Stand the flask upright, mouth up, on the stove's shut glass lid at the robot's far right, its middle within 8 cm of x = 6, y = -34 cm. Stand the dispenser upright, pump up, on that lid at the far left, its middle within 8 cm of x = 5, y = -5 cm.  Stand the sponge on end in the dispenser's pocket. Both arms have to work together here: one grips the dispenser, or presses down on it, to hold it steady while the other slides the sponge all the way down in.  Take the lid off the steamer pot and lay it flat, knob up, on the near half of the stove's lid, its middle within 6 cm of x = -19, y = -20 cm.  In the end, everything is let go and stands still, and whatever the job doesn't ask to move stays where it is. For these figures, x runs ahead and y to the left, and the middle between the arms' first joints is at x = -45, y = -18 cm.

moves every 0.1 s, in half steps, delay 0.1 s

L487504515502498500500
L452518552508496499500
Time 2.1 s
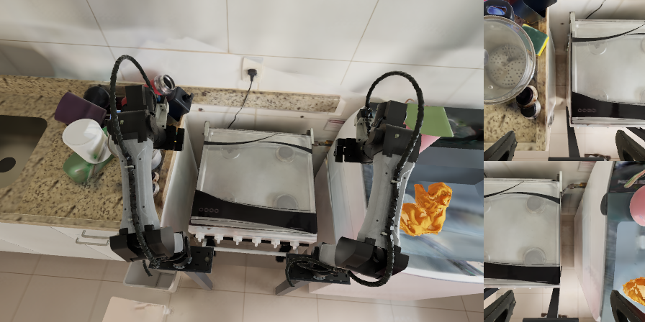C560 R583667354504590544600500492094 L446665362503588547600501493093

L402538595516492499500
L345558626524490500500
L314566627530492503500
L319554606535498509500
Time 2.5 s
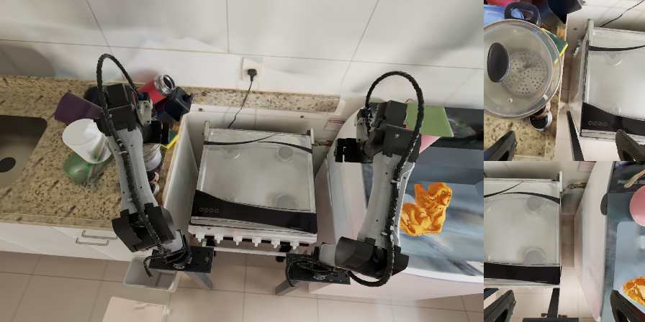C560 R583667354504590544600500492094 L428673373499587549600499503093

L364528576535504511500
L430500550529510511500
L477484536521514510500
L498484524514512505500
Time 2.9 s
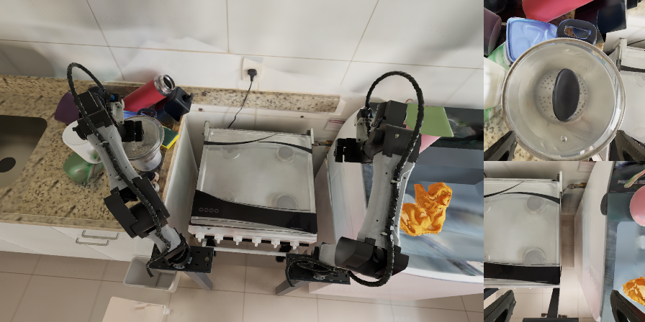C560 R583667354504590544600500492094 L407680382494582557600502508093

L503490516508510503500
L503494512506506501500
L503496512506506501500
L503496510506504499500
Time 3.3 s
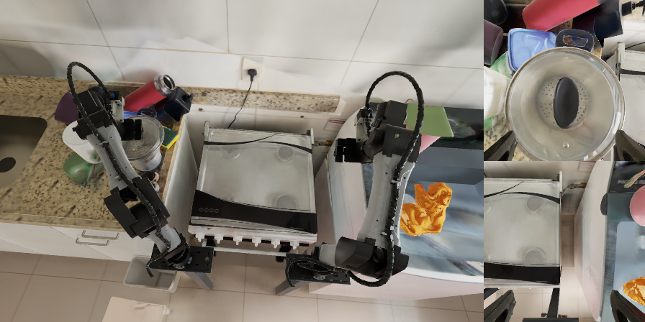C560 R583667354504590544600500492094 L407679384494580560600503505093

L503498506
hold
hold
L500504498
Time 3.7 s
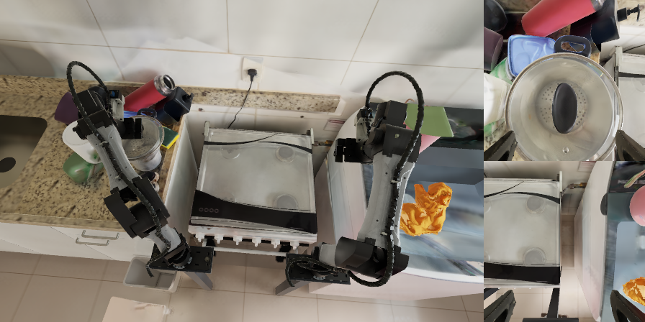C560 R583667354504590544600500492094 L407678385495578562600503503093

hold
hold
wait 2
L499516510498506502482
L496530520496510502482
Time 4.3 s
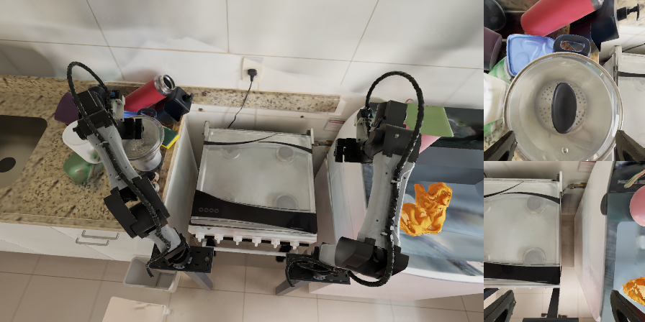C560 R583667354504590544600500492094 L407679385496578562600503503089

L496532520496510502490
L496534522496508500487
L500528522498506500487
L500524524500506502493
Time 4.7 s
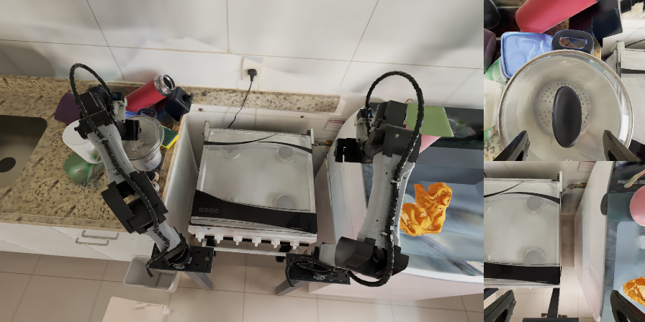C560 R583667354504590544600500492094 L406683387497580561600503500070

L500520520
L500518518500504500492
L499516516500502500492
L501516516
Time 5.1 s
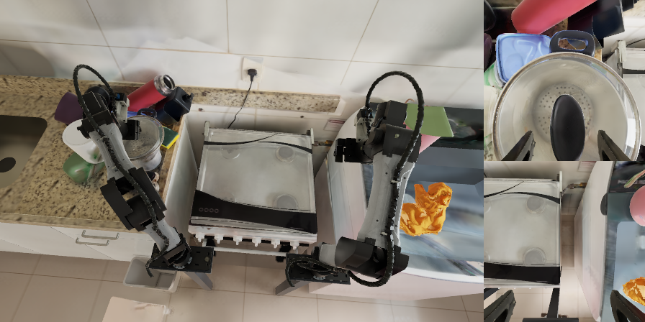C560 R583667354504590544600500492094 L406686390498580561600504498059

L503518516
L501520516
L499516512
L499512510
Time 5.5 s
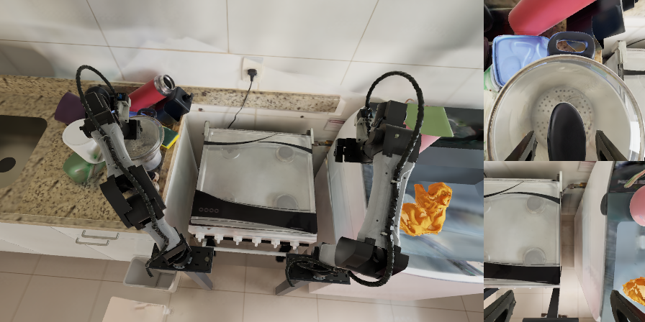C560 R583667354504590544600500492094 L406688391499579561600504497057

L499506506
L500506504
L500506504
L500506504
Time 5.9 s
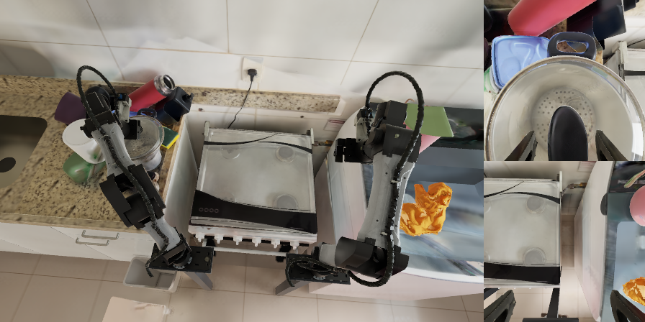C560 R583667354504590544600500492094 L406689392499579561600504497057

L500506502
L500504502
hold
hold
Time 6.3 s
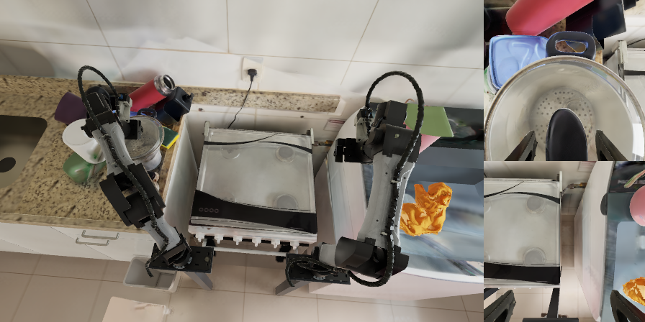C560 R583667354504590544600500492094 L406690393499579561600504496057

hold
hold
L498500498500500502460
L498500498500500502460
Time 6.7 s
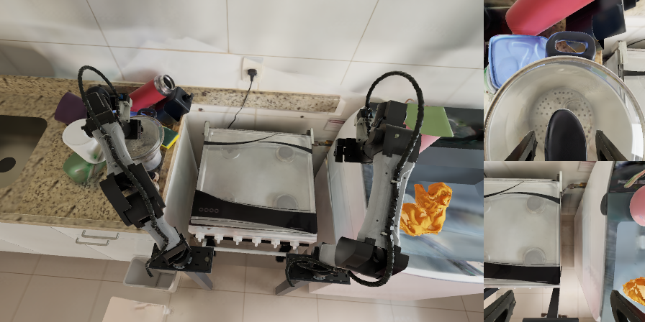C560 R583667354504590544600500492094 L406690393499580561600503497047

L498500500500500502462
L498500498500500500468
L498500498500500500468
L498500498500500500468
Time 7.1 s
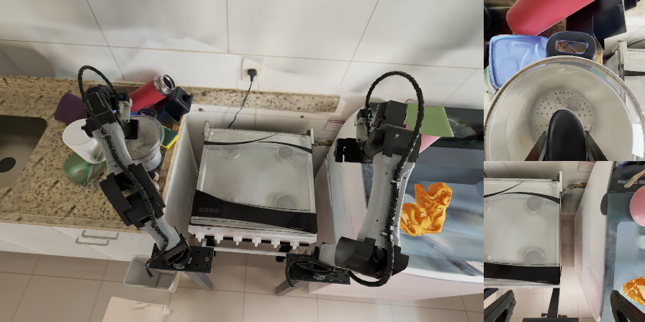C560 R583667354504590544600500492094 L406690393499580561600504497033

L498476500
L498452500
L512408497500504500490
L528366496504506502490
L567348484510516503490
L606354473512524503490
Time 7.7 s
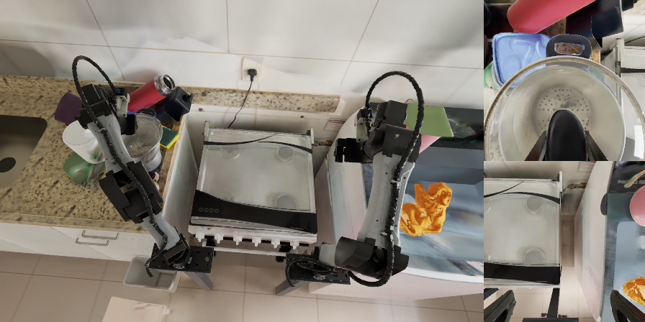C560 R583667354504590544600500492094 L406685392500583556600502497033

L631380456508530499490
L601404457508522499490
L594390455514522503490
L577392465518518504490
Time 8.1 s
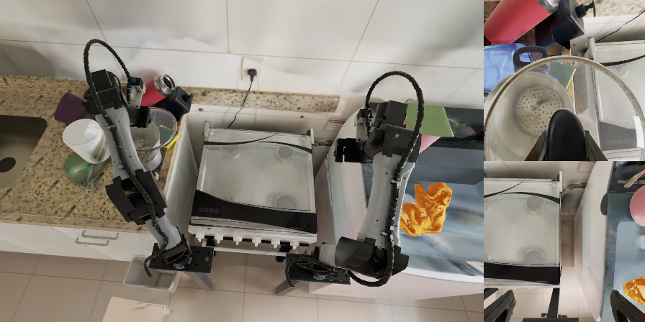C560 R583667354504590544600500492094 L423672389508584553599500484033

L573394467518518504490
L554408475520514504490
L530426481518508502490
L515438485518504502490
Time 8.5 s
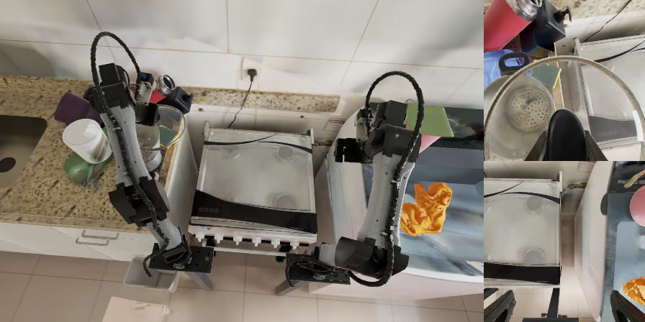C560 R583667354504590544600500492094 L431665386512584553597501477033

L509440491520502502490
L507440493520502504490
L508438495522502504490
L508442495520502504490
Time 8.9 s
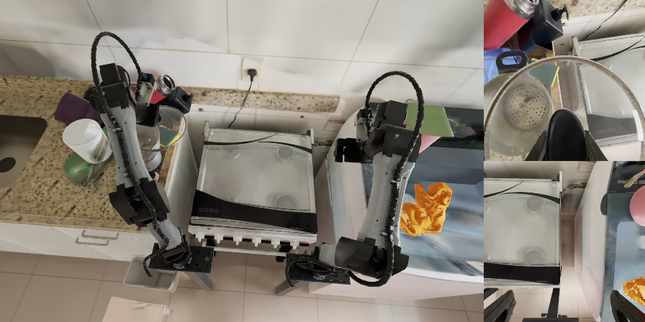C560 R583667354504590544600500492094 L432665385512584552597500477033

L508456497516502503490
L504476502510502499490
L503498508
L499508510
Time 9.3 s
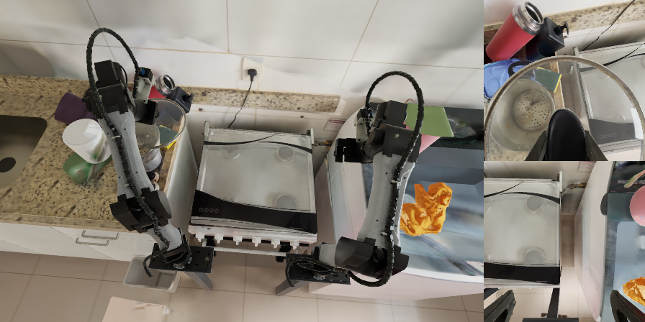C560 R583667354504590544600500492094 L434657383510580560597505476033

L497510510
L495510508
L495510508
L495510508
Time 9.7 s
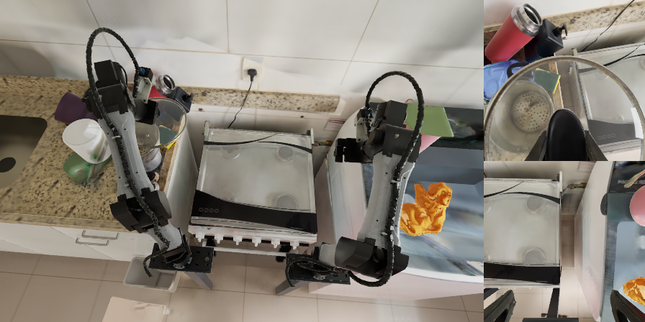C560 R583667354504590544600500492094 L434656383512579560597504476033

L497510506
L496508504
L498504500
hold
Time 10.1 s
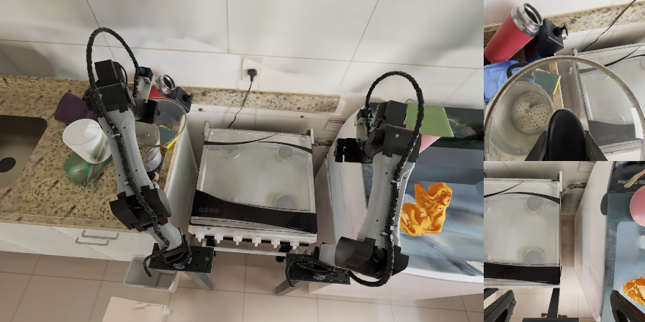C560 R583667354504590544600500492094 L434657385512579560597504476033

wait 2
L504504502
L513514509498504500490
L528526522498508500490
L549544536498512502490
L573558548500516502490
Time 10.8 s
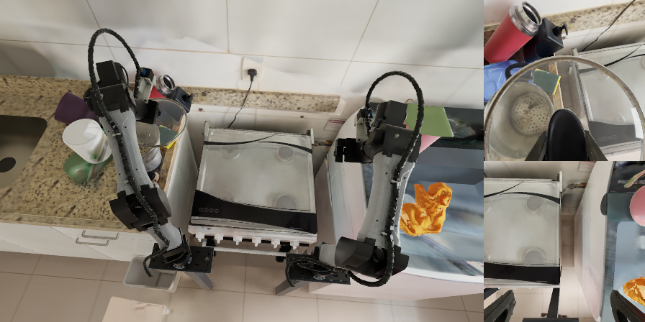C560 R583667354504590544600500492094 L434658385512579560597504475033

L589572554500516502490
L599576553504516504490
L611582550507516505490
L626588543510516505490
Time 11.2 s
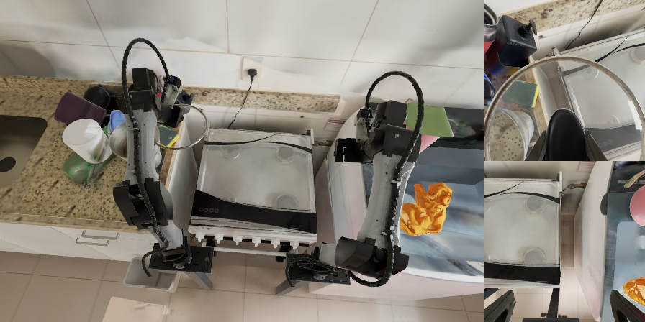C560 R583667354504590544600500492094 L451674392522582553592501461033

L639592530512518505490
L648592513514518503490
L652590497518518502490
L651588479520518500490
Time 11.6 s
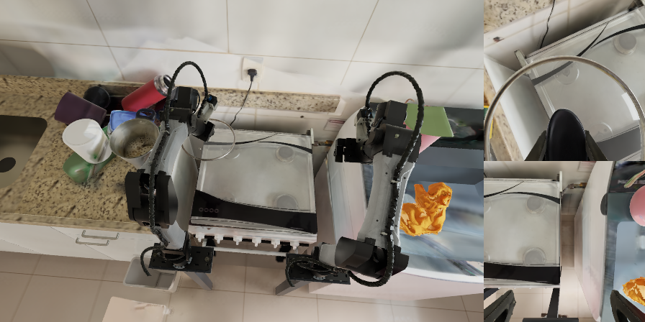C560 R583667354504590544600500492094 L476696393529584547585500447033

L645584459522516500490
L634578444522516498490
L620568431524514496490
L604556427525514492490
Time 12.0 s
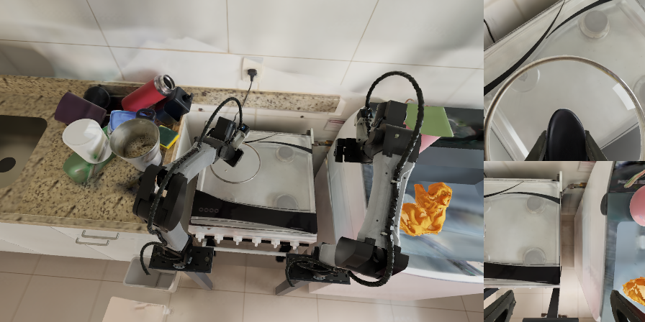C560 R583667354504590544600500492094 L500718380535584540574501433033

L586546424525512490490
L570534426525510488490
L556522433525506488490
L545512442523504488490
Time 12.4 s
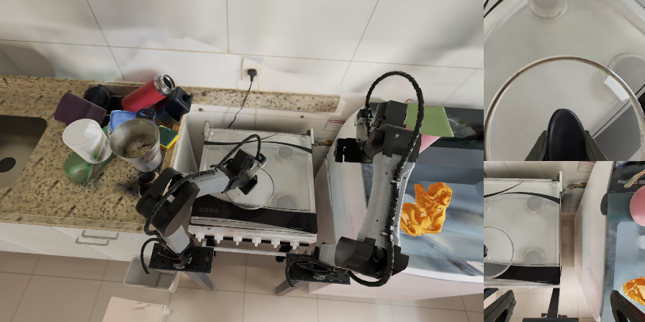C560 R583667354504590544600500492094 L513733361541583537564502424033

L534502457521502488490
L524492476519498488490
L516482495519496490490
L511474509517494490490
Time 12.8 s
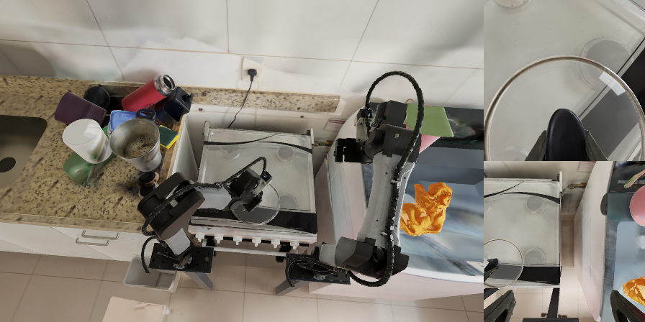C560 R583667354504590544600500492094 L518739350546581536559502419033

L507472515515492493490
L504472518514492495490
L501476514512492497490
L501478512512494497490
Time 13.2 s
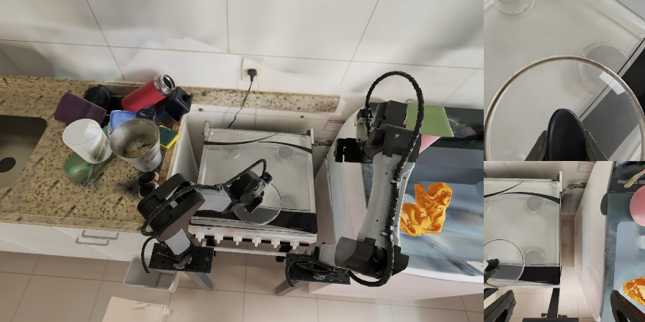C560 R583667354504590544600500492094 L519739350548579538560502420033

L501480510512494497490
L501482510510496497490
L501490508506496499490
L498496504
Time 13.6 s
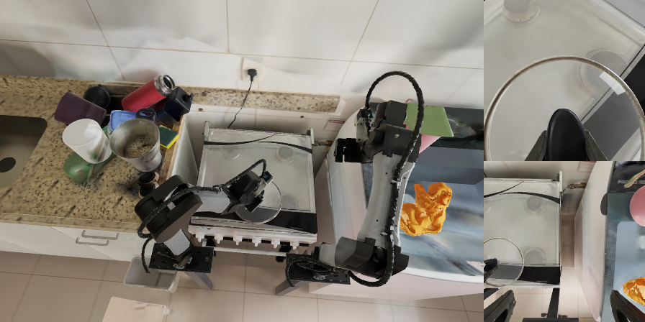C560 R583667354504590544600500492094 L519736351548577542561505421033

hold
hold
L500514500
L500526500
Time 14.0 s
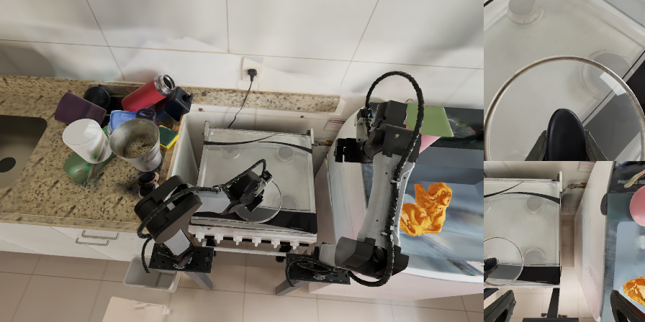C560 R583667354504590544600500492094 L519736352547577543562506422033

L500528500
L500536500
L498538500
L498538500
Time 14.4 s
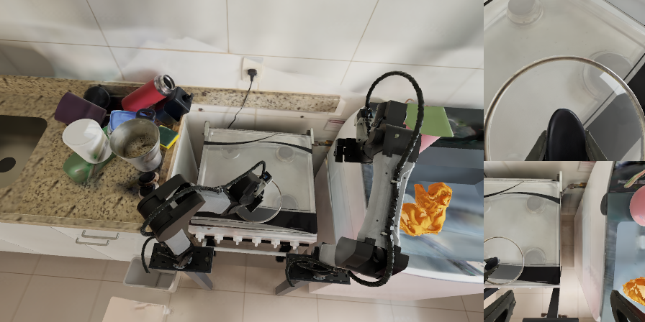C560 R583667354504590544600500492094 L519738352548576544562506422033

L498536500
L498536498
L498534500
L498532500
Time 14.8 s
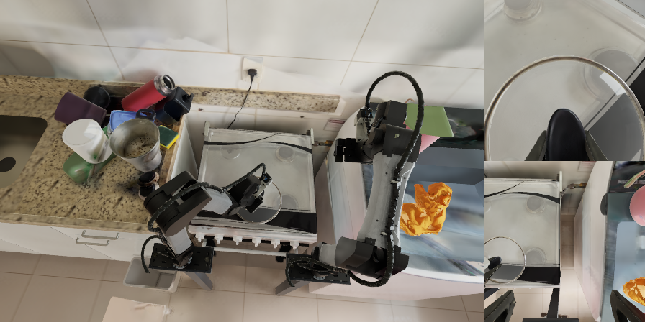C560 R583667354504590544600500492094 L519741352548576544562506422033

L496528498
L496522498
L494520497
L494520497
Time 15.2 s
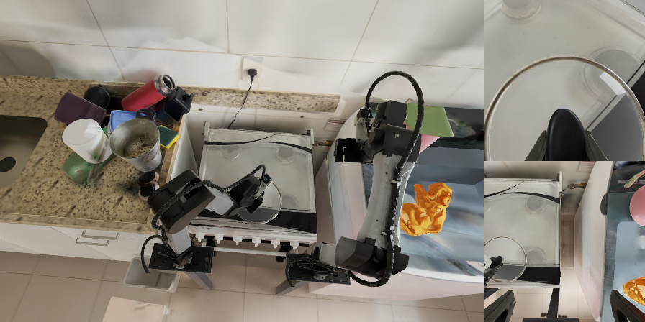C560 R583667354504590544600500492094 L520743352548575544562506422033

L494520497
L494522497
L493520495
L495512494
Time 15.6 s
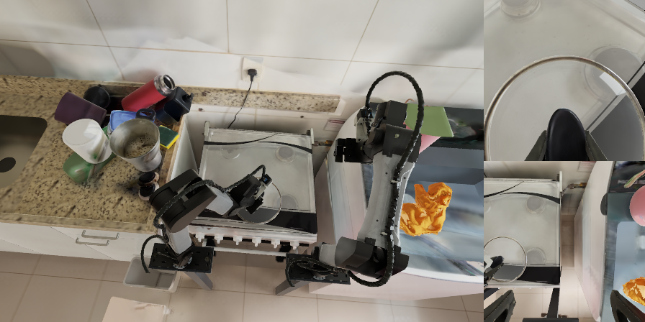C560 R583667354504590544600500492094 L519744352548576544562506422033

L498506496
L498506496
L498506496
L498506496
L498506496
L496506496
L496504496
L498504496
L498504496
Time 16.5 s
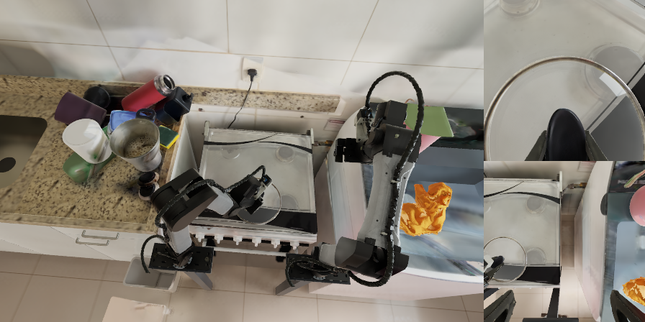C560 R583667354504590544600500492094 L519744352548576544562506422033

L498504496
L496504496498500502530
L496504496498500502530
L496504498498500502526
L493508495
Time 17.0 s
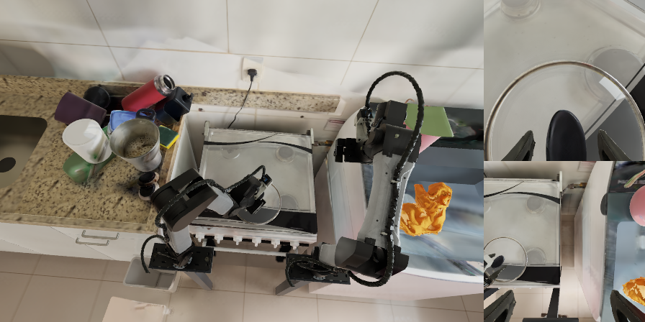C560 R583667354504590544600500492094 L520744353548575545562506422061

L493508493
L493508493
L487486489
L480464484
L465424489500500502500
L449396496504500502500
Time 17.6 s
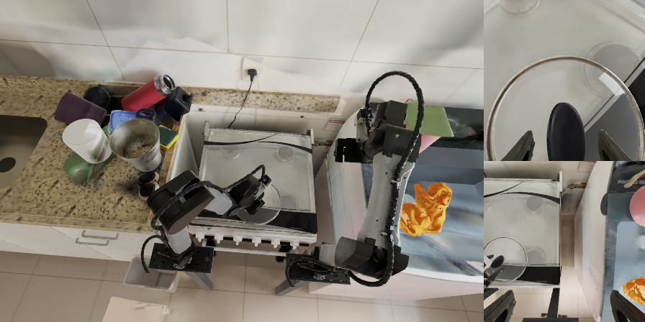C560 R583667354504590544600500492094 L518741351548576544562506422061

L433416518505500508500
L427450535503500514500
L430474544502502518500
L453482532501506514500
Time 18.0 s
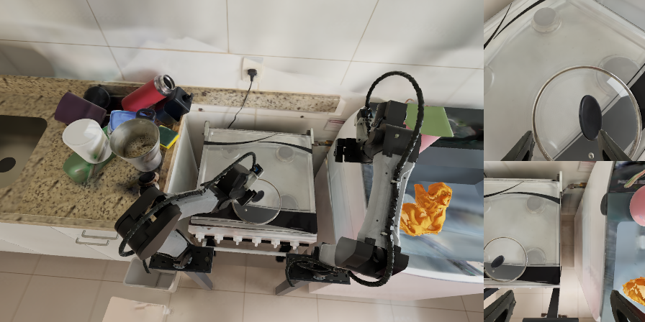C560 R583667354504590544600500492094 L509728356546574549564510424061

L461470538507508509500
L462458546510508505500
L451450561512504505500
L464454549512504503500
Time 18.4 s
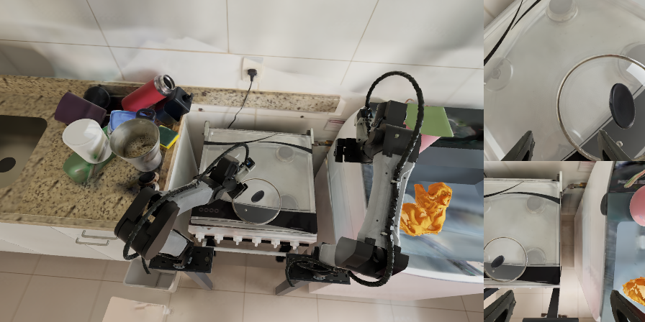C560 R583667354504590544600500492094 L501728361541577548563514424061

L466454549512506505505
L462456550512508505505
L449452563515506507500
L462462550510506505500
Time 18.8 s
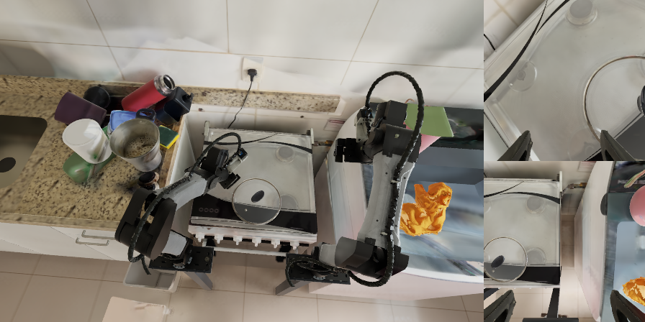C560 R583667354504590544600500492094 L492722371538575554563521425065

L466468547509508507500
L462472548507508507500
L449466559511504507500
L460468548508504505500
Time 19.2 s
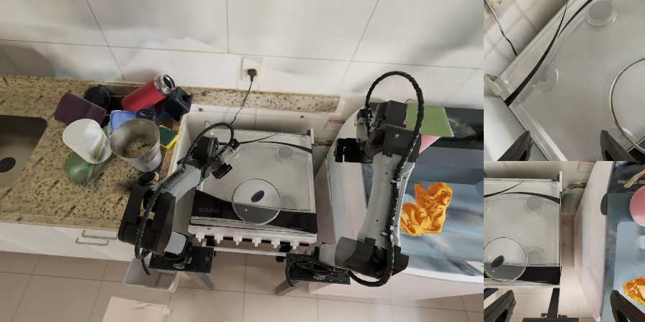C560 R583667354504590544600500492094 L486718378536574557562527426065

L464468547510506505500
L462468552509506507500
L451464563511504507500
L460466552508504505500
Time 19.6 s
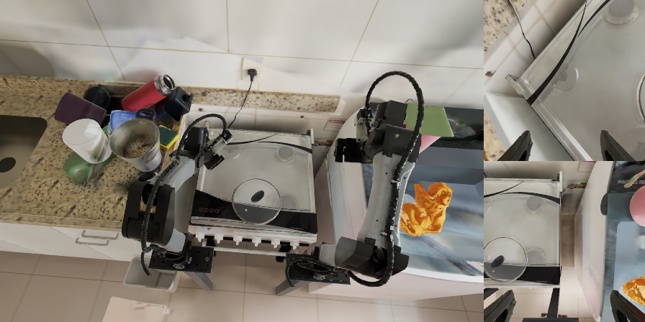C560 R583667354504590544600500492094 L478714386533573560561533428065

L462466550510506505505
L460468550508506505505
L449464561511504507500
L460468548508504505500
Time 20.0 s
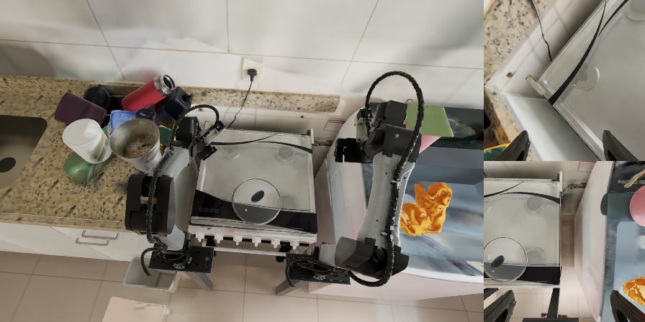C560 R583667354504590544600500492094 L470710397529571564559539430070

L460468548508504505500
L460468550508506505500
L449466563511504507500
L458470548508504505500
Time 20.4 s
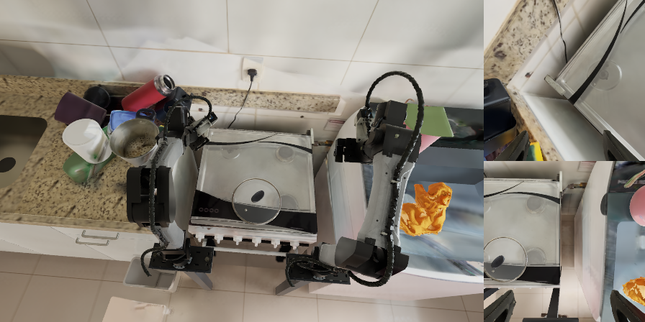C560 R583667354504590544600500492094 L462706405527569568557545432070

L460470548508504505500
L458468550508504505500
L447464563510504505500
L456470548508502505500
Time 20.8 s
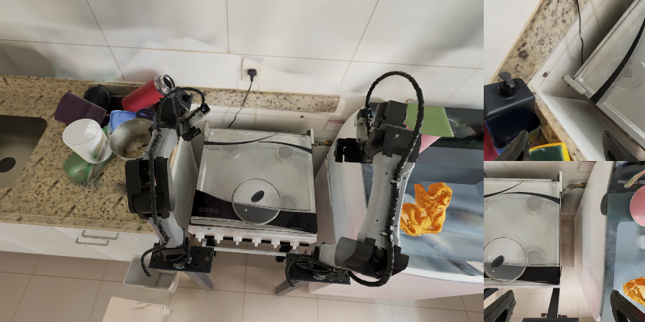C560 R583667354504590544600500492094 L454702414524566571555551434070

L458472546508504505505
L458472548508504505505
L449466561510504505500
L456472548508502503500
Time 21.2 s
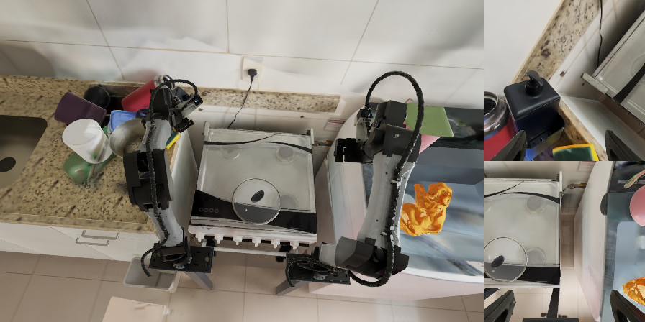C560 R583667354504590544600500492094 L447698422521563574553556437074

L456472546508502503500
L456472550507504505500
L447468561508504505500
L456474546506502503500
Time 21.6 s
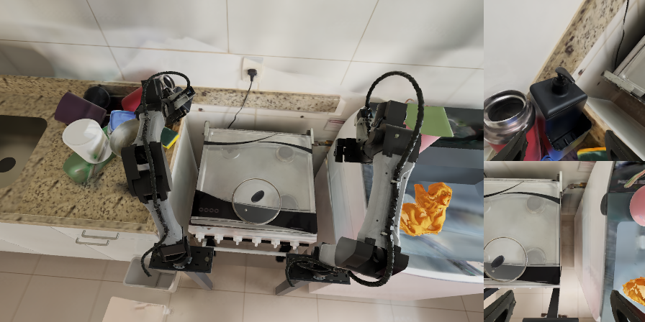C560 R583667354504590544600500492094 L439694431519560578551562440074

L459480540506502503500
L465482537504502504500
L464478541506502503500
L465482537
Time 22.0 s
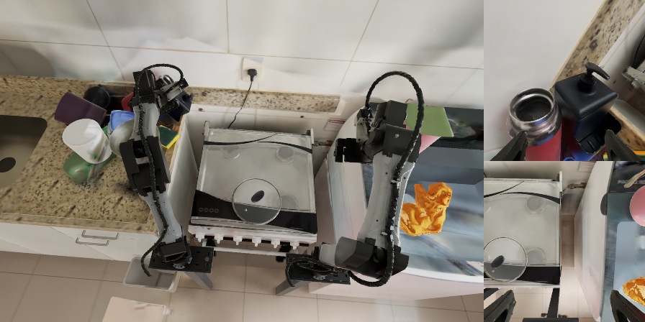C560 R583667354504590544600500492094 L432690439516557580548566443074

L470486527504502502500
L481492518
L485494513
L487494515
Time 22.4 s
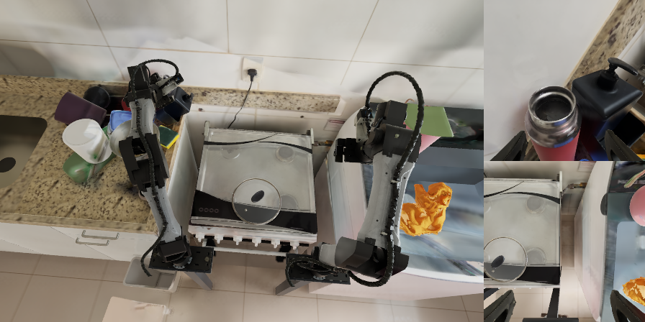C560 R583667354504590544600500492094 L427688443515556582547569445074

L485492515502502498500
L483494514
L485496511502502498500
L483494514
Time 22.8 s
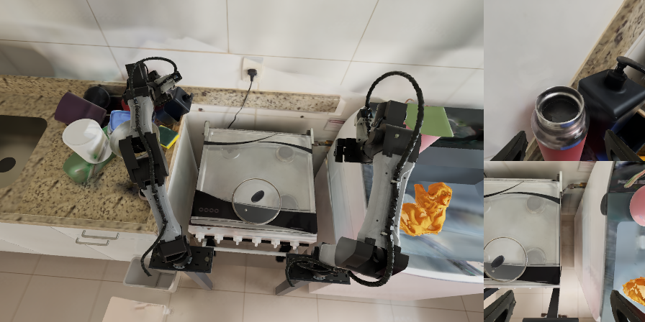C560 R583667354504590544600500492094 L426687445515555582546570445074

L487494511
L491496509
L496498504
hold
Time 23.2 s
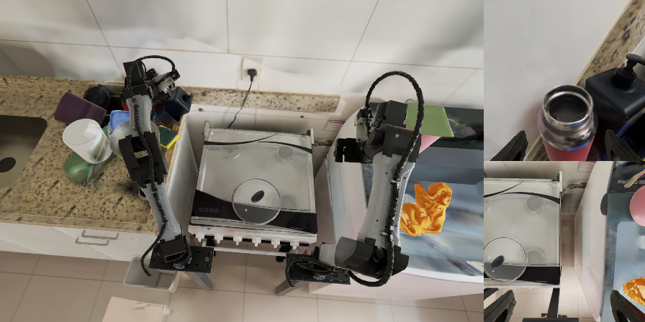C560 R583667354504590544600500492094 L424687447515554583546570446074

hold
hold
hold
hold
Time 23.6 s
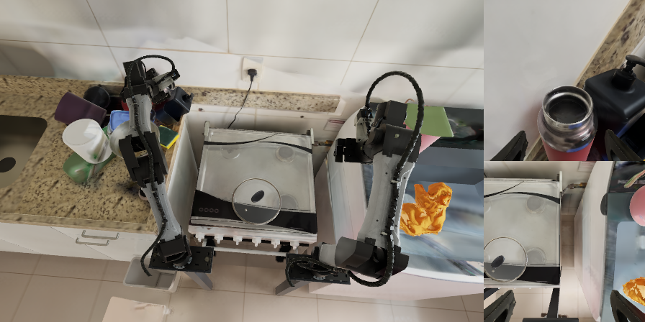C560 R583667354504590544600500492094 L424686447516554582546570445074

hold
hold
hold
hold
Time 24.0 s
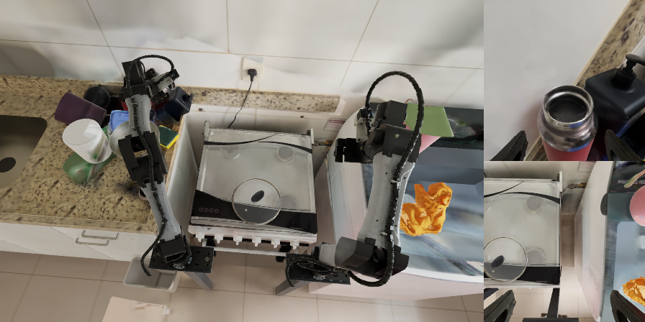C560 R583667354504590544600500492094 L424687447516554582546569445074

L503510514496494504506
L506522526493488509506
L507532534493486509500
L509538531491488507500
L510534527492490505500
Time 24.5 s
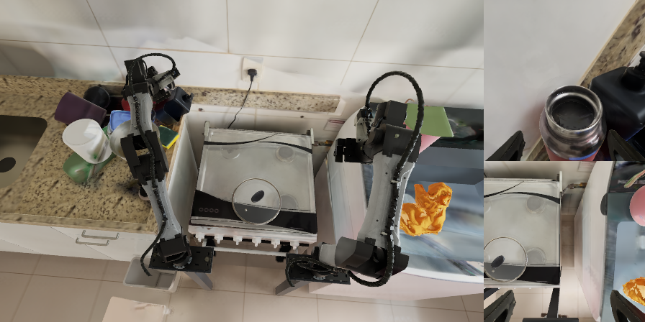C560 R583667354504590544600500492094 L423689451512556582546570446079

L504522520494490505500
L501514514496492504500
L501508514498494504500
L505510516
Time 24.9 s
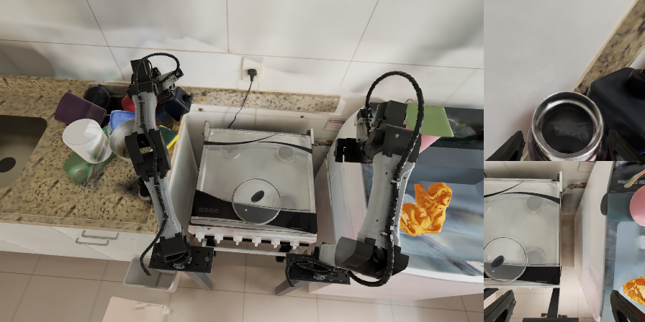C560 R583667354504590544600500492094 L423693454510558581547569445079

L508514517
L510516517
L509514513
L509510507
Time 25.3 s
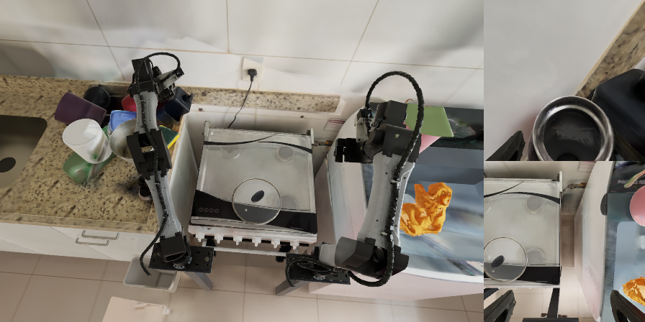C560 R583667354504590544600500492094 L423694456509558581546570446079

L510508503
L510508501
L510508501
L510508501
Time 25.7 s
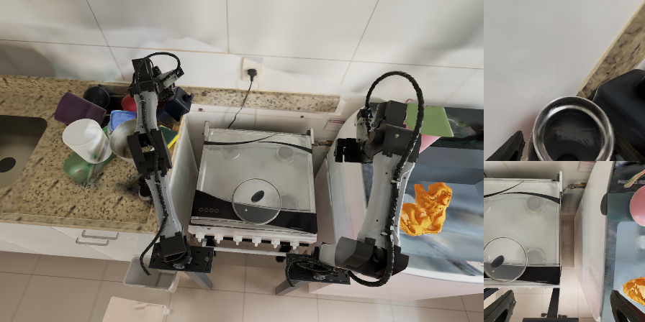C560 R583667354504590544600500492094 L423694457508558581547570446079

L510508501
L508508501
L508506501
L500506500
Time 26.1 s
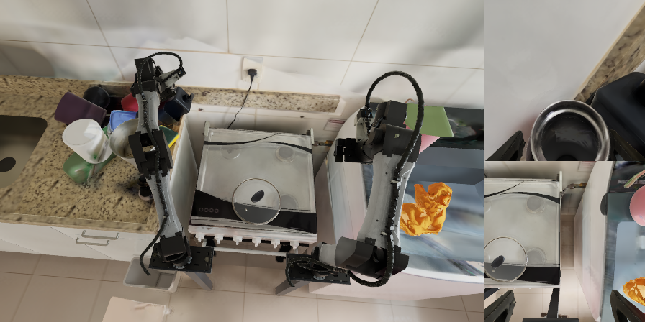C560 R583667354504590544600500492094 L425694457508558581546570446079

L492506499
L490506497
L492504499
L496502498
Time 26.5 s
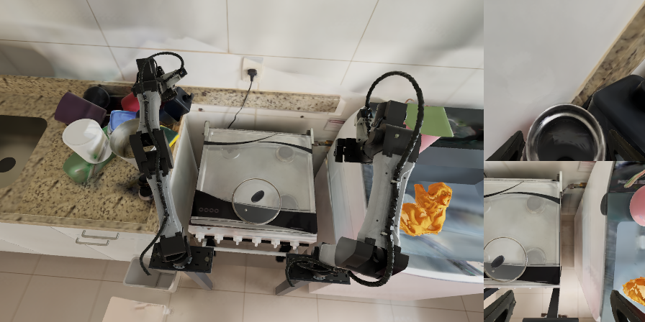C560 R583667354504590544600500492094 L426695457508558581546570445079

hold
hold
hold
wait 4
L498496500500500500460
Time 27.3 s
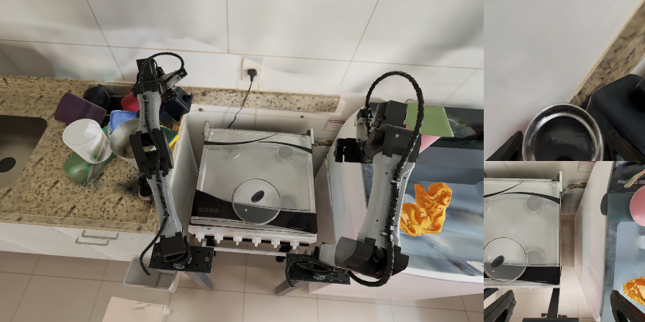C560 R583667354504590544600500492094 L426695457508559581546569445079

L498496500500500500460
L500500498500500498460
L500498500500500500460
L500498500500500500460
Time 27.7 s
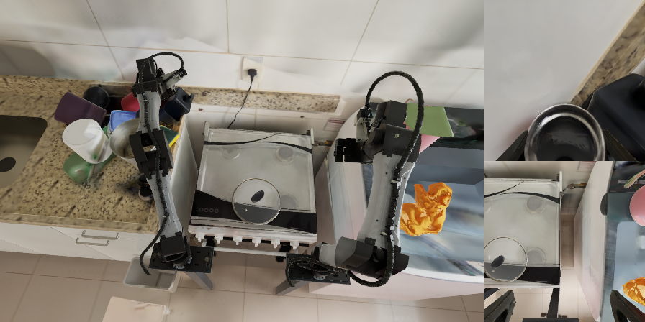C560 R583667354504590544600500492094 L425695457508558581546570445067

L502484500502500500490
L502468500506498501490
L502452502508498501490
L504436502512496503490
L504418502518494502490
L504402504524494504490
L502378504534486503490
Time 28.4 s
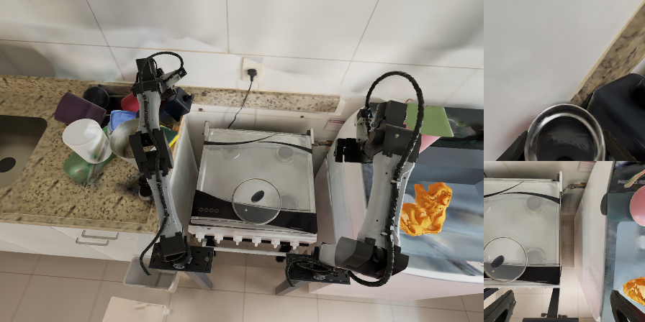C560 R583667354504590544600500492094 L425695457507559581547569445067

L500354504546478502490
L500356504545480504490
L499332506555476505490
L501336510551482508490
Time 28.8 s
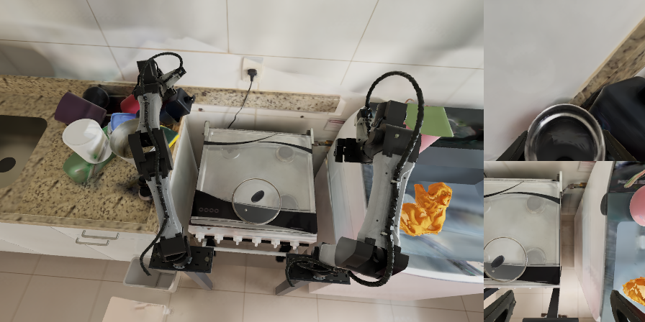C560 R583667354504590544600500492094 L425693456502555583553570452067

L503340510547488510490
L503342510543494510490
L505344508541498512490
L507346507541498514490
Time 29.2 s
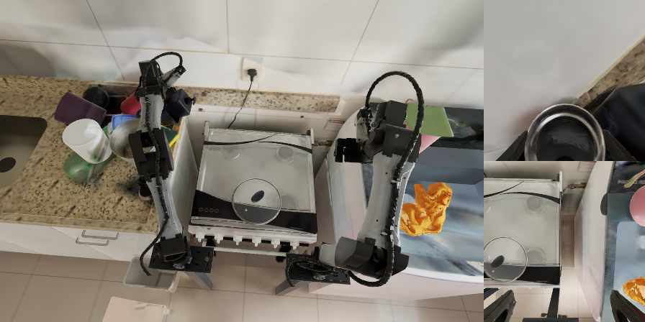C560 R583667354504590544600500492094 L424692457498553585557570458067

L507348507541498514490
L507352507539500515490
L503336506549492512490
L506332501555484509490
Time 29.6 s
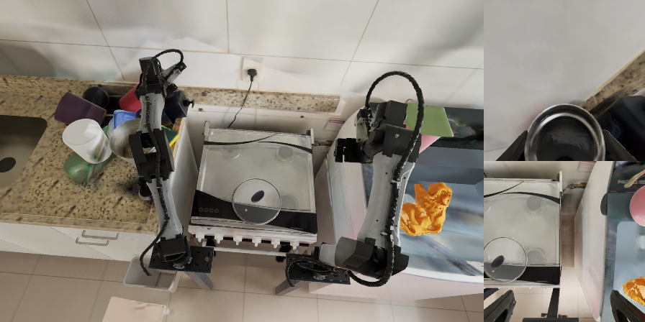C560 R583667354504590544600500492094 L425685457496548588556574463067

L510342497555478505490
L541358484542484498490
L566372474530490493490
L587382462519496492490
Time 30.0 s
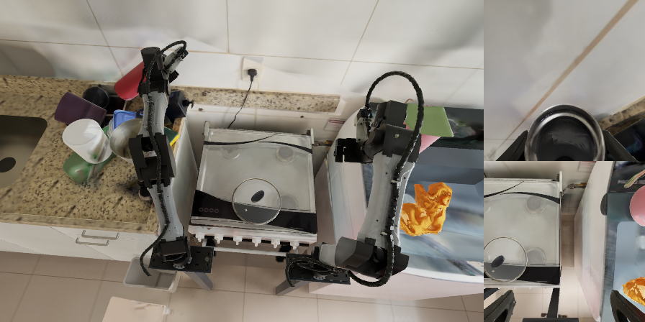C560 R583667354504590544600500492094 L428667455488531594557580481067

L596388453511500491490
L598398447505502490490
L592404446501500490490
L586404448501500490490
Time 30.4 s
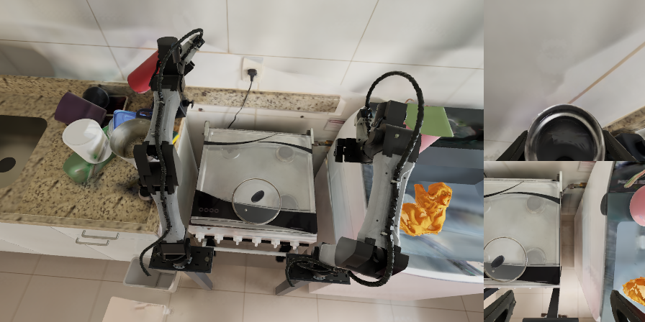C560 R583667354504590544600500492094 L446650449491526596560578484067

L584406446501498490490
L564422454499498492490
L545442464499496494490
L514470481498496496490
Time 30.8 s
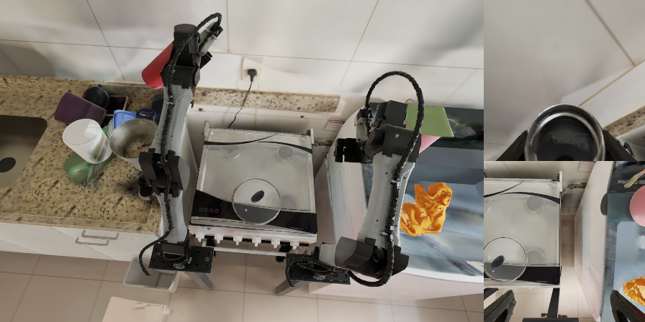C560 R583667354504590544600500492094 L464634440496525597564575483067

L496498496496494498490
L484512505494494501490
L485514509496494502490
L487506511
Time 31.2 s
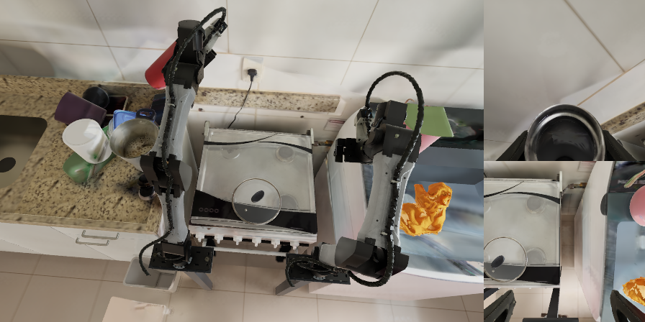C560 R583667354504590544600500492094 L467632437496527596566573482067

L489502513
L491500513
L491504515
L493508515
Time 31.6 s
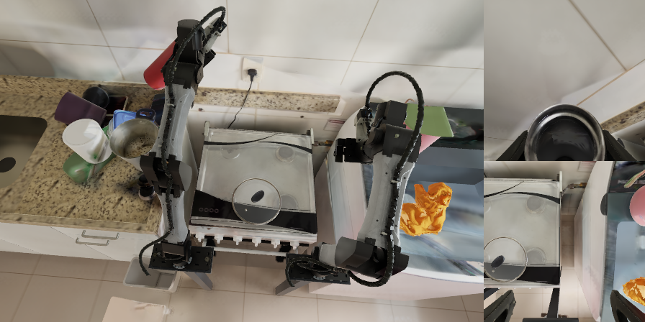C560 R583667354504590544600500492094 L466630436495527596566573483067

L497516514
L503518514
L505512510
L505504506
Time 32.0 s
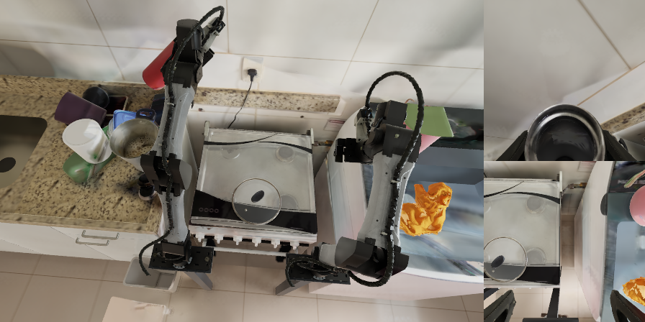C560 R583667354504590544600500492094 L465632438494527596566573483067

L504496502
L504494500
L504496500
L502496498
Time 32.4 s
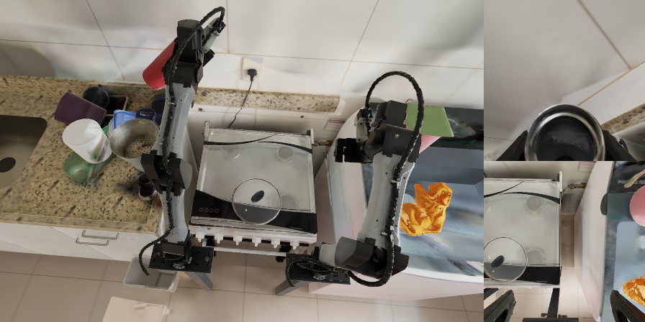C560 R583667354504590544600500492094 L465632438494527596565574484067

L502498498
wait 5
L516506501500504496490
L553522507501508488490
L606546517502514474490
L672576517500522458490
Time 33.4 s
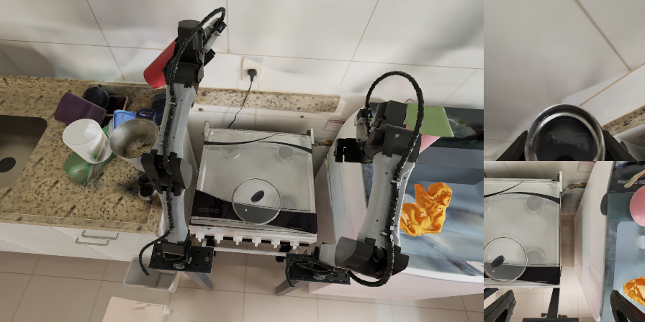C560 R583667354504590544600500492094 L467634439495526596566573483067

L731594504499530444490
L765606482498532432490
L775614456495532424490
L769618430491530420490
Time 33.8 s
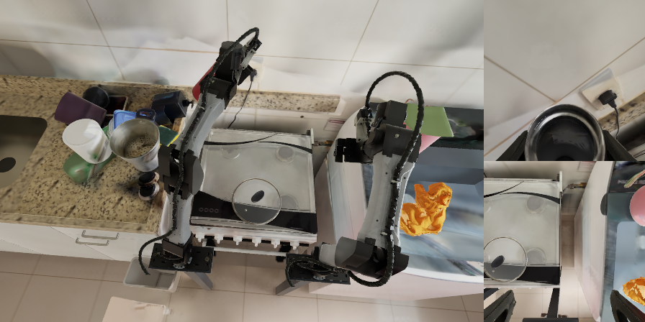C560 R583667354504590544600500492094 L504652438517530594576557468067

L747616408485528419490
L716606395481524423490
L673590394480520430490
L628566408481514439490
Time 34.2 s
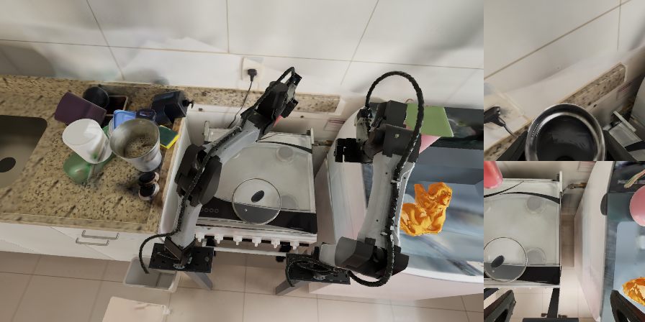C560 R583667354504590544600500492094 L541671422541530586581532451067

L581536441486508453490
L534508479493500464490
L504494504496494474490
L495494510496494482490
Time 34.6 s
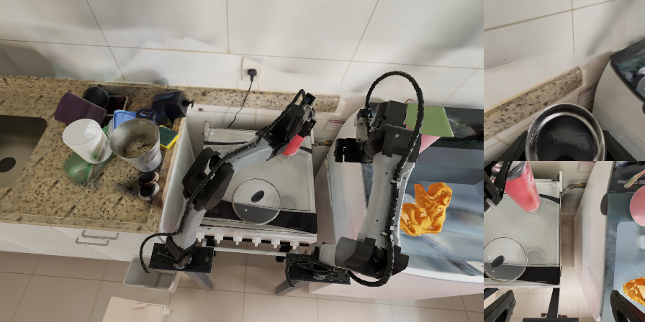C560 R583667354504590544600500492094 L560681408555527579580512441067

L493502509495494486490
L493508509493494491490
L493508509493496491490
L493510507493496493490
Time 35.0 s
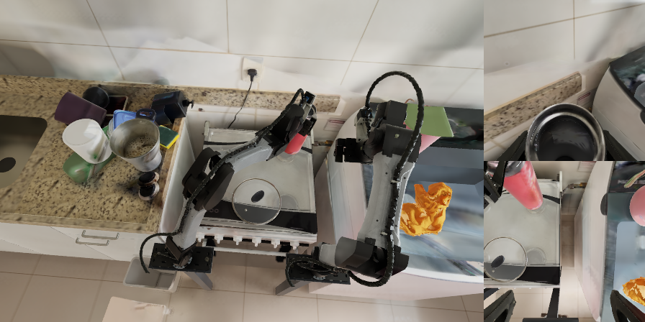C560 R583667354504590544600500492094 L560679408555524580581509442067

L494510505496498496490
L498510502
L502506500
L504504498
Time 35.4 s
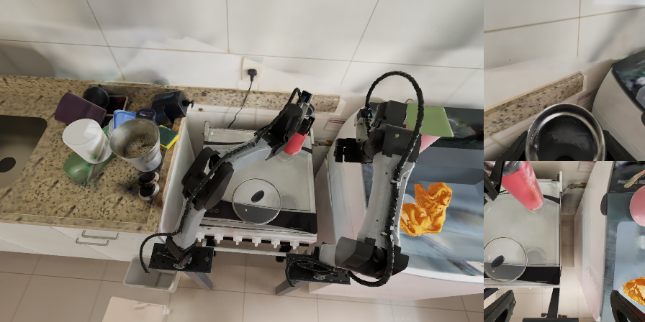C560 R583667354504590544600500492094 L559680409554524581582505443067

L504502498
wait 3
L500516498502500500490
L500528496
L498532496
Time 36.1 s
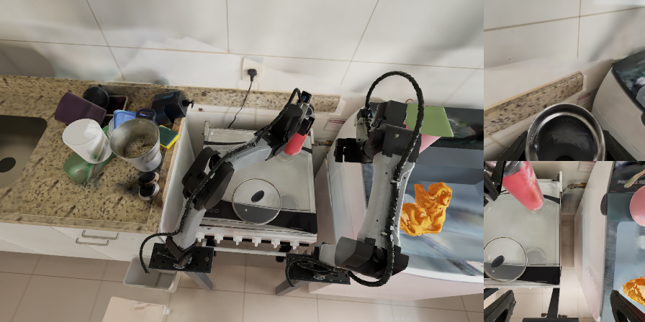C560 R583667354504590544600500492094 L559681409554524581582505443067

L500532498502500498490
L500522500
L500512500505500493490
L500506500505500493490
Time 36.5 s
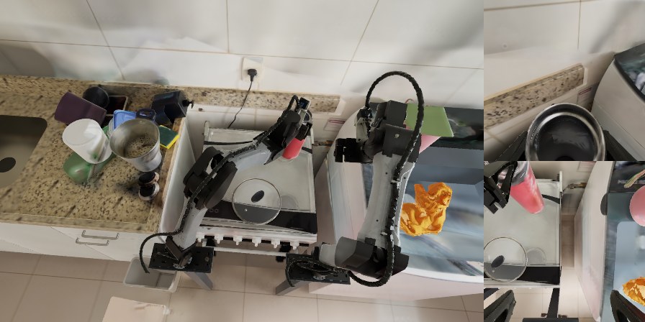C560 R583667354504590544600500492094 L558688409554525580582505443067

L500500500506500495490
L500502500504500496490
L500506500
L500510500
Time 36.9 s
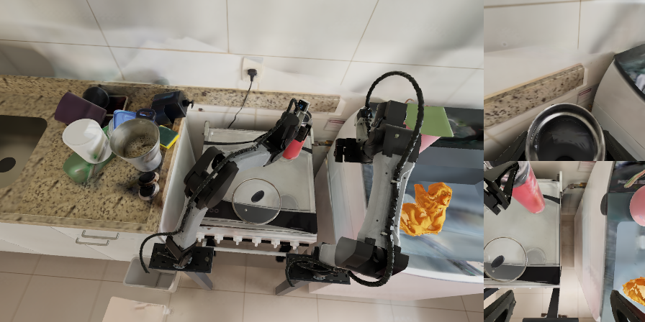C560 R583667354504590544600500492094 L558689409554523581582505443067

L500508500
L500506500
hold
hold
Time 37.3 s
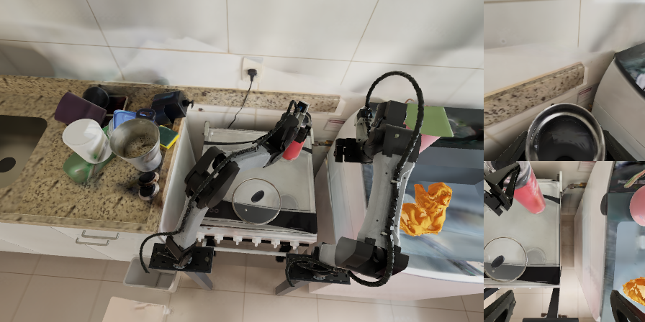C560 R583667354504590544600500492094 L558691409554523581582505443067

hold
hold
hold
hold
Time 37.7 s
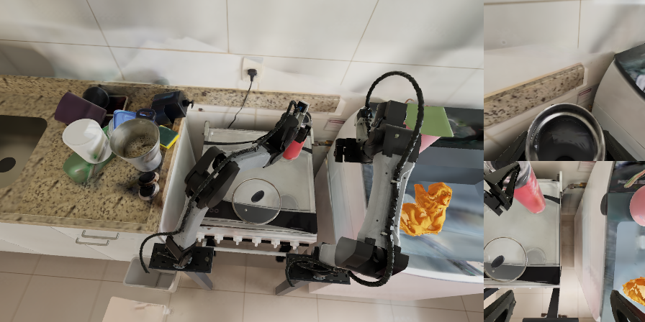C560 R583667354504590544600500492094 L558690409554522581582505443067

hold
hold
L500498500500500500522
L500500500500500500522
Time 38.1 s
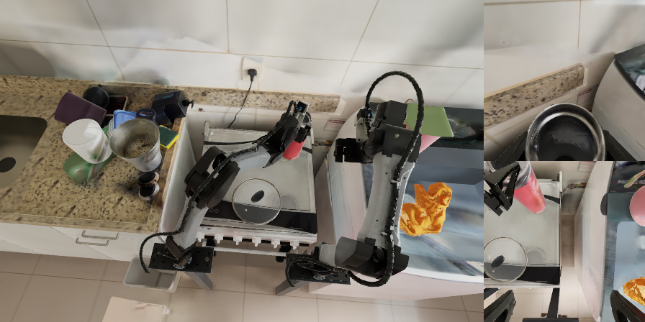C560 R583667354504590544600500492094 L558690409554522581582505443067

L500500500500500500520
L498520498495500507500
L496532496491500511500
L496534496489500511500
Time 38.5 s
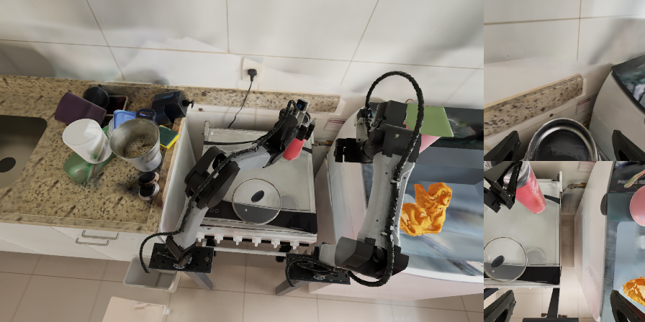C560 R583667354504590544600500492094 L559686409555515582583503444087

L486518483489500511500
L477502470491500511500
L459468445493500509500
L445434427497500506500
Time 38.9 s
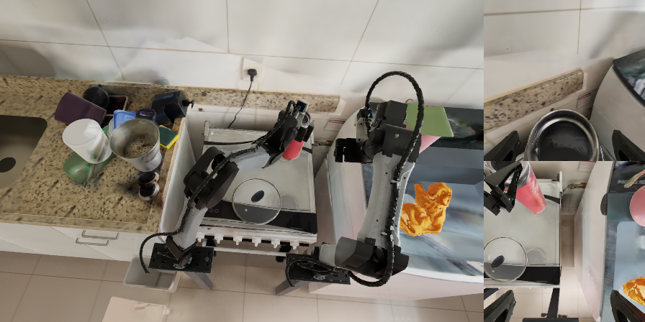C560 R583667354504590544600500492094 L558688408555519581582504444087

L425440444499494512500
L415464465500490520500
L438508485496492522500
L436552506493490533500
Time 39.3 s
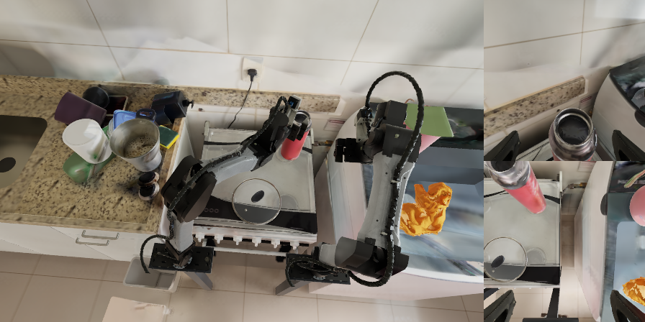C560 R583667354504590544600500492094 L548673400554516583583505445087

L426572523493486539500
L412572530494484543500
L432550520497488532500
L433538518499488532495
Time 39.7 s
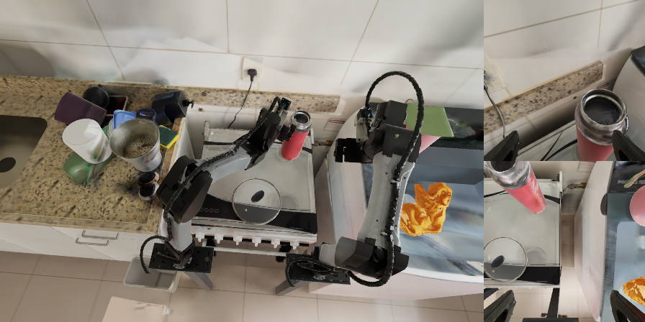C560 R583667354504590544600500492094 L539680403546524585585515450087

L431536518499488534495
L418540523499486536500
L406544528500484540500
L404548529500484542500
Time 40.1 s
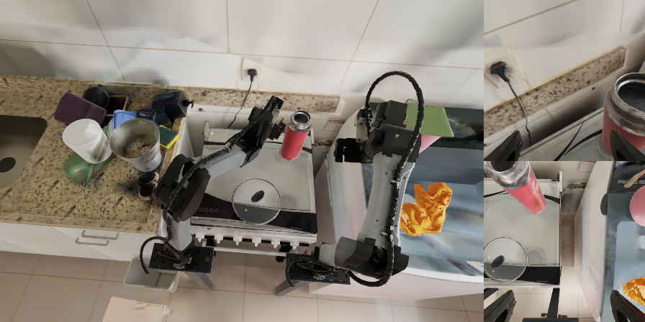C560 R583667354504590544600500492094 L528684409535529589586527457083

L412546524500486540500
L414544524500486540500
L414548526500484542500
L418546525500484540500
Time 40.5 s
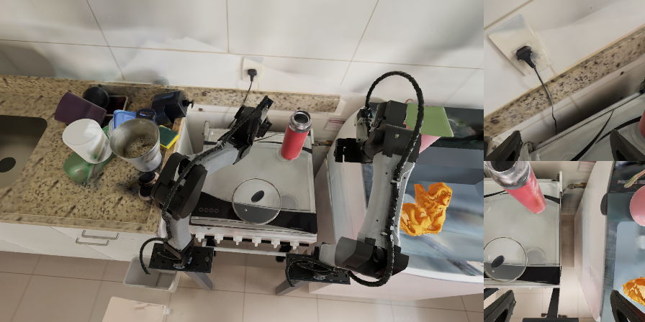C560 R583667354504590544600500492094 L514689414523532592584542464083

L418552527498484540494
L416560532498484542494
L420566531496484541500
L418572531496484543500
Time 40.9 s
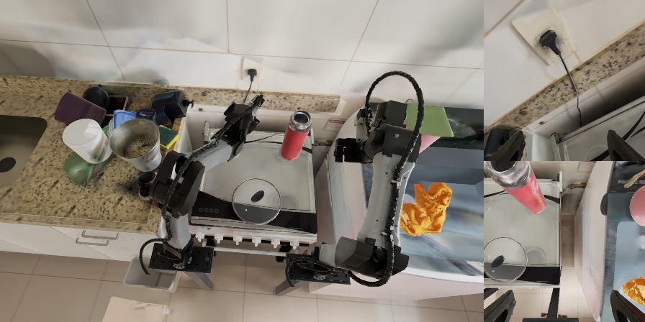C560 R583667354504590544600500492094 L502691419510532594579556473078

L416570530496484543500
L420564529498486540500
L418562529498484540500
L418560531498484540500
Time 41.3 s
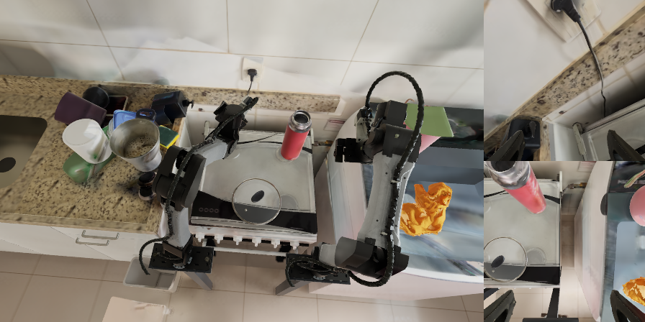C560 R583667354504590544600500492094 L490697425496532595570569480078

L420558529497484538500
L418558529497484538494
L416556532497484538494
L420552531497484538500
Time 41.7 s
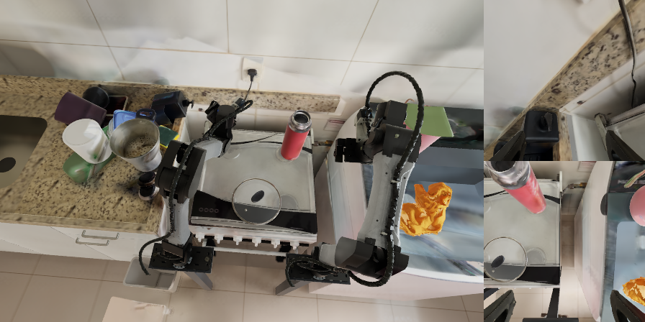C560 R583667354504590544600500492094 L478703430483529594559580486074

L418550531497484538500
L419544535499484538500
L419536539503484536500
L423532537503484534500
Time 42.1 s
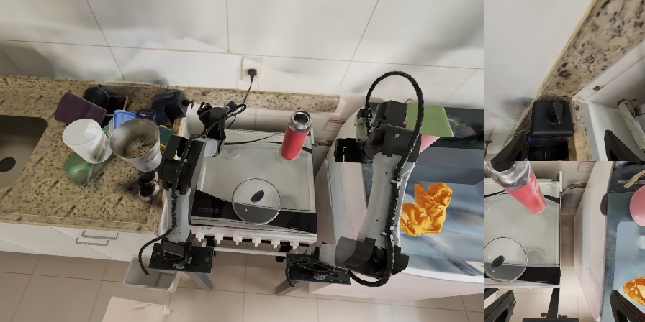C560 R583667354504590544600500492094 L465710435471526592545588489073

L433528532503486530500
L444524527500490528500
L454522522500492524500
L461522517500492520500
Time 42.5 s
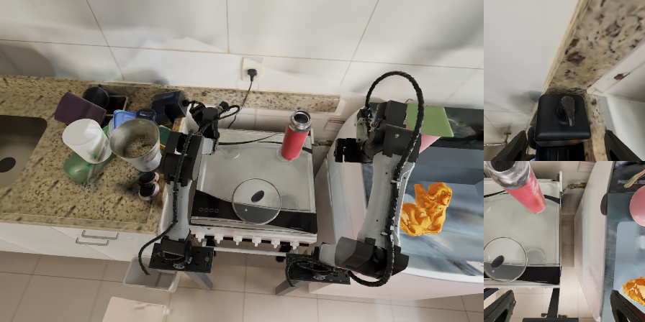C560 R583667354504590544600500492094 L455713440462520590534594494073

L473522512499494514500
L477524510497496512495
L479526508497496510495
L479526508497496510500
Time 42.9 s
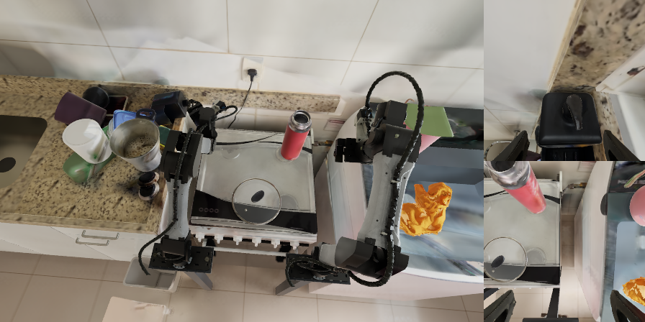C560 R583667354504590544600500492094 L451714442459516590528596496070

L477530508495494508500
L479530508495494508500
L479530508495494508500
L482530504495496508500
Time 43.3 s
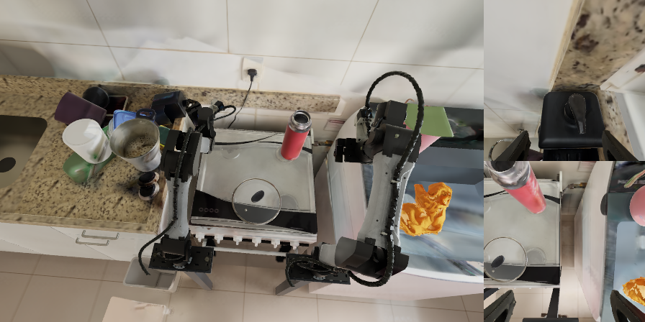C560 R583667354504590544600500492094 L448714444457514589525597497069

L486530501495498507500
L490528501494498505500
L494528501494498503500
L494528501494498503500
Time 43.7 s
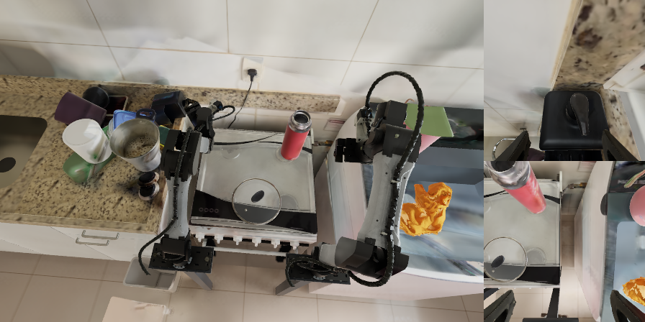C560 R583667354504590544600500492094 L447714444456513589523597498069

L494528501494498503500
L494526499494498503500
L496516498
L496504498
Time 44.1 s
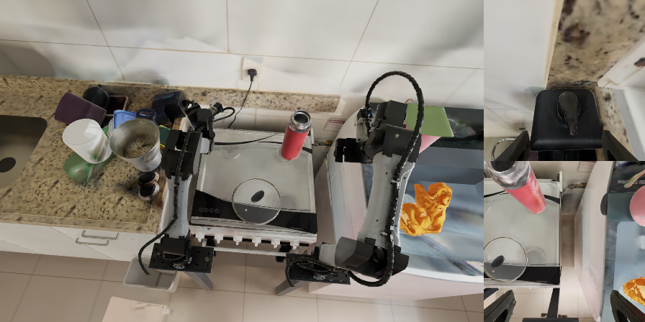C560 R583667354504590544600500492094 L447717444455514588522597496069

L498500500
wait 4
L491504515502500500500
L482508528504500500500
L482510526
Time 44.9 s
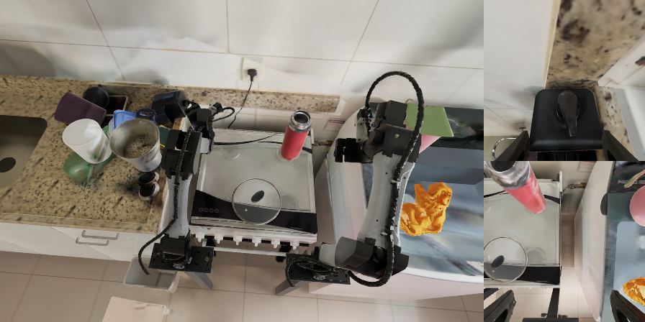C560 R583667354504590544600500492094 L446718445454514588522597496069

L484510525502502500491
L492508525502504500491
L496504528504506498495
L500506520
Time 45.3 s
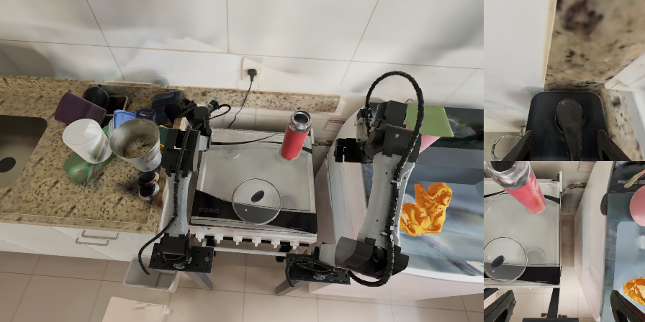C560 R583667354504590544600500492094 L442719450452512587522598499060

L499508516498504498491
L501510516498504500491
L502510518498504500495
L500516518496506500500
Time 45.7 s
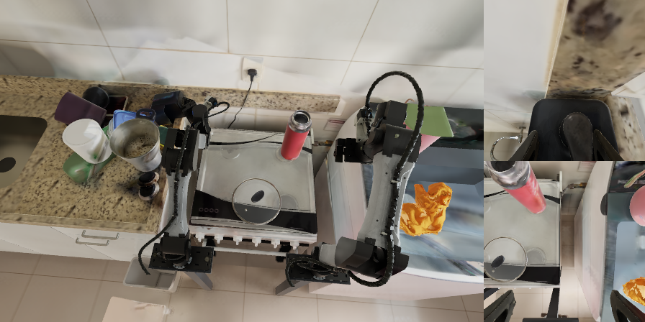C560 R583667354504590544600500492094 L440718452452510587522597501052

L497518516494506499500
L499516510494504499500
L503514506494504499500
L508516503494506499500
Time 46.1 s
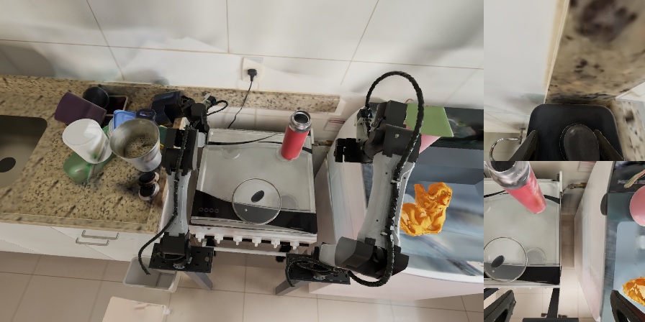C560 R583667354504590544600500492094 L439718454452510587522597501052

L508516503494506499500
L508514503494506501500
L508514501496504500500
L506512501
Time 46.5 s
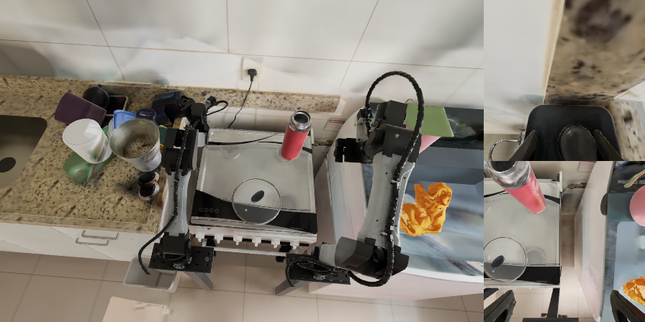C560 R583667354504590544600500492094 L439719455453510588522597500052

L504510502
L504506502
hold
L502496500
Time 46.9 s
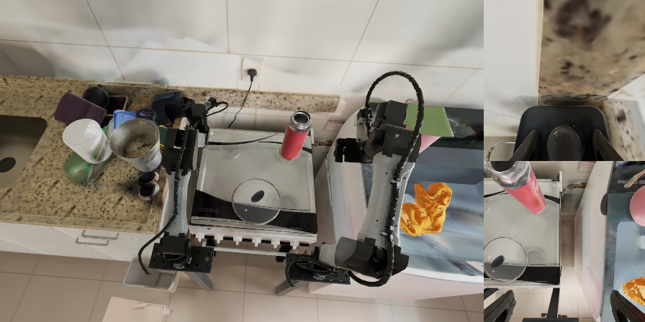C560 R583667354504590544600500492094 L440720455454512588522597499052

L502496500
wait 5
L500498500500500500460
L500498500500500500460
L500498500500500500467
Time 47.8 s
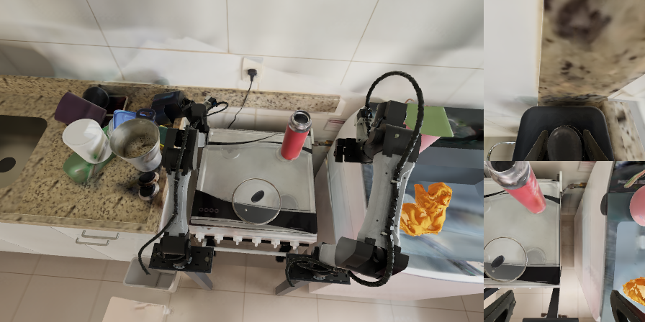C560 R583667354504590544600500492094 L440720455454512588522597498031

L500496500500500500472
L500496500500500500472
L500498500500500500472
L500474502
L500450502
L513414493495506494490
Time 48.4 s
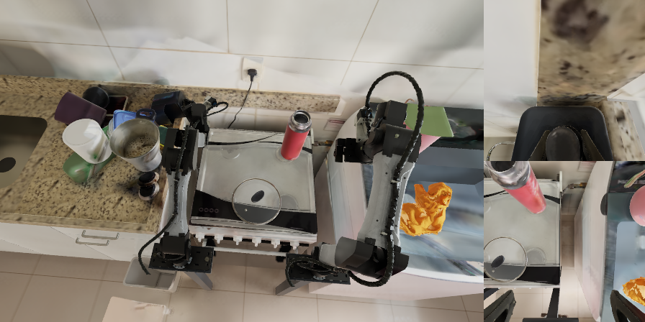C560 R583667354504590544600500492094 L440721455454512588522598498029

L527380484493512489490
L545356468490520479490
L558342455492524473490
L551374465498520476490
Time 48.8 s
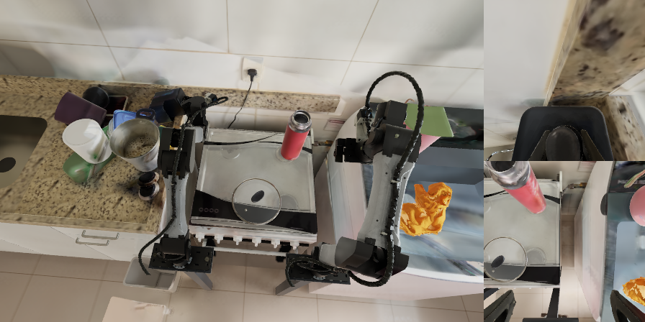C560 R583667354504590544600500492094 L442715453458522588525596487029

L546406470498518480490
L538440473494516482490
L524464476493510489490
L515454483501506492490
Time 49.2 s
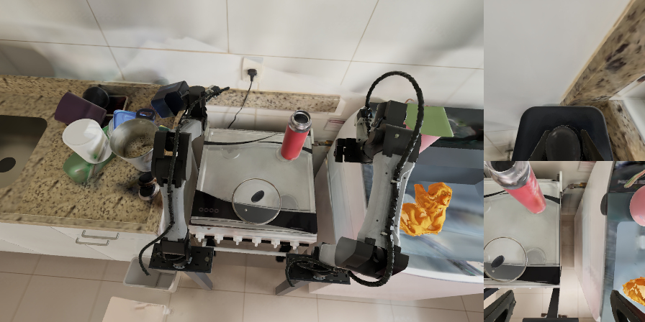C560 R583667354504590544600500492094 L449702448470532590534592478029

L509440489510502495490
L507432493516500497490
L506426495518500496490
L506424495518500496490
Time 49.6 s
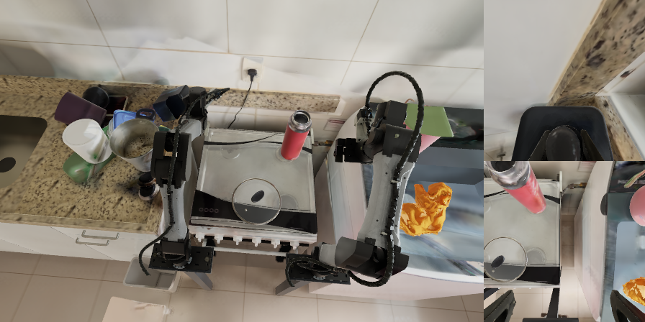C560 R583667354504590544600500492094 L450705447472538588535590473029

L504428498518500496490
L502446500514500499490
L500474502510500499490
hold
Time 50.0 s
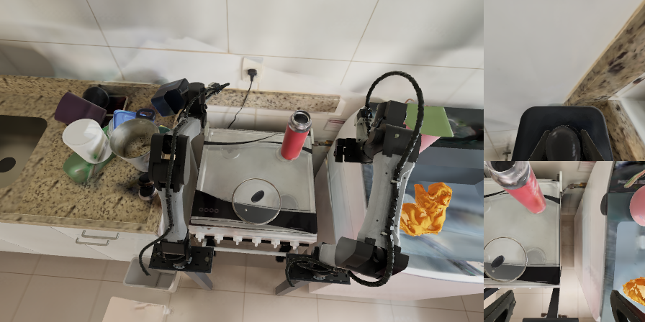C560 R583667354504590544600500492094 L450695446473532591536591479029

L498510502
L500510502
L500508502
L500508502
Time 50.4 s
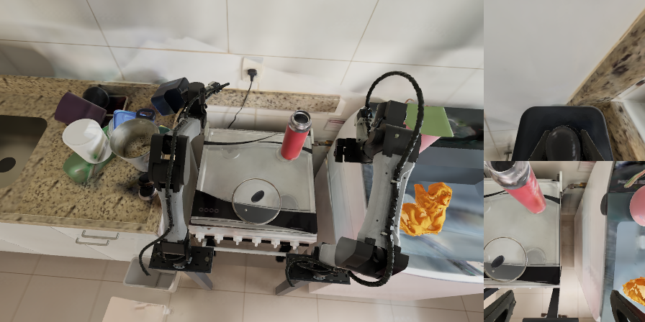C560 R583667354504590544600500492094 L450694446473530591537591480029

L500510502
L500510502
L500512502
L498512502
L500512502
L508516495492504497490
L517520490489510491490
L532526479480520482490
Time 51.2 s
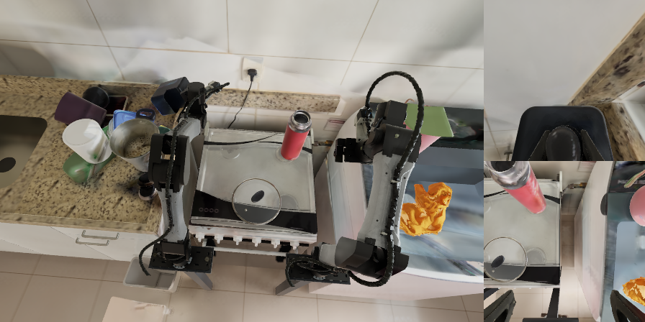C560 R583667354504590544600500492094 L451694446474530592537591481029

L545532466474528474490
L554528457469534469490
L558514451469536465490
L562496448471536464490
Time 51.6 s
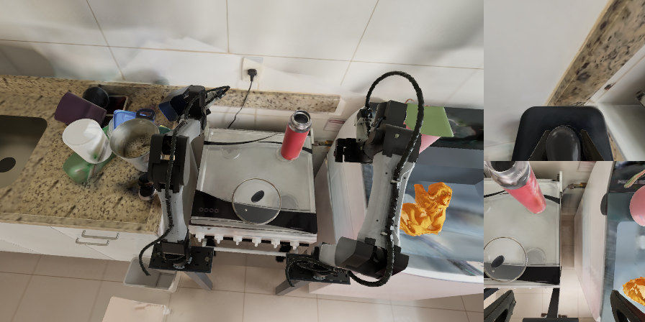C560 R583667354504590544600500492094 L457702443489544589543583464029

L560492449473536462490
L556496447471536462490
L553500445469538463490
L551498443468538461490
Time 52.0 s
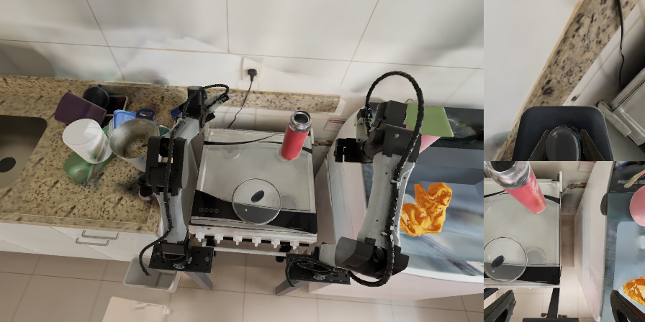C560 R583667354504590544600500492094 L467706437512556582548569445029

L553490443470538460490
L557482443474538460490
L559478443474540460490
L559482439474540458490
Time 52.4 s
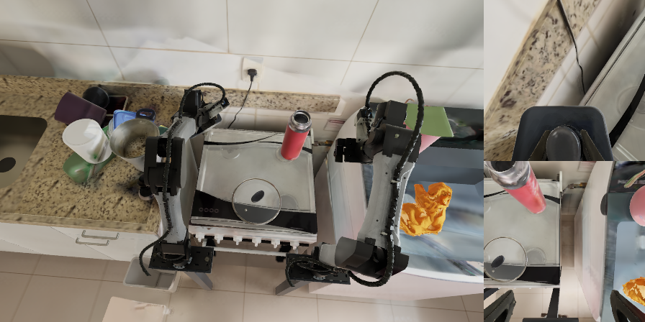C560 R583667354504590544600500492094 L474711430535564568547551428029

L558486435472542458490
L556494429470544458490
L555502423468544459490
L553512419468546459490
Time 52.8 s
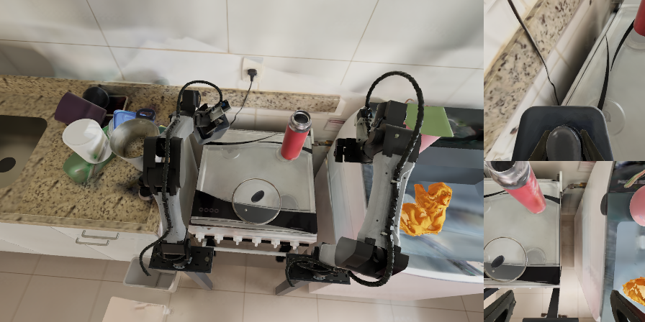C560 R583667354504590544600500492094 L481710422556563554541535416029

L551522417466546461490
L538518432471536468490
L535512437473532468490
L529502443477530470490
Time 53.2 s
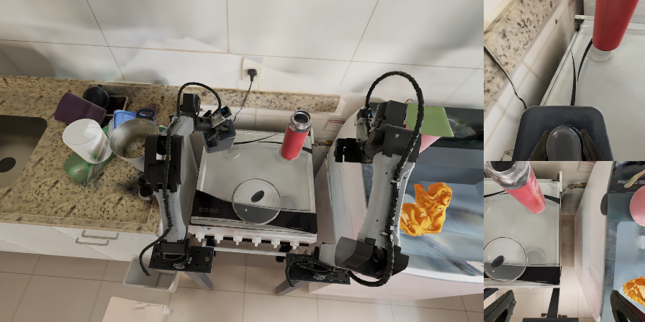C560 R583667354504590544600500492094 L487714415571560537530522407029

L525498448479526472490
L520504456480520476490
L515506461482516479490
L511510467482514481490
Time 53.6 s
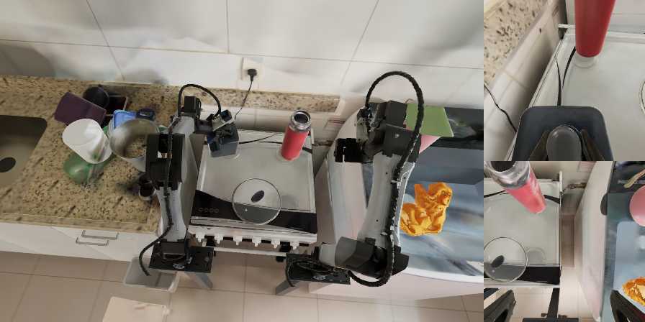C560 R583667354504590544600500492094 L490716410579556527521516404029

L509506469482510483490
L507508471482508483490
L506506473485506485490
L506510475485506485490
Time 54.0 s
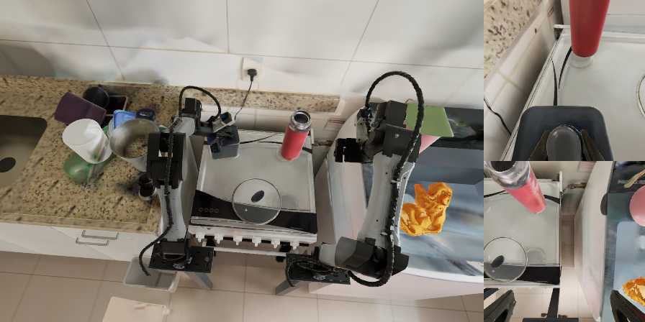C560 R583667354504590544600500492094 L491718410580555524519515403029

L506514475485506485490
L506514473483506485490
L505510471483506485490
L503508470483506485490
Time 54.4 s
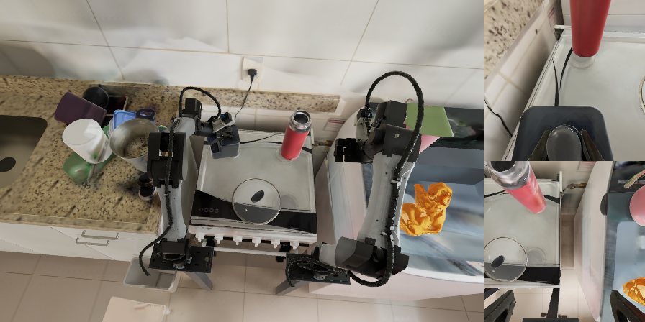C560 R583667354504590544600500492094 L491719410580554525519516403029

L503510470483506487490
L503510470483506487490
L503510470481506488490
L503508470481504488490
L504508474483504491490
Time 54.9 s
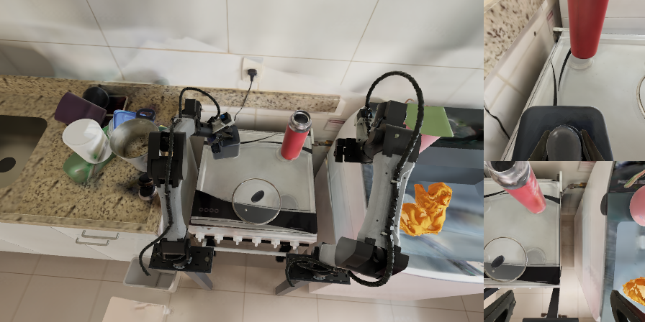C560 R583667354504590544600500492094 L491719410582552523518514403029

L504506480488502495490
L503504486492502497490
L501502492
L500502496
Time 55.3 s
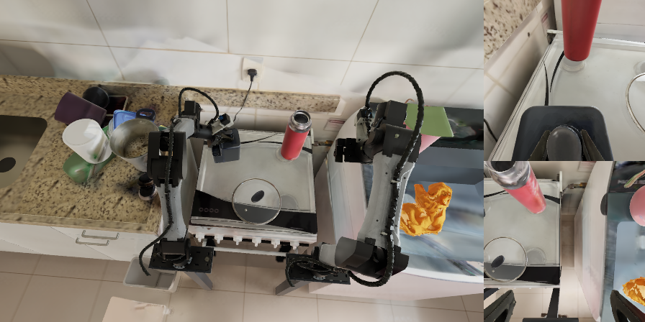C560 R583667354504590544600500492094 L491720407584551519517508402029

hold
hold
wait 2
L498500502500500502534
L498500502500500502534
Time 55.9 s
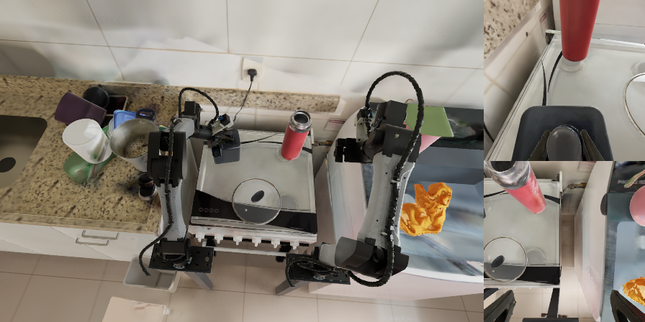C560 R583667354504590544600500492094 L492720406584550518517507402031

L498500502500498502529
hold
L498502502
L498502502
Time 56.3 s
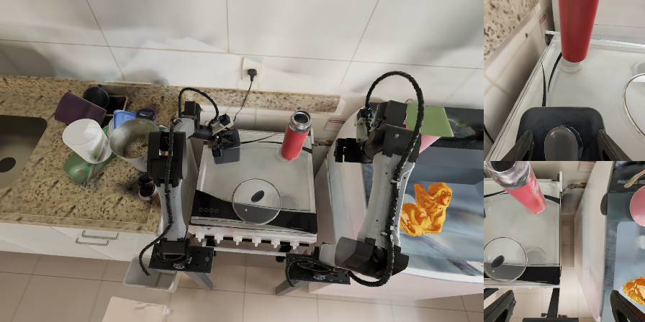C560 R583667354504590544600500492094 L492720406585550518517507402061

L498502502
R490504505502498500500 L484486499500498502532
R483510510502494500500 L470468497500498502532
R475514514504494502500 L453446492500498502516
R475512514506494501500 L443422491
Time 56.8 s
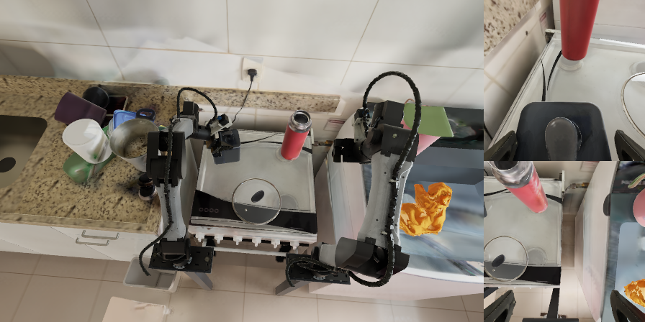C560 R581668355503590544600500494094 L490720406585550518517505402092

R477506514508496501500 L449410488506500501500
R468510521510492501500 L455414486506492499500
R456516528512490501500 L462428483506486497500
R447524533512486503500 L467452487506472497500
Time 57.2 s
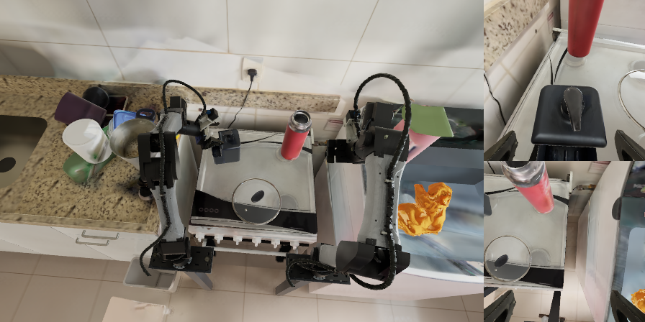C560 R576671357500589545600501500094 L480712406583552522522505403092

R445522539516488503500 L467474493504460496500
R445520541518488502495 L466486505504452496500
R444518543518488502495 L462484523508448499500
R446516545518488504495 L459478534512444501500
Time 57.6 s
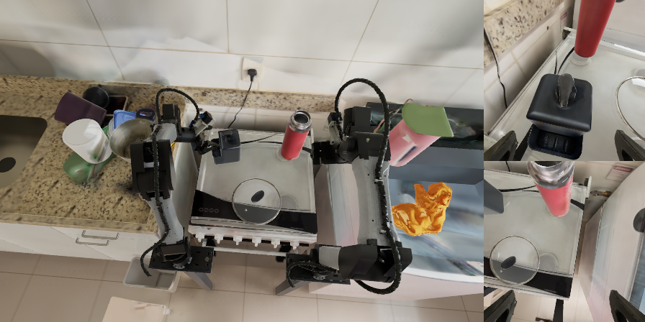C560 R566678361494588547600502510091 L475712401579551534539501408092

R446518547520488504500 L457476536514442501500
R446520547518488504500 L455474536514440501500
R442520545518486504500 L453472538514438501500
R442516547520486504500 L453470538516438501500
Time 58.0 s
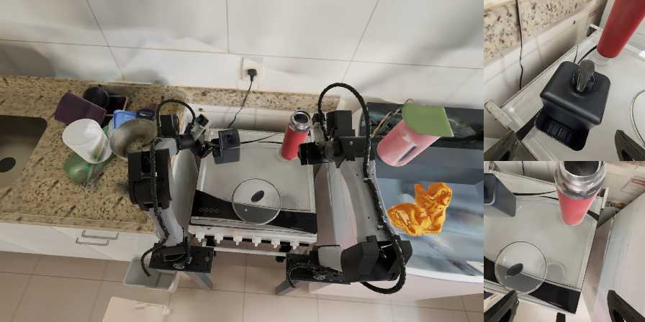C560 R558682365489586550598503517088 L472715401570551550558500419092

R440522549518486504500 L453468536516438501500
R440526549516486505500 L457466536516438503500
R440528551516484505500 L457466534516438503500
R440528551516484505494 L461466532516438503500
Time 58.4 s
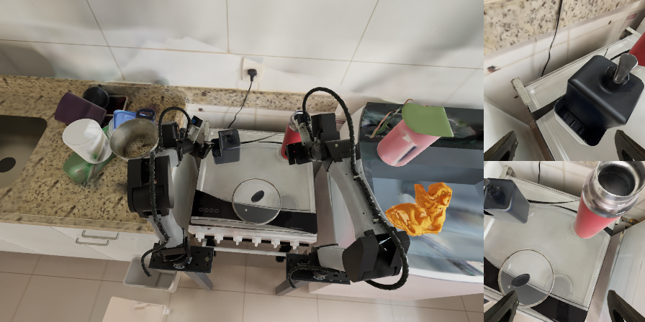C560 R548687371482582555596503528088 L465717403550552569581499441092

R438526550517484507494 L458466528516438501500
R434524550517482507500 L454466528516436501500
R432524548517482507500 L452464526516436501500
R432524546517480507500 L452464524518436500500
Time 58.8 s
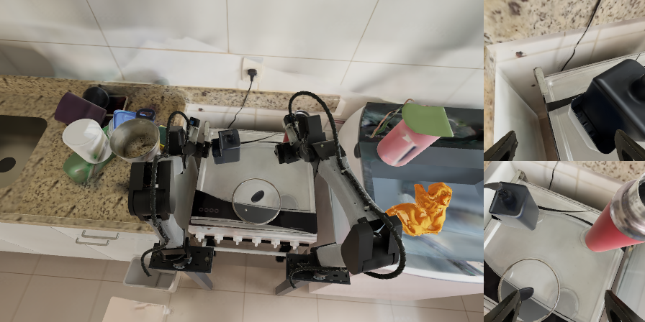C560 R540692376477579556594502535082 L462719404532553578592500462092

R432526546517480507500 L452464522518436500500
R432526546519480506500 L451464518518434500500
R430526546519480506500 L451464518518434500500
R430524544519478506494 L449468515516434501500
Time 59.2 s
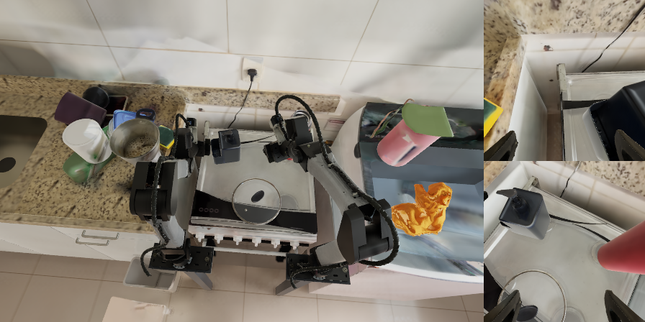C560 R530698381470576558590502543082 L457720405510553584599500488092

R430522544519478506494 L447474513514434501500
R430524544517478507500 L447480511512434501500
R429526542517478507500 L447484511512434501500
R427526543517478507500 L447484513512434501500
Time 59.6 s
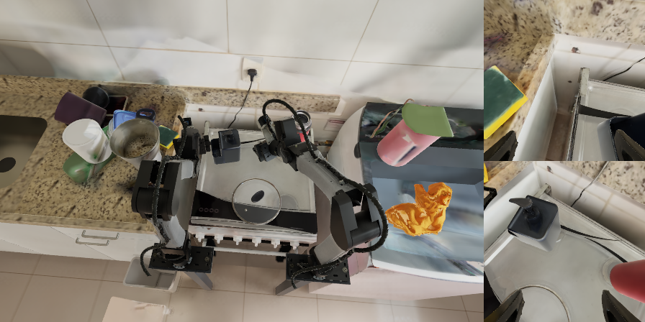C560 R521703387463572559586501552077 L453720406487552585599501515092

R427520543519478506500 L447484509510432499500
R428514545519478508500 L446488507510432499500
R428508547521478508500 L448490503508434501500
R445492539519484508500 L460492498506450501500
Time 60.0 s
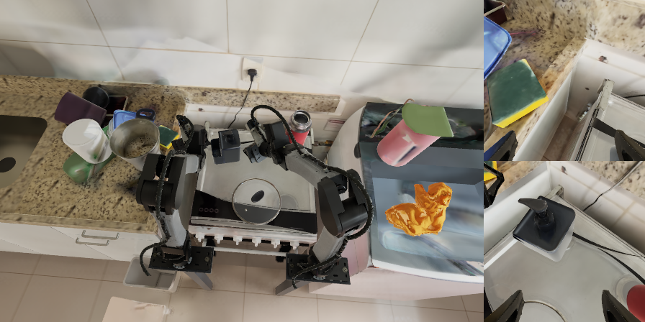C560 R511712391456570557580501561077 L446720408462551577589499545092

R449488537519484508495 L461494493504454504500
R451488532517484509495 L465492493504456504500
R449492535517484507500 L468492497504458504500
R460494526512488505500 L476492496504466504500
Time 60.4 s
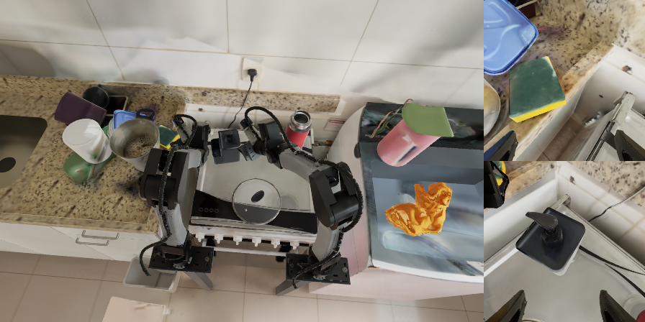C560 R505714395451566557576499565073 L442721408448551568578498562092

R464494521512490505500 L475492494505466506500
R468492521512490505500 L473494494505464506500
R468492521510490505500 L474494496505464506500
R470492519508490505500 L478492496503470506500
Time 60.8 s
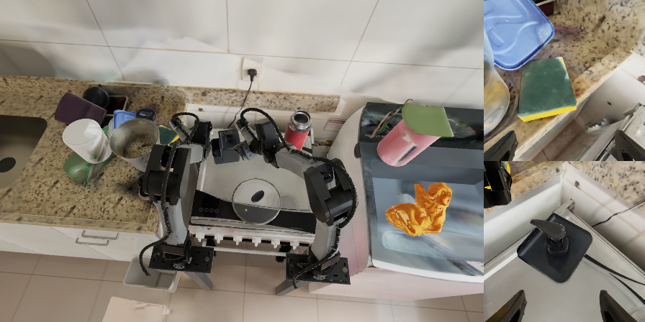C560 R501715397449564557573498568073 L439722408439552560569497572092

R471492517508492505500 L481490494503474506500
R471494517510492505500 L481490494503476508500
R469496517510492503500 L481490494503478508500
R471496517508492503500 L483490493503480508500
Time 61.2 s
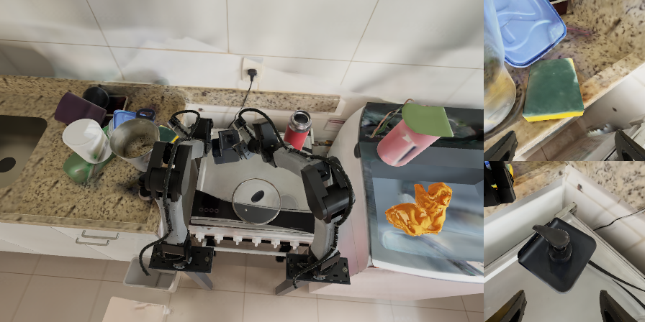C560 R499716398447563557572498569073 L437723408434552554562496579092

R477492514508492503500 L488488495503486508500
R483488512506494503500 L490486497503488510500
R485488511506494503500 L492486499503490510500
R485488511506496503500 L492484499503492510500
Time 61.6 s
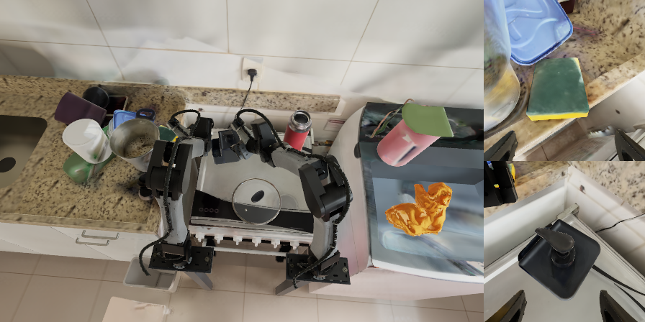C560 R498717399447563556571497570073 L436724408432553551558496581092

R487490509506496503500 L492484501503492510500
R491494507504496504500 L494484501503494508500
R492496505 L496488500501496506500
R494498503 L500496498
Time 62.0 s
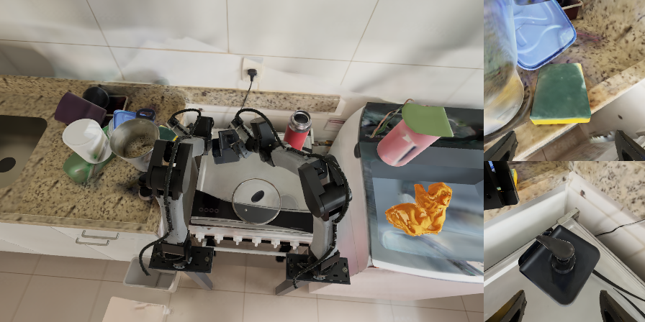C560 R496716400445561557570497571073 L435722408429550550556497583092

R496498502
hold
hold
hold
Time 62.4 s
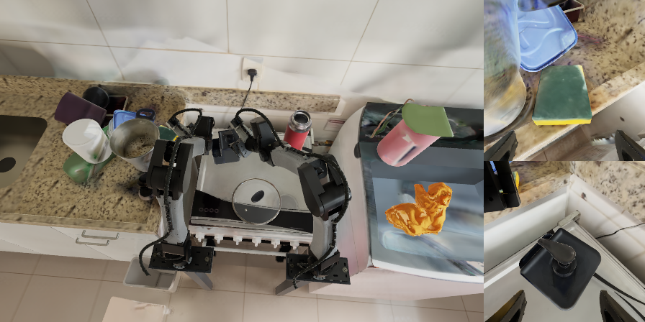C560 R496715400444560557569497572073 L435722408428549549555498583092

hold
R495504507 L496508504504500496500
R487508515 L493514509507500493500
R482512522500502500495 L487520511509500491500
R480516522500502498495 L485524511509500491500
R482516522498502498494 L479528512505500492500
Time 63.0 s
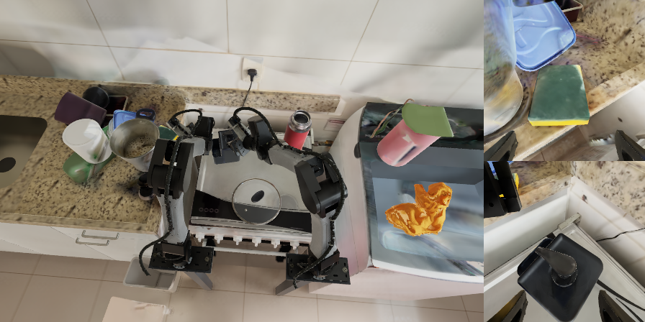C560 R493716403443560557569496573070 L435723409428549550555496583092

R484514524 L475532510501500494500
R490514523500504498491 L475532512
R492518519498504498493 L477528516
R495522514498506498491 L479522518
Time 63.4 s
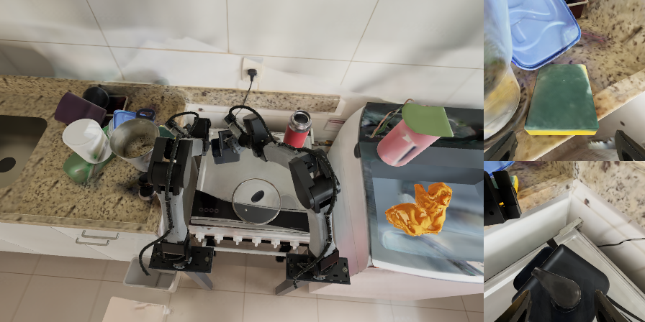C560 R489718406442559556568496573062 L432726410428549549554494584092

R497518512498506498494 L482516520502504498500
R499514510498506498500 L484510522504506498500
R503510510500506498495 L486508519504504498500
R505510508500506498495 L486506519504504496500
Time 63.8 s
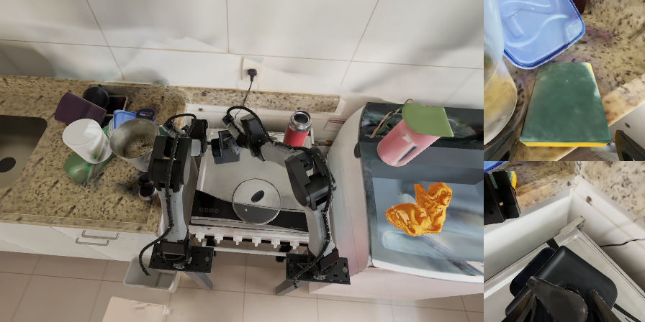C560 R488721408443560556567496574053 L429730411428550548553495584092

R507512505498506498500 L485508517
R507512505498506500500 L485508515
R507510505498506500500 L489506513
R506508503500506500500 L493502511
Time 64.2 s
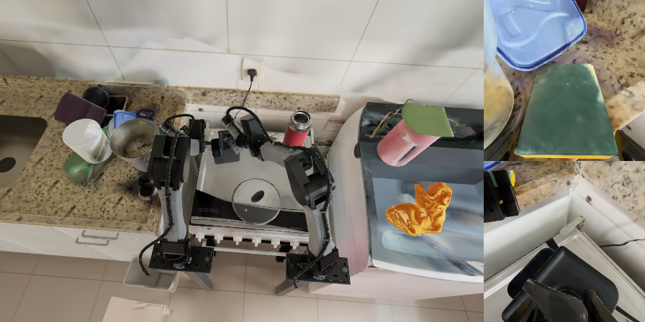C560 R487722408443560556568496574050 L427732412428550548553495585092

R506506503498506498500 L497500510
R506508503498506498500 L497498510
R508508501498506498500 L497498508
R506508501 L497500508
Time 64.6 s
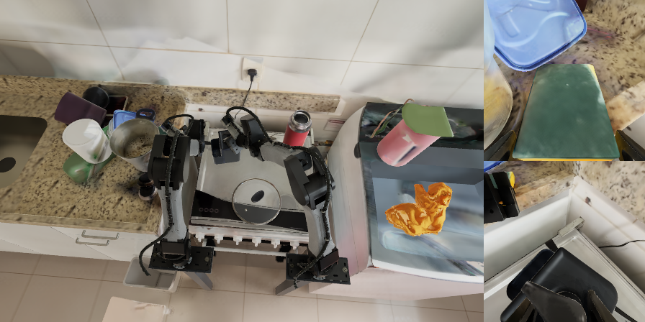C560 R487721408443560556568496573050 L427732412428550549553494584092

R506508499 L497500506
R504508500 L496500504
R504506498
R504506498
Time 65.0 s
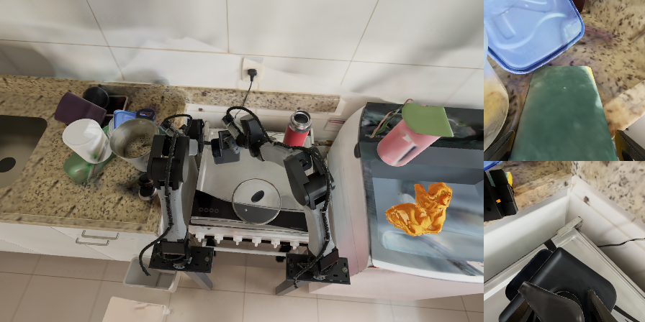C560 R488722409444560557569496572050 L426732413430550550554493584092

R504506498
R504506498
R502506498
R502506498
R504506498
R502506498
R502506498
R502504498500500500489 L500500498498498502490
R500504500500500500489 L500502498498498502490
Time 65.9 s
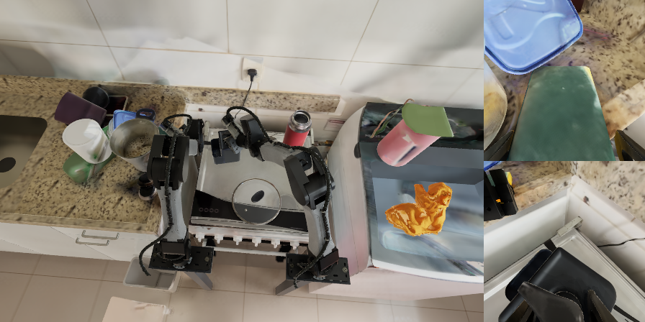C560 R488722409444560557569496572047 L426732414430550551555493583090

R500504500500500500460 L500500498498498502460
R500504500500500500461 L500500498498498502460
R500504498500498500472 L500500498498498500460
R500504498500498500472 L500500498498498500460
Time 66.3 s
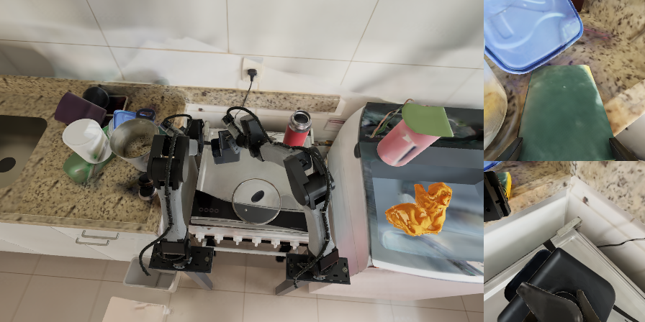C560 R488722409444559558569496572029 L426732414430551550555493583069

R500504498500498500472 L500500498498498500460
R500504498 L500500500500500502460
R500504498 L506480501
R500504498 L512460505
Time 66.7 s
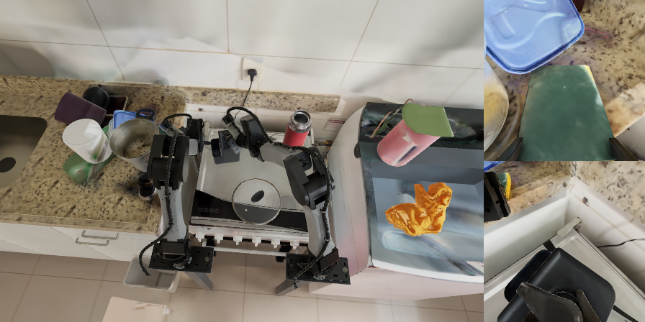C560 R488722409444559558569496572029 L426732413430551550555494584069

R500504498 L523440508
R500504498 L529426509
R500504498 L533416511508500499490
L529414507510500499490
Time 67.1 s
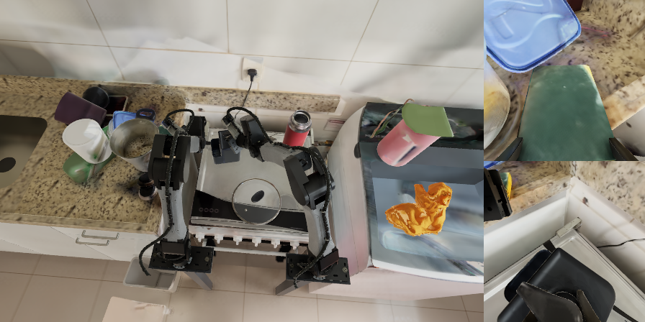C560 R488722409444559558569496572029 L428730414429552547554498584069

L521422506510498499490
L512438503508498499490
L510444501508498497490
L512446501510498497490
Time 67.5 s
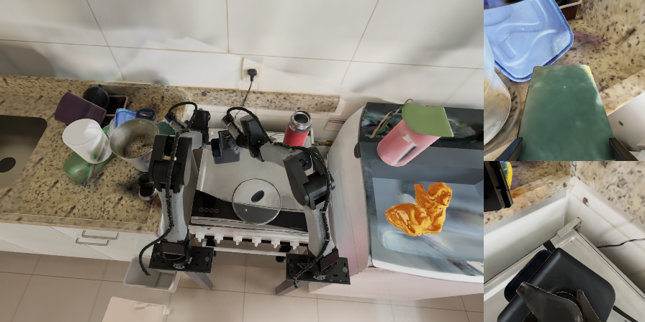C560 R488722409444559558569496572029 L432724415429552547554498584069

L514442505512500499490
L517436507514500499490
L515436509514500499490
L513434509514500499490
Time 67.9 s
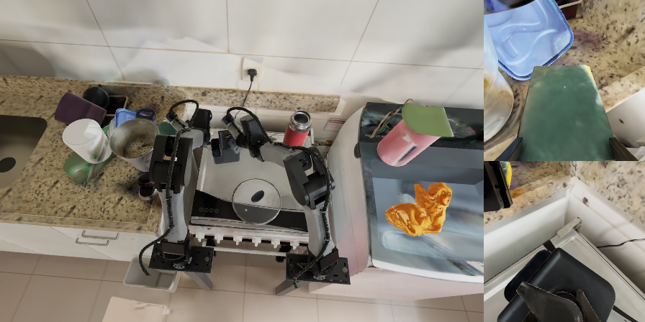C560 R488722409444559558569496572029 L433723414429553546554499584069

L509440507514500499490
L508446505512500499490
L507450505512500499490
L507452505512500497490
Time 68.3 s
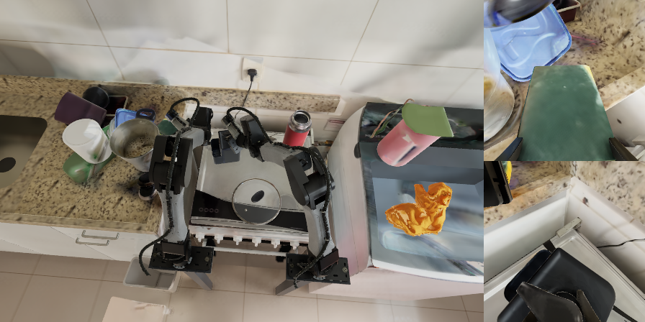C560 R488722409444559558569496572029 L434721414429552546554499584069

L507452507514500497490
L505454508514500497490
L505458508514500499490
L505472508510500499490
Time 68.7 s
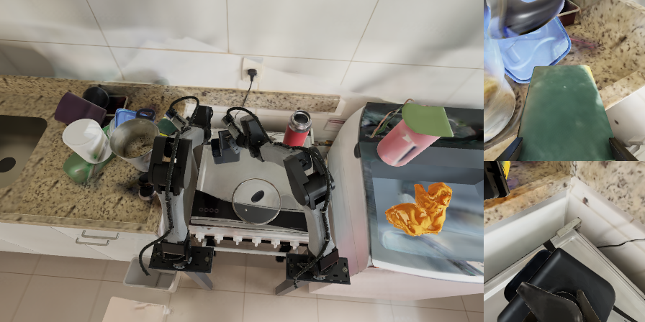C560 R488722409444559558569496572029 L434717415429552548554497584069

L502490504
hold
hold
hold
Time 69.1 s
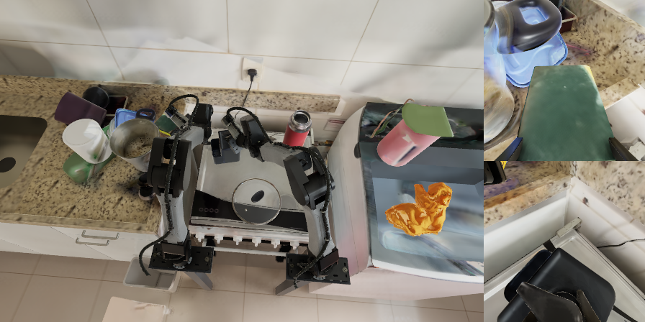C560 R488722409444559558569495572029 L435714415429550549554494584069

hold
L500504500
L500506498
L498506498
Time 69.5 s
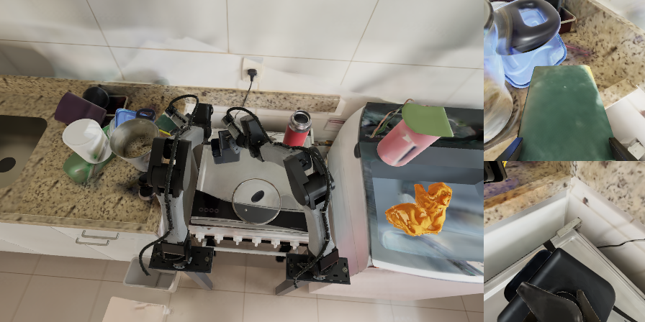C560 R488722409444559558569495572029 L435714416429550550554493584069

L498506498
L500506498
L500506498
L506504495495498492490
L513502493495496484490
L527498488493494470490
L541498484492492459490
L552502477489492449490
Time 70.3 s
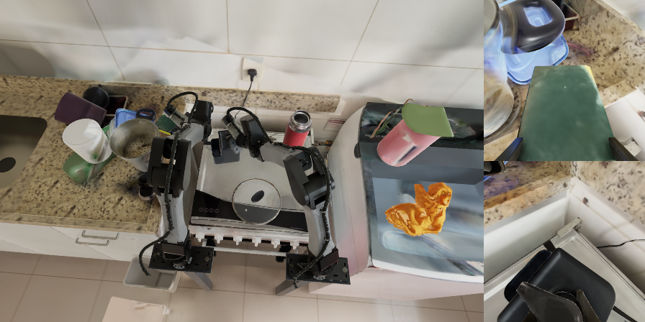C560 R488722409443559558569496572029 L436713415431554548550489586069

L556504471487490445490
L557506465485488441490
L557506461485488439490
L559506459485488439490
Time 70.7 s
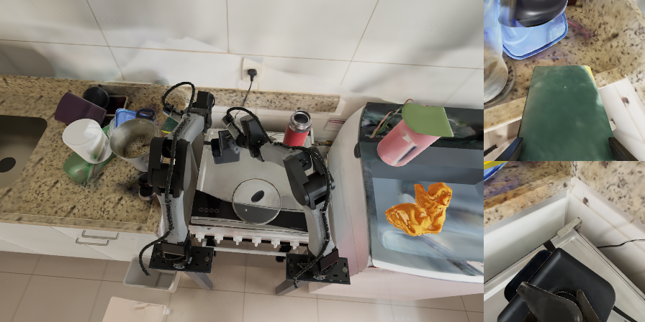C560 R488722409443559558569496572029 L442710414443570544542479588069

L558506457483488439490
L559502459485488439490
L559496461484488437490
L557494461484486437490
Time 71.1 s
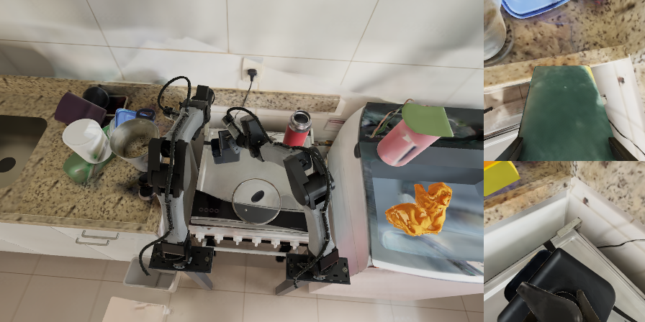C560 R488722409443559558569496572029 L449710412459583538531473591069

L555490461486486437490
L555486461486484437490
L557486461486486437490
L561478462488486437490
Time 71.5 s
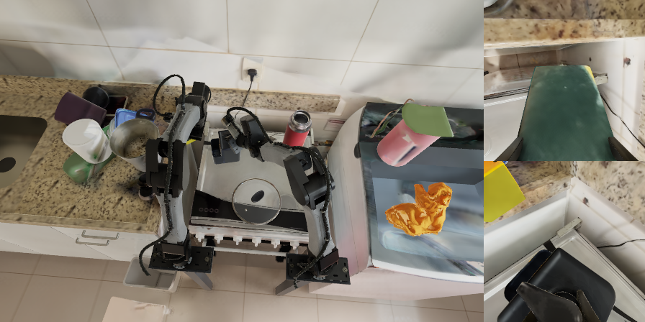C560 R488722409443559558569496572029 L457710408483593531516471594069

L561474464490486437490
L560476471491488443490
L558480477491490449490
L557490481492490455490
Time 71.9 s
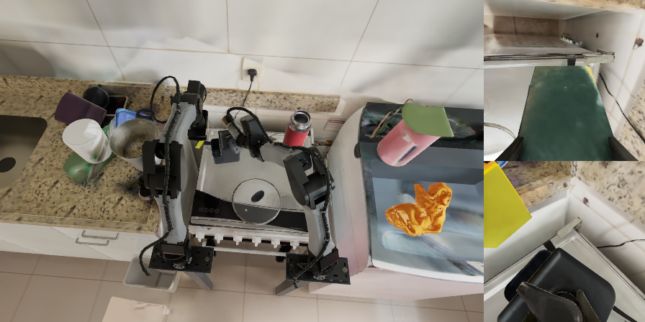C560 R488722409443559558569496572029 L464708405505596528502472596069

L553494483492492459490
L539496487493494468490
L537500487493496470490
L535502489494496474490
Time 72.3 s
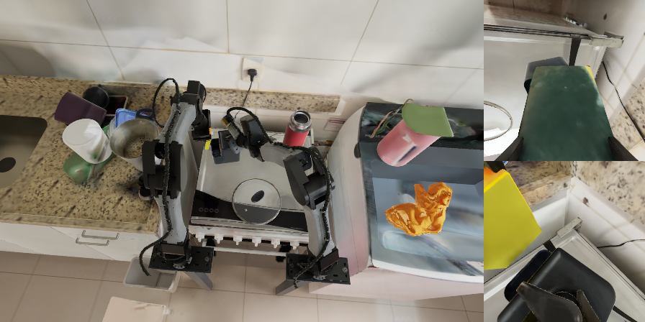C560 R488722409443559558569496572029 L469708405517595527494473596068

L533506489494496474490
L531504489494498478490
L531506489494498478490
L531506489492500479490
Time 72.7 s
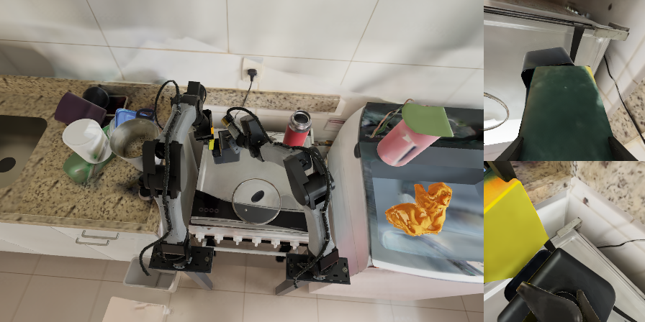C560 R488722409443559558569496572029 L472709405523593527490474596068

L531508489492498479490
L529508489492500481490
L525510488492500483490
L519510486493502487490
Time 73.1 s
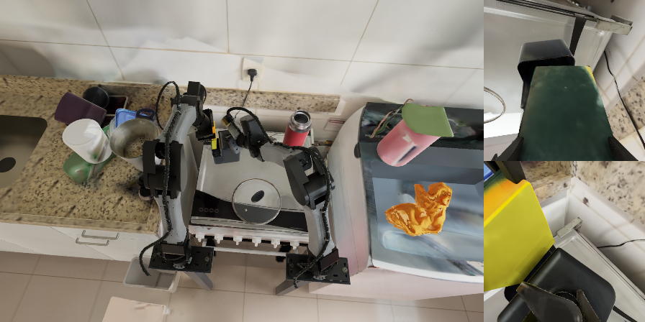C560 R488722409443559558569496572029 L474708406528592528486475596068

L517510484491502489490
L515508487491502491490
L515506487491502491490
L513508487493502491490
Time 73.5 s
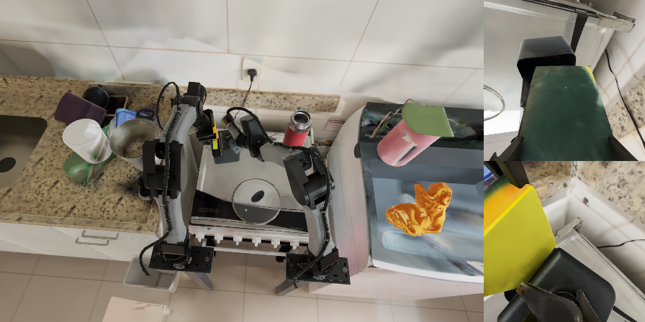C560 R488722409443559558569496572029 L475709406530591528486475596068

L509508487493502495490
L505508490494502497490
L501506494
L500504496
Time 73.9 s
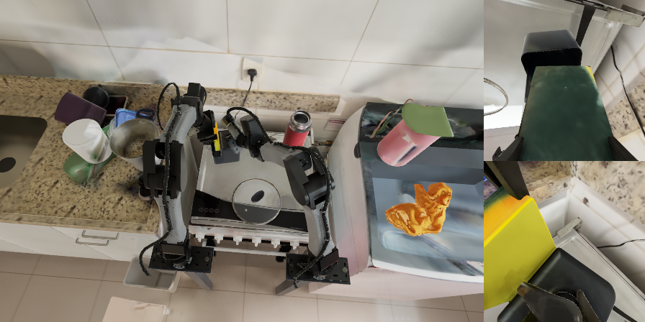C560 R488722409443559558569496572029 L476709405533591526486478596068

L498504500
L498504502
L498504502
L498502504
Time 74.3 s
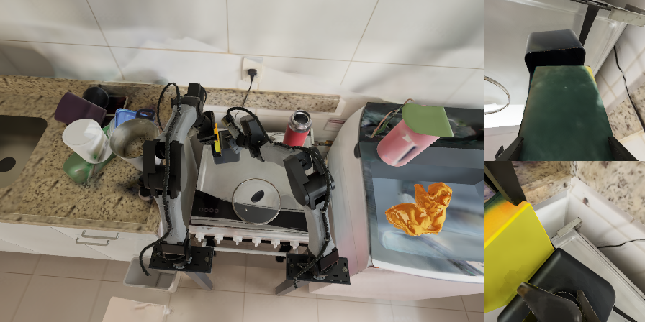C560 R488722409443559558569496572029 L476709404533591525486479597068

hold
hold
L498496502
L498496502
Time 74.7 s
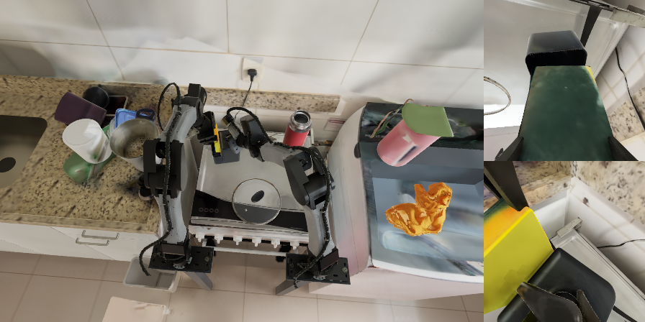C560 R488722409443559558569496572029 L476710404533591524486480597068

L498496502
L500502502
L502510500500498500490
L502518500
L500524500
L499528494
L501528490
L503524488
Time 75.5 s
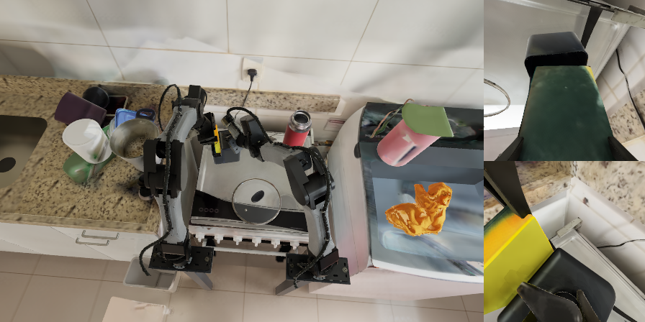C560 R488722409443559558569496572029 L476712404533591524486480597068

L503520486
L503516492
L504512496
L504506496
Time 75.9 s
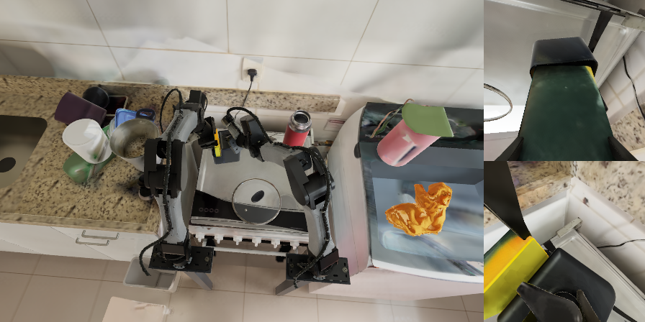C560 R488722409443559558569496572029 L476717403533592523486481597068

L502508498
L502510498
L502512498
L502510498
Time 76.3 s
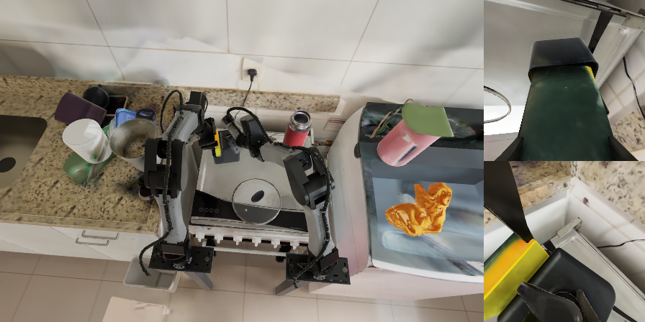C560 R488722409443559558569496572029 L476718403533591524486480597068

L502508498
L502506498
L502506496
L502506496
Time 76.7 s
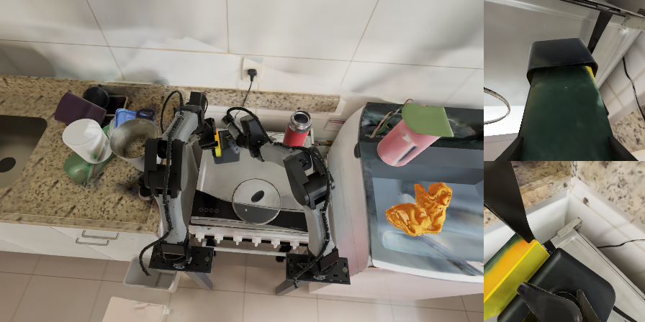C560 R488722409443559558569496572029 L476718403533591524486480597068

L502506496
L502504496
hold
hold
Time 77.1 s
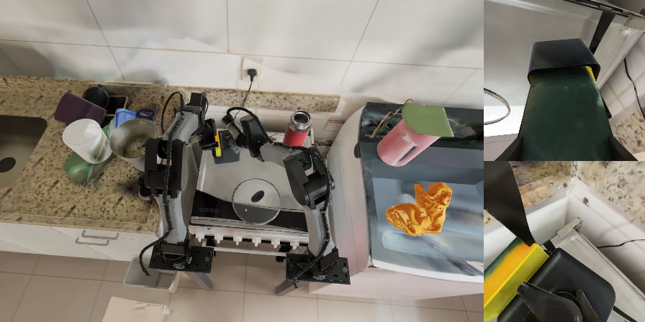C560 R488722409443559558569496572029 L477719403533591524485480597068

L500498498
L500496498
L500496498
L500496498
L500496498
L500496498
L500496498
L498502502496500498490
L497508506492500499490
L497514510488500499490
L495522516484500497490
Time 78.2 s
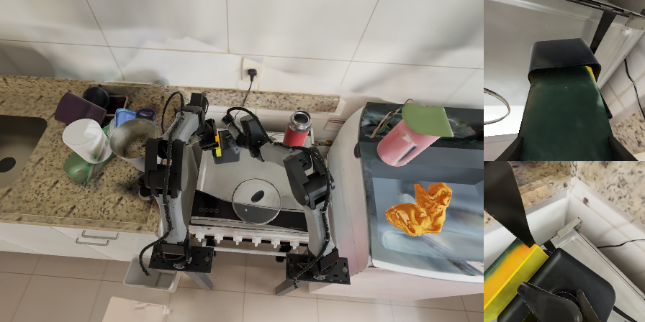C560 R488722409443559558569496572029 L477719403533591524485481597068

L495536514482502498490
L495540514480502496490
L497542510484502495490
L497540508490502495490
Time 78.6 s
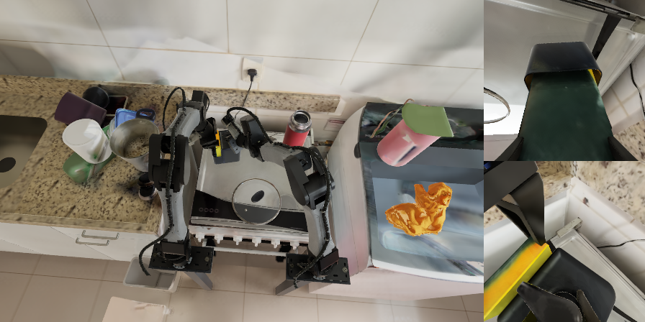C560 R488722409443559558569496572029 L477722405533593517485487598068

L498540504492502495490
L498534504493502495490
L496538504496502496490
L497540506496502496490
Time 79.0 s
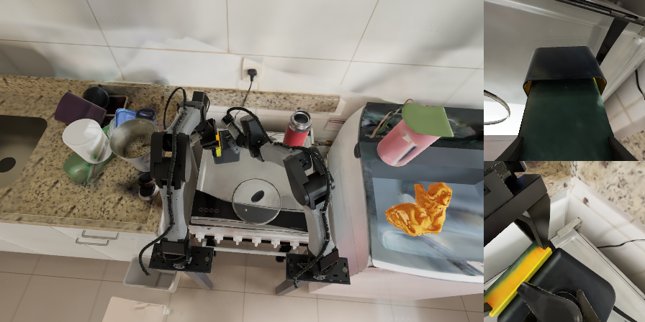C560 R488722409443559558569496572029 L477724405533593514484490598068

L497542506
L497544506
L496542504
L498536504
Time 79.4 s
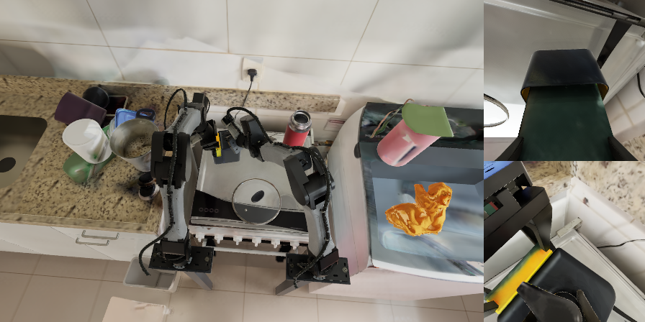C560 R488722409443559558569496572029 L477727406533593514484491598068

L498530504
L498528504
L498528502
L498528502
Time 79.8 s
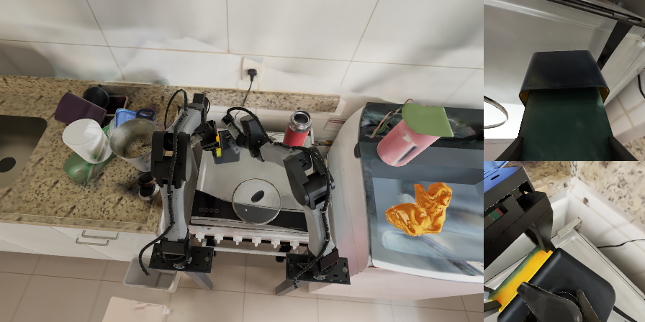C560 R488722409443559558569496572029 L477728406533593514485490598068

L498524502
L498514500
L498504500
hold
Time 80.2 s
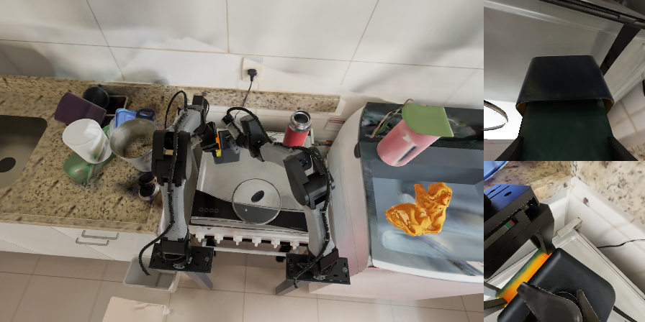C560 R488722409443559558569496572029 L477730406535593513485492599068

hold
hold
R500494500500502500514 L500502500500500500526
R500490500 L500502500500500500526
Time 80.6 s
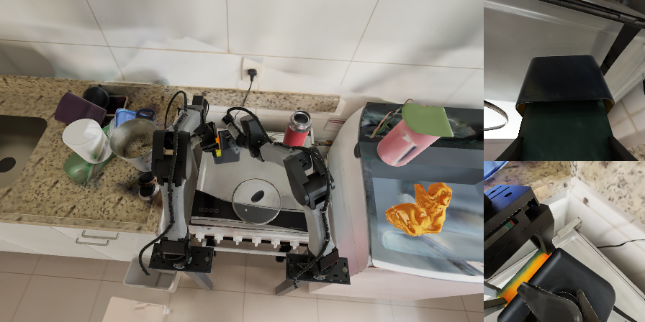C560 R488722409443559558569496572029 L477731406535593513485492599069

R500482500500500500508 L500502500500500500522
R498474496
R512452481500500500522 L492474497
R529428467500500500524 L483454491
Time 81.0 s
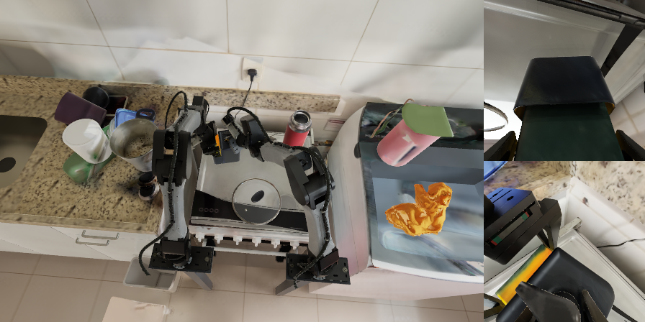C560 R488722409444559558569496572043 L477731406535593512486492599092

R549408443500500500514 L469414489
R560384434506498501500 L459376486
R548374452515498507500 L461364489506500499500
R534362477523498512500 L471370485508500499500
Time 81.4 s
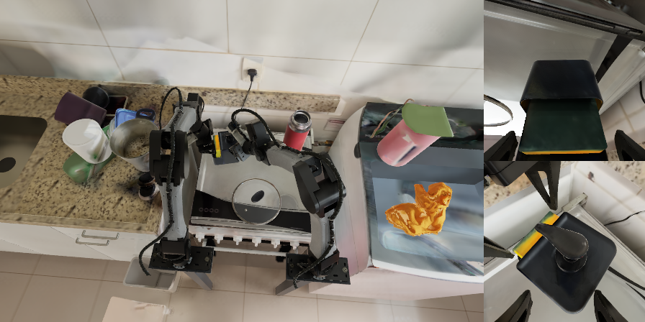C560 R495722398448568551570499572062 L473728405535593510485495599092

R508366505529496515500 L486408481
R493382517529496515500 L496444478
R486392523530496517500 L501462484
R484394525530496517500 L499464492
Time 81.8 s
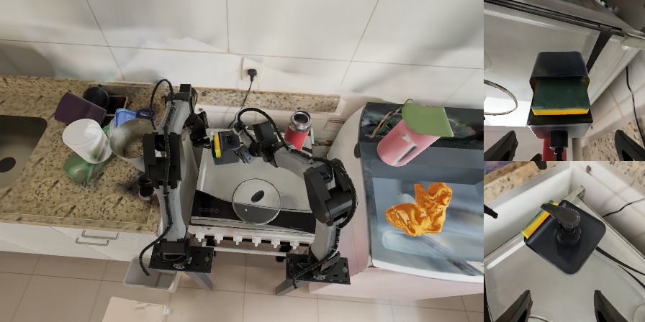C560 R501718392450571549570500571062 L469716404535593512485493599092

R484392527532496517500 L500462496
R484392527532496517500 L500462498
R484396527532496517500 L500462500506500501500
R486410527527498514500 L500466502508500501500
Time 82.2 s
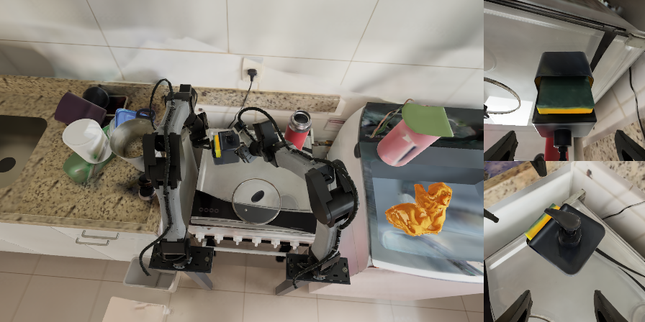C560 R500714392448569551569500572062 L469715403535593511485494599092

R488436523521498510500 L500480502
R491466517512500505500
R495488510506500503500 L500510498
R498498504 L500512498
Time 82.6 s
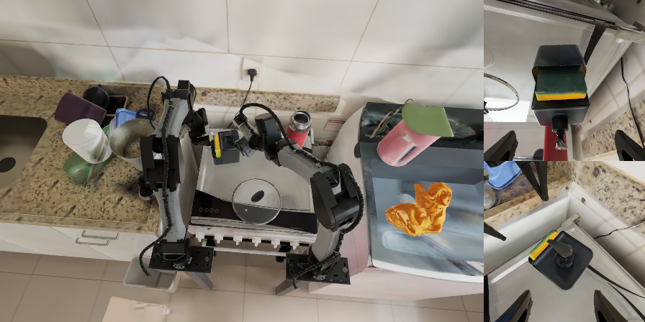C560 R499705395444560557569496572062 L469710404535592515485490598092

L500512498
L500512498
R502506500 L500512498
R502506500 L500512498
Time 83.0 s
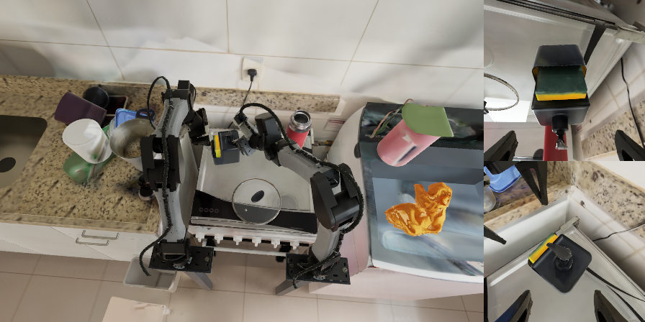C560 R499704396443559557569496572062 L469710404535592515485490598092

R502504500 L500510498
R502504500 L500508500
R502504500 L500506500
R500506498 L498506500
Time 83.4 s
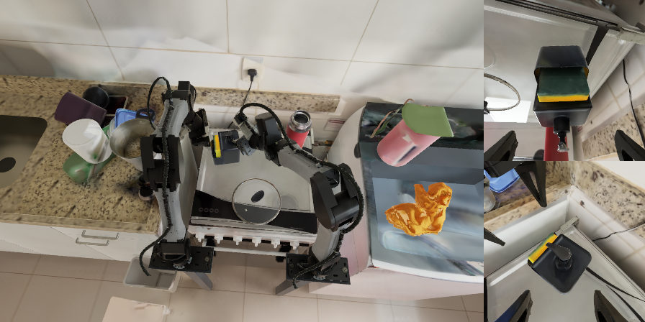C560 R499704396443559557569496572062 L469711403535593514485491598092

R500504498 L500504500
R500504498 L500504500
R500504498 L500504500
R500504498 L500504500
R500504498 L500504500
R500504500 L500504502
R500504498
R500504498
R500504498
R500504500
hold
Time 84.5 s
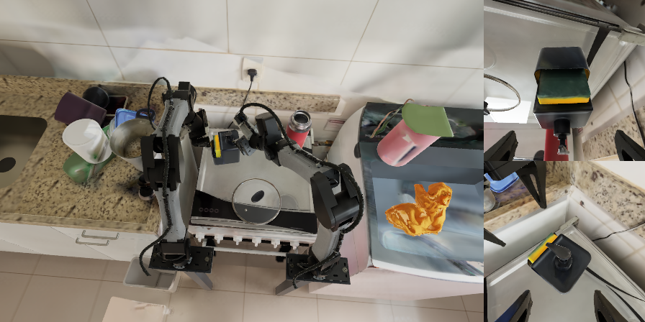C560 R499704396443559558569496572062 L469711403535593513485492599092

R500504500
hold
hold
hold
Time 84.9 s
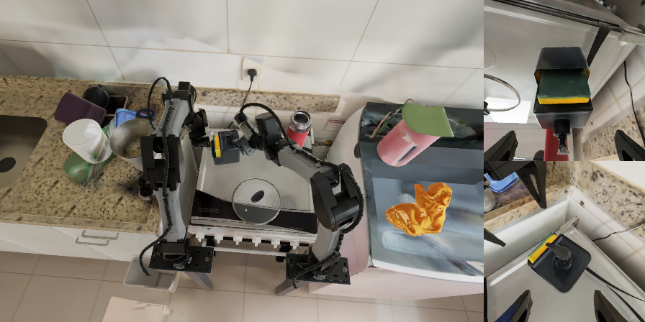C560 R499704396443559558569496572062 L469711403535593513485492599092

hold
hold
hold
hold
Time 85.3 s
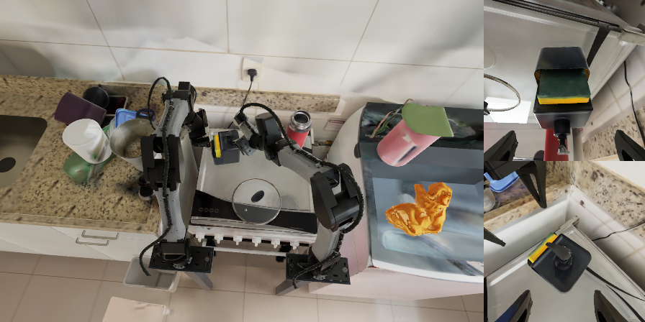C560 R499704396443559557569496572062 L469711403535593513485492599092

hold
hold
hold
hold
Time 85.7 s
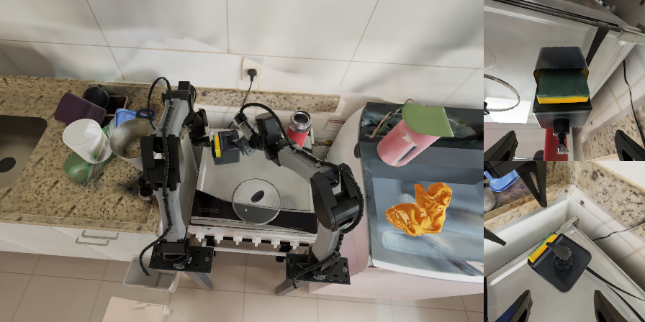C560 R499704396443559557569496572062 L469711403535593513485491598092

done
